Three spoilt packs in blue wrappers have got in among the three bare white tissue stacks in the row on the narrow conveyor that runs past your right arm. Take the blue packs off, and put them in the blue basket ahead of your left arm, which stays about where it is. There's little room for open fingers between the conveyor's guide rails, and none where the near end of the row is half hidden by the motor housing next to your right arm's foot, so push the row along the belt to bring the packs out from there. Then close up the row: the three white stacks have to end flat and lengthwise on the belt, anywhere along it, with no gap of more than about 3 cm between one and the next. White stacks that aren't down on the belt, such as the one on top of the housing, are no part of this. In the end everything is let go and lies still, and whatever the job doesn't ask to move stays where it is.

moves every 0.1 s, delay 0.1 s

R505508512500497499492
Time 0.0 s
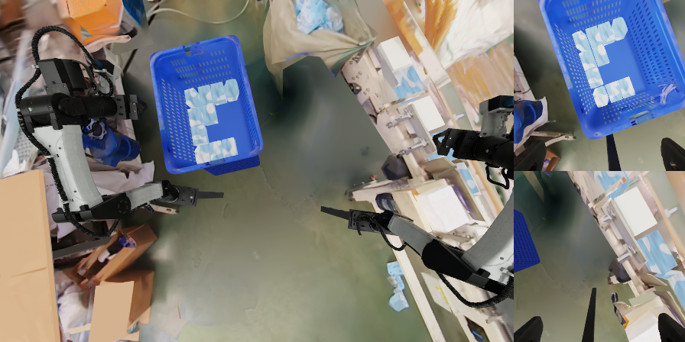C583 R626650290508588546599497487094 L388647319503590544600501491094

R510515524500495499492
R514522535499493498495
R512518529500494499500
R512517531501492499500
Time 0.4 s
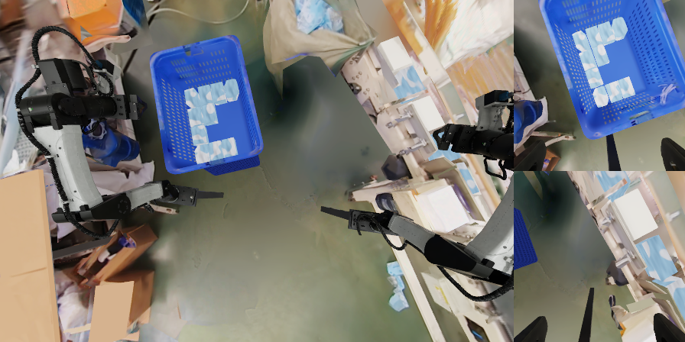C583 R629654295508590544599496490087 L388647319503590544600501491094

R512516532503491498500
R514520539502490498500
R509516531502491499500
R509517532502491500500
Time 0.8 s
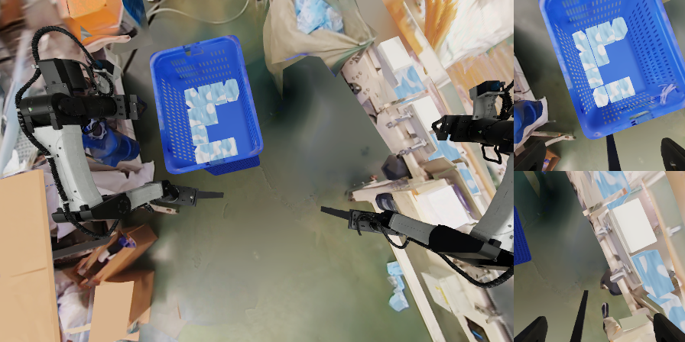C583 R633660304507590543600494496086 L388647319503590544600501491094

R510515533503491500500
R513519539503490500500
R510513532503492500500
R511509534504491499500
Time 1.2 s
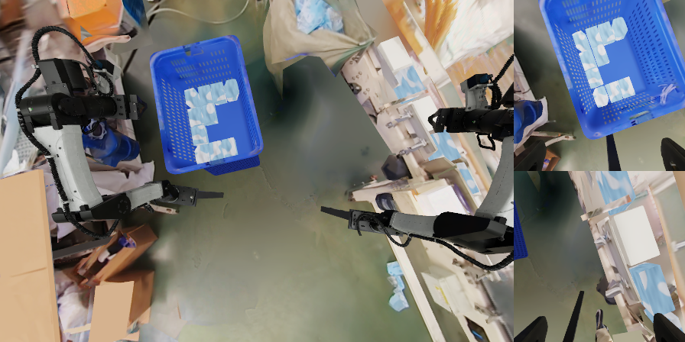C583 R637668312505591541600494503086 L388647319503590544600501491094

R511505537506490498500
R514508544506489498500
R511508533504492499500
R511510533504491499500
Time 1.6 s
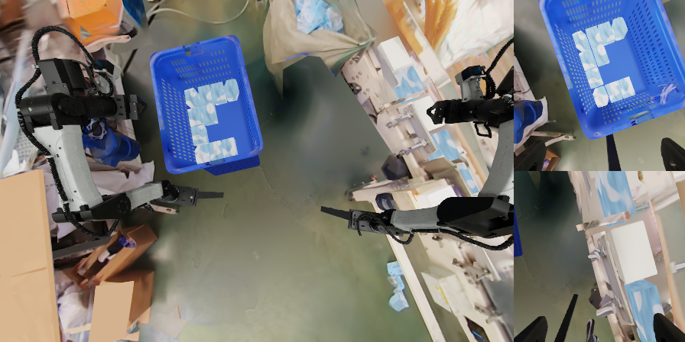C583 R640673322504591542599492510086 L388647319503590544600501491094

R511509534504491499500
R514511542505490499500
R511510533504492500500
R510512531503491500500
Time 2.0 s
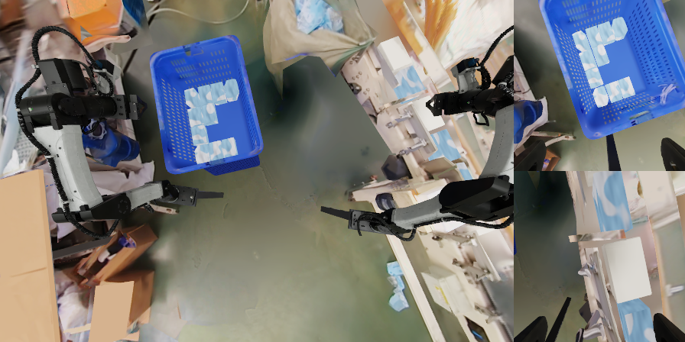C583 R644678331502591542598490516086 L388647319503590544600501491094

R511512533503490500500
R514513541503489499500
R509513530502492500500
R508516527501492501500
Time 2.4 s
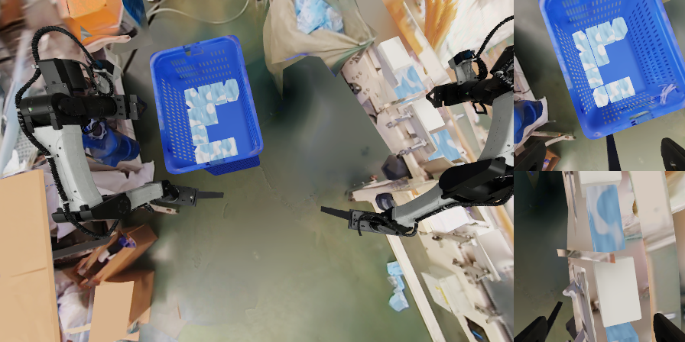C583 R649683341502590543596487523086 L388647319503590544600501491094

R508517527501491501500
R512518535501490501500
R507518523499492502500
R502522512496493503500
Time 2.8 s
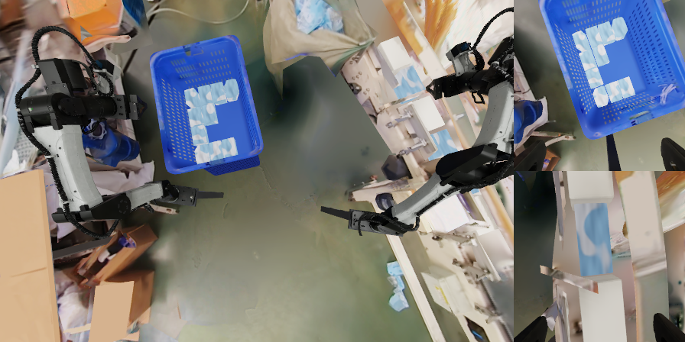C583 R653688352501589546594484529086 L388647319503590544600501491094

R497523505495494503500
R496521506496495502500
R495523504495496502500
R494519501496497503500
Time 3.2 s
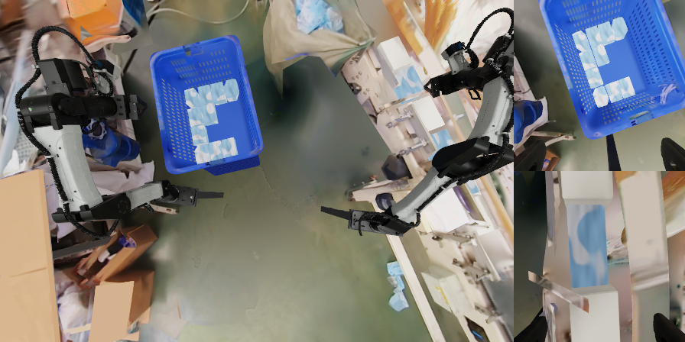C583 R654693356500590544593484532086 L388647319503590544600501491094

R496517501496498502500
R495515501497498502500
R495517502496498501500
R495516502497498501500
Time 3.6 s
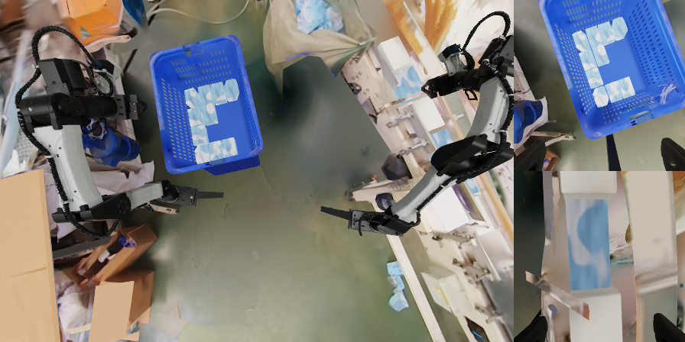C583 R655696356500591542593485533086 L388647319503590544600501491094

R495517503497498501500
R494516503497498500500
R494517504497498500500
R494520504497498500500
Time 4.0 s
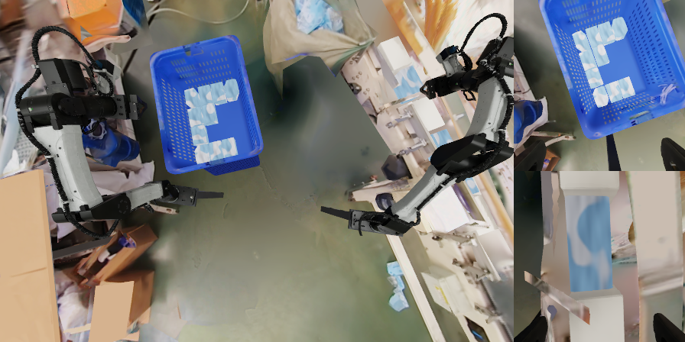C583 R655698356499591541593486533086 L388647319503590544600501491094

R494518504497498500500
R495515504497499500500
R495514503497499500500
R496512503
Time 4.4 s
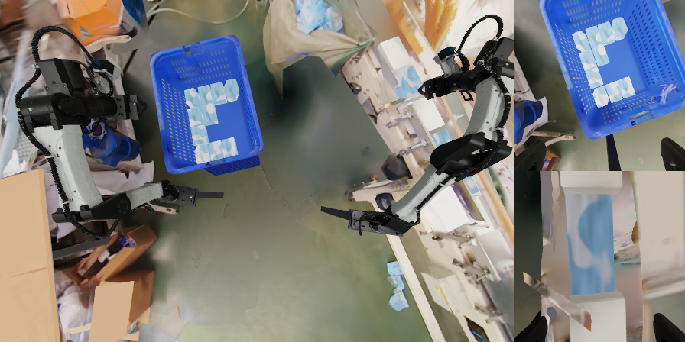C583 R654700356499592540593487533086 L388647319503590544600501491094

R496509503
R495507503
R496506502
R497504501
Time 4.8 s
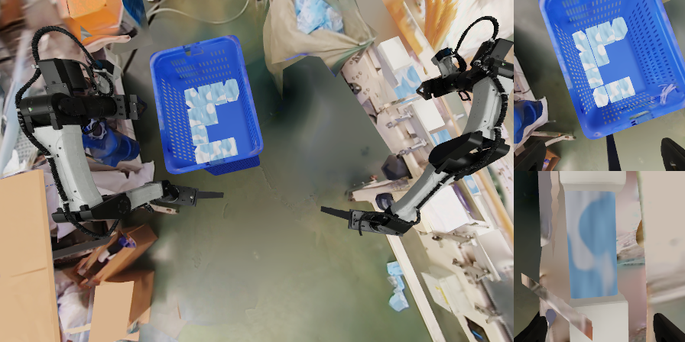C583 R654702357499592539593487534086 L388647319503590544600501491094

hold
hold
hold
hold
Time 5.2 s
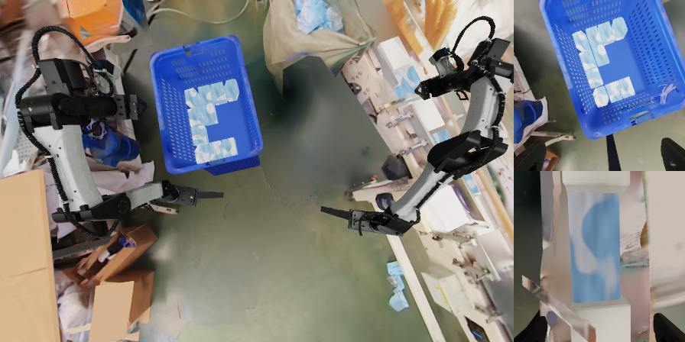C583 R653703357499592538593487534086 L388647319503590544600501491094

hold
R499504503501499498500
R498508508501498496500
R497514511502497495500
R495521512502497495500
R495526511501498497500
R497527509
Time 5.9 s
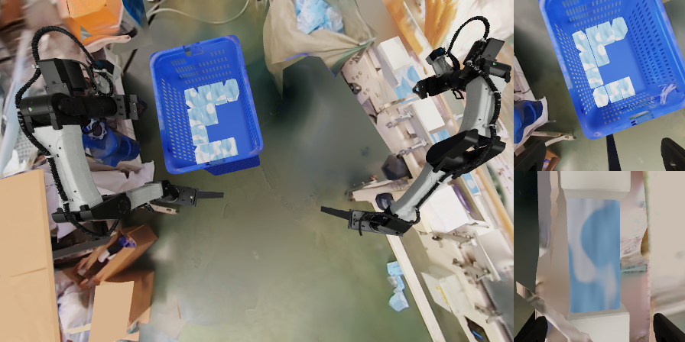C583 R652705359501592539592484536086 L388647319503590544600501491094

R500524509
R500524507
R499519505
R498519504
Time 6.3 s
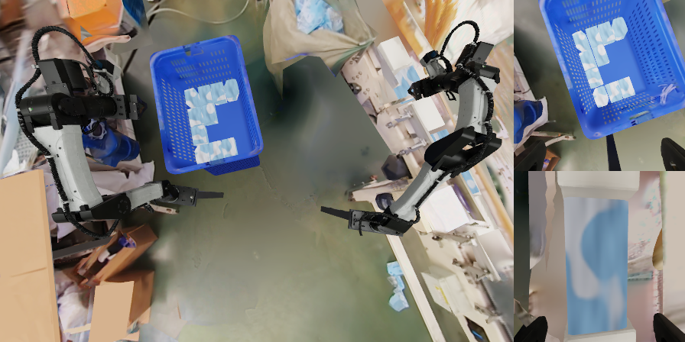C583 R652711361502592540592482536086 L388647319503590544600501491094

R497518504
R497519504
R497517503
R497517503
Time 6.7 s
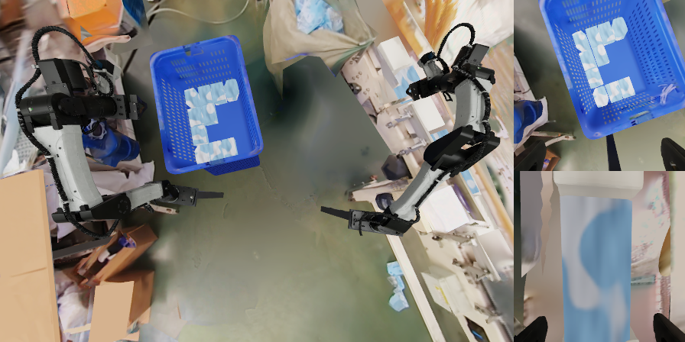C583 R652713362502591540591482536086 L388647319503590544600501491094

R497517502
R497518503
R496518502
R497516501
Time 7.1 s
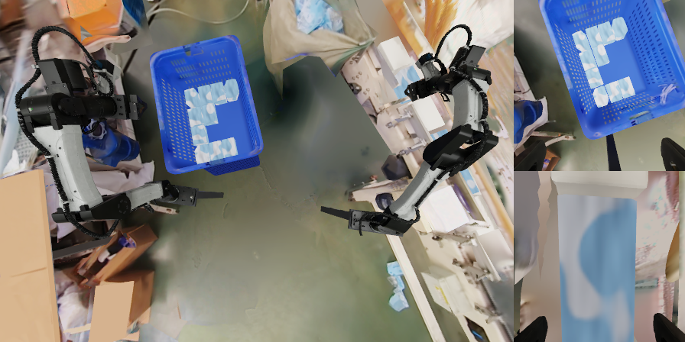C583 R652715363502591541591482536086 L388647319503590544600501491094

R497513500
R497511500
R498510500
R497511500
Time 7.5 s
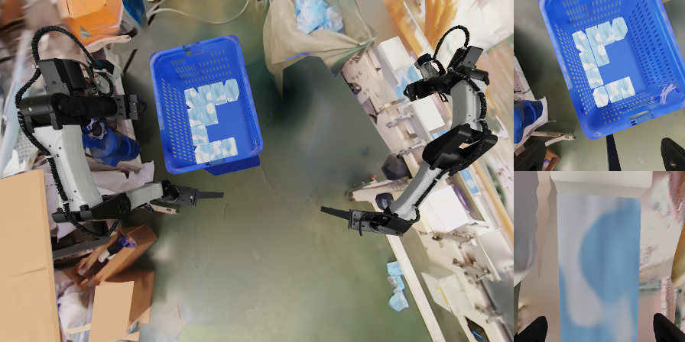C583 R651717363502591541591482537086 L388647319503590544600501491094

R498508500
R499504501
R500502501
hold
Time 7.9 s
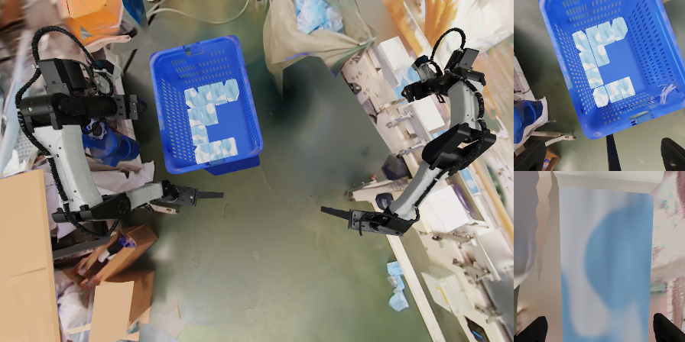C583 R651719363502592540591482537086 L388647319503590544600501491094

hold
hold
hold
R500501499500500500460
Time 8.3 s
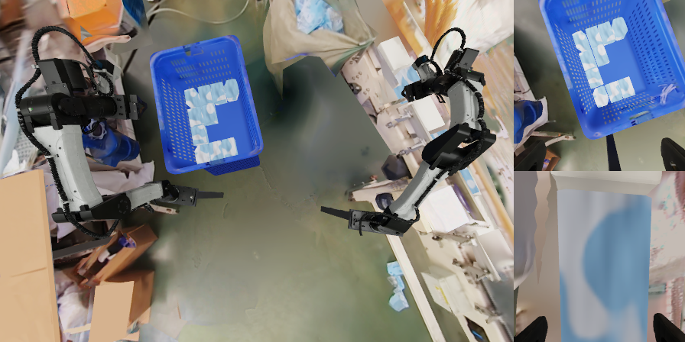C583 R651719364502591541591482537086 L388647319503590544600501491094

R500500499500500500460
R499500499500500500460
R499499499500499500460
R500484499501499501460 L506503500501502499500
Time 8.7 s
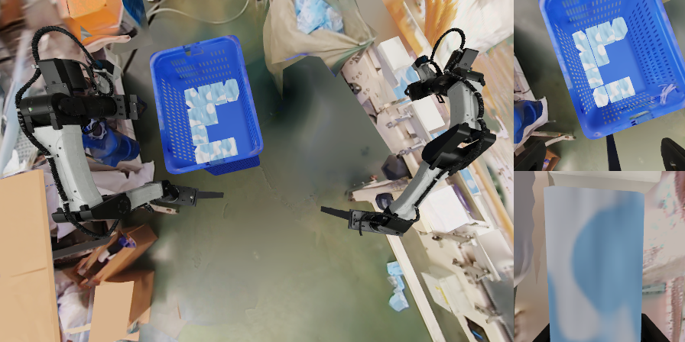C583 R651719364503591540591481536061 L388647319503590544600501491094

R500469499503499501460 L512505500501504498500
R499454499505498502490 L518507500502506497500
R499454499505498502490 L515501500504505497500
R500440500509498503490 L516498500505505497500
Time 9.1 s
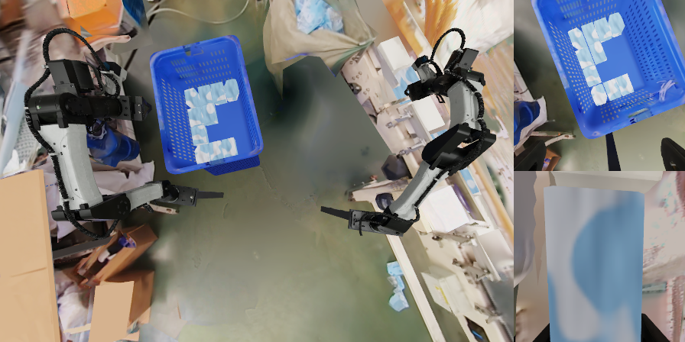C583 R651719363502592539591482536061 L391650319505591542599500488094

R500427504514497504490 L518498500506506496500
R500428506514497503490 L516498500505505496500
R501429507514497502490 L511497500504503496500
R503420507516497502490 L512496501505503496500
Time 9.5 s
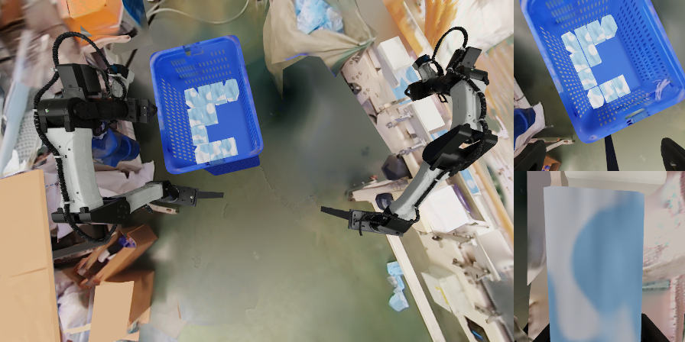C583 R649716362499592539592485537061 L394652319509590543598499483094

R503427505515498502490 L511497500504503497500
R503432504514498502490 L510497499503503497500
R499423503517496503490 L513497499504504496500
R498429502516496503490 L512497499504503496500
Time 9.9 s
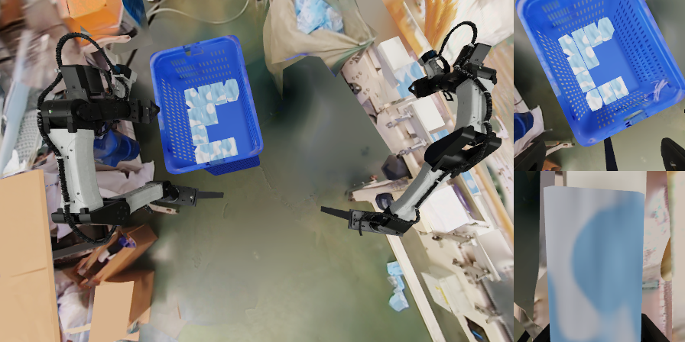C583 R649710363498590543592485537061 L396652320511589544598498480094

R494420501518495504490 L518500499504505495500
R495429500516495503490 L514497500504504496500
R493427499517495504490 L517499500505505495500
R481436493516492505490 L526503500506508493500
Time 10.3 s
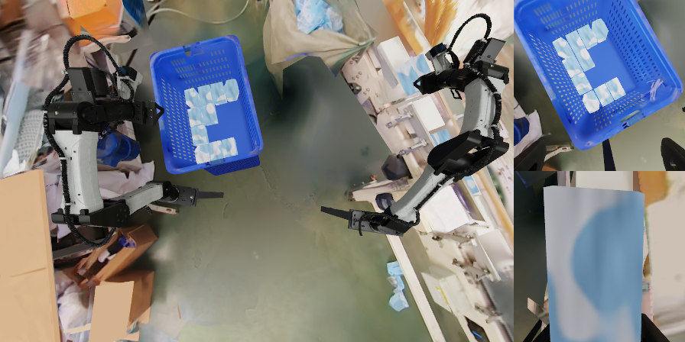C583 R648701364494587550592485537061 L399654320514588545597497476094

R469442488515489506490 L537507500507512492500
R462443488515487506490 L543508501508514491500
R458444492517486505490 L544506504509514490500
R452447495518484504490 L543506505509514489500
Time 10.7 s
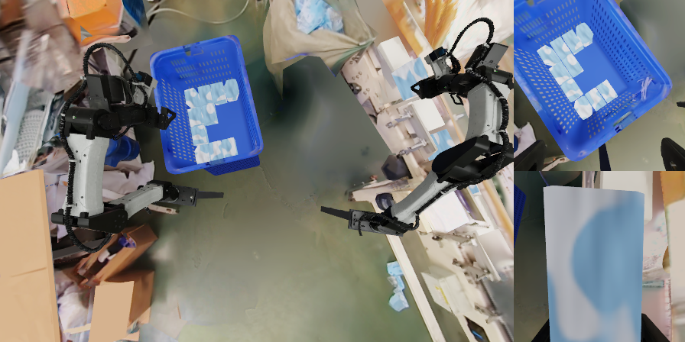C583 R641697357486586550591491541061 L408660319523587544593493464094

R448451494518483505490 L543504505509514489500
R449455495518483505490 L544504505510514489500
R451459495518483506490 L546503505510514489500
R454461495518484506490 L545502505510514488500
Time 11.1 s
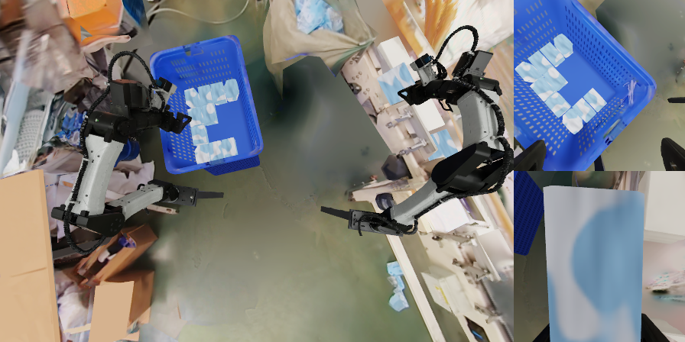C583 R627697352476583550586494551061 L420666319536583543586489450094

R453463494518484506490 L545501506510514488500
R452465494518483506490 L545502506510515488500
R452465495518483506490 L546503505509515488500
R452466496519483507490 L546505506509516488500
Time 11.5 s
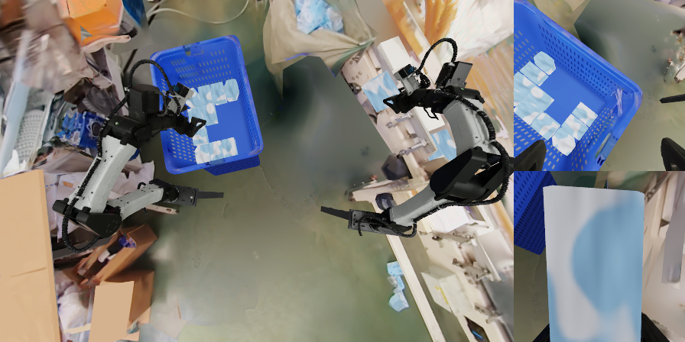C583 R614700347466581548580498561061 L432671320548577542577486437094

R452467495518483508490 L547507506508516488500
R453467494518483508490 L547507506508516489500
R453467495518483508490 L548506505508517489500
R452467494518483509490 L548505505509517489500
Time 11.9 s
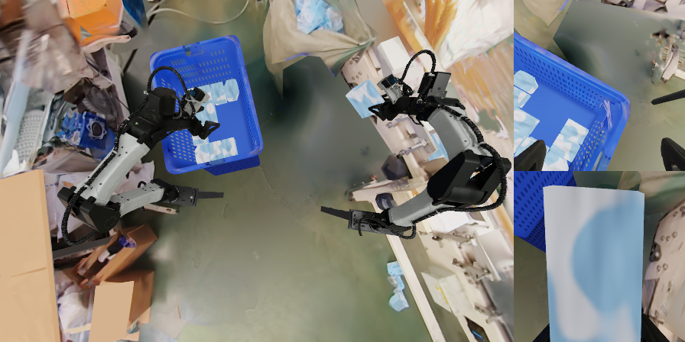C583 R601704342456577546572500570061 L444677321559571537566483427094

R452467494518483509490 L547505504509517489500
R452468494518483510490 L547505503510518489500
R452469494518483510490 L547505503510518488500
R452469494517484510490 L546505503510518488500
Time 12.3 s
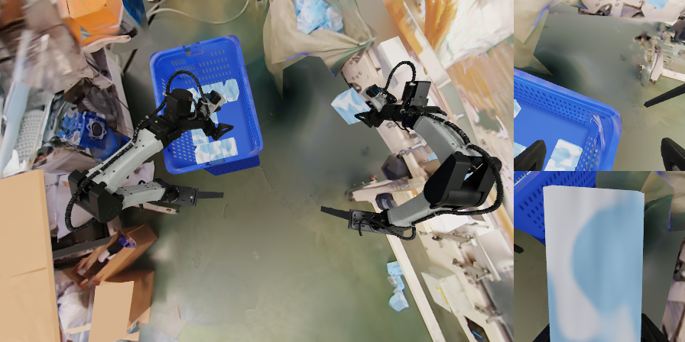C583 R588708337446573542563502578061 L456683322569565531553482417094

R452469493517483511490 L547505502510519489500
R451468493517483511490 L547505501511519489500
R452469493517484512490 L547504500511519489500
R452470493517484512490 L547502501511519488500
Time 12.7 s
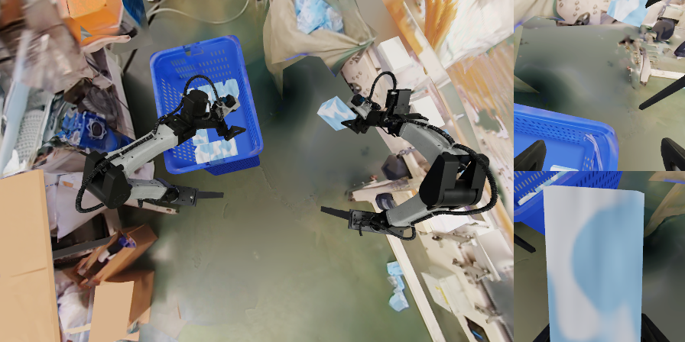C583 R575712332438569537552502585061 L469690322577559522539482410094

R451471493516484512490 L548500502511519487500
R452472493515484513490 L549496504512519486500
R452475493514484513490 L551492504512520486500
R452479491512484513490 L550491504513520486500
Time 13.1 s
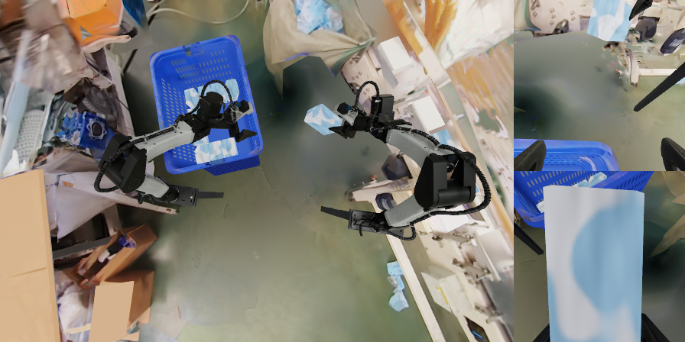C583 R562714327430564532541499591061 L480698323583554511524483404094

R455484491510485513490 L547492502512519486500
R465485494508488512490 L535492500510515489500
R471487494506490511490 L530493499508513490500
R474485495506491510490 L527491500508512491500
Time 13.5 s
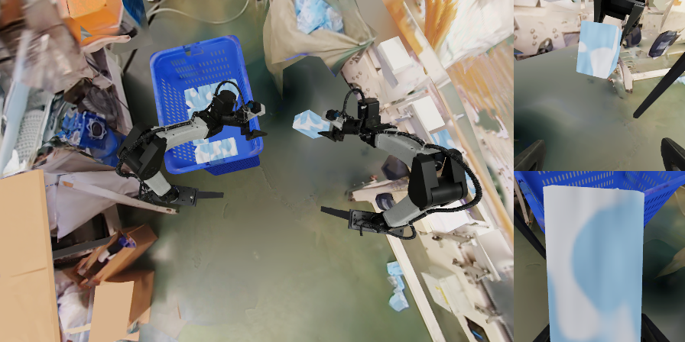C583 R550715324423558527530496595061 L492701324588547503509488401094

R474485496506491510490 L527492501507512491500
R475485495505491510490 L524494499506511492500
R478485495505491509490 L520495498506510493500
R482484496505492509490 L518495498505509494500
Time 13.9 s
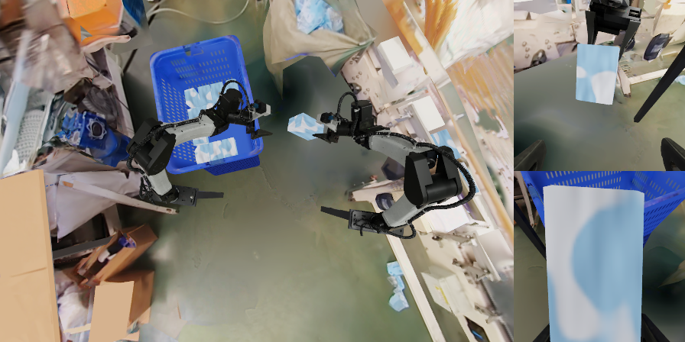C583 R545716322421556524526495596061 L497702325590543498502491400094

R483484497505493509490 L517494498505508494500
R483484496504493509490 L516494499505508494500
R483485496504493508490 L515495498505508494500
R483484496504492508490 L515496499504507495500
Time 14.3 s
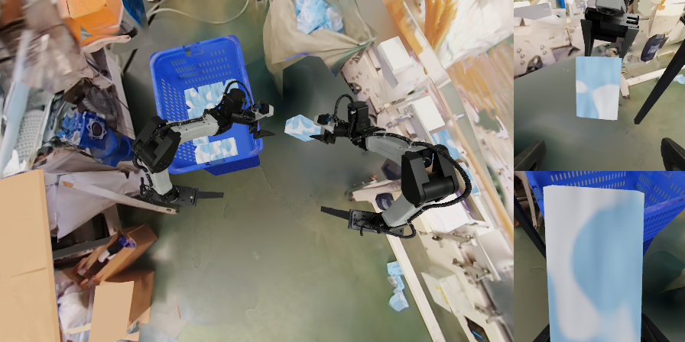C583 R542717321419554523524495597061 L501702325591541495497493400094

R486483497504493508490 L512495499504506495500
R489483499504494508490 L510494498503506496500
R491481500504495507490 L508493498503505496500
R492481500504495507490 L508494499503505496500
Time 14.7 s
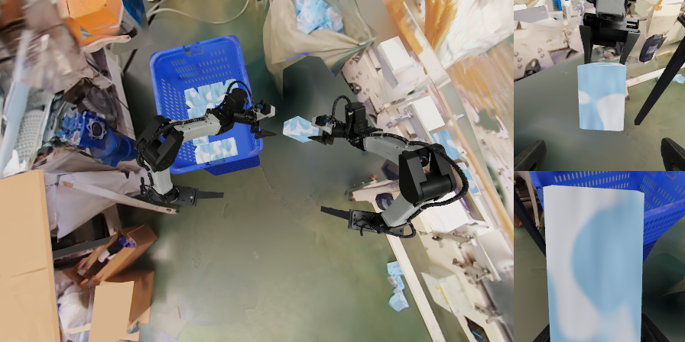C583 R540717320418553522522495597060 L502703325592540493495494400094

R492482499503495507490 L507495499503504497500
R492482499503495507490 L507495499503504497500
R493483500503495506490 L506495499502504497500
R494485501503496505490 L504497498502503498500
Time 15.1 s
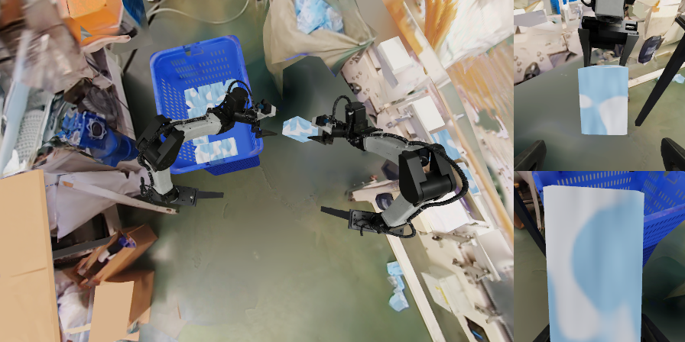C583 R539716320417551520520495598060 L503702325592538492493495400094

R496487502503498504490 L502498499
R497489504503499502490
R498491504503500501490
R499493504
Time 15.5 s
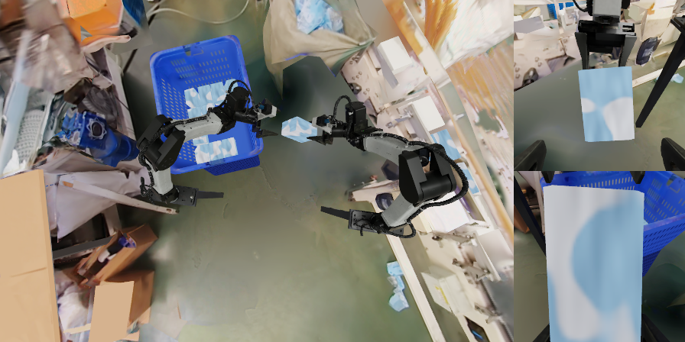C583 R538715319414548518518495598060 L504701325592537490491497400094

R499493504
R499493504
R500494503
R500496502
R500496501
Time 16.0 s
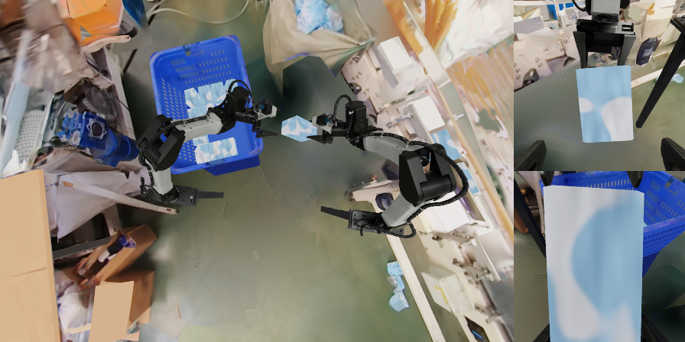C583 R538714320414548519518494598060 L504701325592537490490497400094

R500497501
R500497501
R500498501
hold
hold
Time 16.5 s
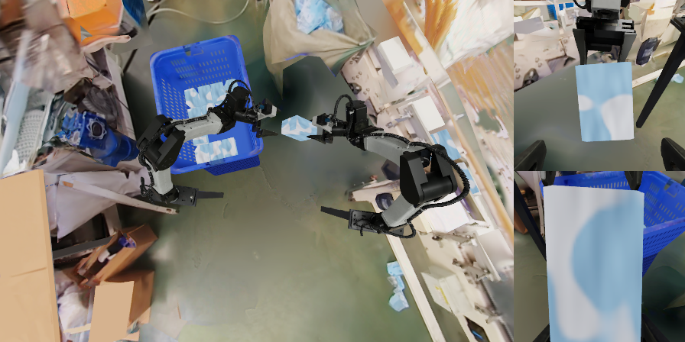C583 R538713320414547519518493598060 L504701325592537490490497400094

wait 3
L513504497497498499500
L524507495495497499500
L530508493495496499500
L522503497496496499500
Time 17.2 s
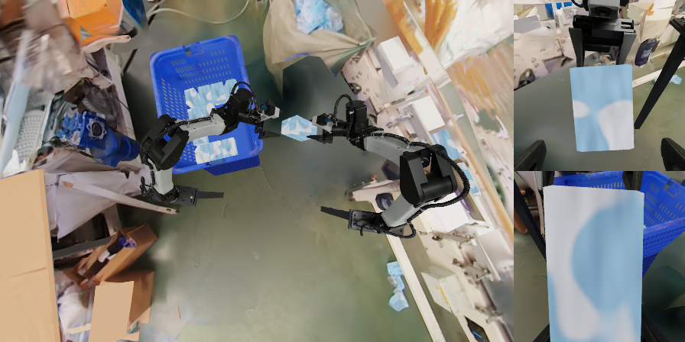C583 R538713320414547519518493598060 L508703323592537488490495401094

L517499503498495498500
L515497508499495498500
L516499508500495498500
L511500507500496499500
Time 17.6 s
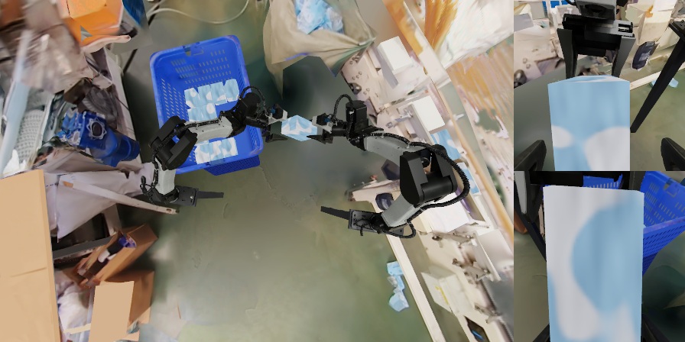C583 R538713320414548519518493598060 L514705321592536488490492401094

L510501503500497499500
L509500503500497499500
L510500504500496499500
L510501505500496499500
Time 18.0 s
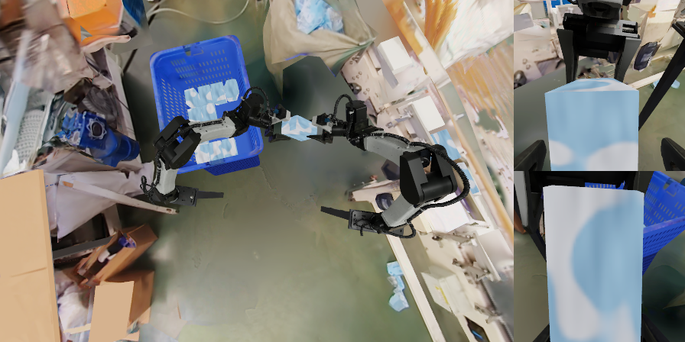C583 R538713320414548520518493598060 L517706321592536488490492401094

L511500504500497499500
L510500505500497499500
L507499505500497499500
L504499504499497499500
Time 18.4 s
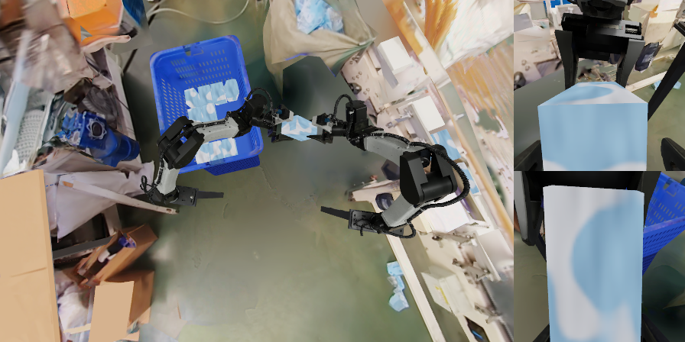C583 R538713320414548520518493598060 L520706321593536488490493401094

L502499504499497499500
L502499504499497499500
L502498504500497499500
L502498504500497499500
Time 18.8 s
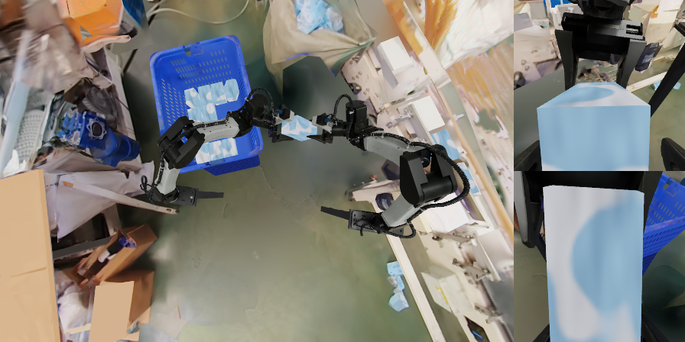C583 R538713320414548520518493598060 L520707321593536489491492401094

L501498504500497499500
L501499503
hold
hold
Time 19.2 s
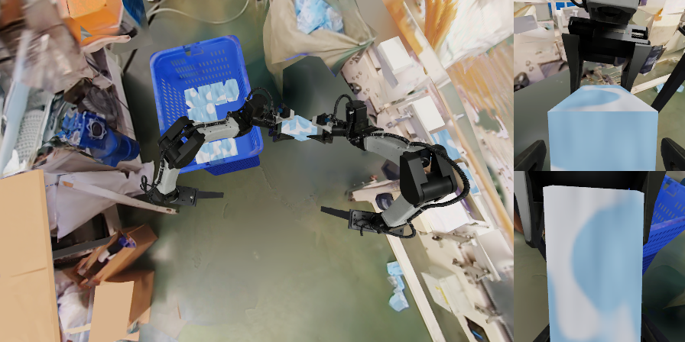C583 R538713320414548520518493598060 L521706322593535491493492401094

hold
L499502499
L499502499
L499502499
L499502499
L499502499
L499501499
L499502499
L499502499
L499502499
L499502499
L499502499
L499502499
L499502499
L499502499
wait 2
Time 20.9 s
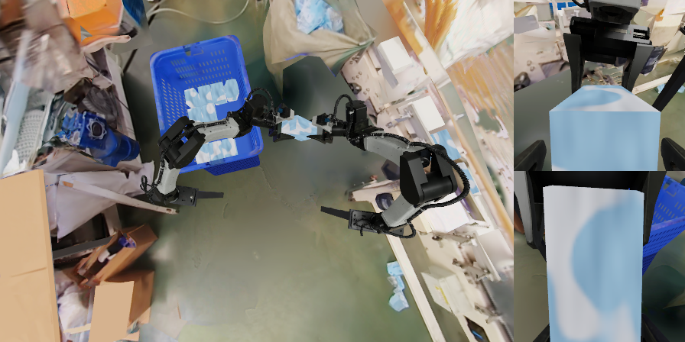C583 R538713320414548520518493598060 L521706322593535491494492401094

hold
L501500499500500500460
L501500499500500500460
L501500500500500500460
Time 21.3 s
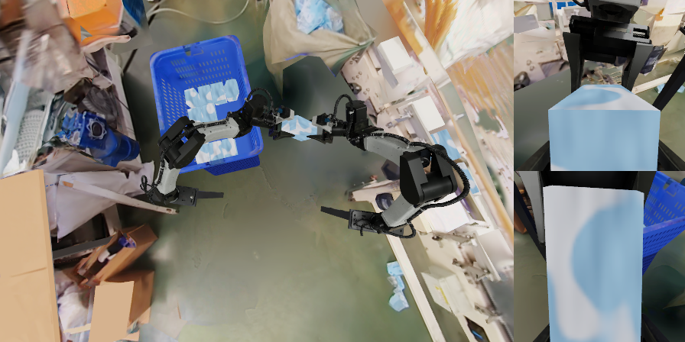C583 R538713320414548519518493598060 L520706322593535492494492400067

L501500497500501500460
R501500501500500500460 L501499497500501500460
R501500501500500500460 L501500497500501500460
R501500501500500500460 L501500498500501500460
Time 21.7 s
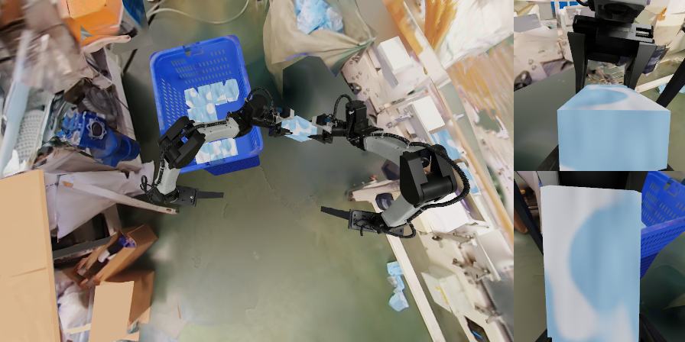C583 R538713320414548519518493598058 L520706322593535492495492400055

L501499498
L501500498
L501500498
L501500498
L501500498
L501500498
L501500498
L501500498
L501500498
L501499498
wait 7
R500500500500500500522
R500500500500500500522
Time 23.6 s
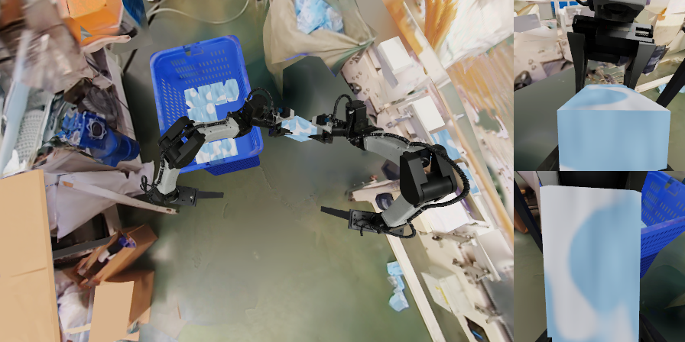C583 R538713320414548519518494598058 L520706322593535492495492400055

R499500500500500500519
R501503498 L499497505
R501503499 L498497505
R501503499 L498497505
R514497496499501500500 L489499511499496501490
R528490493499503499500 L480501516498492502490
R539485490498504499500 L471503520497488504490
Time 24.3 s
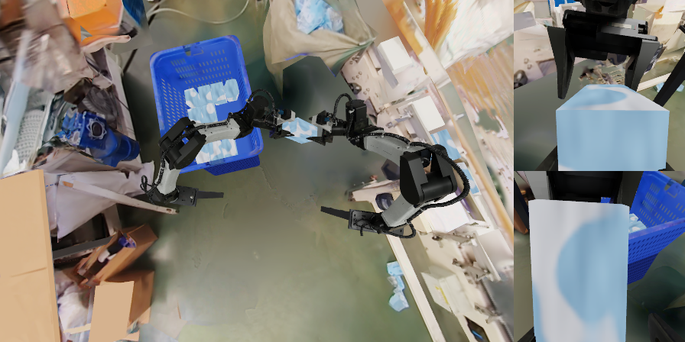C583 R538712320414547519518493598078 L521707321593536491494491401056

R538486489497504499500 L471501519497488504490
R538493484494507498500 L470491524498486503490
R537503474488509497500 L472479531500483501490
R537508470485510496500 L471474534501482501490
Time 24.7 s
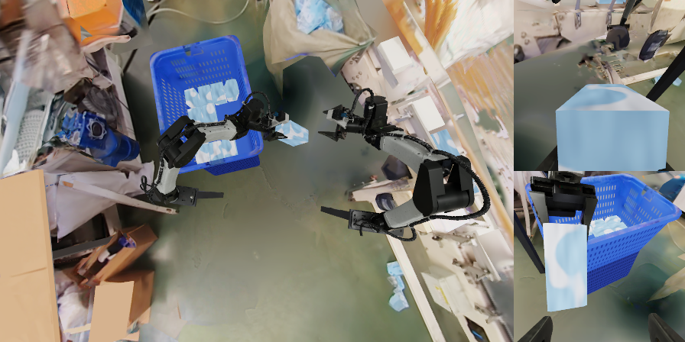C583 R550703323416546529526488596078 L513715321590543493499485401056

R542506475484514495500 L468475536501480502490
R546506478483518495500 L466479536500479503490
R538511478483516495500 L470482531500481502490
R539513477481518494500 L469485531500481503490
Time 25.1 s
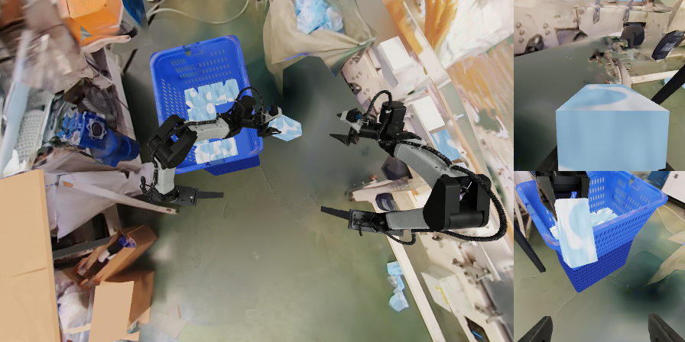C583 R562699319421549537538493592078 L506714326588547502511483402056

R541514477480519494500 L468485532500481503490
R537516478481517495500 L470484530500482503490
R540515477481519495500 L468482532500481503490
R541516476480520495500 L466483532501480503490
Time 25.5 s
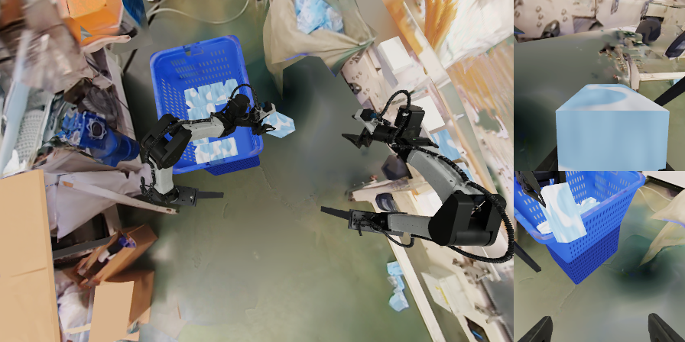C583 R573697318429554545553498585078 L499715330585552509522481404056

R537517475481518496500 L468483529501482502490
R539515475481519496500 L466485530500481503490
R541515474480520496500 L464485532500480504490
R535517474480517496500 L468485529501482503490
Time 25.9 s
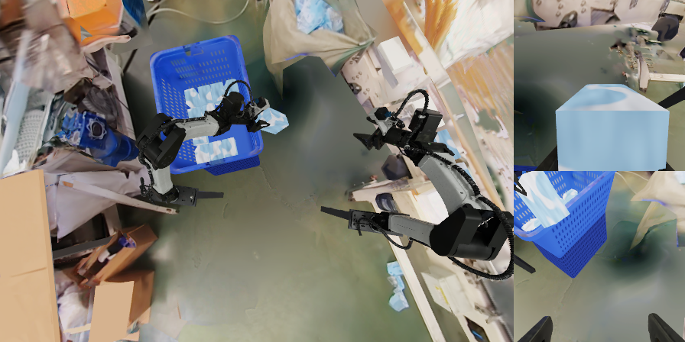C583 R585695316439560552567502575078 L492716334581556516532480407056

R537515474480518496500 L466485530501481503490
R538513475481519496500 L464486530500480504490
R535510478483517497500 L466486527500482503490
R538504480484518496500 L464485528501481504490
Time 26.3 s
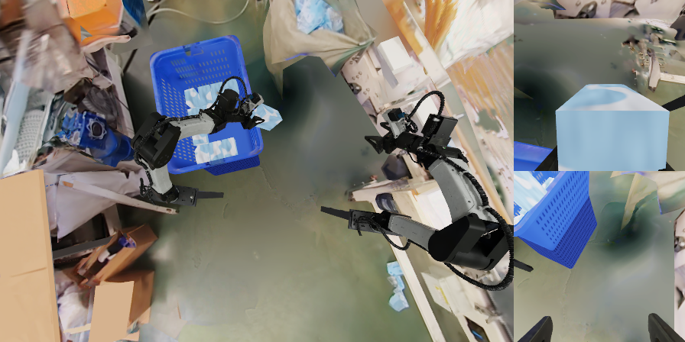C583 R597696312451568555579508561078 L485717338576560523543479412056

R539502481484519496500 L462486528501480504490
R535502482486518496500 L465486526501482504490
R537502480485519496500 L462486527501481504490
R539502478484520497500 L460487529500480505490
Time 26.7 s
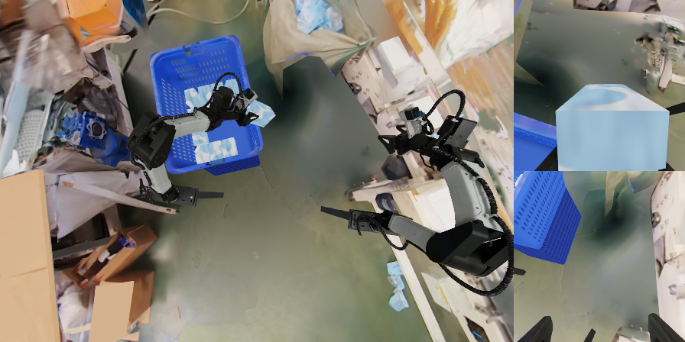C583 R609694309463574557588509546078 L478718342571564529553480417056

R535502480485517497500 L464486526501481504490
R536502479485518497500 L462486527501481504490
R537503478484519497500 L461485528501480504490
R533504479485518498500 L465484526502482504490
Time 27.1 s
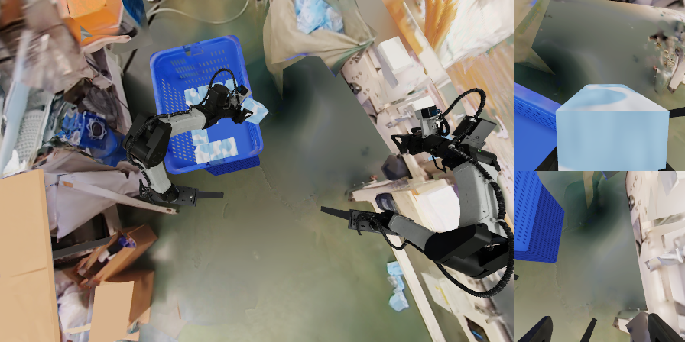C583 R620692307475579556595509530078 L471719346564569534562480424056

R536504478484519498500 L462483528502481505490
R537506476483520498500 L462483529502480505490
R533508477483518499500 L465480529503481504490
R535510475483519500500 L463478532504480504490
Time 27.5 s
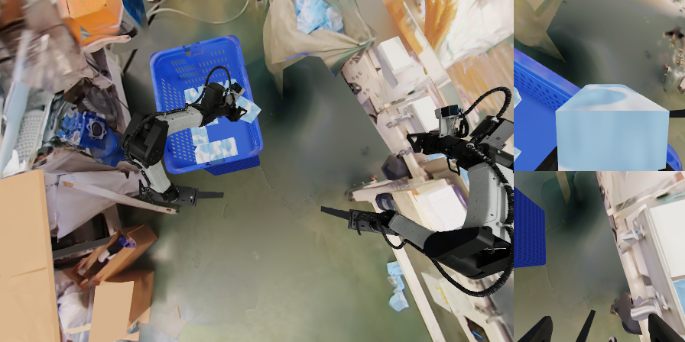C583 R632688305488582556599506512078 L463722349556575536571480432056

R536513472482520501500 L462477535504480504490
R532513473482518501500 L465476533505481504490
R533512470483519501500 L463477534504481504490
R533512468483520502500 L461481532503480505490
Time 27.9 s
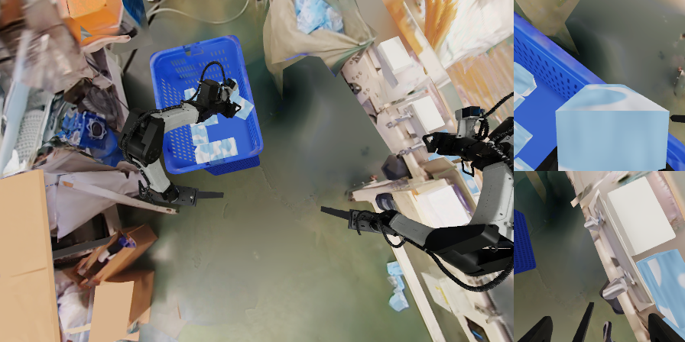C583 R644686301500586551600504494078 L456722353548578540578482440056

R531513467484519502500 L463482531503481505490
R531513464484519502500 L460486531503480506490
R530514461484519503500 L458491530501479507490
R530513460485519504500 L458495528501479507490
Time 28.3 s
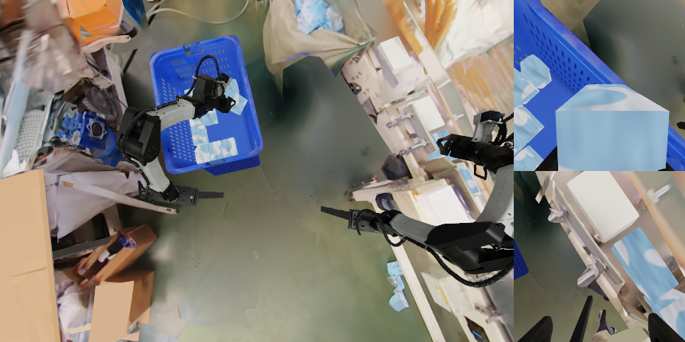C583 R655685294509589544597501477078 L450721358541580544585485449056

R529513458486519504500 L456501528500479507490
R526514455486518505500 L455509525498478508490
R525514453487518506500 L453514524497478509490
R517514462488514506500 L460509520498481508490
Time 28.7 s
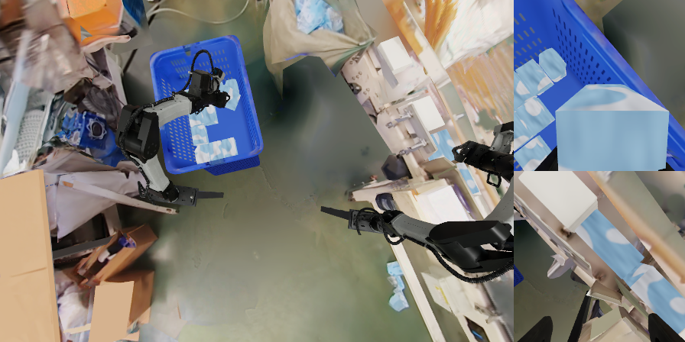C583 R666684285517591538591500459078 L443722363532582547591487460056

R515515461489513506500 L461509520499481507490
R514516458490513507500 L461510521499481507490
R517515452490515507500 L458514523499479507490
R512515459490512507500 L461512519499481507490
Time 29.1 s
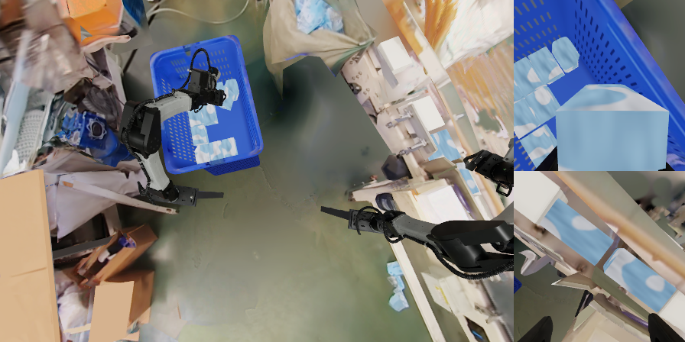C583 R673685275521592532584499446078 L437727367524586546595490470056

R510515461491510508500 L462514516499481507490
R511515460491510508500 L463515516499481507490
R514515454491512508500 L462519518499481507490
R509514461492509508500 L464515516499483506490
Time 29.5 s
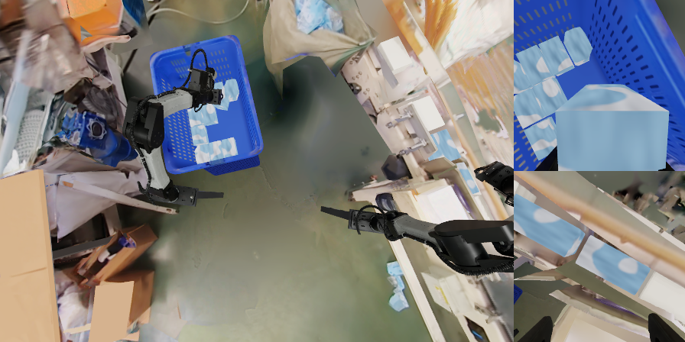C583 R680685264524593527576499435078 L432733369517588544598492479056

R508514462492509509500 L464517513499483506490
R509514461492509509500 L466519513499483506490
R513515454492512509500 L467523514499482507490
R507516462493509509500 L469518512500484506490
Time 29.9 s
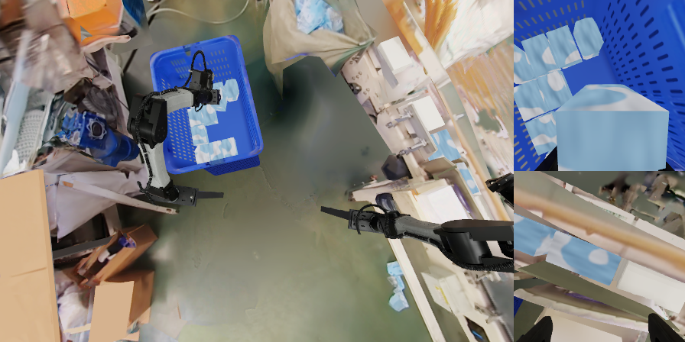C583 R687685254526594523568499426078 L428740371511590542599493488056

R506516463493509510500 L469519510500484506490
R507515462493509510500 L470519511500484506490
R511515456493511510500 L470523513500484506490
R505515462494510510500 L472519512501485506490
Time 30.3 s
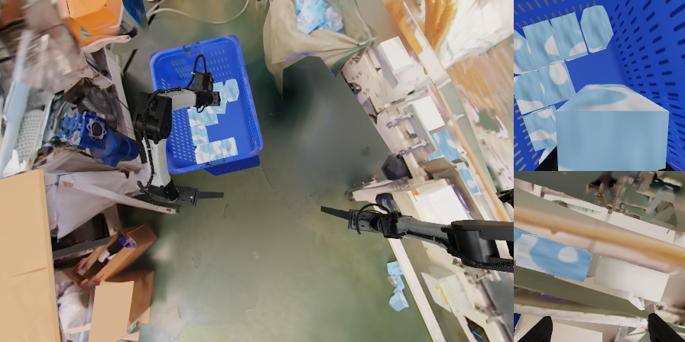C583 R694686243528594519559499419078 L426748371507592538600494495056

R504516463494509510500 L472520509501485505490
R505516463494510511500 L472520511501485505490
R510517457494511511500 L473523513502485505490
R505517463495510511500 L473518513503486505490
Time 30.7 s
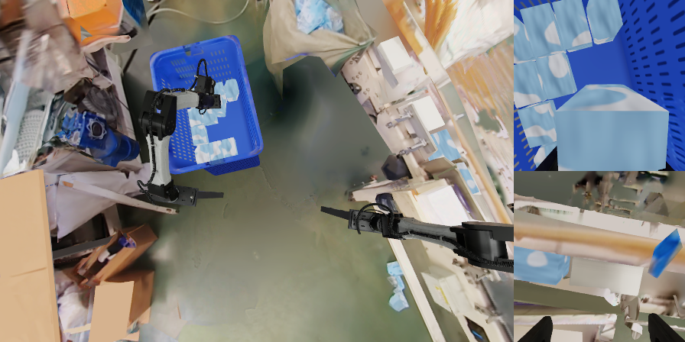C583 R700686233529595515549499413078 L424757371505594534600495501056

R503521464495508512500 L473519511502486505490
R504524465496507512500 L473520513502486505490
R507526462496507512500 L473522515502485506490
R503526466496506512500 L473519512502486506490
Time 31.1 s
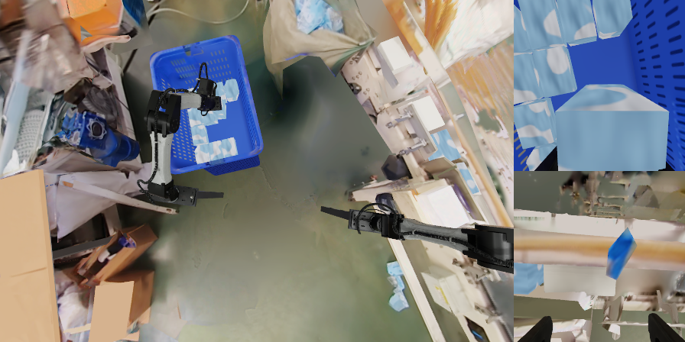C583 R707687222529595511540498408078 L423766372503595532600495506056

R500527472496503512500 L473516509502487506490
R498526478496501512500 L474513509502487506490
R497526480496500511500 L474511511503488506490
R494527481497500512500 L474510511503488506490
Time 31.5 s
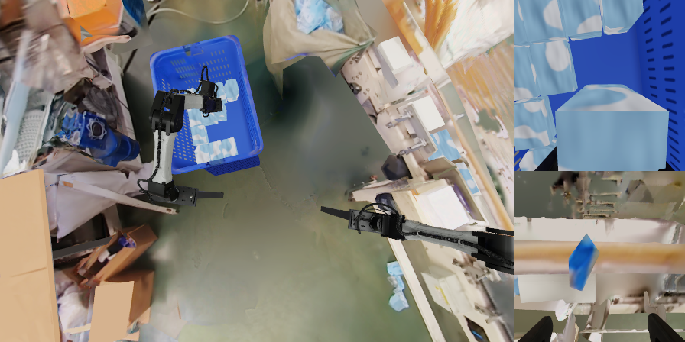C583 R712691215528596508536498407078 L422772372502595530599495511056

R493525483497500511500 L474508509502489506490
R493523485497500511500 L475506509503489506490
R492522487497500511500 L475504508503489506490
R491522487497500511500 L476504507502490507490
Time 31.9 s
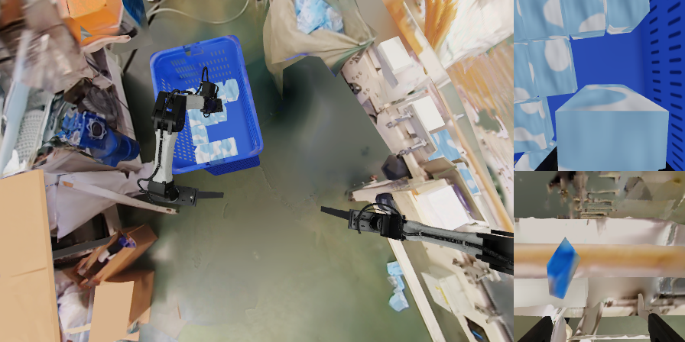C583 R714693211527596508535498406078 L421776372501596529599495513056

R490523487498500511500 L476505508502490507490
R489523487498500511500 L475505508502490507490
R489522489498500511500 L475503506502490507490
R488520491498500511500 L475502504502491507490
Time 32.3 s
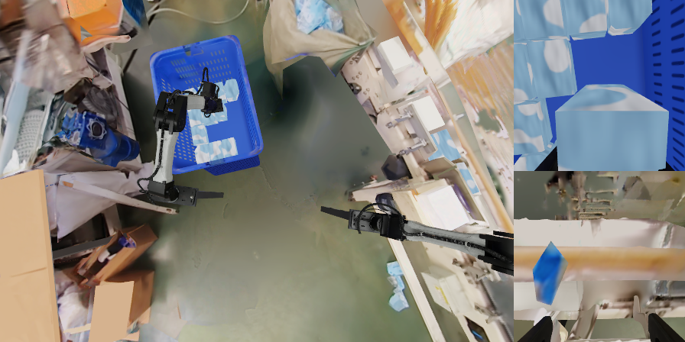C583 R716695209526596507535498406078 L421777373501596529599495515056

R487519493498499510500 L475500505502491507490
R486519494498500510500 L476500505502491507490
R485519494498500511500 L476499505502491507490
R485519494498500511500 L476499505502491507490
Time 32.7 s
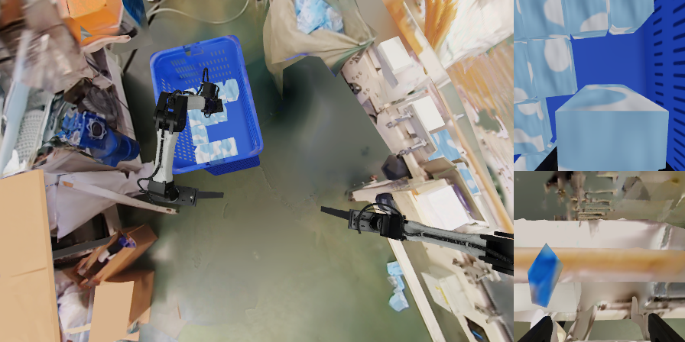C583 R716695209526596507535497406078 L421778373500596529599495516056

R486517495498500510500 L478499504502493506490
R489511496498500507500 L483499503501495505490
R493504498499500504500 L490500502501497503490
R496501500 L497500501
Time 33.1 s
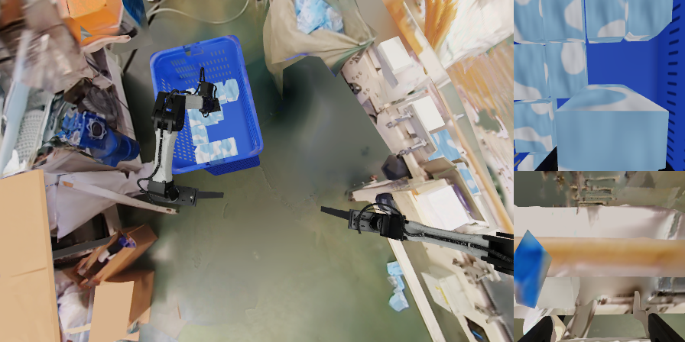C583 R714699207519598506535499406078 L416778374494595530598499522056

R498501500
L502500500
L503500500
L503500500
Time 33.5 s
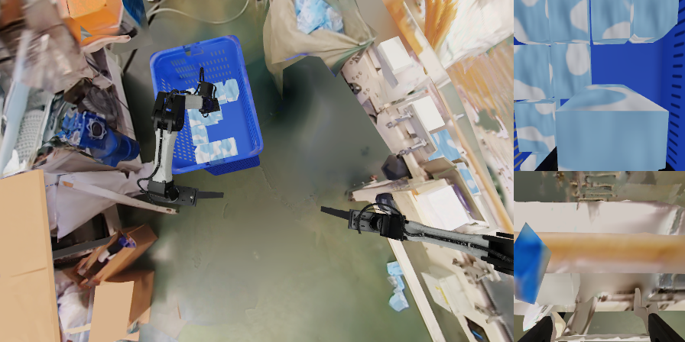C583 R713699207518598506536499407078 L415778374492595531597500523056

L503500500
L503500500
L502500500
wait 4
R500510501500500500460 L504504500
R500520501500500500460 L506508499
R499529502500500500460 L508512499
R500534502500500499460 L509513499
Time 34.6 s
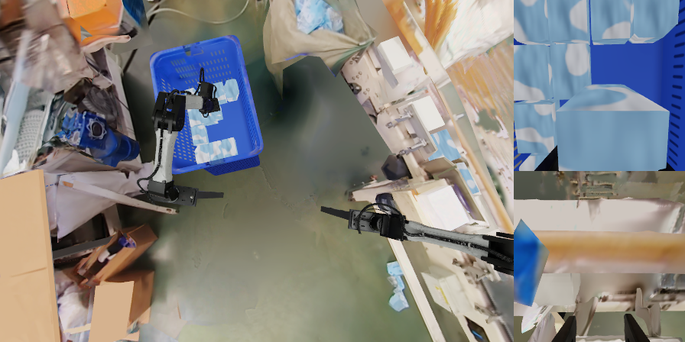C583 R712702207516598506535500407035 L415779374492595531597500523056

R504534501499500498470 L510513499500499500490
R507532501499500497494 L509511501
R508532501499500496500 L506511502
R507532502499500496500 L504512501
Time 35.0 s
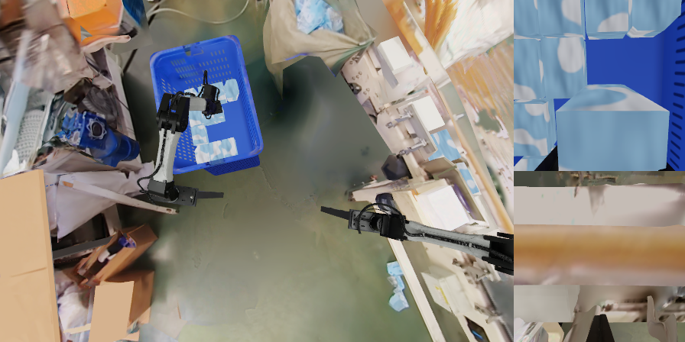C583 R710712207514599506535501407000 L417784373493595530597500523056

R504530508499500496500 L502513501
R503528514499500496500 L501514500
R498518525499500496500 L501516501
R495510538500500496500 L501517501
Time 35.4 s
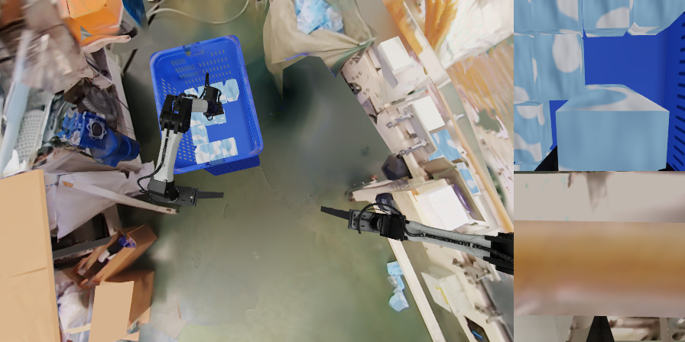C583 R709721208514599506535501406000 L418789373493595530597500523056

R493502546500500496500 L501518502
R491494547500501496500 L501518501
R484492548500502498500 L501517502
R482492551501502498500 L501517501
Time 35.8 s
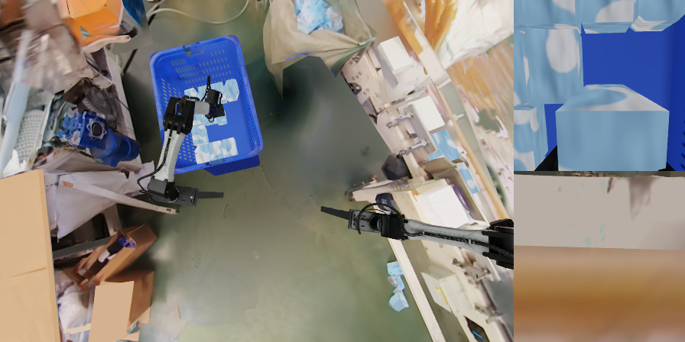C583 R708725219516599504537498407000 L418795373493595530597500523056

R481492553502502498500 L501517501
R480492554503502498500 L501517501
R479492555504502498500 L501518501
R478492557505502498500 L501518501
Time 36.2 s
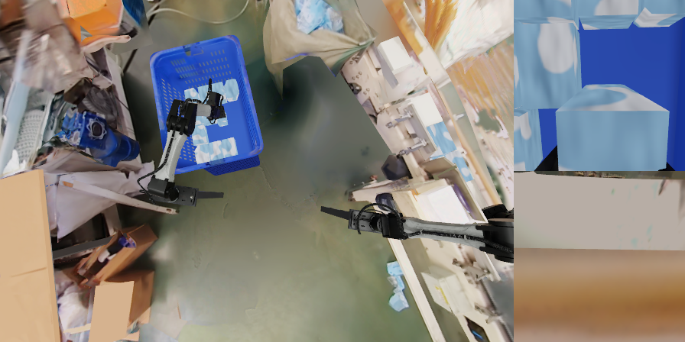C583 R703724231517599501537494407000 L418801373493595530597500523056

R478492558505502499500 L501516501
R478492558506502499500 L501514500
R478492558506502499500 L501511500
R476492558507502499500 L501509500
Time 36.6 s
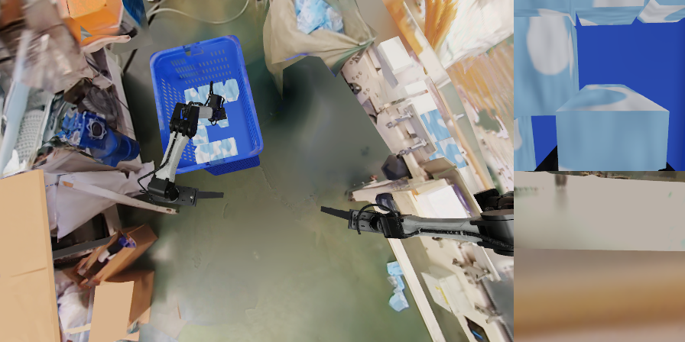C583 R699724244517599499536492407000 L418807373493595530597500523056

R475492560507502499500 L501509500
R474492561508501499500 L501510499
R473493561508501500500 L500511498
R474493559508502500500 L500511497
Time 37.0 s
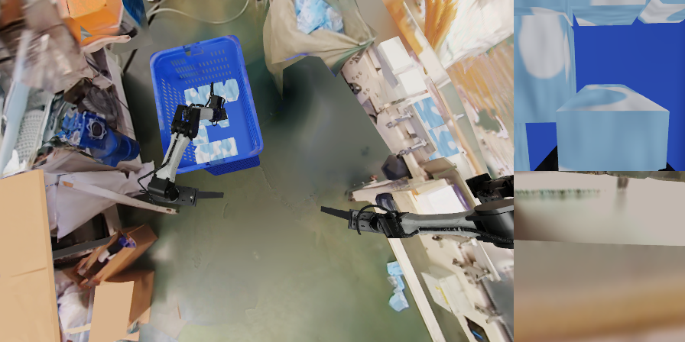C583 R694724258518598498536491407000 L418810374493595532597499523056

R485492531508502501500 L500508496
R495491508508502501500 L499504495
R500491498508502501500 L499501495
R500483498508501500500 L500500496
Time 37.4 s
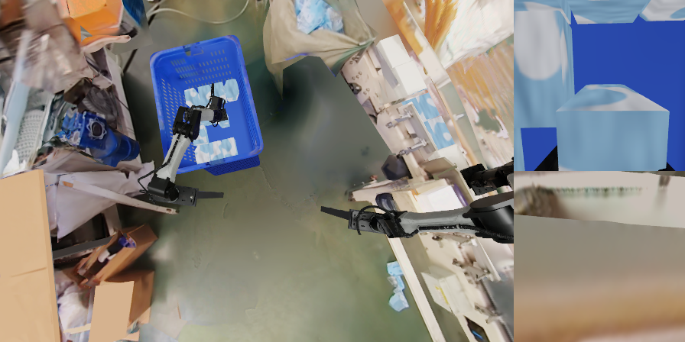C583 R691724265518598499536493407000 L418813374493594532597499523056

R500476499506500499500 L500500496
R499471502505498498500 L500500496
R499467504504498498500 L499500496
R502466505505498497500 L499500497
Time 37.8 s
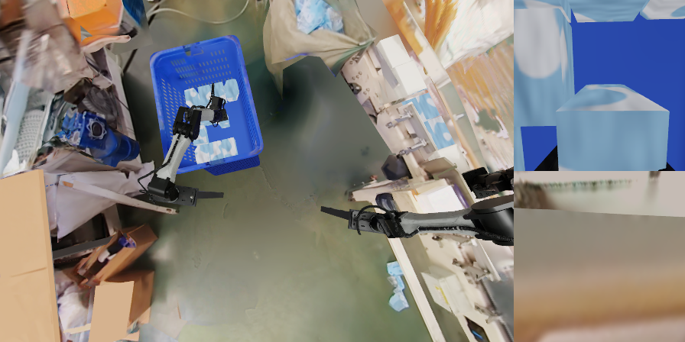C583 R691723262515599500534495406000 L418813374493595532597499524056

R503468505505499496500 L499499498
R502470504505499497500
R501471504504499497500
R502471504505499497500
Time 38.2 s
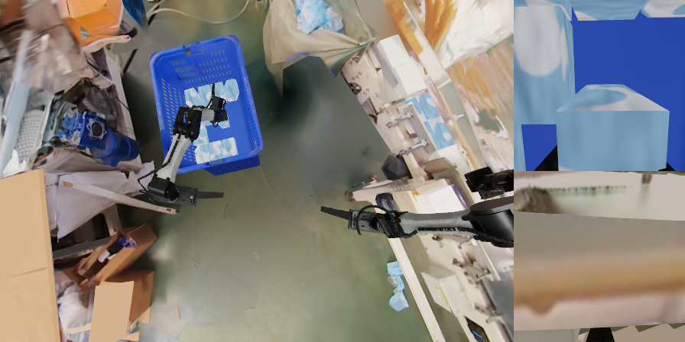C583 R691719262515599501535495406000 L418813374492595531597500524056

R502472504505499496500
R501474504505499496500
R501477506505499496500
R502478506505499496500
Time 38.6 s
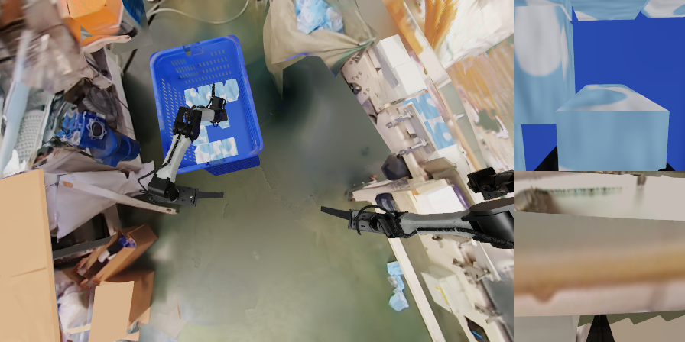C583 R691717261515599501535495406000 L418813374492595531597500524056

R502479507505499496500
R502479507505499496500
R503481506504500496500
R502488505503500497500
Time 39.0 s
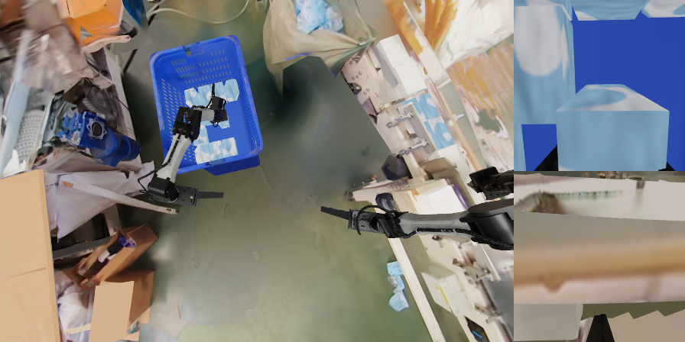C583 R691714262517599503535497406000 L418813374492595531597500524056

R500496502
R498502501
R498503500
R499503500
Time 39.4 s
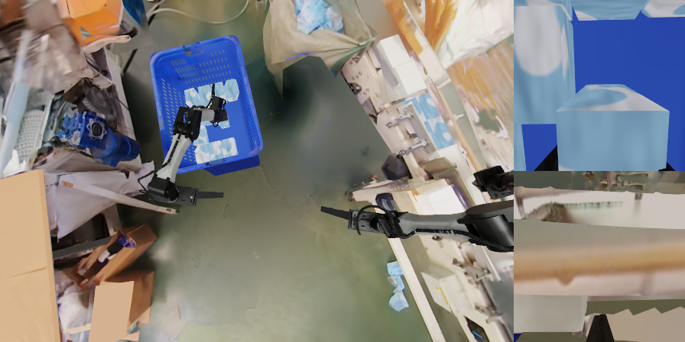C583 R692711263519598505535498406000 L418813373492595531597500524056

R499503500
R499503500
R499503499
R499503499
R499503499
R499503499
R499503499
R499503499
R499503499
R498503499
R498503499
R498503499
R499502499
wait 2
R500501500499500501540 L500499502500500500525
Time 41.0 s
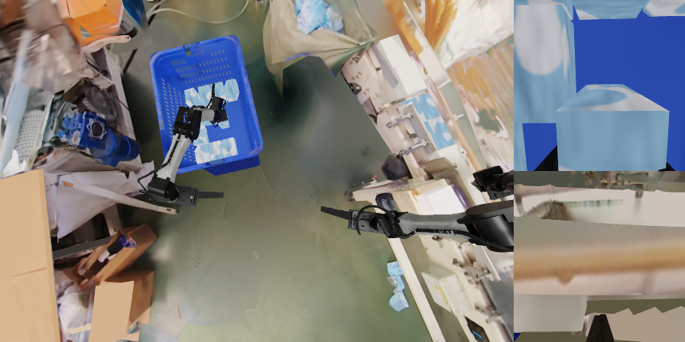C583 R692712263518598505535498406000 L418813373492595531597500524056

R500501500500500501540 L500499501500500500525
R500501499500500500540 L500499501500500500521
R501501499500500500540 L501498503
R497488507500498500532 L501492504
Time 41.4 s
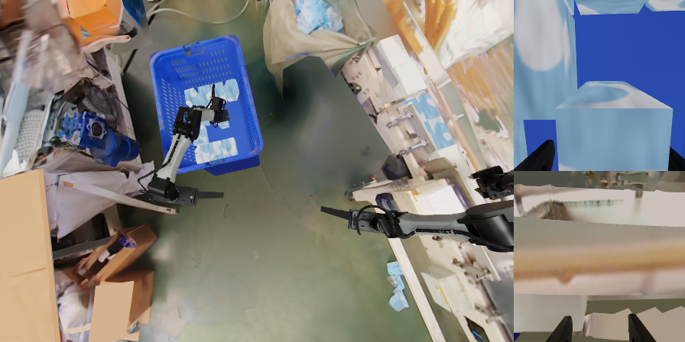C583 R692712263518598505535498406055 L418813372492595529597501524080

R493475514500497500513 L501487503
R491462519500496500500 L501481503
R495463519501496498500 L501484506
R492466525502491497500 L502477508503500499500
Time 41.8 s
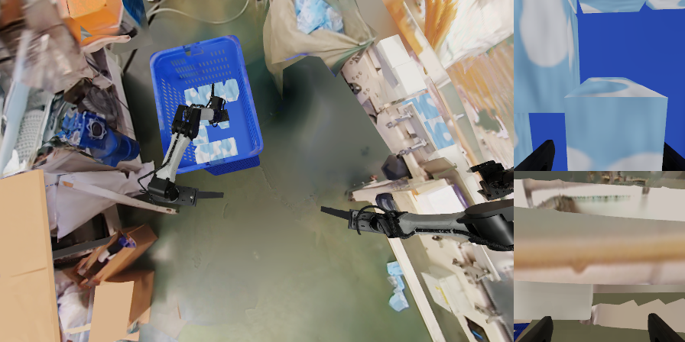C583 R690708266516599505538498407078 L418810372491596528597502524080

R487470529502486498500 L502471506
R487471530502485497500 L501472503
R488472536504480496500 L503467509504500499500
R487477537504477497500 L503466511505500499500
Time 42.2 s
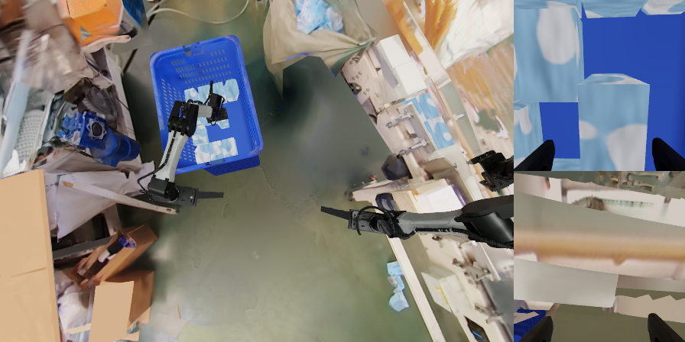C583 R686703274516599506547498412078 L418802371491596527597502524080

R485480541504474497500 L503464508504500499500
R485481546505471497500 L502464508504500499500
R484485547505470498500 L503463507504501499500
R484488546504470498500 L504463506504502499500
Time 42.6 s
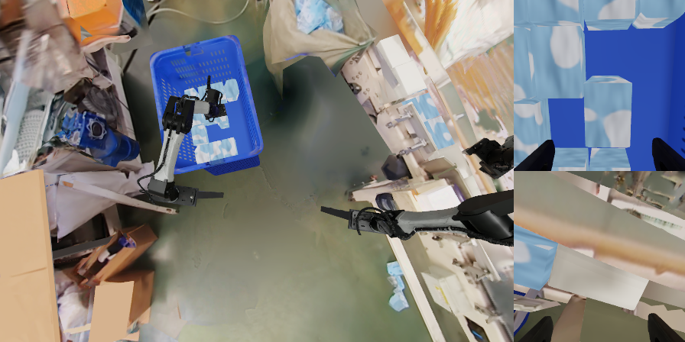C583 R682699285516598512566499425078 L418791372491595528597502524080

R484492546503470499500 L505464505504504499500
R482494546503470500500 L506465504505505500500
R482494546503470500500 L508466503505507500500
R482493546504470500500 L510465504505509500500
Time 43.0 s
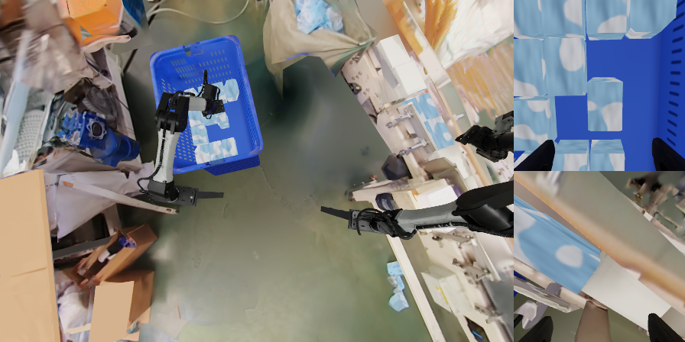C583 R677698298513597518584499445078 L418779372492595531597501523080

R481493546504469500500 L512464507506510500500
R481493546504469500500 L512463508507511500500
R480494545503469500500 L512463507507511499500
R479494545503469500500 L512464506507511499500
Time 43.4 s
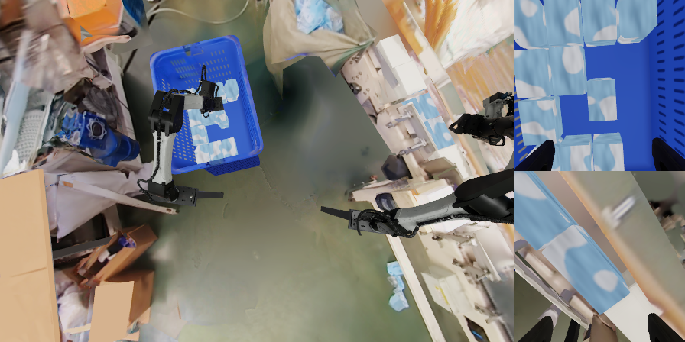C583 R673696311508597523595499470078 L419768372493594534598501518080

R478495544503469500500 L513464506507511499500
R477495544503469501500 L515464506507512499500
R476495543502469501500 L516463507507512498500
R475496542502469501500 L516463506507512498500
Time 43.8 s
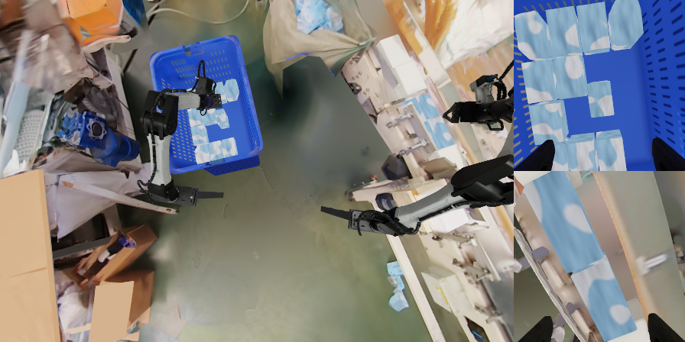C583 R669695325503596527600498497078 L420756372495592539599501511080

R476501536500472501500 L515465505506512498500
R476507529498474502500 L515467503505512498500
R481514517496481502500 L515470502504511498500
R485519508494486502500 L515473500503511498500
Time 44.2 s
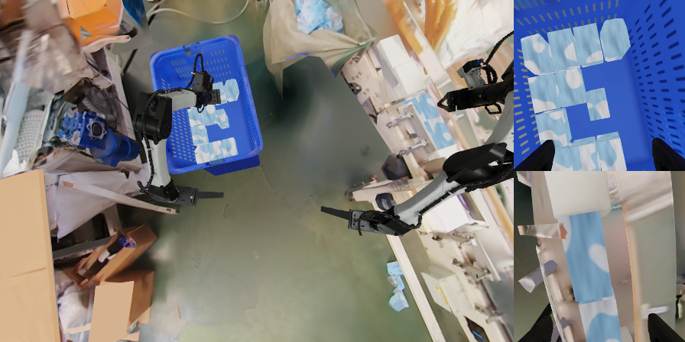C583 R664695338498596528598496521078 L422745374498589545600501504080

R488514501495491502500 L513484498501509499500
R493512502496494500500 L512487497501509499500
R494510502497495499500 L511489497500509499500
R495511503497496499500 L511488497500509498500
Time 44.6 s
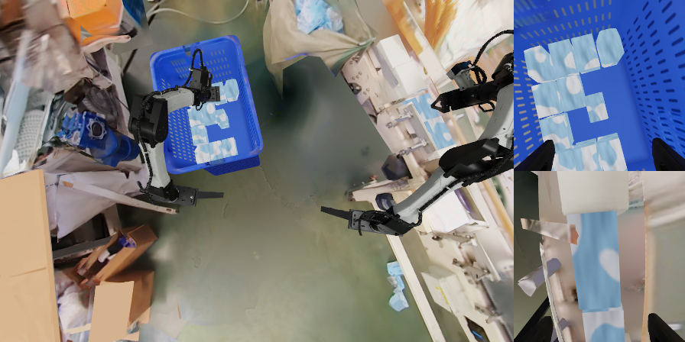C583 R662700338495597523596499527078 L423738374499588547600501500080

R496512503497496499500 L510489499501508498500
R497513502497496499500 L511490500502507498500
R498512502497497498500 L510492499501507498500
R498511502497497498500 L511492499501507498500
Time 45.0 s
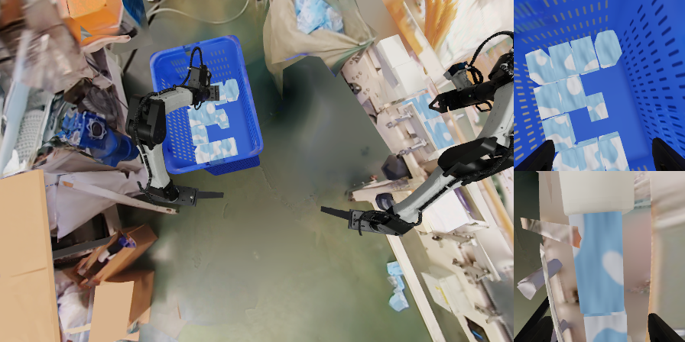C583 R661701338494598521596500528078 L424734374500588548600501497080

R498513502496497498500 L511491499501507498500
R498515502496497498500 L511490500501507498500
R498514502496497498500 L511491500501507498500
R498509502497497498500 L510494500501506498500
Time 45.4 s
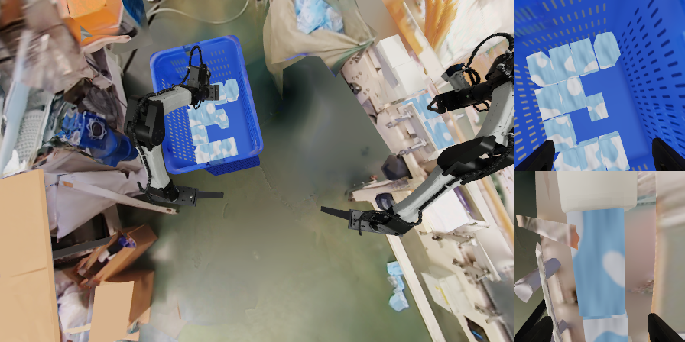C583 R661704338495598519596500528078 L424732374501587549600502495080

R498506502498497498500 L510497500501506498500
R498505503499497498500 L510498500501506498500
R498505503499497498500 L510499500501505498500
R498505503499497499500 L510499500501505498500
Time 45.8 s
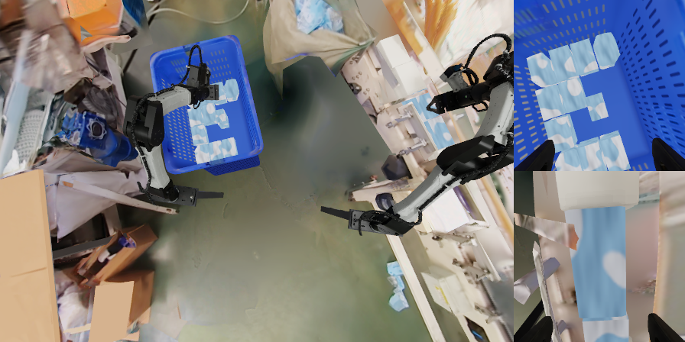C583 R661704338495598518596499529078 L424731373501587549600502494080

R498505502499497499500 L510498501501505498500
R500504502 L508498501501504498500
L506497502501503498500
R502497501 L503497503
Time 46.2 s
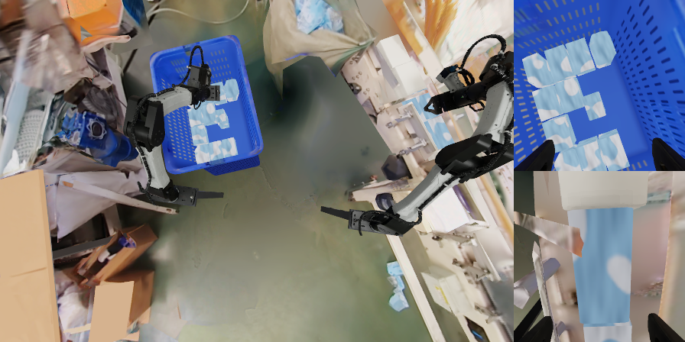C583 R661706338495599517595499531078 L426731373503588548600501491080

R501497501 L502498503
R500498500 L501498503
L500498503
L500498503
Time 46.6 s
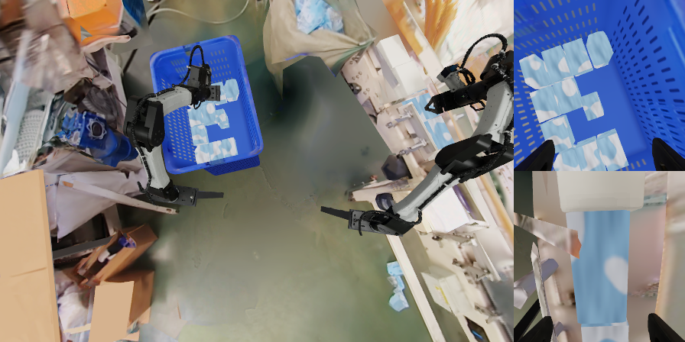C583 R661706339496598517595499531078 L426731373505588548599500490080

L500499503
L500499502
hold
hold
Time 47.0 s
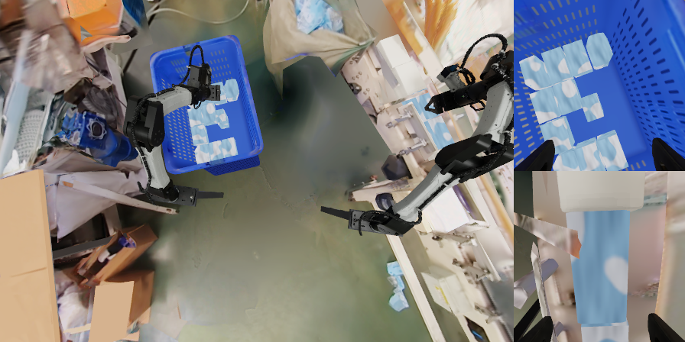C583 R661706339496598517595499531078 L427731373505587549599500490080

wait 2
R505496486
R510492472499499500500
R515487460
R518476474504499497500
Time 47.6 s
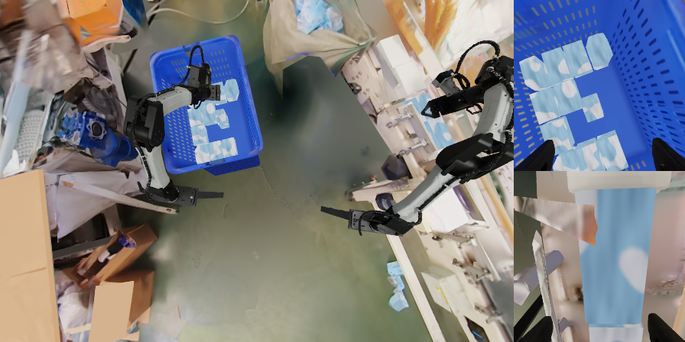C583 R659710333492599510594504533078 L427731373505587549599500490080

R524466477508499495500
R522467475508498494500
R520472464505498496500
R517476474504498496500
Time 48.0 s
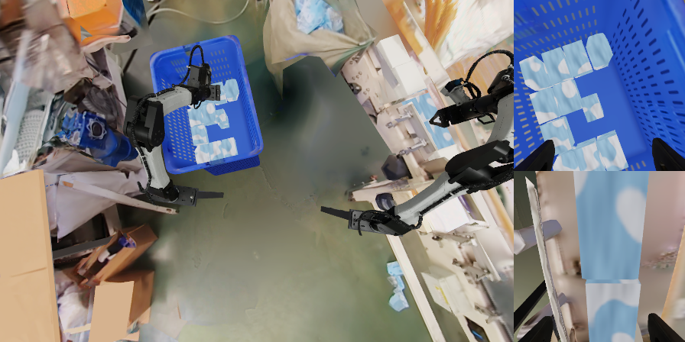C583 R664706323492599510594504533078 L427731373505587549599500490080

R519479477505498495500
R515484477504498496500
R513486474503498496500
R515484477504499496500
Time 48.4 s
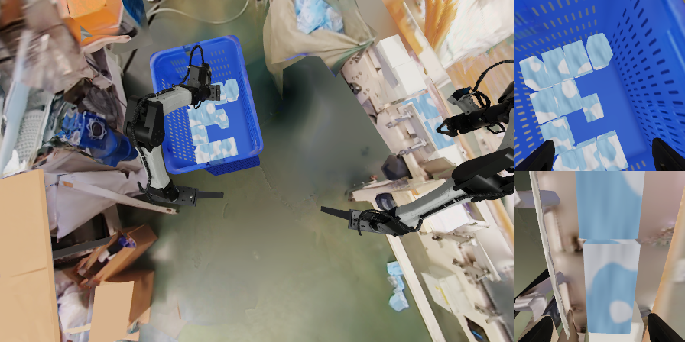C583 R668704314492599509594504534078 L427731373505587549599500490080

R514484486505499495500
R511489492505499495500
R507494495505499496500
R506497496504500496500
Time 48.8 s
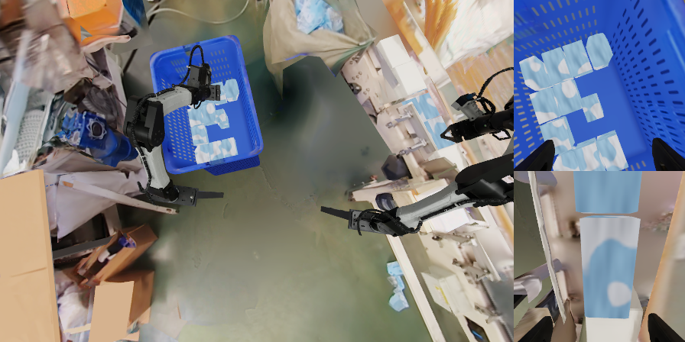C583 R670704310493599509593504535078 L427731373505587549599500490080

R507494497505500496500
R508492499505501495500
R508492499505501495500
R507493499505501496500
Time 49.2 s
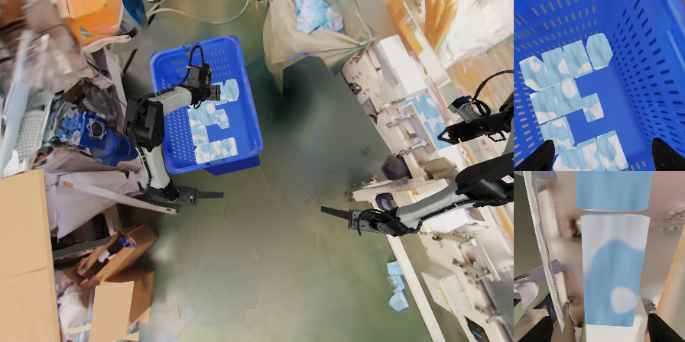C583 R670707309492599509593504536078 L427731373505587549599500490080

R507494498505501496500
R507492499505501496500
R507490499505501496500
R508487499505501496500
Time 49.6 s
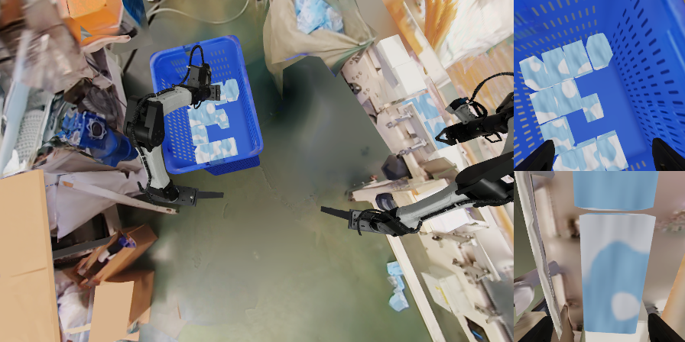C583 R670709309492599509593504536078 L427731373505587549599500490080

R507487499505501496500
R507487498505501496500
R506487498505501496500
R506487499504501497500
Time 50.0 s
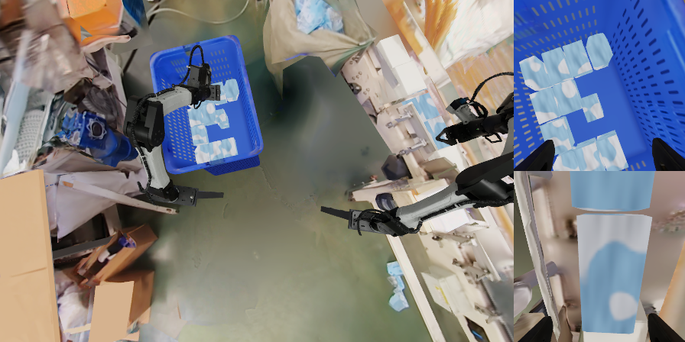C583 R670708309494599510593502536078 L427731373505587549599500490080

R504491501503501498500
R502497501
hold
hold
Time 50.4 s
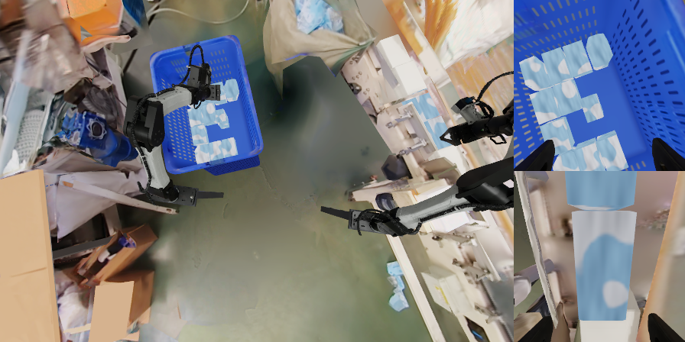C583 R672705309496599513594499535078 L427731373505587549599500490080

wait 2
R500510498
R501518497
R501524496
R502523498
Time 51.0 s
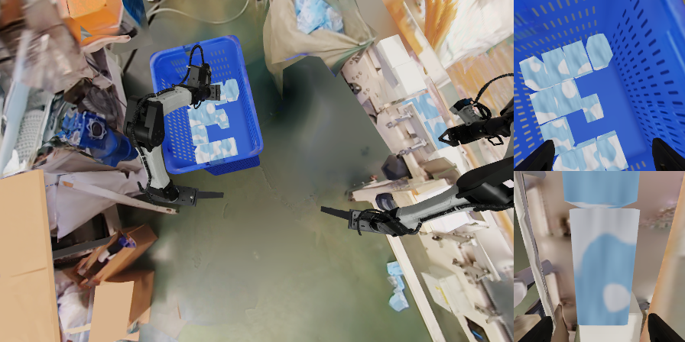C583 R672708308496599513594499535078 L427731373505587549599500490080

R502515501
R502515503
R501516502
R500517501
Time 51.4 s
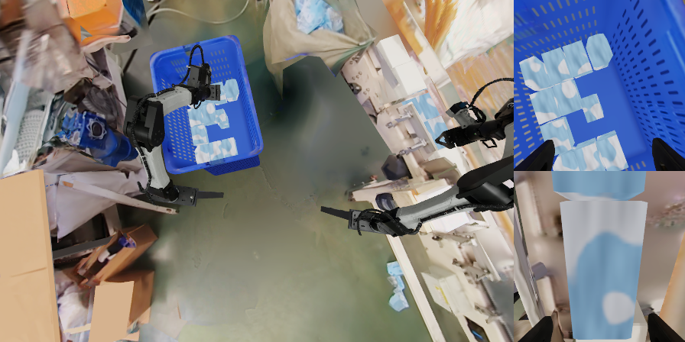C583 R672712308497599514594498535078 L427731373505587549599500490080

R499515500
R499515500
R498517499
R498519499
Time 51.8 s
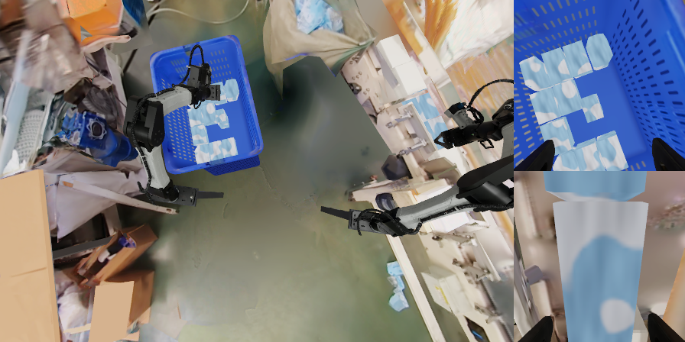C583 R673714308498599515594497535078 L427731374505587549599500490080

R498520498
R498518499
R498517498
R498515498498500502500
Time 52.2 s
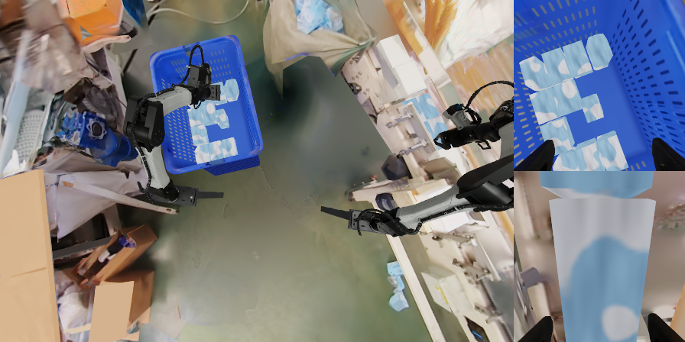C583 R673716308498599515594497535078 L427731374505587549599500490080

R497515498498500502500
R497514497497500502500
R497513498497500503500
R498512498498500502500
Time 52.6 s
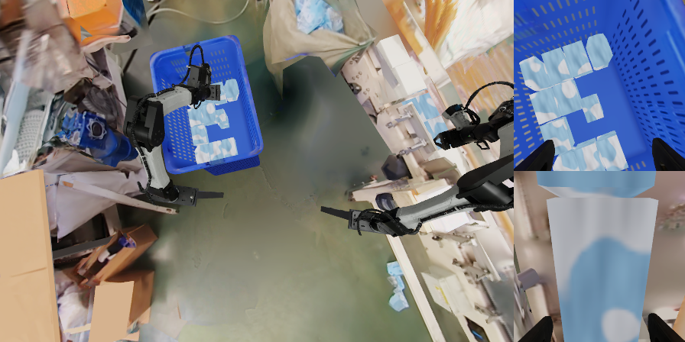C583 R673717308498599515594497535078 L427731374505587549599500490080

R498511498498500502500
R498509499
R498506499
R499503500
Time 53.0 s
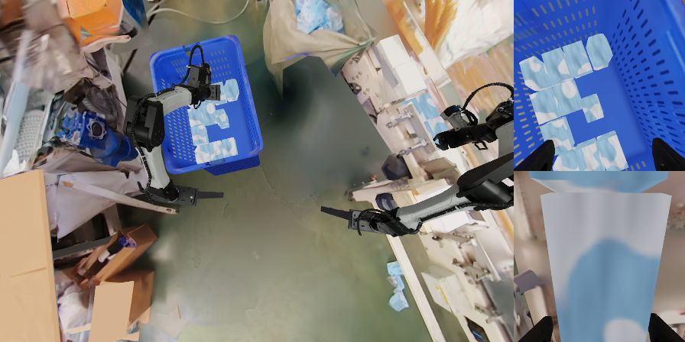C583 R672719308497599514594498535078 L427731374505587549599500490080

hold
hold
hold
R499500500500500500460 L500500500500500500514
R499500500500500500460 L499500500500500500514
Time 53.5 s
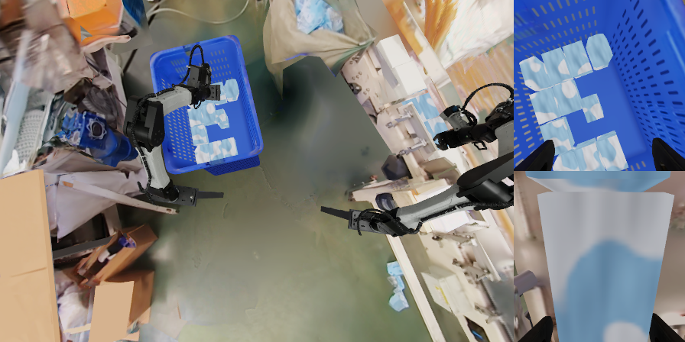C583 R673719308497599514594498535069 L427731374505587549599500490083

R498500499499500501460 L500500500500500500508
R499500499499500501460
R499487500499500501460 L505498496501503499500
R499473500499500501460 L510496493502506498500
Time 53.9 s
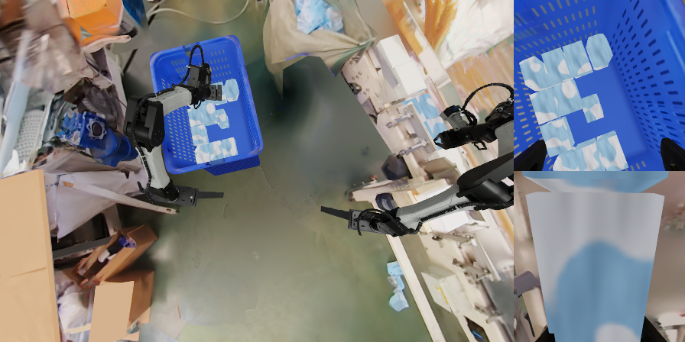C583 R673719308497599514594498535058 L427731374505587549599500490093

R499461500 L515494489503508497500
R499451500 L519493485503511496500
R498445499504500501490 L520491485503511496500
R498440499507500502490 L519491488504511496500
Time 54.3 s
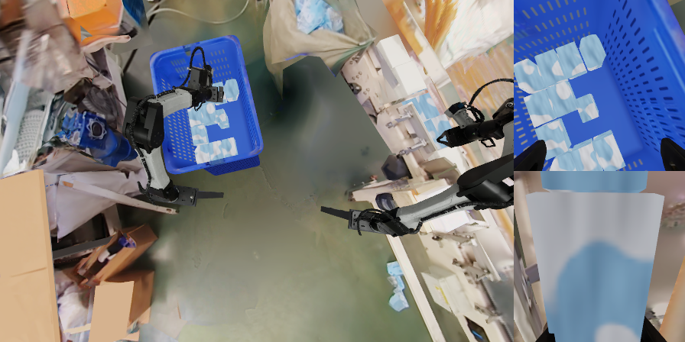C583 R673713308496599512594500535057 L430730371510586550599497485093

R497443499508500502490 L515492490504510497500
R497434500513500503490 L513494490503509498500
R495429501517500503490 L513494489503509498500
R494421501520500504490 L513494489503509498500
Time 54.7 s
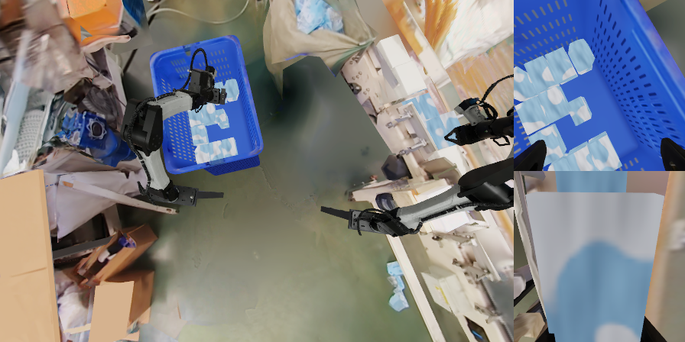C583 R674705308492599515594502534057 L434728370517584551597494478093

R494427503519499502490 L511495489502508498500
R482430506519496503490 L514494488503509498500
R468435505518493505490 L517493486503511497500
R461437505517492506490 L519492484504512497500
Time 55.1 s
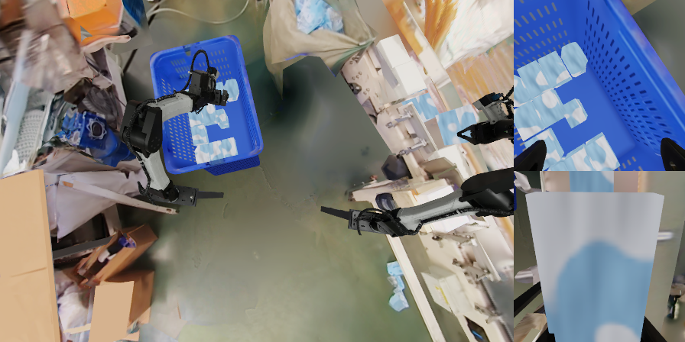C583 R674693308489596526594502534057 L436727368521583551596493472093

R454444505516490505490 L523490483505514496500
R447453506514488504490 L524489482505514495500
R439462507512486504490 L526488481505515494500
R448470506510488504490 L521490485505513495500
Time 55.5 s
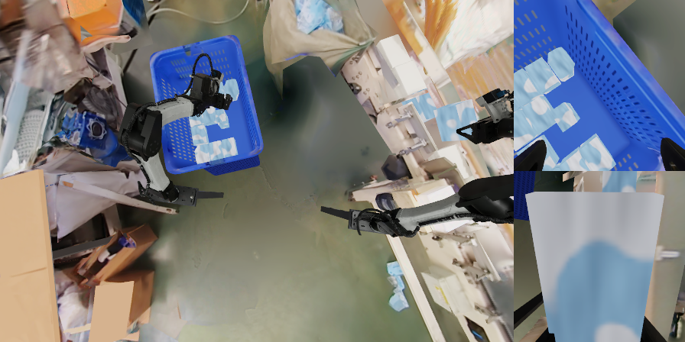C583 R664684309482593533591503540057 L442725364530581551592490462093

R451476505510489504490 L521490484505513495500
R452479504510489503490 L522490483505514495500
R447481505511488503490 L525489480505516495500
R457476509512489501490 L522490484505513496500
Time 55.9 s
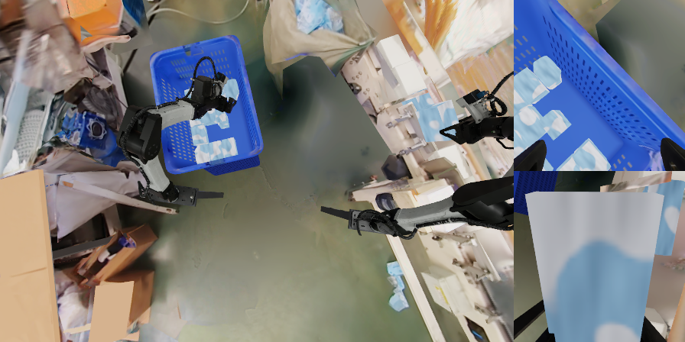C583 R650685309473591531586509549057 L447723360539578550587487452093

R459479511514490501490 L522489483505514495500
R459483511514490501490 L522490482505514495500
R452488510514489502490 L524489479505515494500
R460484511513490502490 L520491482505513495500
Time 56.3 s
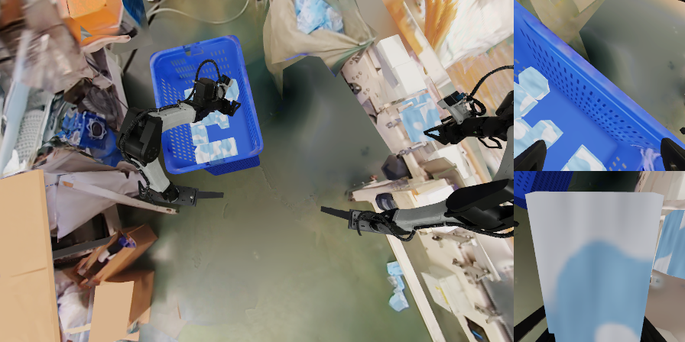C583 R638687310468590530581510558057 L453721357547574547580485442093

R461483512514491503490 L521489482505514495500
R460484512514491503490 L522489482506514495500
R452487511514490504490 L524488479506516494500
R459484510513491504490 L521490481505513495500
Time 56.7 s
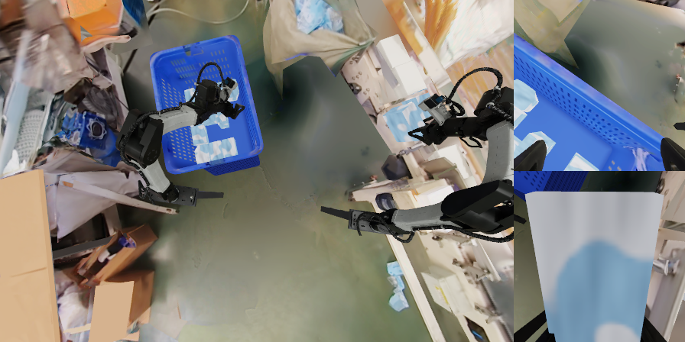C583 R627691311463588529574510566057 L459719354556570544573484434093

R460483511513492505490 L520490481505514495500
R460484512514493505490 L521489481506514495500
R452487512513491505490 L523488478506516494500
R459484510512492505490 L520490480505513495500
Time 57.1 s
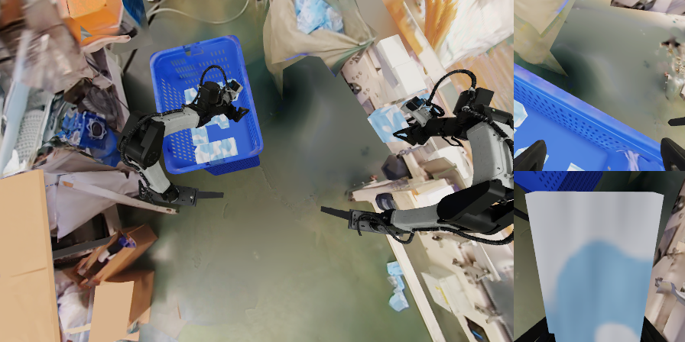C583 R615694312457586527567510573057 L465717350563566540565484426093

R460483511513493506490 L520489480505514494500
R459485512513493506490 L520489480505514494500
R452488511513491507490 L523488477506516494500
R458484511512492507490 L519490480505513495500
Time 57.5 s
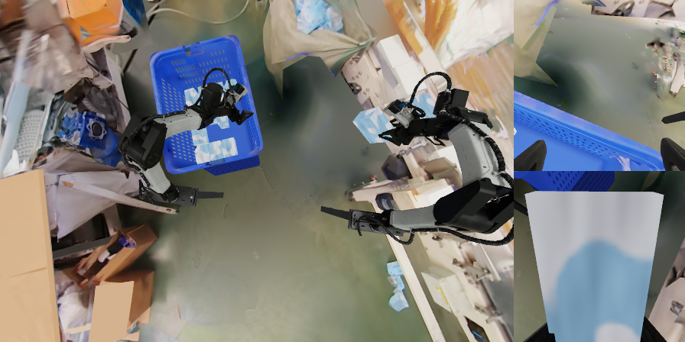C583 R604698313453585524560511579057 L471714347570562535556483419093

R459484512513493507490 L520490479505514495500
R458485513513493507490 L520489479506514494500
R451489511512491508490 L523487478506516493500
R458486511511492508490 L519489481506514494500
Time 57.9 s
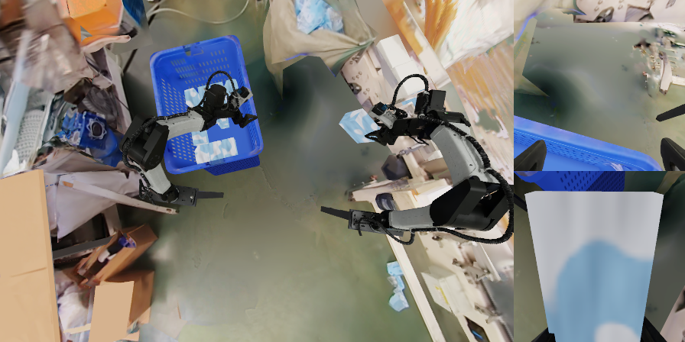C583 R592701314449583523553509585057 L477712343576558529546484413093

R459487512511492509490 L520489481505514494500
R457491512510492509490 L521489481506514494500
R450496511509490509490 L525488479506516493500
R457496509507492509490 L521489483506514494500
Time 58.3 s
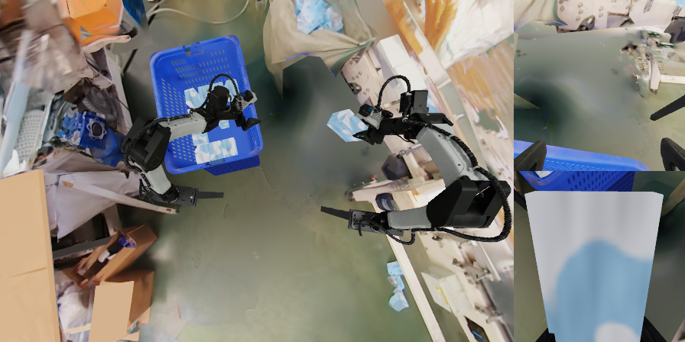C583 R581702316445580523545506589057 L482710338581554522535485408093

R458497509507492509490 L522489485506514494500
R457497510507492509490 L522490485506514494500
R450499511507490510490 L525491482506516493500
R456496509506491510490 L521496483504514495500
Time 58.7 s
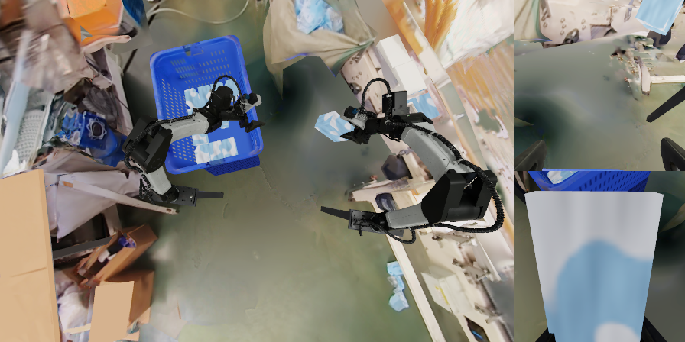C583 R570707316441578519537505593057 L488706335586549515524488404093

R456494510507491510490 L521500482504514495500
R455492513508491510490 L521503482503514496500
R449492514509490511490 L522503480504515495500
R454488514509491510490 L519504482503513496500
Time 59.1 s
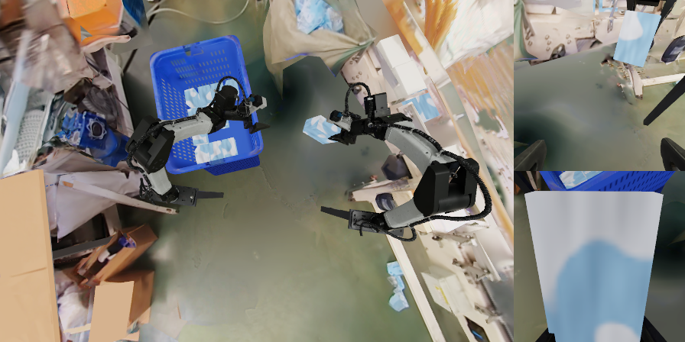C583 R559713316437577513528506596057 L494702332590544508513491401093

R458483516510492511490 L516504484503512496500
R463478519510493511490 L514505486503511497500
R464479519510493511490 L514505487502511497500
R466480516508494510490 L512506487502510498500
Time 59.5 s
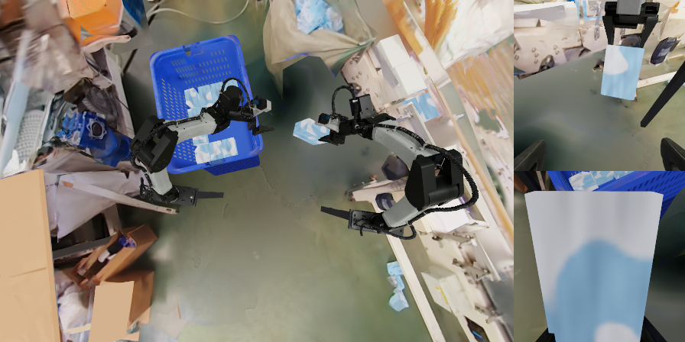C583 R550716317435575510521505598057 L499700329592540501504494400093

R469480512507494510490 L510508488501509498500
R472478512507495510490 L508511489500508499500
R474478512507495509490 L507512490500507499500
R475478513507496509490 L507512490500507500500
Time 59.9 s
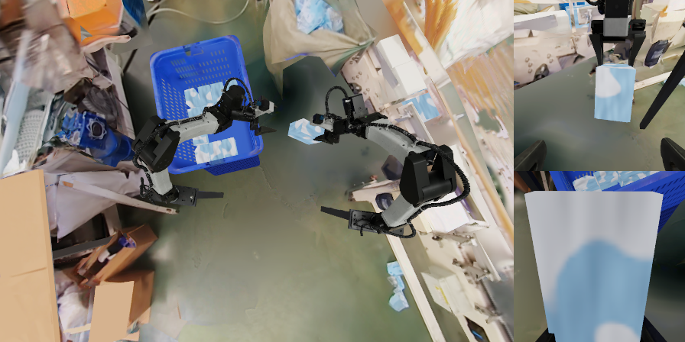C583 R545718317433574508517505598057 L502699327593538497498496400093

R474478512507496509490 L506511490500506500500
R474478512507495509490 L507510491500506499500
R477477511507496509490 L505513491499506500500
R480476511507496509490 L503514492499505500500
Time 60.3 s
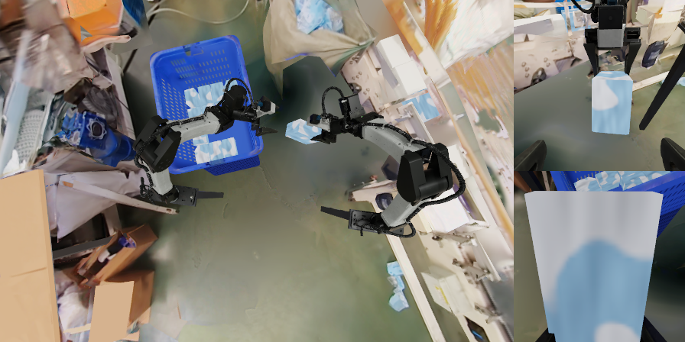C583 R543719318433573507515504599057 L503698326593537494495497400093

R482476510506497509490 L502513493499504501500
R483476510506497509490 L502513494499504501500
R483476510506497509490 L502513494499504501500
R483476510506497508490 L502513494499504501500
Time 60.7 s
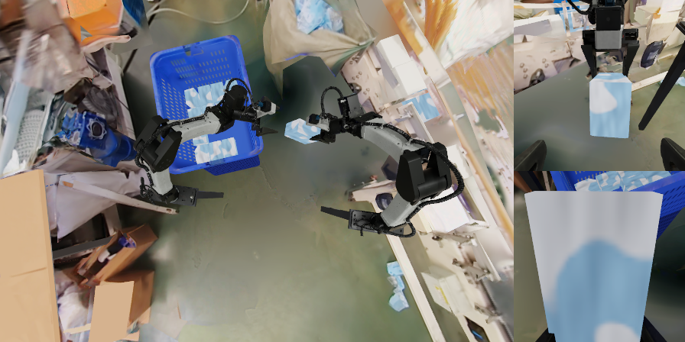C583 R542718318432573507514504599057 L504698326593536493494497400093

R485479509506498507490 L501513494499503501500
R490485506504499505490 L500509495
R496491502502499503490 L500503497
R500494501
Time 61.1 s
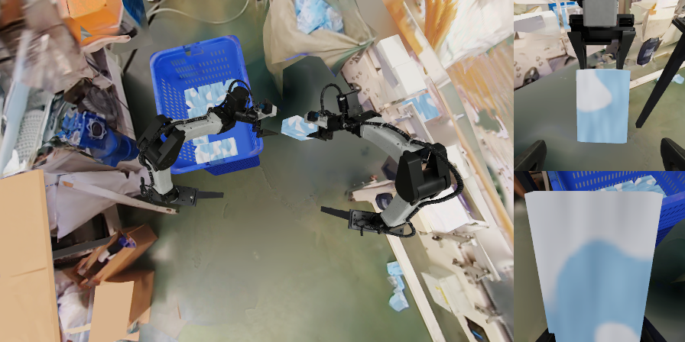C583 R538714320427568509512500599057 L504701325592537491491496400093

R501495501
R501496501
R501497501
R501497501
R501497501
R501497501
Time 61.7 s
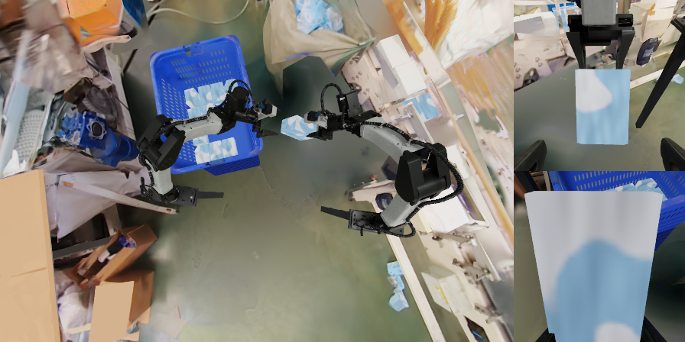C583 R537714320427567508512500599057 L504701325593537490491497400093

R501497501 L499502500
R501497501 L499502500
R501497501 L499502500
R501498501 L499502500
R501498500 L499502500
R501498500
R502498500
R502499500
hold
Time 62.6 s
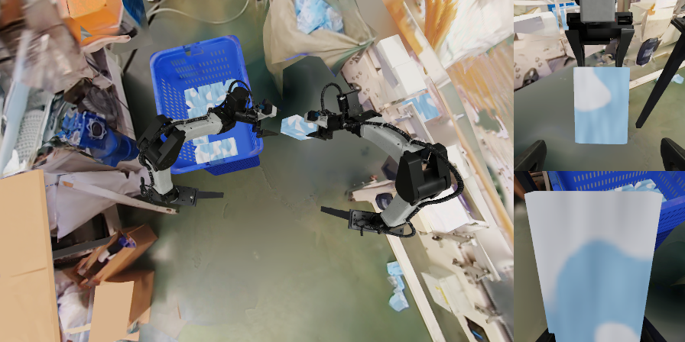C583 R537713321426567509512500599057 L504701325593537490491497400093

hold
R501502499
R501502499
L512504499500501499500
L523507499500501498500
L530508499500502497500
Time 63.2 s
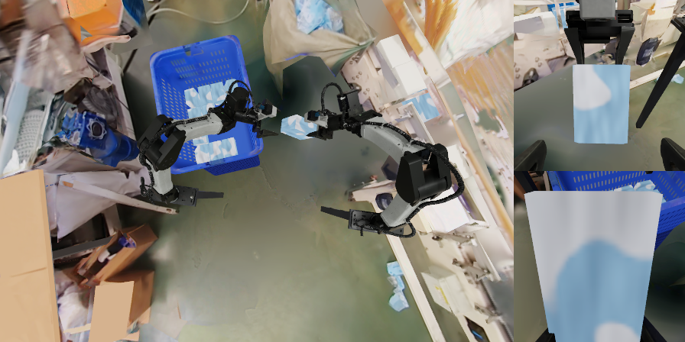C583 R537712321426567509512499599057 L505703324592537490490496401093

L525499502501501497500
L522491505502499496500
L521487508502498496500
L522490509502497497500
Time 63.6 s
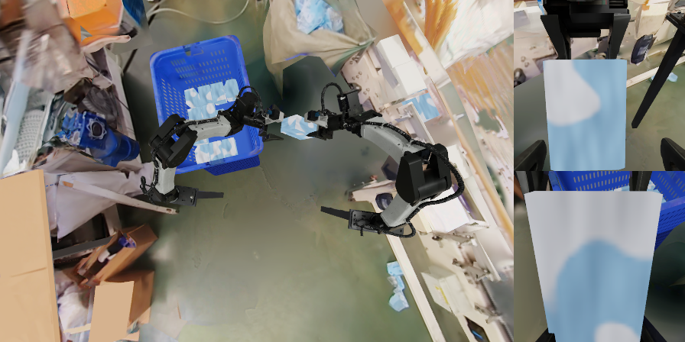C583 R537712321426567509512499599057 L511707322592536486486496401093

L517493507501497498500
L515495506501497499500
L514494508501496499500
L515493509501496498500
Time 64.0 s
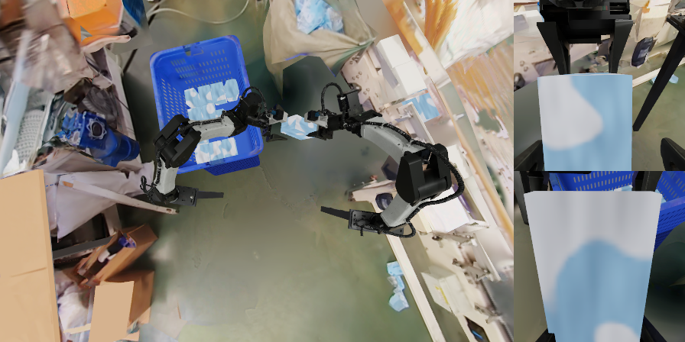C583 R537712321426567509512499599057 L515707321592536485486496401093

L515494508501496498500
L516494507501497498500
L515493508501497499500
L512492509501497498500
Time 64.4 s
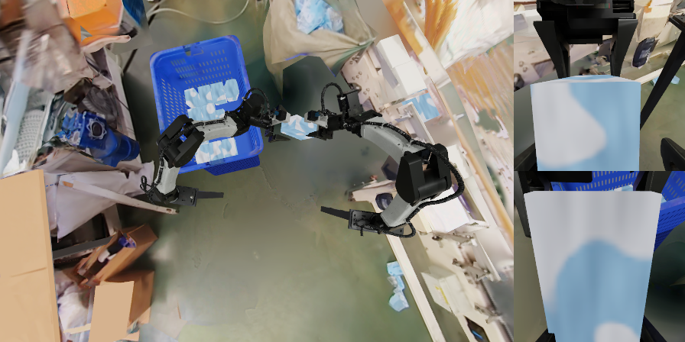C583 R537713321426567509512499599057 L518709321592536485486496401093

L509491509501497499500
L507493508501496499500
L506493508501496499500
L506493508501497499500
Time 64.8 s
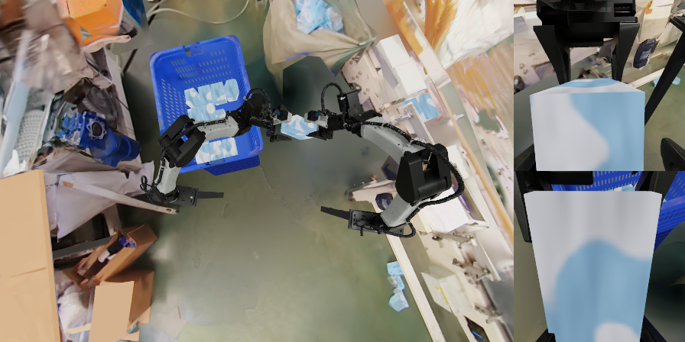C583 R537713321427567509512499599057 L519708321593535486486497401093

L506493508500497499500
L506493507
L504495504
L502499502
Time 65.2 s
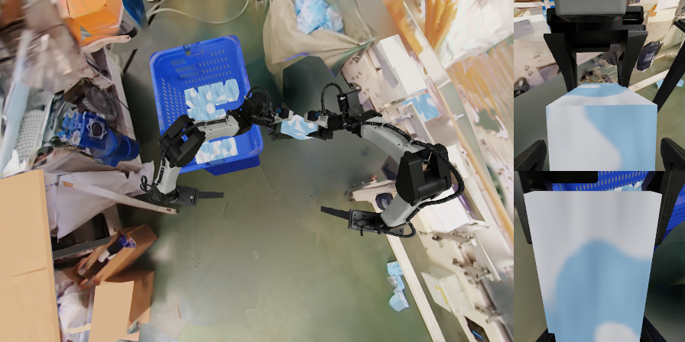C583 R537713321427567509512499599057 L520707323593534488488497401093

hold
hold
hold
hold
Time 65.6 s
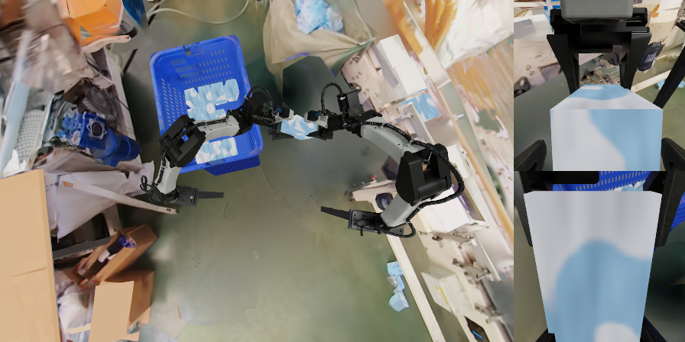C583 R537713321427567509512499599057 L520707323593534489489497401093

L500500499500500500460
L501500499500500500460
L500500499500500500460
L500500498500501500460
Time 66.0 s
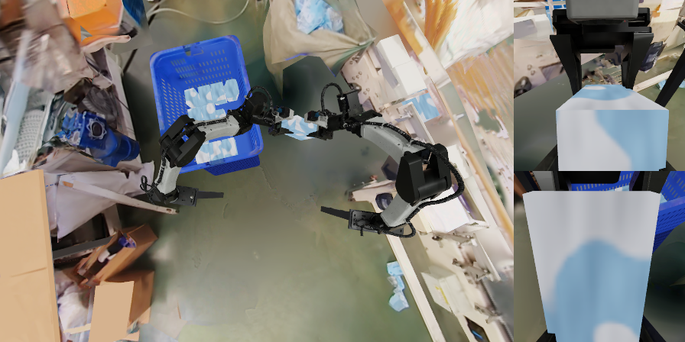C583 R537713320427567509511499599056 L520707324593535489490497401056

R500500500499501500460 L500500498500501500460
R500500500499501500460 L500500498500501500460
R500500500499501500460 L500500498500501500460
R500500500500501500524
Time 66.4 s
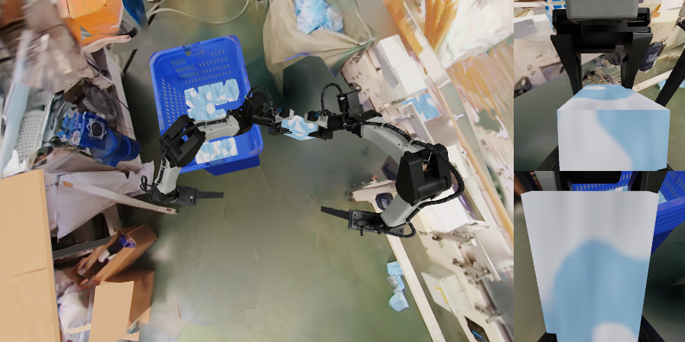C583 R537713320427567509511499599055 L520707324593535489490497401055

R500500500500501500524
R500500500500501500522
hold
R500500502
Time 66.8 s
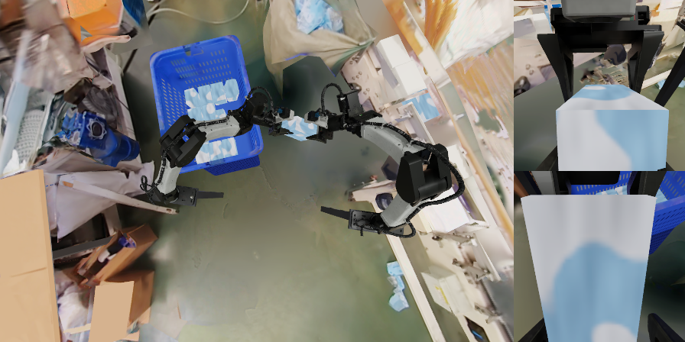C583 R537713320427567509512500599078 L521707323593535489489497401055

hold
R512491501 L489501507499495502490
R524482500500501499500 L478503513497489504490
R527479499 L475504514496488505490
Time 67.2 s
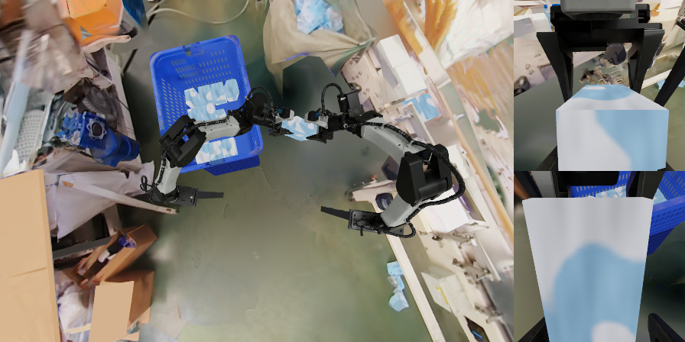C583 R538712320427567509512500599078 L520708323593536489490496401055

R535481498498503498500 L467499521496482506490
R537486496496504497500 L462485531498478504490
R528493494495503497500 L469477529500480502490
R532497494494505496500 L467477531500479502490
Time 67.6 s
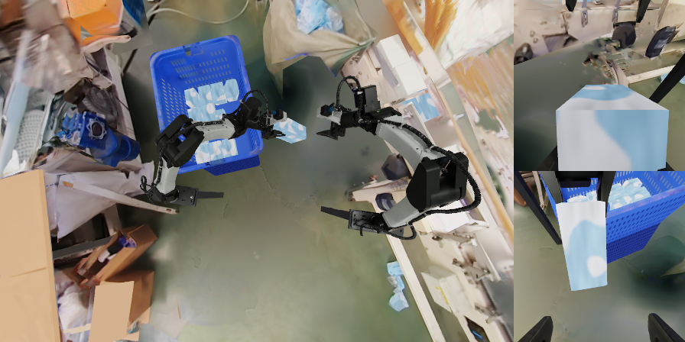C583 R549704323428568515519498598078 L511715324589545497503488401055

R536500495493507494500 L465482530499478504490
R531502495493506494500 L469486524499481504490
R536502496493508493500 L465487527498479505490
R538502496493509493500 L461488529497478505490
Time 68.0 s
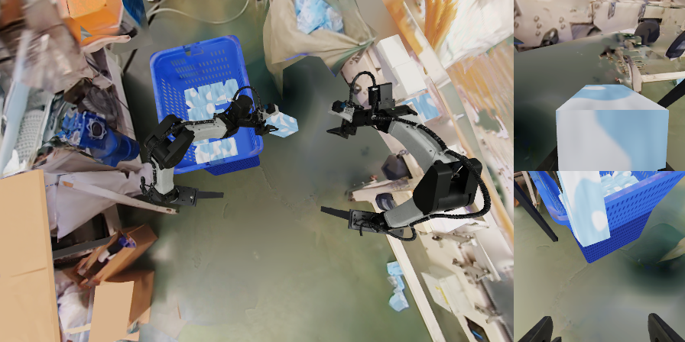C583 R558702324432571519527500596078 L502715330586550510520486403055

R531502495494507494500 L465488524498481504490
R536501497493509494500 L462489527498479505490
R538501496492510493500 L460490527497477506490
R531502496492508494500 L465489522498481505490
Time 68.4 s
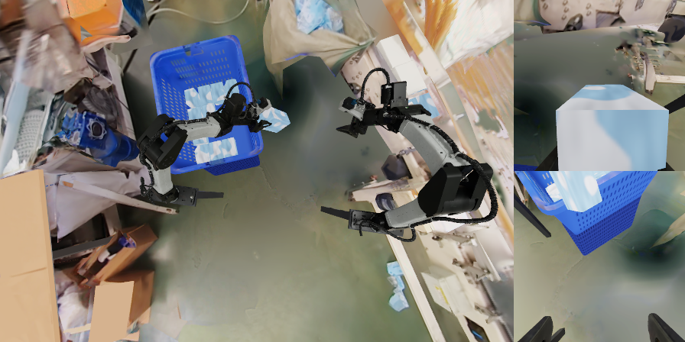C583 R569702325437574524537501593078 L493716335580556521536484408055

R535499498493509494500 L461490524498479505490
R537496500493510494500 L457491526497477506490
R530494500495508495500 L463491521498480505490
R535492503495510494500 L459491523497479506490
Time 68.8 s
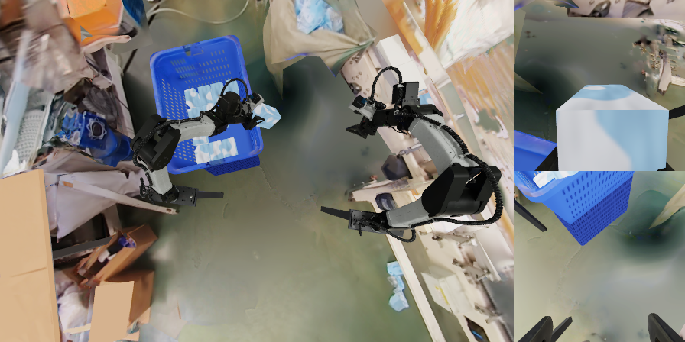C583 R580703325444579525546504589078 L484717339572563531552482416055

R537491503495511494500 L456492524497477507490
R530492503495509495500 L462491520498480506490
R536492503495511495500 L458492522498479507490
R538492502494511494500 L455493523497477507490
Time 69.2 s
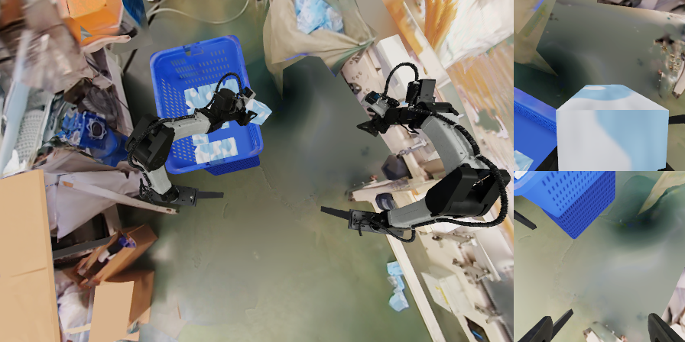C583 R590701326451582529556504583078 L475718344561569539566483427055

R531493502494509495500 L461492520498481506490
R535493502494510495500 L458491523499479506490
R537495501492511495500 L456489526499477507490
R531499500492510496500 L464486523500480505490
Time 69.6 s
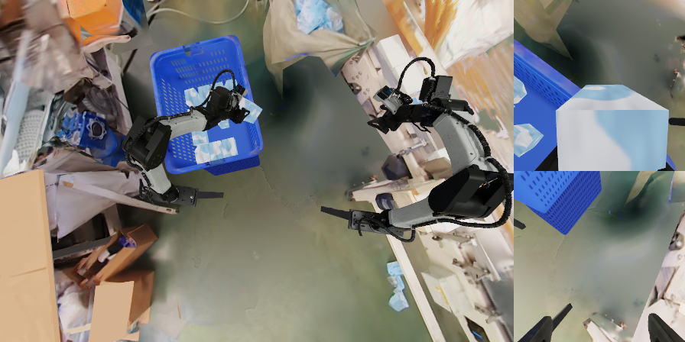C583 R600699328458585533564502577078 L466722347549576542577484439055

R535500501492511495500 L461488526500478506490
R537504500490512495500 L459491528499477507490
R530506499490509496500 L466491524500480506490
R535508500490511496500 L463500524499478507490
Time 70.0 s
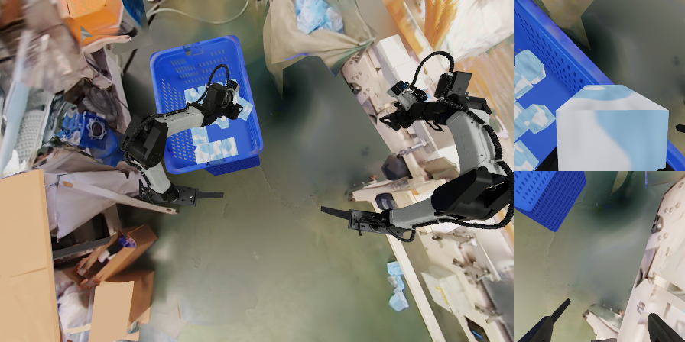C583 R611695329466587536573499569078 L457722352537580546587487453055

R538512499488512496500 L459511521496477508490
R531514498488510497500 L464514516496480508490
R535512500489510496500 L462522516495479508490
R538512500488511496500 L461527514494478509490
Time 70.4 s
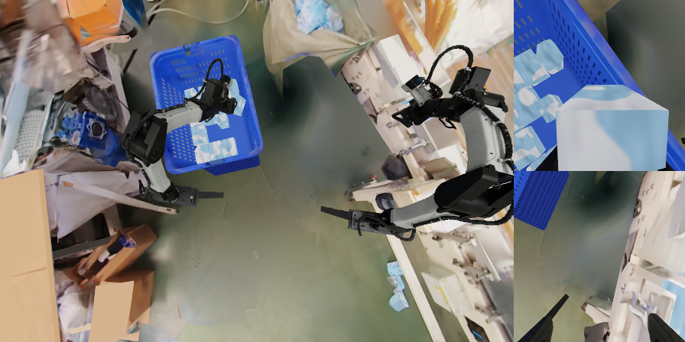C583 R622693330475589537580498560078 L451724356526584549594490468055

R535512500489510497500 L466524514495480508490
R539512501489511497500 L466529512495479507490
R540513501489511498500 L467532510495479507490
R543512504489511498500 L468537511495479507490
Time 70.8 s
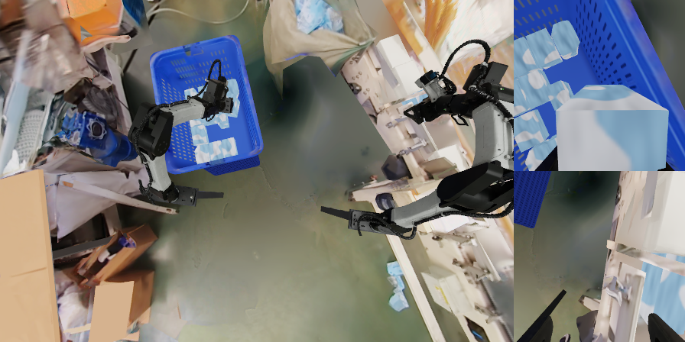C583 R633692332482591536586496552078 L445733359514588545598493483055

R546513505489511499500 L471541508495480507490
R545514505489509500500 L474542505495481506490
R544516505490508501500 L477542504496482505490
R530518500490506502500 L480529504498486505490
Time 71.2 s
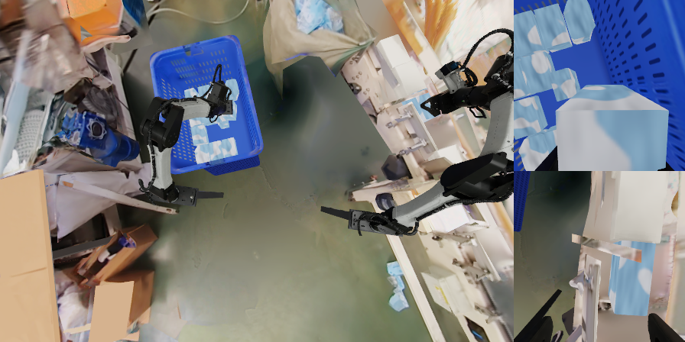C583 R648690337489592537591494542078 L442747360505592540600495498055

R526523498489505502500 L482528505499487504490
R525526499488504502500 L484529506499487504490
R523526501488503502500 L485527508500487503490
R517533496487503501500 L484530505500488504490
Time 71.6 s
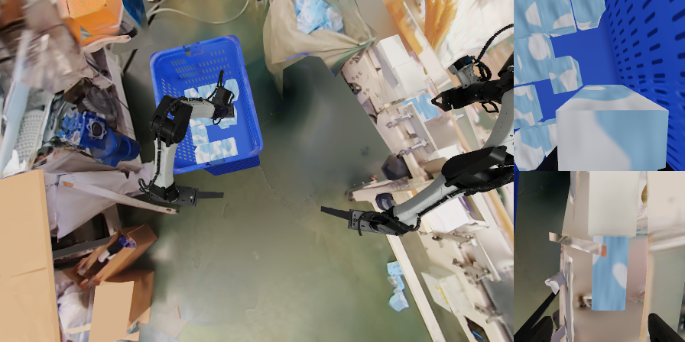C583 R657690341492593536593493537078 L441758359501594535600496506055

R509537489485502501500 L484528503500488504490
R502539488484501501500 L486526506500489504490
R501538491486500501500 L487523506501489504490
R501536493487500501500 L487519506501490504490
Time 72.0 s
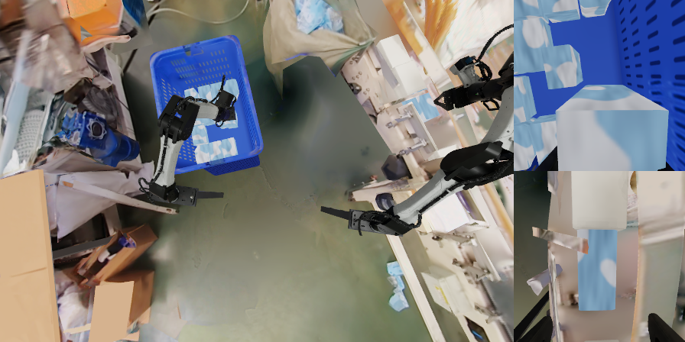C583 R661694340495595531593494535078 L440768358499595532599497513055

R500530493489500501500 L486512504501492504490
R499527494490500501500 L486509504501493504490
R498526494490500501500 L486508504501494505490
R497527494490500501500 L487509504501494505490
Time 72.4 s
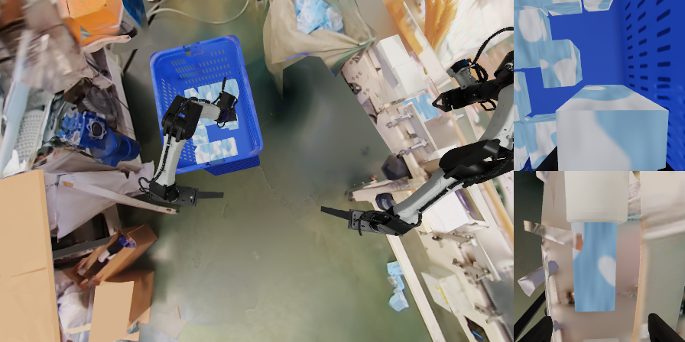C583 R662697340496596527594494535078 L440773358498595530599497517055

R496529495490500502500 L486511503501494505490
R495529495490499502500 L485511501500493505490
R495530495489499502500 L485511501500494505490
R495529495490499502500 L485509501501494505490
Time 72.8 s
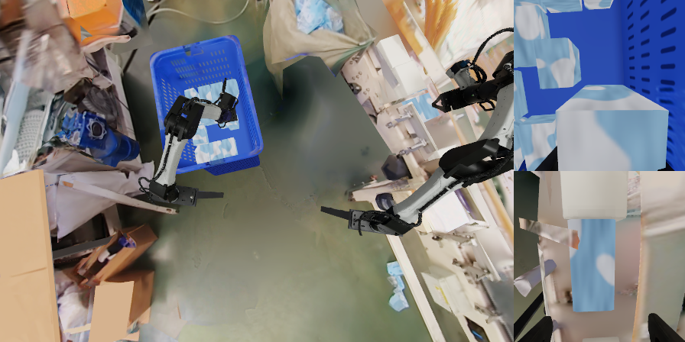C583 R663699339497597525594494534078 L441776359498595530598496519055

R494526495490499502500 L485506501501495505490
R494523495491499502500 L485503501501495505490
R494523495491499502500 L486502502501495505490
R494523495492499502500 L486501503502495505490
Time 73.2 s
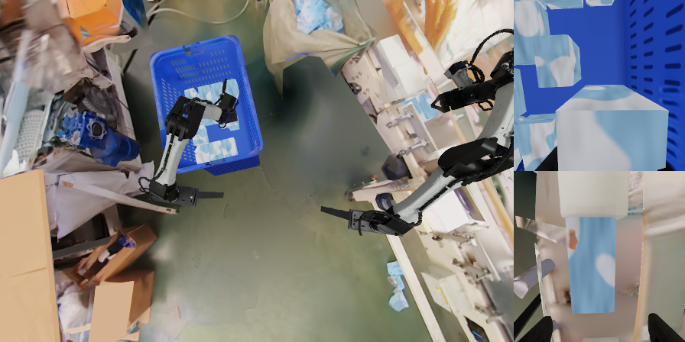C583 R663700339497597524594494534078 L440777358497596529598496520055

R494523495492499502500 L486501503501496505490
R494520495493499502500 L486501502501496506490
R496515496494499502500 L487502501501496505490
R498507497497500501500 L489502500500497504490
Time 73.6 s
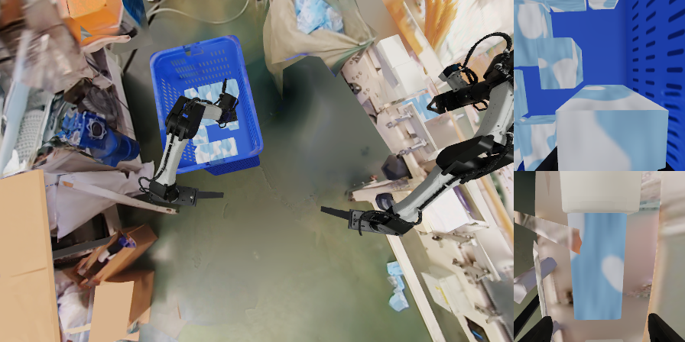C583 R661705339496598519594498535078 L440777359495595531598498522055

L491501499500498503490
R500497499 L495501498
R500497499 L498501498
R500497499 L500501497
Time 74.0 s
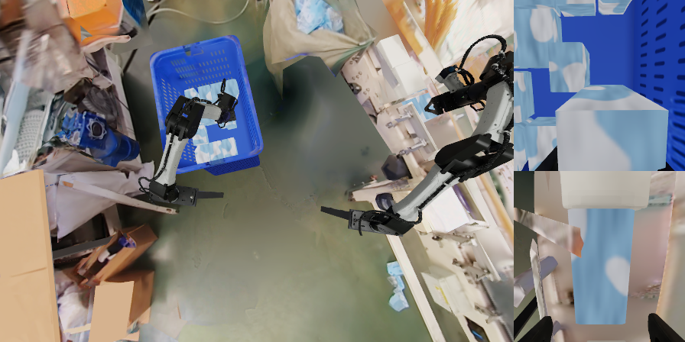C583 R661707338495599516594499535078 L437777360492595532597500524055

R500497499 L500501496
R500497499 L500501496
R500497499 L500501497
R500496500 L500501497
R501495501 L500501497
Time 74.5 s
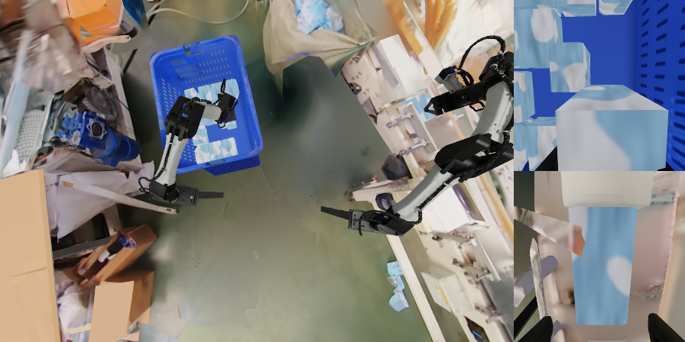C583 R661707338495599516594500535078 L437777360491595531597501524055

R501495501 L501501498
R501495501 L501501498
R501495501 L501501498
R501495501 L501501498
R501495501 L501501498
R501495501
R501495501
R501495501
R501502501500500499500 L505515500
R501509501499500499500 L509529502
R501514500497500498500 L512537505500499499490
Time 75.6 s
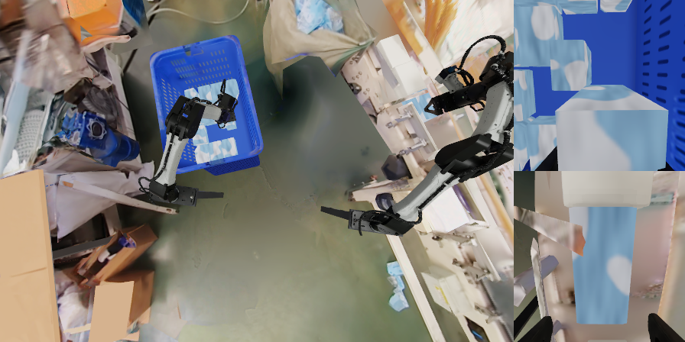C583 R661707338495599516594499535078 L437779359491595530597502524056

R501518500497500498500 L511539506
R500522501497500499500 L505552503501498497490
R499524501 L491562500500497498490
R500523504 L472568494498494502490
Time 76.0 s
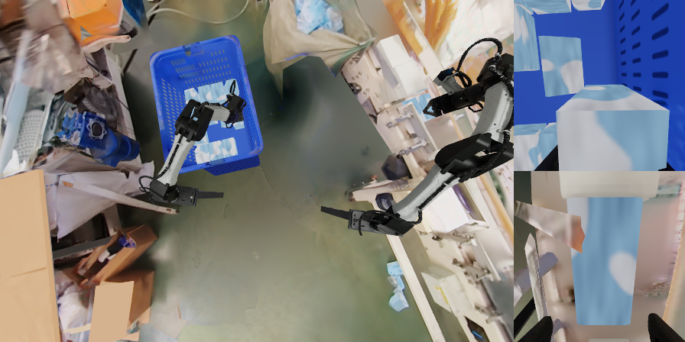C583 R661709337495599513594500534078 L449785363498594534598495519056

R500523504 L458563486495493508490
R501520505 L467545492496494507490
R501517505 L475522509502494507490
R501514505 L481503522506494506490
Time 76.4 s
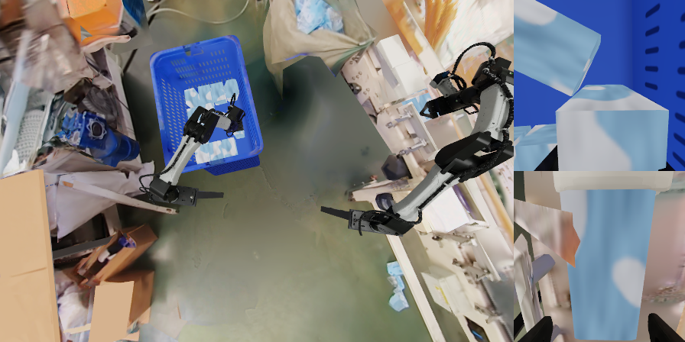C583 R661713336494599512594501534078 L445807354498597526598496520056

R500514505 L481501523506494506490
R500515504 L480505518505494506490
R500515503 L479507516505494506490
R500513503 L478506513504494506490
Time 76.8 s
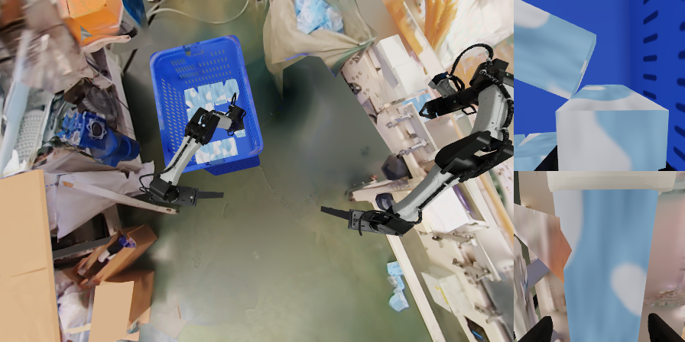C583 R661715337495599513594501534078 L446808357499596528598496520056

R500512504 L478506512504494506490
R500512504 L478508511503494506490
R499513503 L477510511503494506490
R499514502 L477510509503495506490
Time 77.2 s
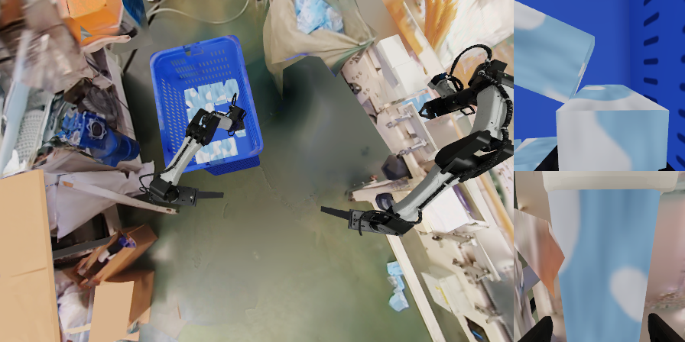C583 R661716337495599513594500534078 L446810358499596529598495520056

R499512502 L477507508502495506490
R500509504 L476505507502495506490
R500508504 L476504507502495506490
R499508503 L476504507502495506490
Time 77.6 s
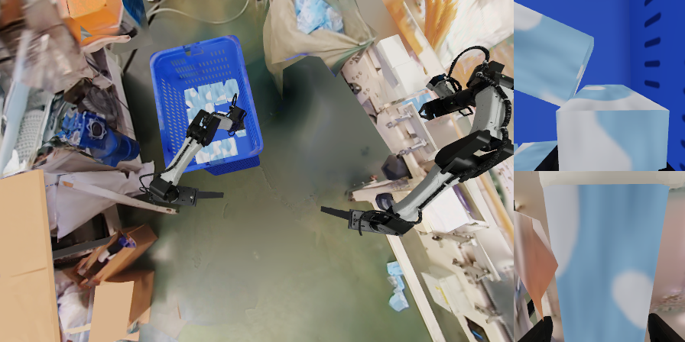C583 R661718337495599513594501534078 L446812358499595530598495520056

R499508503 L477504507502495506490
R499508503 L477503507502495506490
R499507502 L477503506502495506490
R499506501 L478502506502495506490
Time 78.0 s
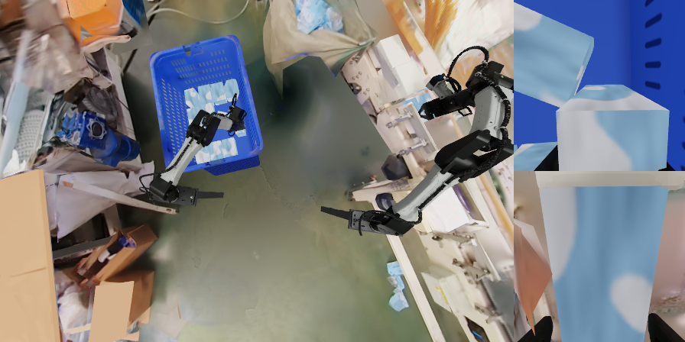C583 R661718337495599513594500534078 L446812359499595530598495520056

R499505500 L478502505502495506490
R500504500 L478502505501495506490
R500503500 L478502505501495506490
R500502500 L478502505501495506490
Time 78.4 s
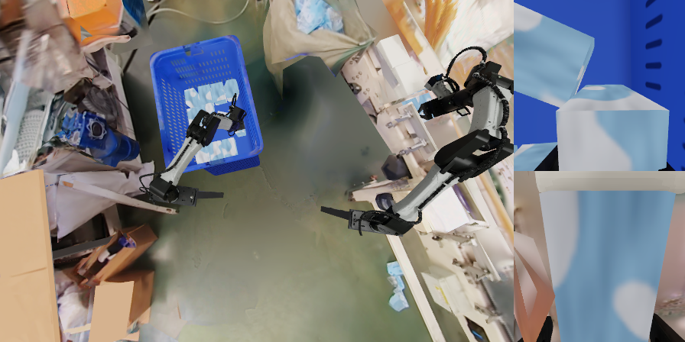C583 R661719338496599513594499535078 L446812359499595530598495520056

R500502500 L478502504501495507490
R500502500 L478502504501495507490
R500502500 L478502504501495507490
R500502500 L478502504501495507490
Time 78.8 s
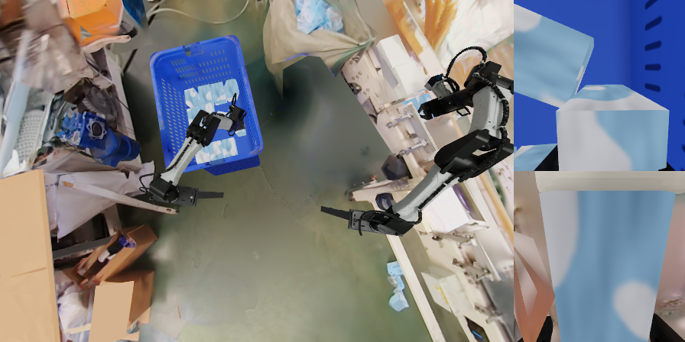C583 R661719338496599513594499535078 L446812359499595530598495520056

R500502500 L478502503501495507490
R500502500 L478502503501495507490
L478501503501495506490
R500502500 L478502503501495507490
L479501502501495506490
L479502502501495506490
L479502502501496506490
L479501502501496506490
L479501502501496506490
R500502500500500500460 L483501502500496505490
R501502500500500500460 L486501501500497504490
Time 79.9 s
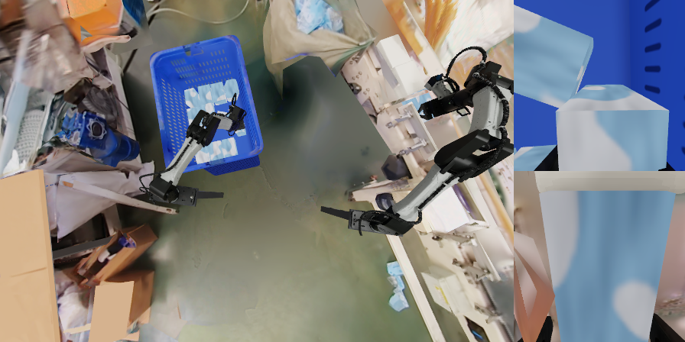C583 R661719338496599513594499535070 L446812360499595531598494521056

R500501500500500500460 L489501501500498503490
R500502500499500500460 L492501501500498502490
R500502500499500500460 L494501500500499501490
R500501500500500500460 L497501500500500500490
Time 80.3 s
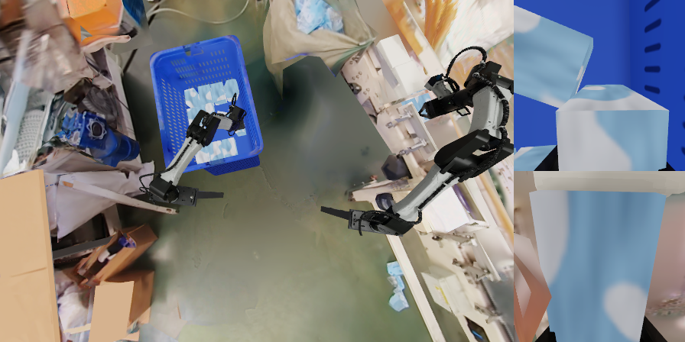C583 R661719338496599513594499535058 L446812360499595531598494521056

L497501500
L497501500
L497501500
L497501500
L497501500
L497501500
L497501499
L497501499
L497501499
L497501498
L498501498
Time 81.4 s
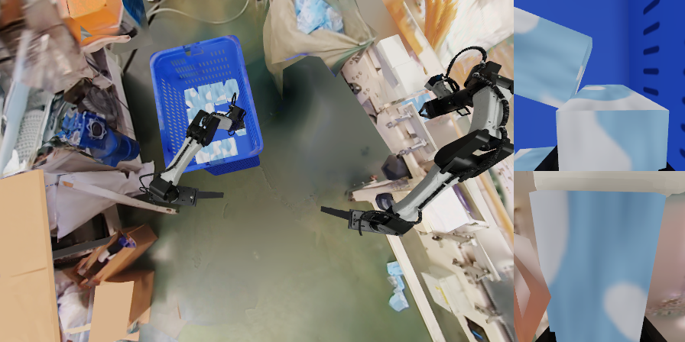C583 R661719338496599513594499535058 L446812360500595531598493521056

L498501497
L498501498
L498501498
L498501498499500501519
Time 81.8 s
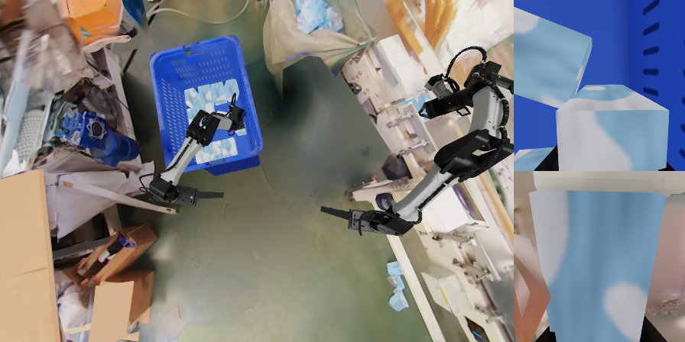C583 R661719338496599513594499535058 L446812360500595532598493521056

L499501498499500501519
L499501498499500501516
L502500497
R501495495 L503489497
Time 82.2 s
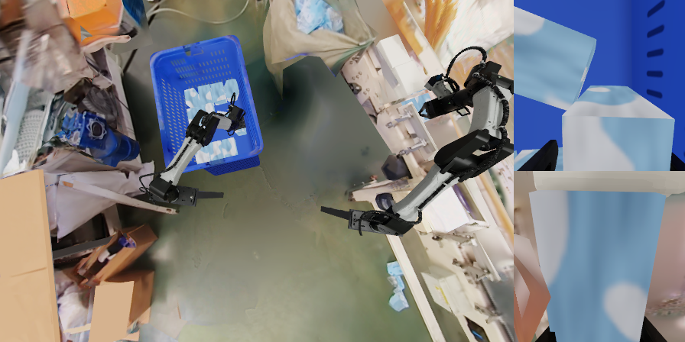C583 R661719338496599513594499535058 L445812361499595532597494521074

R503490490 L503478497
R507490480 L503467498
R510489470 L506457504
R512489465 L507446512503499500500
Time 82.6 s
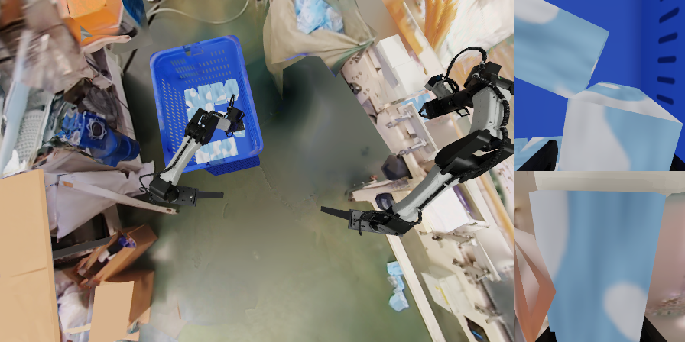C583 R661719337497599514594498535058 L442811356497596528598497521075

R516489458 L506436518505499500500
R514489464 L509440522506499499500
R511476469 L513434525507500498500
R508463473 L519430524508501496500
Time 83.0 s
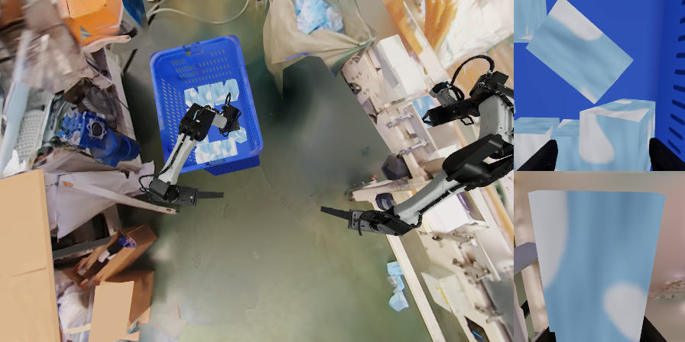C583 R664719330496599516594499534058 L435801354488596525597505525075

R505446477499498500490 L524424519508505495500
R504446483 L529437521508505493500
R503431490505499499490 L531435524509507492500
R502415493513499501490 L530434522509510491500
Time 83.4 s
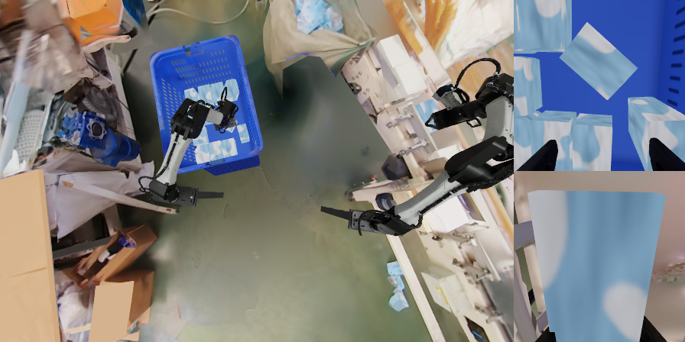C583 R665716326494599511594502534058 L433787355484595527596508527075

R501423493512499502490 L529445516507510492500
R500411493518500504490 L531437522509511491500
R497428494515499504490 L534449523509510490500
R482428494517496507490 L532438520509512491500
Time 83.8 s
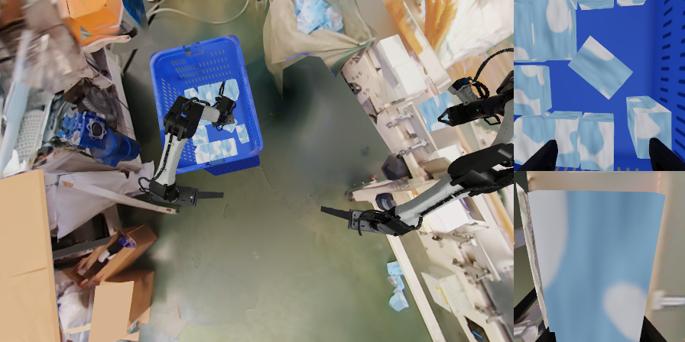C583 R668702326495598518594499533058 L432777355484594529597509523075

R471427495519493509490 L532427521511514491500
R472436495517493508490 L532434520510513491500
R469446494514493507490 L534432523511513490500
R466460493510492506490 L533435521510514490500
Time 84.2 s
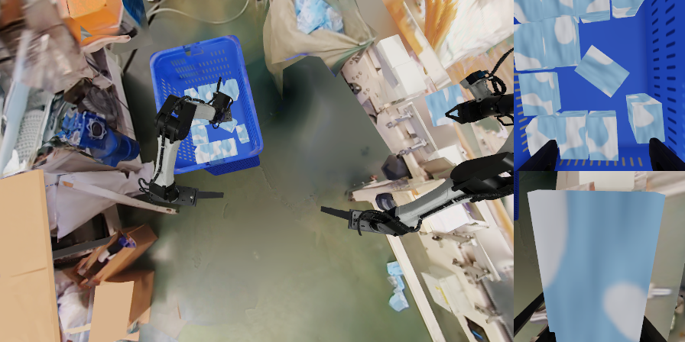C583 R664690326490595529593499536058 L431765356486593533598509517075

R461470492508491506490 L531432515509515491500
R466472494507492505490 L531439515509513490500
R464469498509491504490 L535436515510515489500
R464466500511491504490 L538436512510517489500
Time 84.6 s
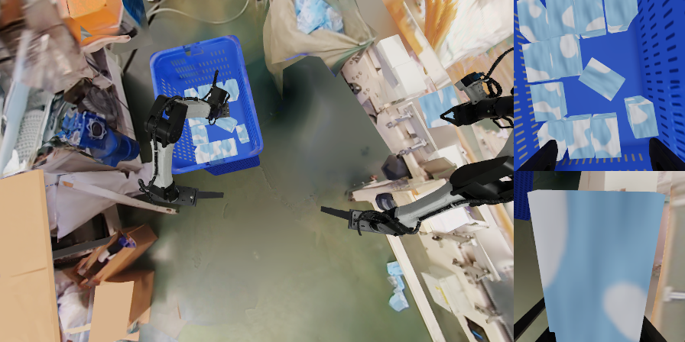C583 R657689324484595528591503540058 L431753358488592537599509511075

R461467498511491504490 L539431509509519488500
R470467500511492503490 L539441510509516488500
R478468502512494502490 L539451510508514487500
R475470502512493503490 L543452504508518486500
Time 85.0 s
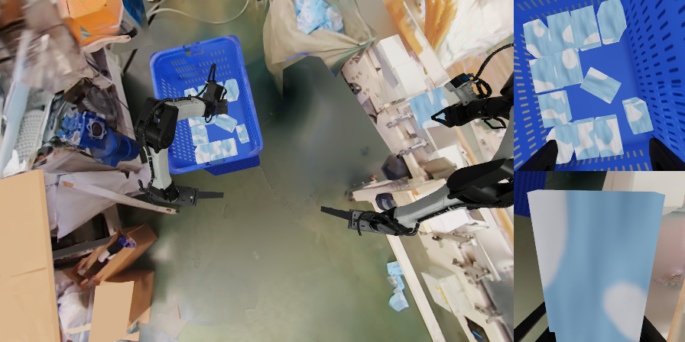C583 R649688323480594528589506546058 L431742360491590542600508504075

R467473500512491504490 L547446498508522485500
R462473501512490504490 L551438500510524484500
R469470502512492503490 L550441507511520484500
R466473503513491504490 L557443503512523483500
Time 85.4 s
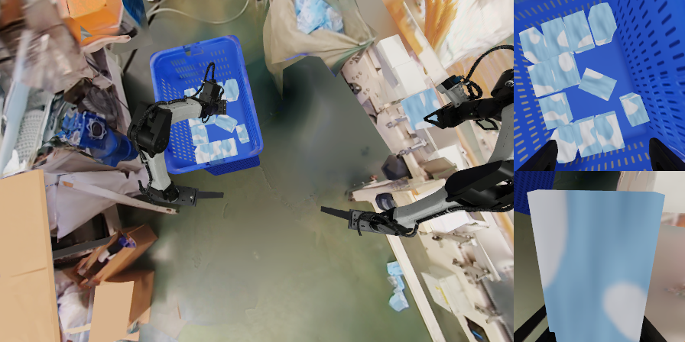C583 R642689323476593527586508550058 L432735358497590544600506494075

R461477502513489505490 L562446494512528482500
R465477501512490505490 L558452495511525483500
R474473503512492504490 L556453503512521483500
R485470504513495503490 L554455509512517483500
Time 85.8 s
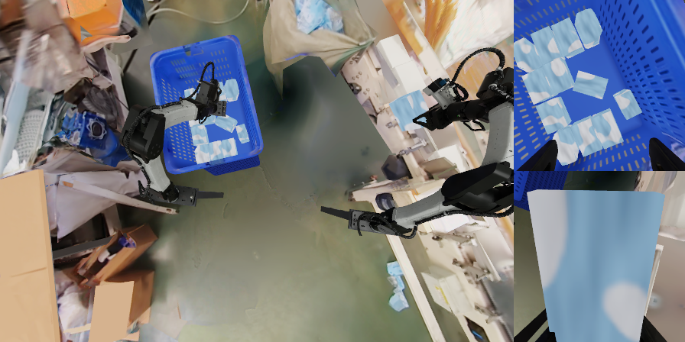C583 R634691323471592527582509556058 L435730355505590544598503483075

R476475501513493503490 L558453503513520482500
R476475500512494504490 L556454503513519482500
R464479500512491505490 L563448499514523480500
R471476503512492505490 L559450503514520481500
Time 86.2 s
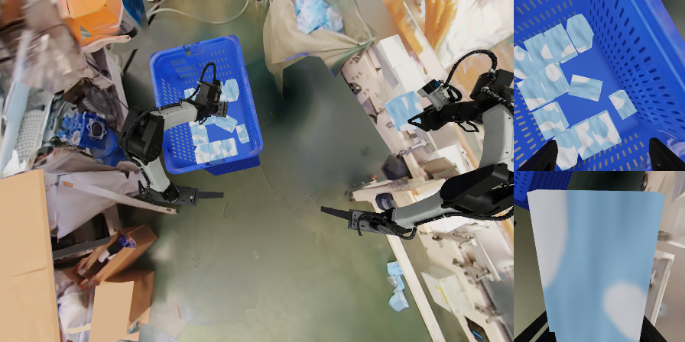C583 R630692322470591527580509559058 L437729354510589545597502476075

R478474502512494504490 L555452504513518482500
R479474503512494504490 L555452503513519482500
R469478502512492505490 L561450497514523481500
R469477501512492505490 L559451498513522481500
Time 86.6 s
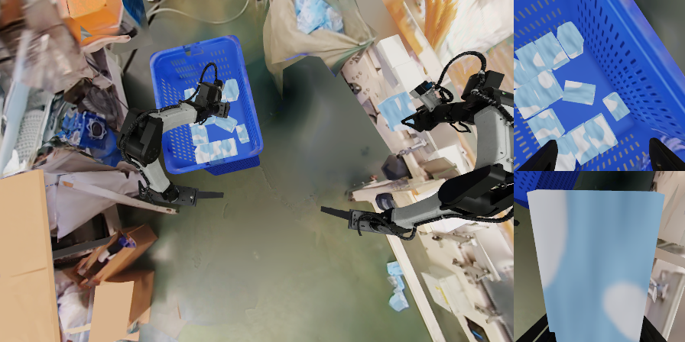C583 R625693323467590528577509563058 L440727353516587546595499470075

R475475502511493505490 L556452500513519482500
R472476502512492506490 L560449499514521481500
R478475502512494505490 L556451499513519481500
R480475501511494505490 L554452499512518482500
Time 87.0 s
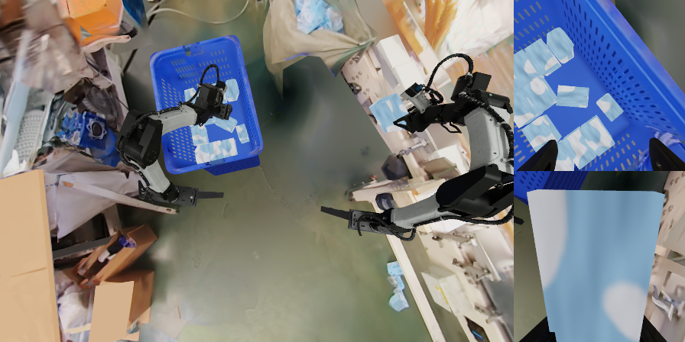C583 R619695322464589527574509567058 L444726351522586546593496462075

R477474502511494505490 L555450499513519482500
R467478502512491506490 L562449494514523480500
R469478500512492506490 L560449494514522480500
R475475501511493506490 L556450496513520481500
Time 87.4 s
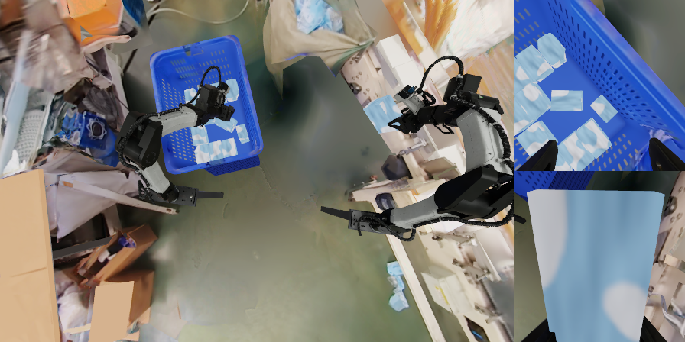C583 R613697322462589526570509570058 L447725350528585546590494456075

R473476502512493507490 L559448494514522480500
R478474503512494506490 L556449496513520481500
R479474502511495506490 L553450496513519482500
R477474502511494507490 L555449495513520481500
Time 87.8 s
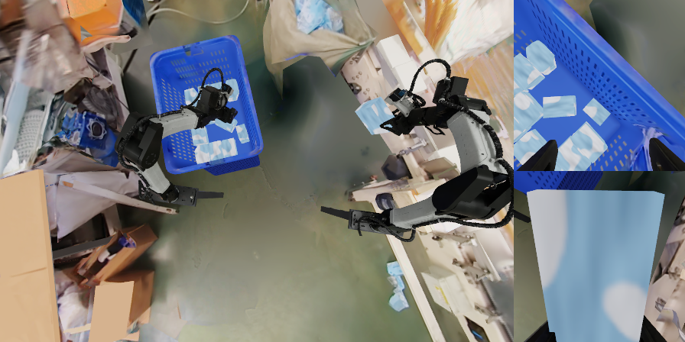C583 R608698322459588526567509574058 L450725348534583545586492450075

R468478502511492508490 L561446490514524479500
R470478500510493507490 L559447491514523480500
R475476501510494507490 L555447493513520481500
R472476502511493508490 L558445490514523480500
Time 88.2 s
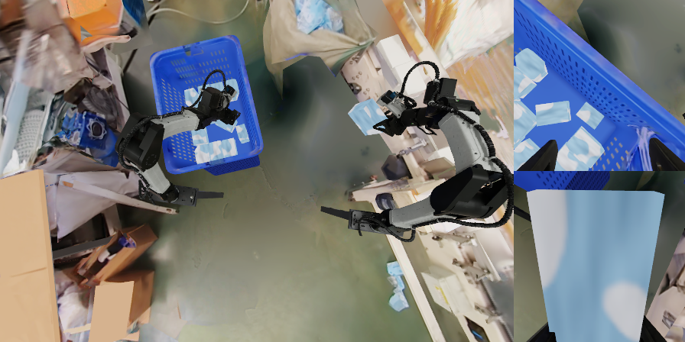C583 R602700322457587524562510578057 L454724347540581543582490443075

R478475502511495507490 L554446491513521480500
R479474501510495507490 L552447492513519481500
R477474501510495507490 L553447491513520481500
R483472502510497507490 L550448492512518482500
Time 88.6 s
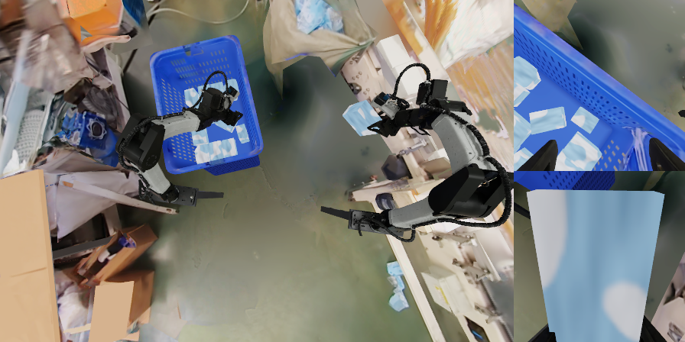C583 R598702322455586524559509580057 L457724346545579542578489438075

R470477501510494508490 L557445487513523480500
R474476501510494508490 L554447487513522480500
R478474501509495508490 L551447489513520481500
R472476501510494509490 L555446485513523480500
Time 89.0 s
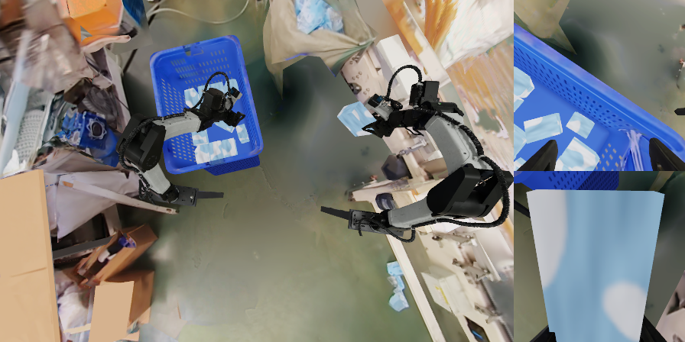C583 R593703322453585523556508583057 L460723345549577540574487434075

R477476502509495509490 L553446487513521481500
R479476501509496508490 L551447488512520481500
R477475502509495509490 L551447487512521481500
R468480501509493509490 L557445482513525479500
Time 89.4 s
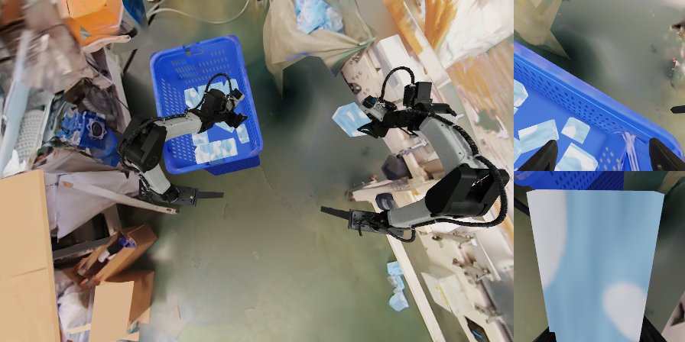C583 R589704322451584523553508585057 L463722343554575538569486429075

R469479500509493509490 L556446483513524480500
R475478500508494509490 L552447485513521481500
R472480502508494510490 L555447482513524480500
R478479503508495509490 L551448484512522480500
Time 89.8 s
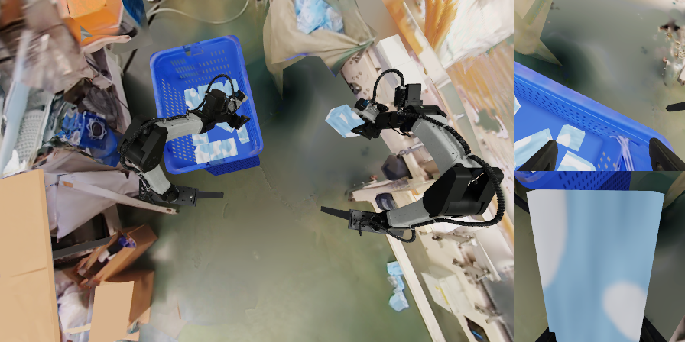C583 R582705321448583522548507587057 L467720342559572535563486424075

R471482501507494509490 L553448481512524480500
R463486500507491510490 L558447477513527479500
R469486500506493510490 L555449479512525480500
R477486500505495510490 L550451482512522481500
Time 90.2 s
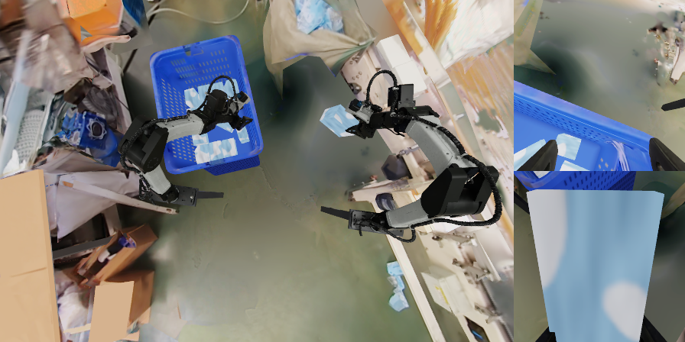C583 R576705322446581522543505590057 L471719340565569532555485418075

R473490501505494510490 L553450480512524480500
R470493501505493510490 L555450479512525479500
R472492500504493509490 L553452480511524480500
R465495499504491510490 L557450477512527479500
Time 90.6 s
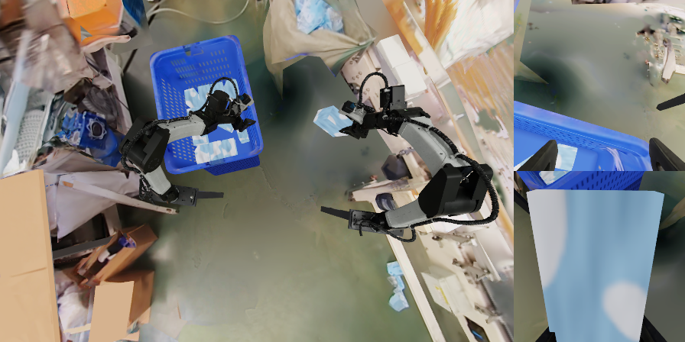C583 R570706322443579521538503592057 L475717338570565528548485414075

R474492500503494510490 L551451481512524481500
R465495500504492511490 L556449476513527479500
R473492499503494510490 L551451478512524480500
R471493499504493510490 L552451476511525480500
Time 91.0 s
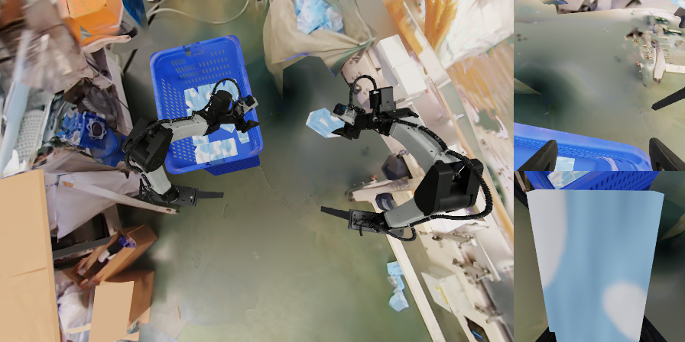C583 R563709321440578519533503594057 L480716336575562522539485409075

R464494499504491510490 L555449473512528479500
R470493500504492510490 L551449475511526480500
R465494499503491510490 L553449472512528479500
R465491501504491511490 L551450470512528479500
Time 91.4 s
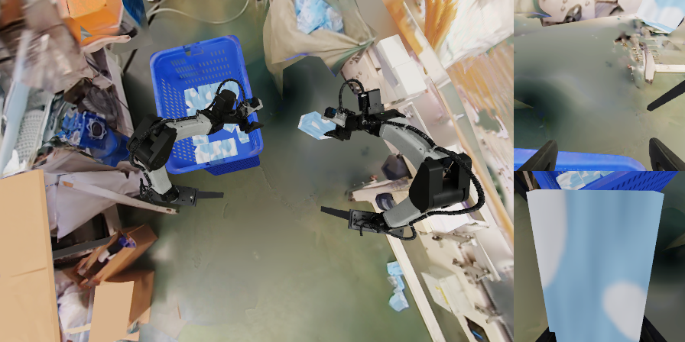C583 R555712320437577515527502596057 L485714334580558516529486405075

R470488503504493511490 L547452472511526480500
R470486504505493511490 L546452471510525480500
R472483506505493511490 L544451471510524480500
R472482506506493511490 L544451472510524480500
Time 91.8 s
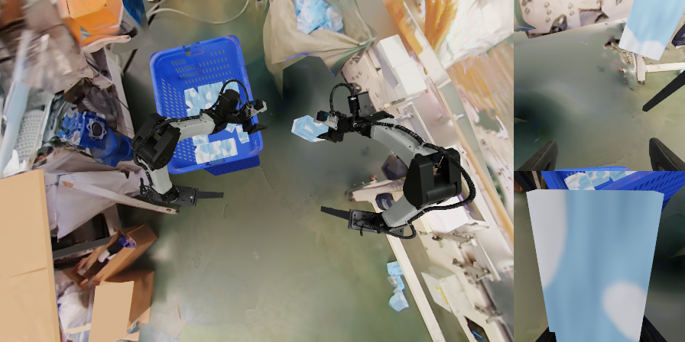C583 R549715319435575512521503598057 L490713332583554509519487403075

R473482506505493511490 L542452472510524481500
R475479507506494510490 L539453473510523481500
R477478509505495510490 L537454473509522482500
R478477509505495510490 L535455472509521482500
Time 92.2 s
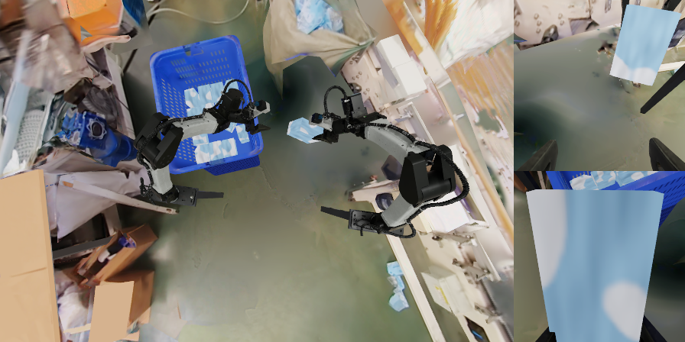C583 R545717318434574510517503598057 L494712331586551505512489401075

R478478509505495510490 L536455472509521483500
R479479507505495510490 L535455472508521483500
R481478507505495510490 L534455474508520483500
R483477507504496510490 L531458474507518484500
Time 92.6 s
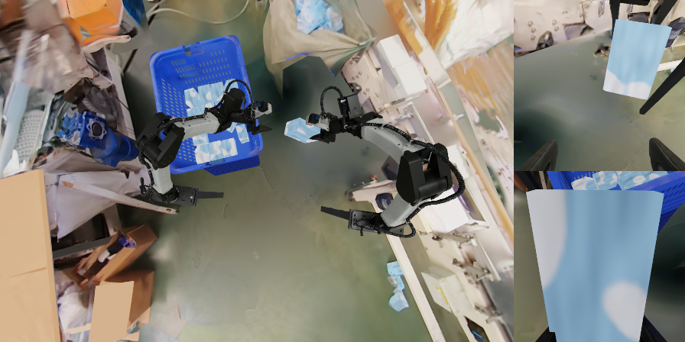C583 R542718319433574509515502599057 L496711330587549502508491401075

R485476508504496510490 L528460474506517485500
R486475508504497510490 L528461474506517485500
R487476507504497510490 L528461475506517485500
R487476507504497509490 L527461475506517485500
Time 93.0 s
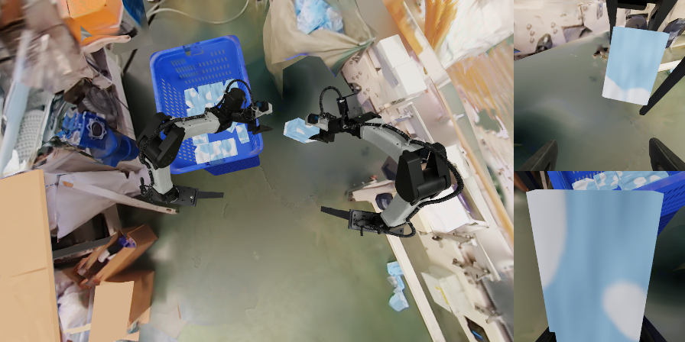C583 R541718319432573509515502599057 L497710330587549501506491401075

R489478506504497508490 L524463477506515485500
R491482504503498506490 L516470483504512488500
R495489501502498504490 L508478490503509491500
R498493499 L503483494501506494500
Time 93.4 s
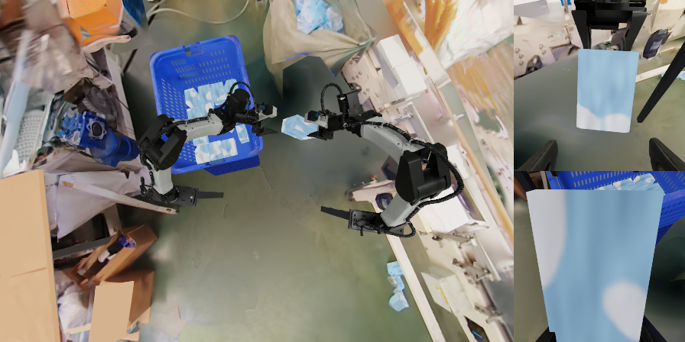C583 R538714321428569509513500599057 L503705326591541494496495400075

R499494499 L501488496501504496500
R500495500 L500493497
R501496500 L499495499
R501496500 L499496500
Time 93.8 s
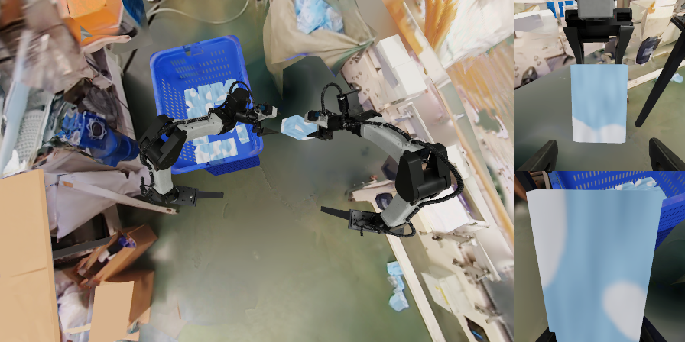C583 R538714320427568508512501599057 L504702324592537490490496401075

R501496500 L499497500
R501496500 L500497500
R501496500 L499497501
R501497500 L499497501
L499498501
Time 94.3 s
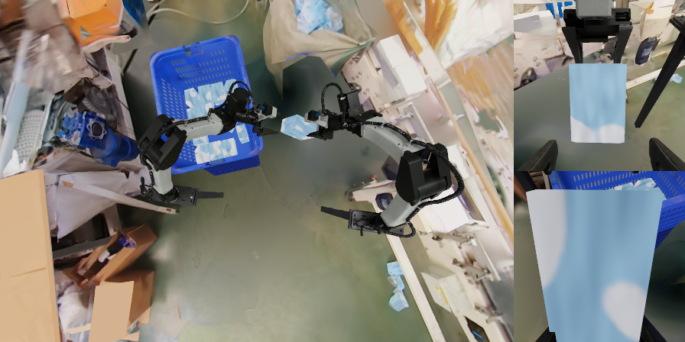C583 R538713321427567509512500599057 L504702324592537489490496401075

hold
R501502500
R501502500 L499502500
R501502500 L499503500
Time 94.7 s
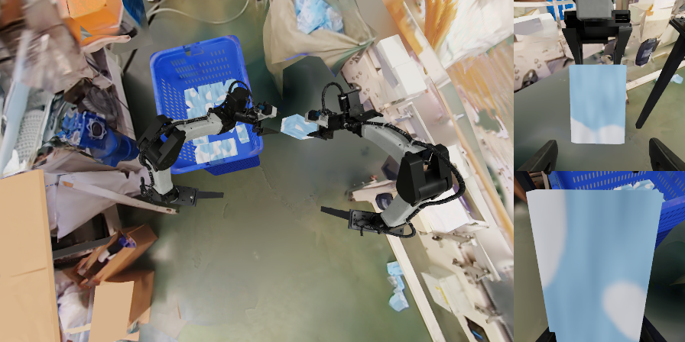C583 R538712321426567509512499599057 L505701324593536490490497401075

R501502500 L499502500
R501502500 L499503501
R501502500 L499503500
R501502500 L512505501499500500520
R501502499 L523507501499501499520
R501502500 L530508502499501498511
R501502500 L524515501
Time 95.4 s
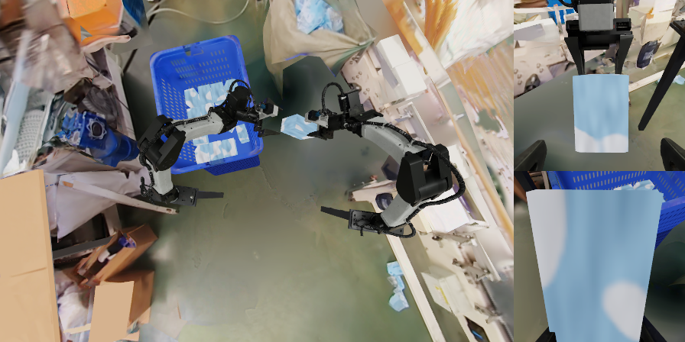C583 R538712321426567509512499599057 L508698325593534490489500401093

R501502500 L519526499496500502500
R501502499 L516527501495499503500
R501502500 L518523503496498502500
R501502499 L514521502496498502500
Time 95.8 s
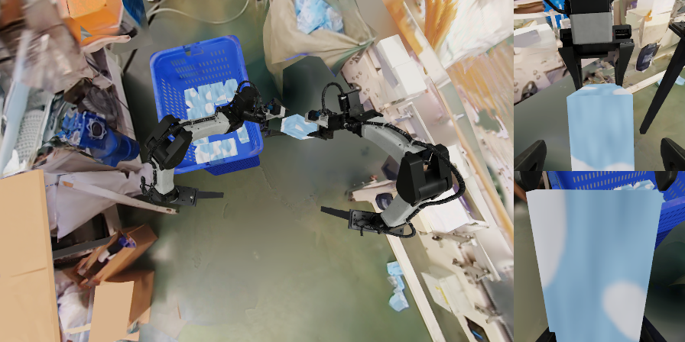C583 R538712321426567509512499599057 L513699324593534488487501401093

L512521501496498502500
L511522502496498502500
L513522503496498502500
L514523501496499502500
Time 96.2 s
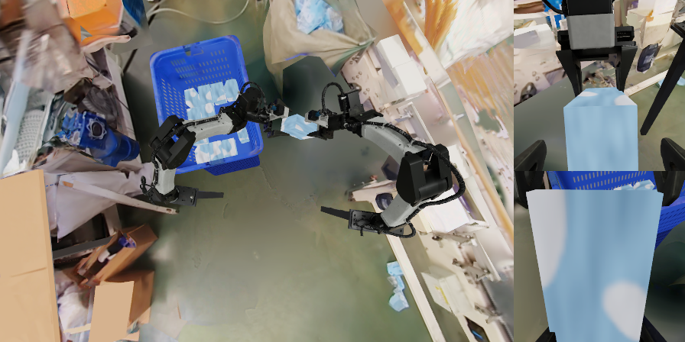C583 R538712321426567509512499599057 L516700324593534488487501401093

L514523501496499502500
L511522501496498502500
L508522502495498502500
L506521502495498502500
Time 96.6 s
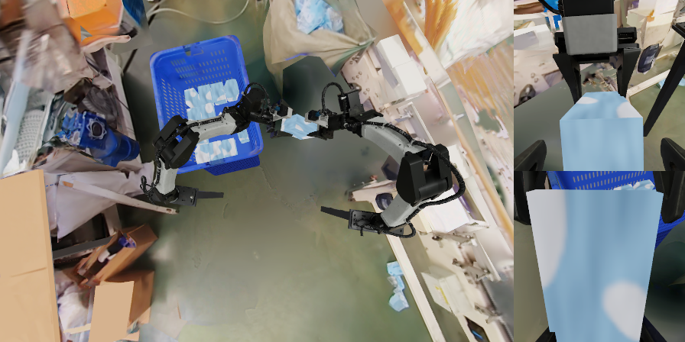C583 R538712321427567509512499599057 L519700324593534488487501401093

L505521502496498502500
L505520502496499502500
L505520502496499502500
L503518501497499501500
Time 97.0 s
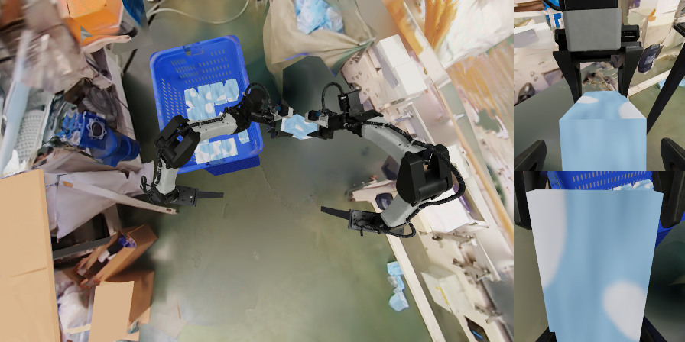C583 R538712321427567509512499599057 L520702324593534488488500401093

L501511500
L501502500
hold
hold
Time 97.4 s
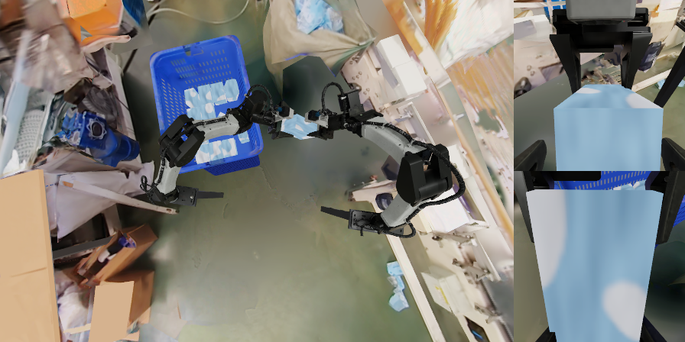C583 R538712321427567509512499599057 L520706324593535488489497401093

hold
L499502499
L499502499
L499502499
L499502499
L499502499
L499502499
L499502499
L499502499
L499502499
L499502499
L499502499
L499502499
hold
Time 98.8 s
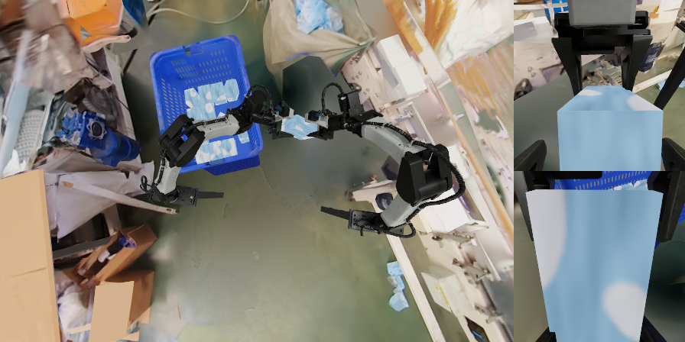C583 R538712320427568509512499599057 L520705324593534489489498401093

hold
hold
hold
L500500500500500501460
L501500500500500501460
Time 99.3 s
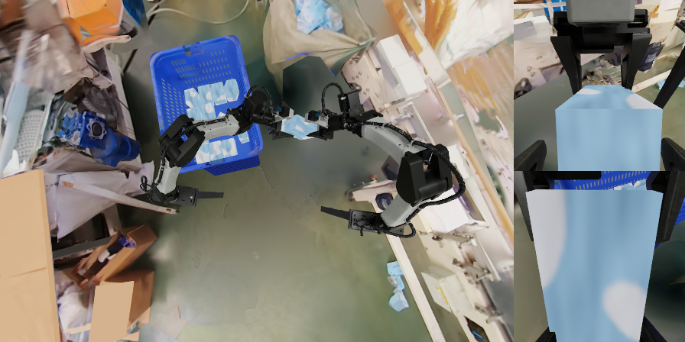C583 R538712320427568509512499599057 L520706324593534488489497401084

L501500500500500501460
R500500501500500500460 L501500500499500500460
R500500501500500500460 L501500500500500500460
R500500501500501500460 L501500500500500500460
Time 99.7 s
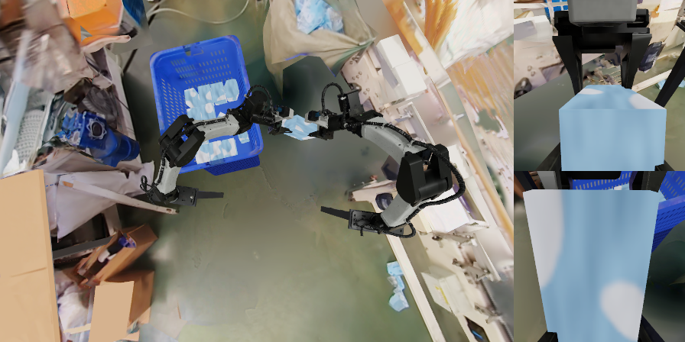C583 R538712320427568509512499599055 L520706324593535489489497401055

R499500501500501500525 L501500500500500500460
R499500501500500500525
R500500501500500500522
L501497501
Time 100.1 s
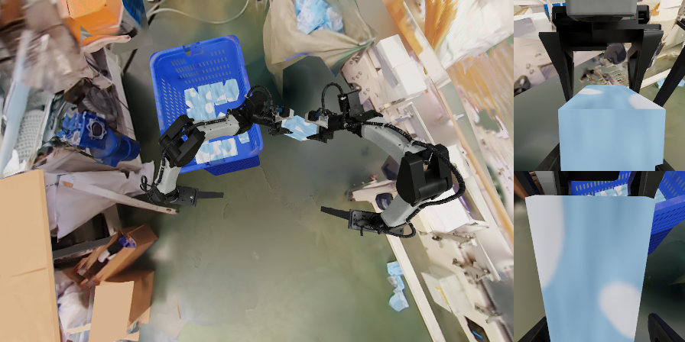C583 R538712320427568509512499599078 L520707324593536488489496401056

L501496502
L501496503
R512491499500502500500 L490498506499496500490
R524482498499503500500 L479500511498491502490
R533475496499504500500 L470501512497488504490
R542474493498508499500 L462494518497484504490
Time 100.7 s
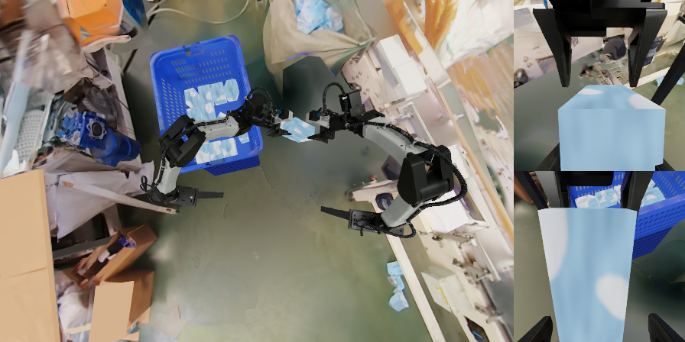C583 R540710320427568510513500599078 L517712322591540489492493401056

R546479489496511498500 L460478526499482501490
R541488485494511498500 L465467527501483499490
R542494485493514497500 L465468527502482499490
R544497486492518496500 L464474524501482500490
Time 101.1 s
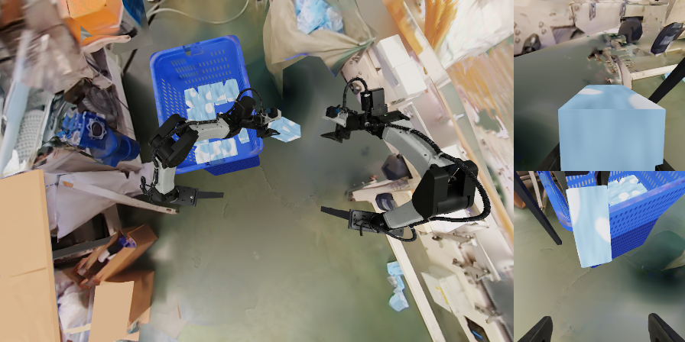C583 R553703319429568517524500597078 L505715326588547501508487401056

R539499488492517496500 L468479520500484500490
R541496491493518495500 L466480522500484501490
R543496491493520495500 L464480523500483501490
R540499490492518495500 L466480520500484501490
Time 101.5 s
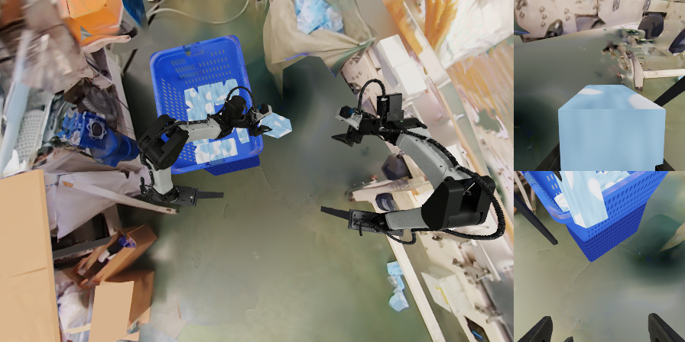C583 R564700316434571525539504592078 L495716329585552512523485404056

R542499489492519495500 L463482520499483502490
R544499489492520495500 L461485520498482503490
R540502488492518496500 L464487516498484503490
R543500487492520495500 L461488517497483503490
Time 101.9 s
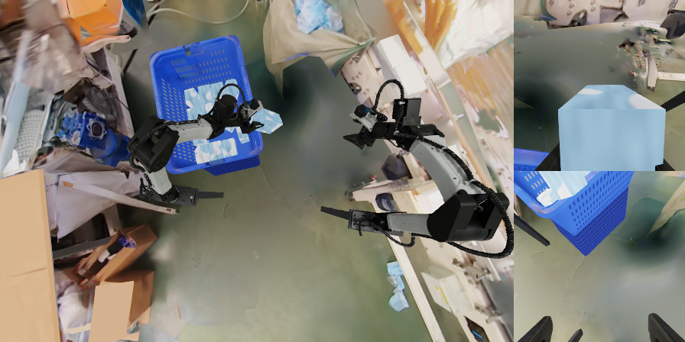C583 R576698314441574533555507583078 L485715333579556523538485409056

R544500487491520495500 L458489518497483504490
R539501487491518496500 L463489515498485503490
R541500487491519496500 L460489516498483504490
R543501485491520495500 L459490516497483504490
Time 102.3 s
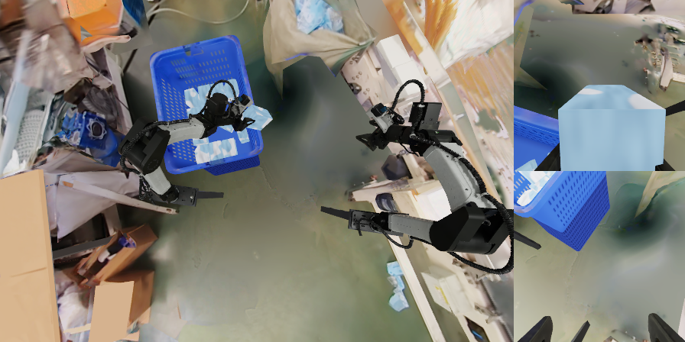C583 R588696313450577539569508572078 L474716337572562532551484416056

R539502485492518496500 L462490513497484503490
R542501484491519495500 L459491516497483504490
R543501484491520495500 L457492515497482505490
R538502485491518496500 L462492512497484504490
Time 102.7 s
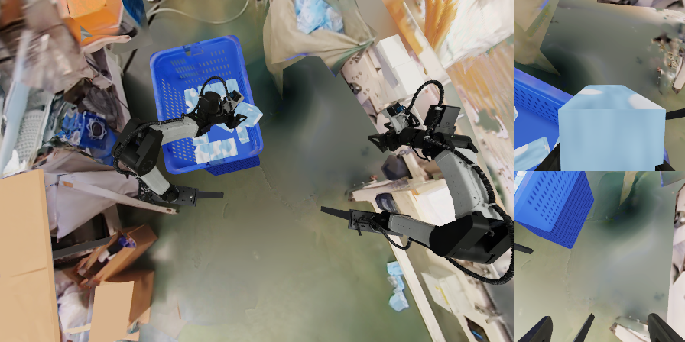C583 R599695310460581543581510558078 L464717341563567539564484425056

R541498486492519496500 L459492513497483504490
R543496486492520495500 L456493513497482505490
R540495488493518495500 L460493512497484504490
R542491489494519495500 L457493512497483505490
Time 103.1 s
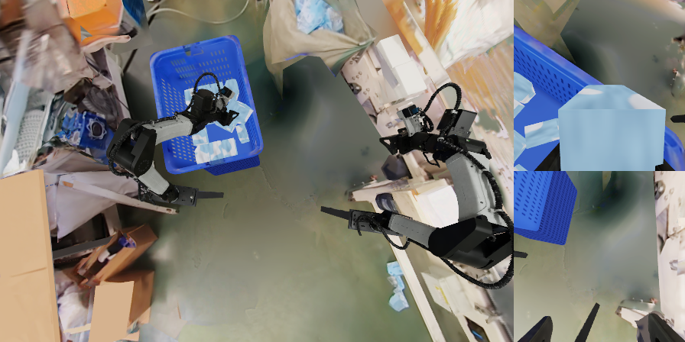C583 R611695306470585543591511541078 L454718344553572544575485435056

R545488490495520494500 L456494512497483505490
R541488492496518495500 L461492511498484505490
R543488491495519494500 L459492512498483505490
R544488490494519494500 L457493513498482505490
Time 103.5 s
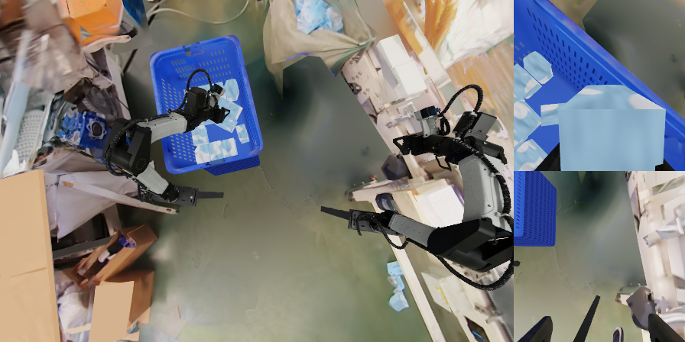C583 R623694303480588544597510524078 L443720347542578547584487447056

R541489490494518495500 L462491513498484504490
R544491488493520495500 L460494515498483505490
R545495486492521496500 L459496516498482505490
R538498488493518497500 L467495516499484504490
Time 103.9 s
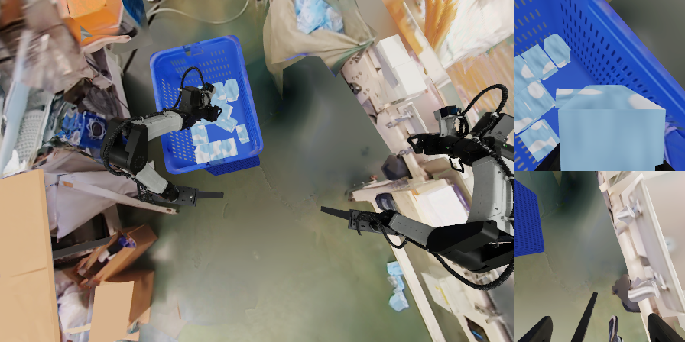C583 R634690301491589544600507506078 L433723349531582548591489460056

R540500486492520497500 L464503515498483505490
R542501484491522498500 L463512513496482505490
R536501487492518498500 L469513509496485504490
R539500485492520498500 L468517508495485505490
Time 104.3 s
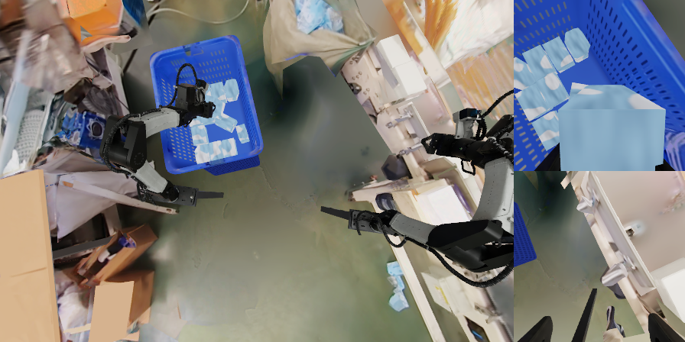C583 R645689297501591541599505487078 L425725352521584550596492473056

R539501483491522499500 L468518508495484505490
R545501478491527499500 L468523510496483504490
R547502476491529499500 L466527508495482504490
R544503473491529500500 L469529506496483504490
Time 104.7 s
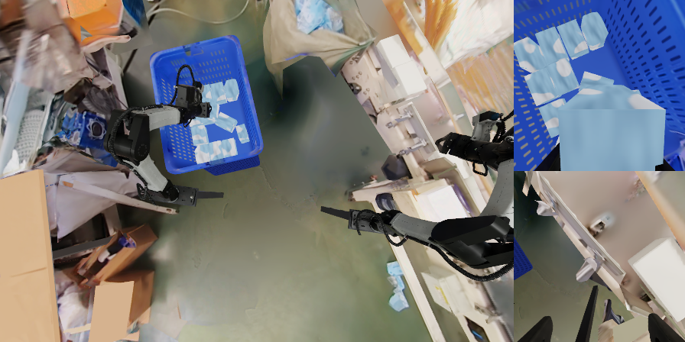C583 R655687293509593536594504467078 L418733353511588546599495486056

R542504473491529501500 L474527509498484503490
R540505471491530502500 L478525510500486502490
R538505470491530502500 L480524511501487502490
R536506469492530502500 L482524510501488502490
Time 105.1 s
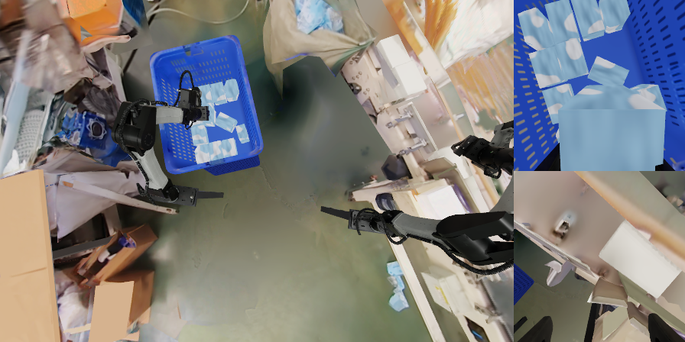C583 R666688286516595528582503442078 L413745352503592539600497497056

R534506469492530502500 L484524510501488501490
R535507467492530503500 L485526509501488501490
R536508465492530503500 L485529508500488501490
R537512462492527503500 L485533506500488501490
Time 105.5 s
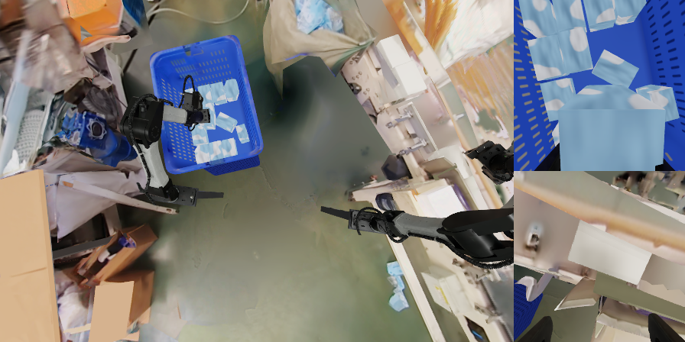C583 R675688279520596520563503422078 L411755351500593536600498505056

R535515460492524503500 L485535505500488501490
R532516463493520503500 L485532504500488501490
R528517467493514503500 L485527505500489501490
R523515472494509502500 L486521507501490502490
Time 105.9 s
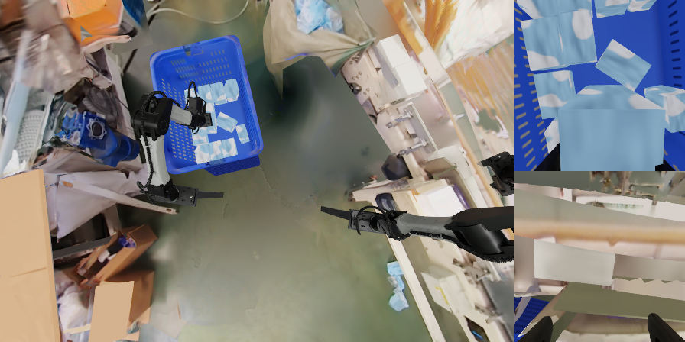C583 R685692269520597512543503410078 L409768350497595532599498512056

R519514476495506501500 L486516508501491502490
R517512480495504501500 L487513506501491502490
R516512483495502500500 L487511504501492502490
R515513486495501500500 L488509502500493502490
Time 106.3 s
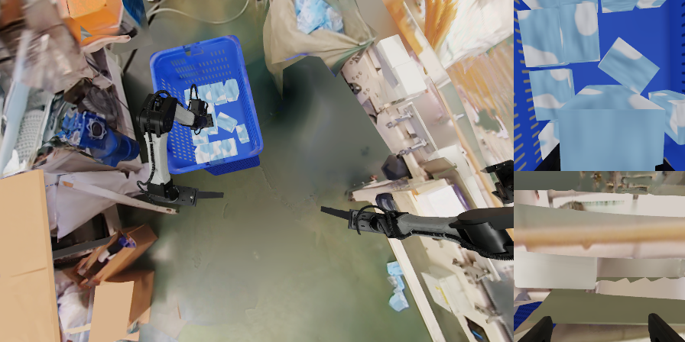C583 R688695263518598509536502407078 L408774351496595532598498517056

R515511487496500500500 L488508502500494502490
R516510487496500499500 L488507502500494502490
R516511487496500499500 L488507502500494502490
R516511488496500499500 L487508501500494502490
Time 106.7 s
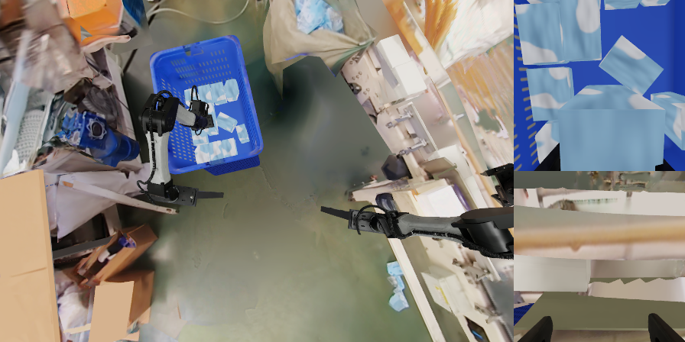C583 R690697260517598508535502406078 L408777351496595531598498520056

R514509490497500499500 L488506501500494502490
R512508492497500499500 L488503501500495503490
R511507493497500499500 L489500502500495503490
R510507494497499499500 L489499502500496503490
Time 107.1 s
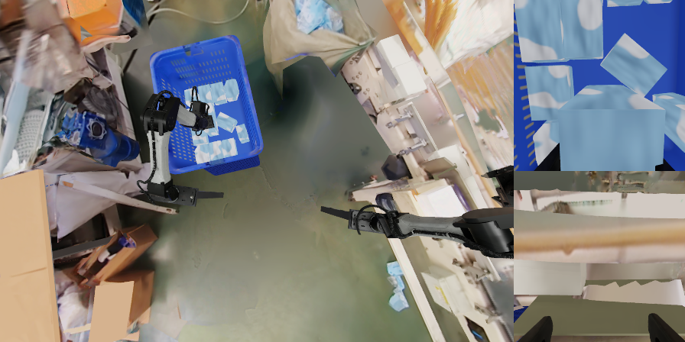C583 R691697259517598508535502406078 L408779351495595530598498521056

R510507494497499499500 L489500501500496502490
R510507494497500499500 L489500500500496502490
R509505494497500499500 L490500499500496502490
R507502496 L493500499500497502490
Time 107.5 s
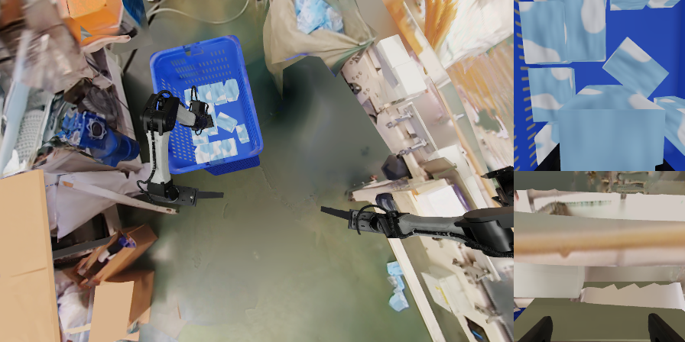C583 R692699258516598507535501407078 L406779352494595531597499523056

R505498498 L497501498
R504497499 L499501498
R502498499 L500501498
L501501498
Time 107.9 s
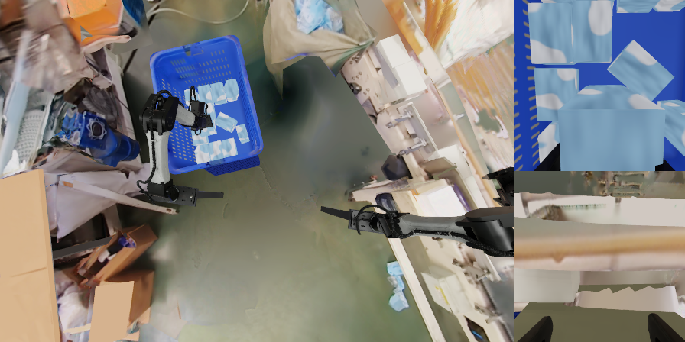C583 R693699258518598505536499407078 L405779352492595531597500525056

L501501498
L501501498
L501501498
L501501498
L501501498
L501501498
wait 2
R499510501500500501460 L499504499
R499520501500500501460 L497508499
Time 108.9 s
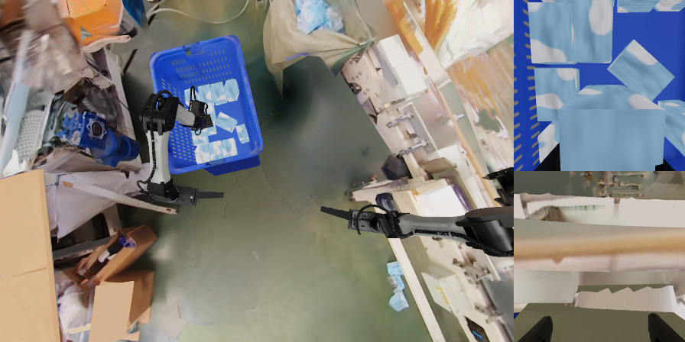C583 R694699258518598505536498407069 L405779352492595531597500525056

R498530502500500501460 L496511500499501500490
R496538501500500501460 L495511504
R495541501500500502470 L495509509
R497540502500500501494 L496507513503502499490
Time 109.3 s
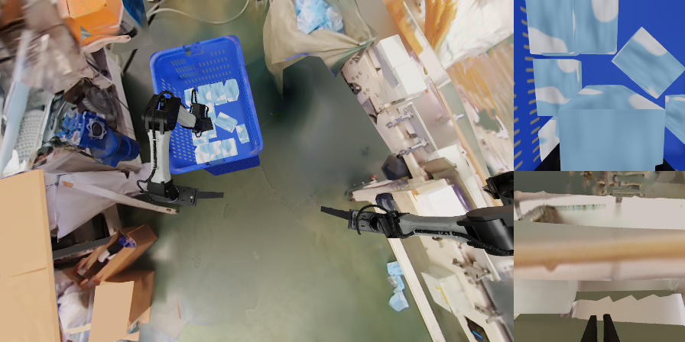C583 R694706258518598505536498407003 L404783349491596527597502526056

R498538503 L497507513504502499490
R497537503 L498508512504502499490
R494534511 L499510511503503499490
R491530519 L499510511503503499490
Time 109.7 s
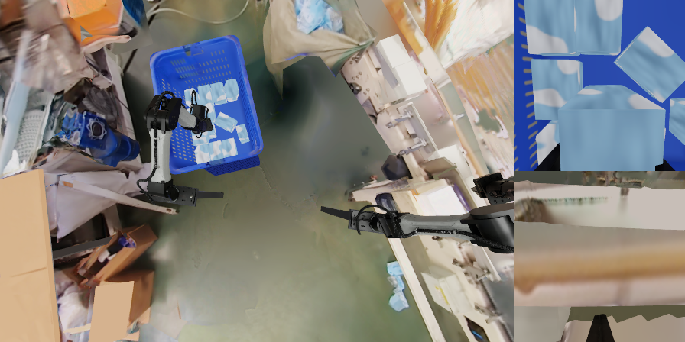C583 R694716258517598505536498407000 L403787349491596528596502526056

R486522531 L500511512503503499490
R480514541 L500512512503503499490
R477510545 L500513512503503499490
R477508543500503501500 L500513511503502499490
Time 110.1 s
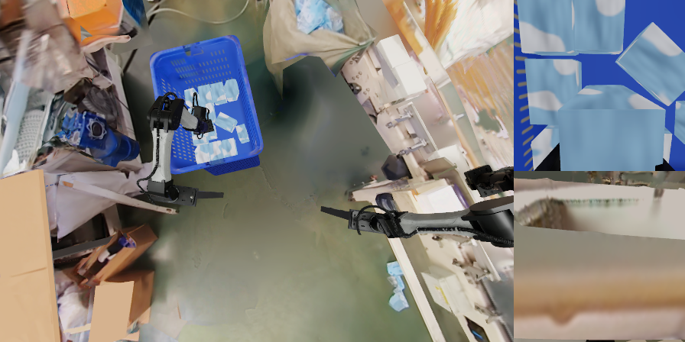C583 R692720267519598505538498407000 L403792349491596528596502526056

R477508544500503502500 L500513511503502499490
R477506548501503502500 L500513511503502499490
R476504551502503502500 L500513511503502499490
R475503550502503503500 L500513511503502499490
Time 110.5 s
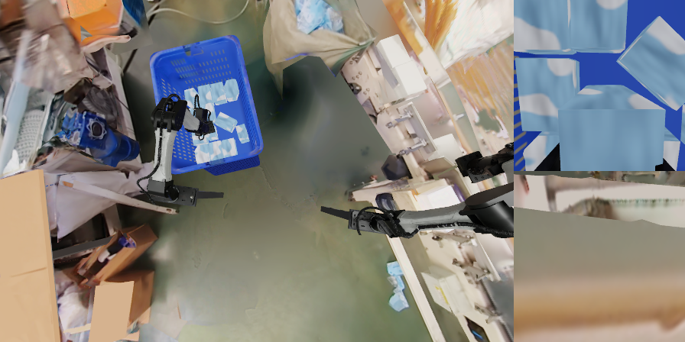C583 R687722279521598503537495407000 L403798349491596528597502526056

R474503547502503504500 L500514511503502499490
R473505546501503504500 L500514510503502499490
R471505545501503505500 L500513510503502499490
R470506546501502505500 L500513510503502499490
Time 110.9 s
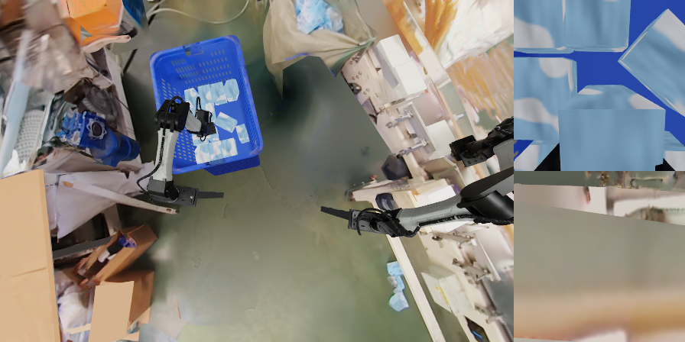C583 R683721294522597504537496407000 L403804349491596528597502526056

R470506546500502505500 L500510511503502499490
R470505545500502505500 L500508511503502499490
R470505545500502505500 L500506511503502499490
R469506543500502505500 L500506511503502499490
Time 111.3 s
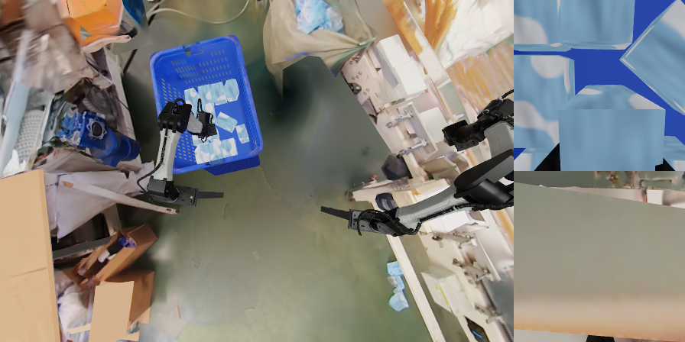C583 R678721309522597505537496407000 L403808349491596528597502526056

R468506542499502505500 L500506510503502499490
R468506542499502505500 L500506509502502499490
R467507541498502505500 L500506509502502499490
R468507540498502505500 L500506510502502499490
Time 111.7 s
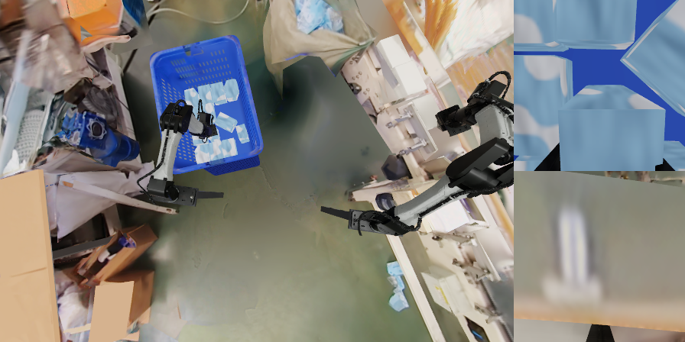C583 R673721324522597506537498407000 L403811349491595529597502526056

R478506511498502505500 L500504509502502499490
R487506488498502505500 L500502508502502499490
R490505481499501505500 L500502508502502499490
R491492484501501504500 L500502508502502499490
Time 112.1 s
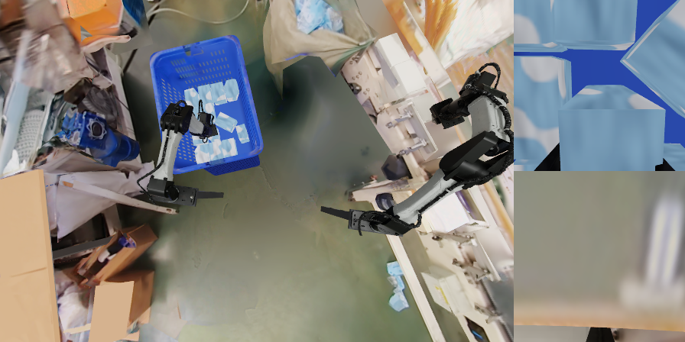C583 R670724327521598503536495407000 L403812349491595529597502526056

R495475492503501502500 L500502508502502499490
R495470493503501502500 L500502508502502499490
R494469494503500502500 L500502508502502499490
R492470493502500503500 L500502508502502499490
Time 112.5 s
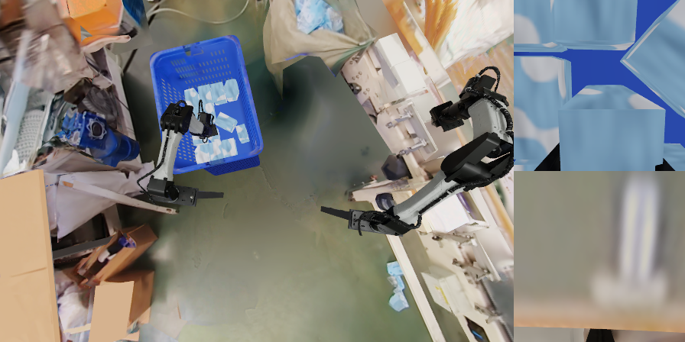C583 R670723326520598503535496406000 L403812349491595529597502526056

R492470494502500503500 L500502508502502499490
R493471494502499503500 L500502508502502499490
R493470495 L500502508502502499490
R493469496 L500502508502502499490
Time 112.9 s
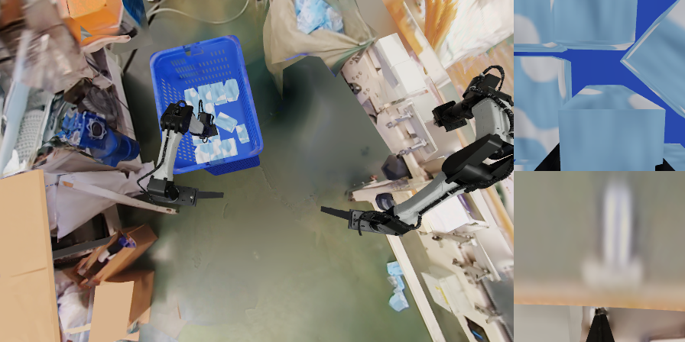C583 R670720325519598503535496406000 L403812349491595529597502526056

R493470496 L500502508502502499490
R493473497 L500502508502502499490
R493477497 L500502508502502499490
R493479497 L500502508502502499490
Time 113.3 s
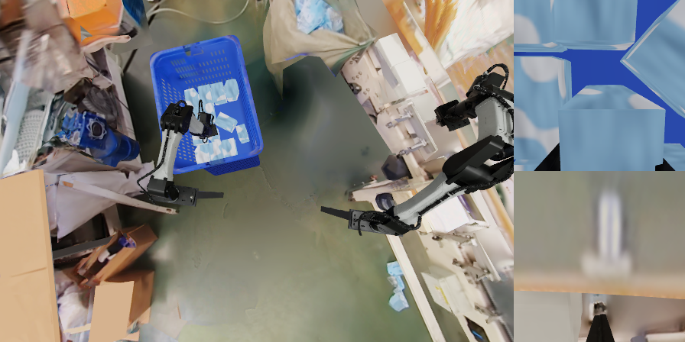C583 R670718324519598503535496406000 L403812349491595529597502526056

R493479497 L500502508502502499490
R493479497 L500502508502502499490
R494481498 L500502508502502499490
R496488499 L500502508502502499490
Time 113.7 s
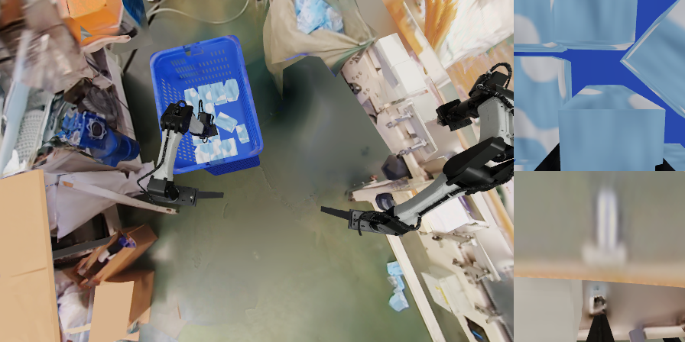C583 R669715324518598504536497407000 L403812349491595529597502526056

R497497499 L500502508502502499490
R498503499 L500502508502502499490
R499504499 L500502508502502499490
R500504500 L500502508502502499490
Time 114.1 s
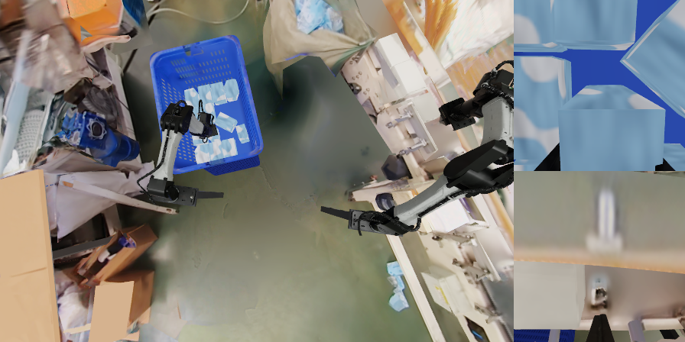C583 R669712324518598506536499407000 L403812349491595529597502526056

R500504500 L500502508502502499490
R500504500 L500502508502502499490
R500504500 L500502508502502499490
R500504500 L500502508502502499490
R500504500 L500502508502502499490
R500503500 L500502508502502499490
R500503500 L500502508502502499490
R500503500 L500502508502502499490
R500503500 L500502508502502499490
R500503500 L500502508502502499490
R500503500 L500502508502502499490
R500503500 L500502508502502499490
R500503500 L500502508502502499490
R500503500 L500502508502502499490
R500503500499500500540 L500502508502502499525
R500503500499500500540 L500502508502502499525
R500503500499500500540 L500502508502502499521
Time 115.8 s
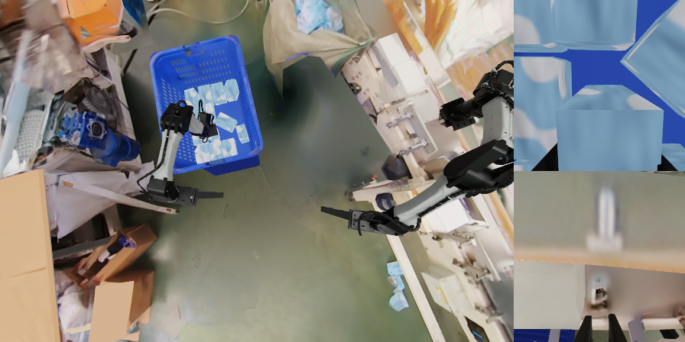C583 R669712324518598506536499407026 L403812350491595529597502526069

R500503500499500500540 L500500505
R500498499500501499532 L500484504
R501492499500501498513 L500469503
R501487499501501497500 L501455503
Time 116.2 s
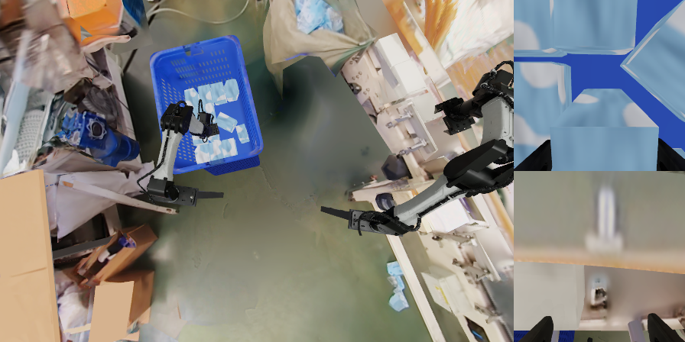C583 R669712324517598505536499407077 L402812349490595529597502526079

R501486498501501497500 L504453513503502498500
R502482497501501496500 L506445523505502498500
R502478497501501495500 L505444519504502498500
R501473496502501494500 L504442510
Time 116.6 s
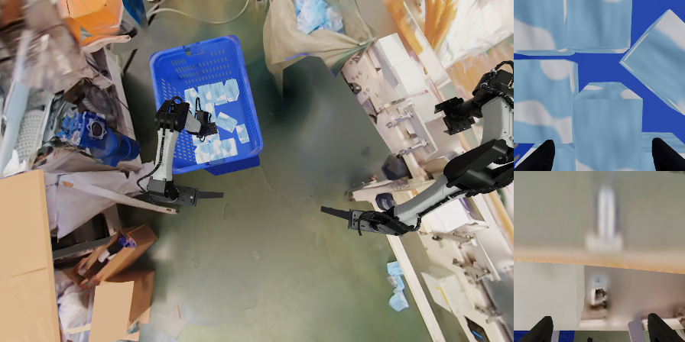C583 R669712324518598505536499407077 L402802349491595530597502525079

R501473497502501494500 L504454507
R501468497503501493500 L505454507501503499500
R500464497503501493500 L505453503501505499500
R500460497504501492500 L506447500500506499500
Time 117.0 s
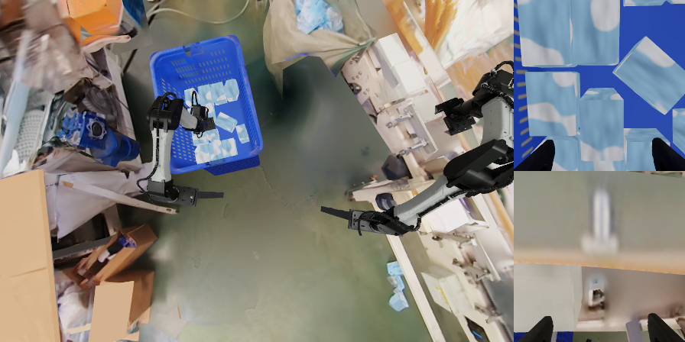C583 R669712323519598504536497407077 L403790352491594533597501524079

R499462498504500493500 L507454504501505499500
R498462498504500493500 L509452509503506499500
R498462498504500493500 L510451505503508499500
R498461498504500493500 L511447500502510499500
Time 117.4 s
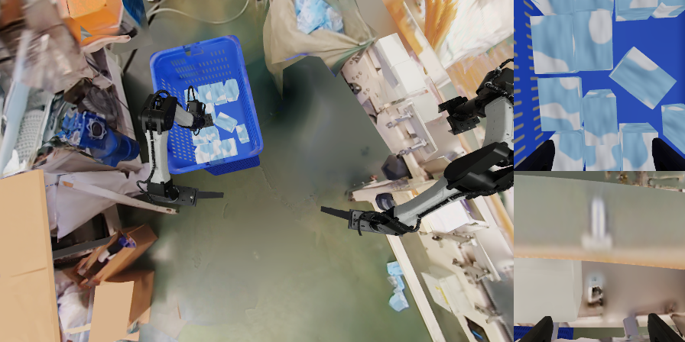C583 R669708323521598505536497407077 L403778353492593536598501520079

R499463498504501493500 L511455502502509499500
R499461498504501492500 L512453505504510499500
R499460499504501492500 L513453502503510499500
R499458499505501492500 L513448498502511499500
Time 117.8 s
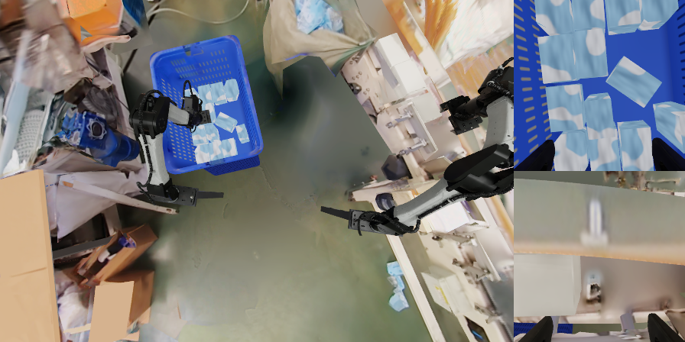C583 R669705322523597505536496407077 L404766355494592540599501514079

R499459500505501492500 L513455501502509499500
R499459498505501492500 L513453502503510499500
R499459498505501492500 L513454499503511499500
R499459498506501492500 L514452495502511499500
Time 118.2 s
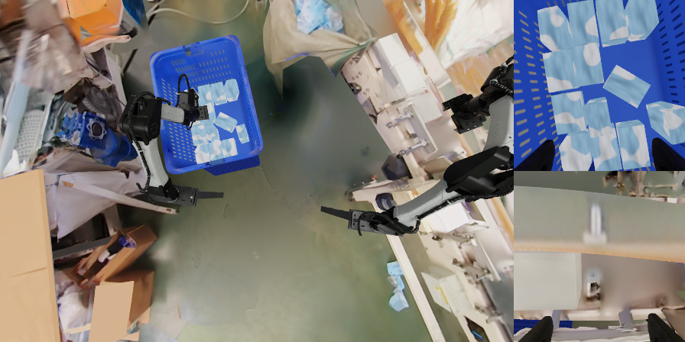C583 R669701322526596506536496407077 L405754357496590544600500507079

R499460499506501492500 L513457497502510499500
R499461499506501492500 L513460498502509499500
R499463499505501493500 L513467495501509499500
R499465499505501493500 L513469494500508499500
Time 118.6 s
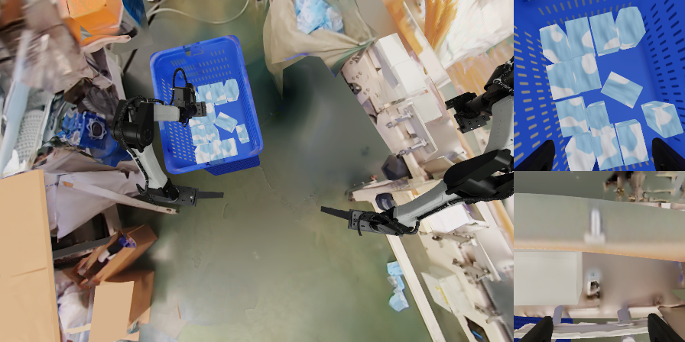C583 R669698322528596507536496407077 L406743358499588547600501501079

R499465499505502493500 L513470495501508499500
R499467498505502494500 L512473495501507498500
R499466498505501494500 L512475496501507498500
R499466498505501494500 L512477496501506498500
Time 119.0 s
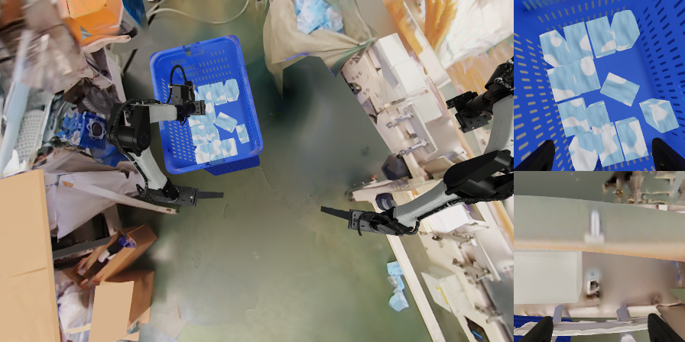C583 R669696322529595507536496407077 L406738358501588548600501497079

R499466499505501494500 L511477496501506498500
R500466499505501493500 L511476497502505498500
R499467499505501493500 L511475498503505498500
R499469499505501494500 L511477499503505498500
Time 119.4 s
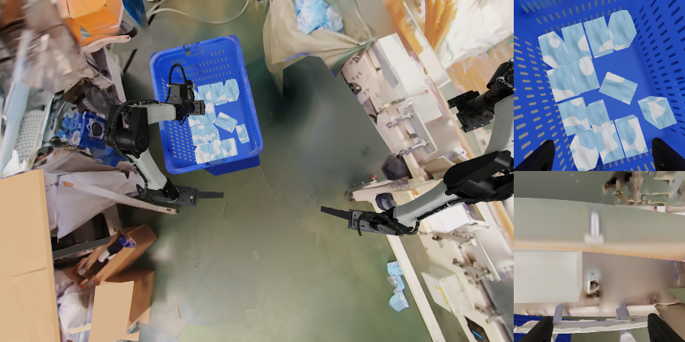C583 R669695321530595507536496407077 L407736358502588547600501494079

R499469499505501494500 L511480498502504498500
R499470499505501494500 L510484497501504498500
R499470499505501494500 L510484497501504498500
R499473499505501495500 L510484498502504498500
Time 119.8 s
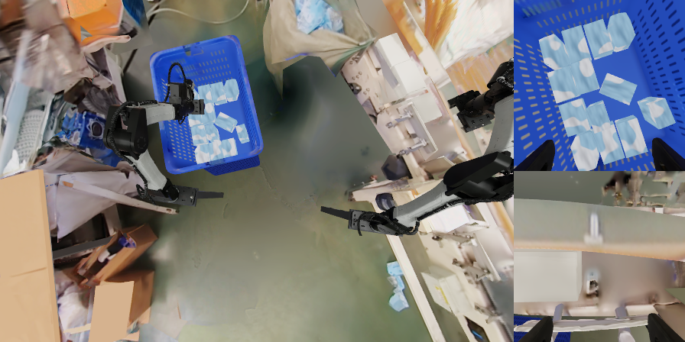C583 R669693321531595508536496407077 L407734358502588548600501493079

R500481499504501497500 L510484498502503498500
R501493499 L509485499502503498500
R501502500 L506492498
R500506500 L502500496
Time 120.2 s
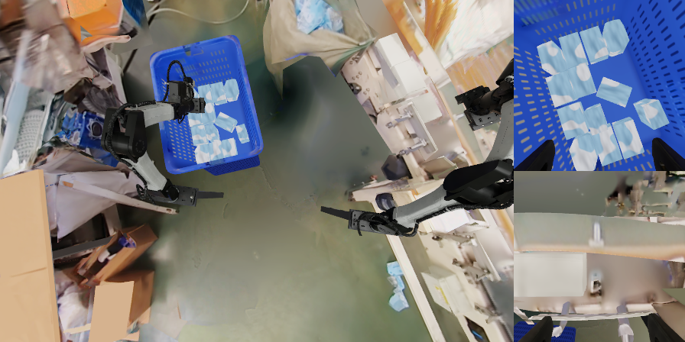C583 R669686321535593512536499407077 L409730359505586550600500491079

R500506500 L499505495
R501505500 L499504496
R501505500 L499502499
R500505500
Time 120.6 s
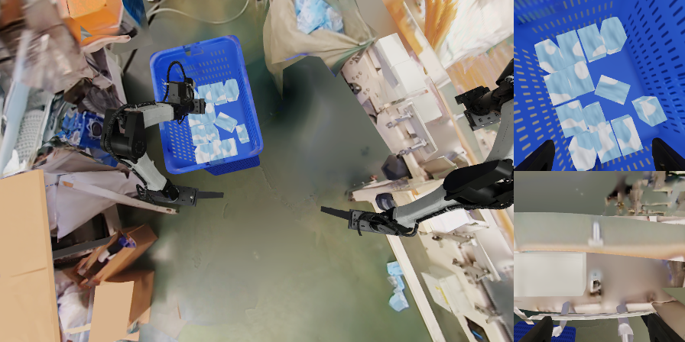C583 R669686321535593512535499406077 L409730357506587549599499490079

R500505500
R500505500
R500505500
R500505500
R500505500
R500505500
R500505500
R500505500
R500504500
R500503500
hold
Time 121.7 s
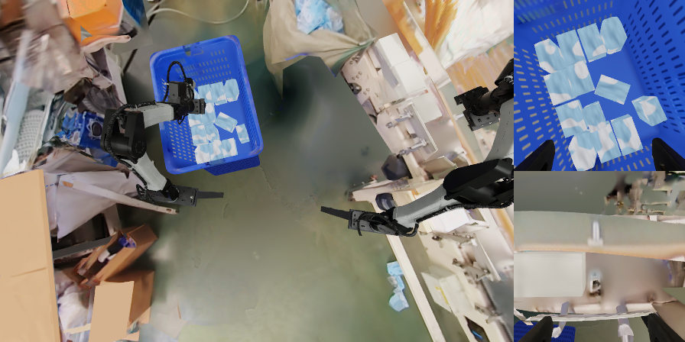C583 R669687321535593511535498406077 L409730357506587549599499490079

hold
hold
hold
hold
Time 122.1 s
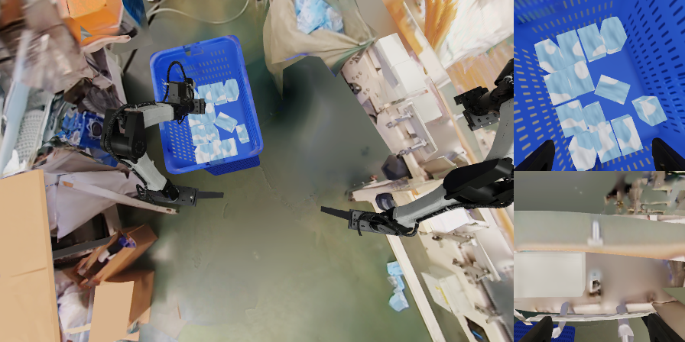C583 R669687321535593511535498406077 L409730357506587549599499490079

hold
hold
hold
hold
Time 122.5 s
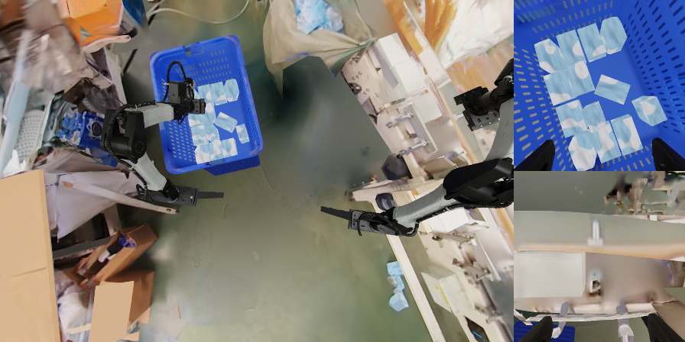C583 R669687321535593511535498406077 L409730357506587549599499490079

hold
hold
hold
hold
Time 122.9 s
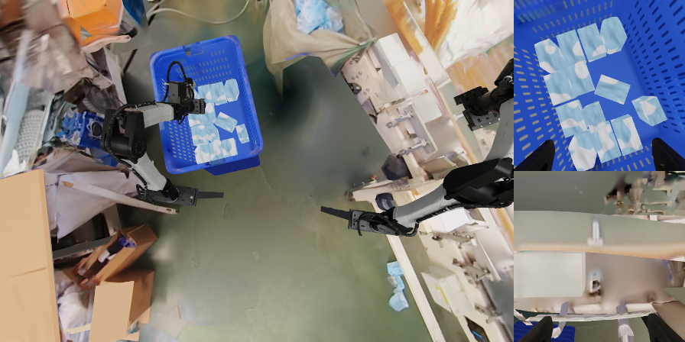C583 R669687321535593511535498406077 L409730357506587549599499490079

done
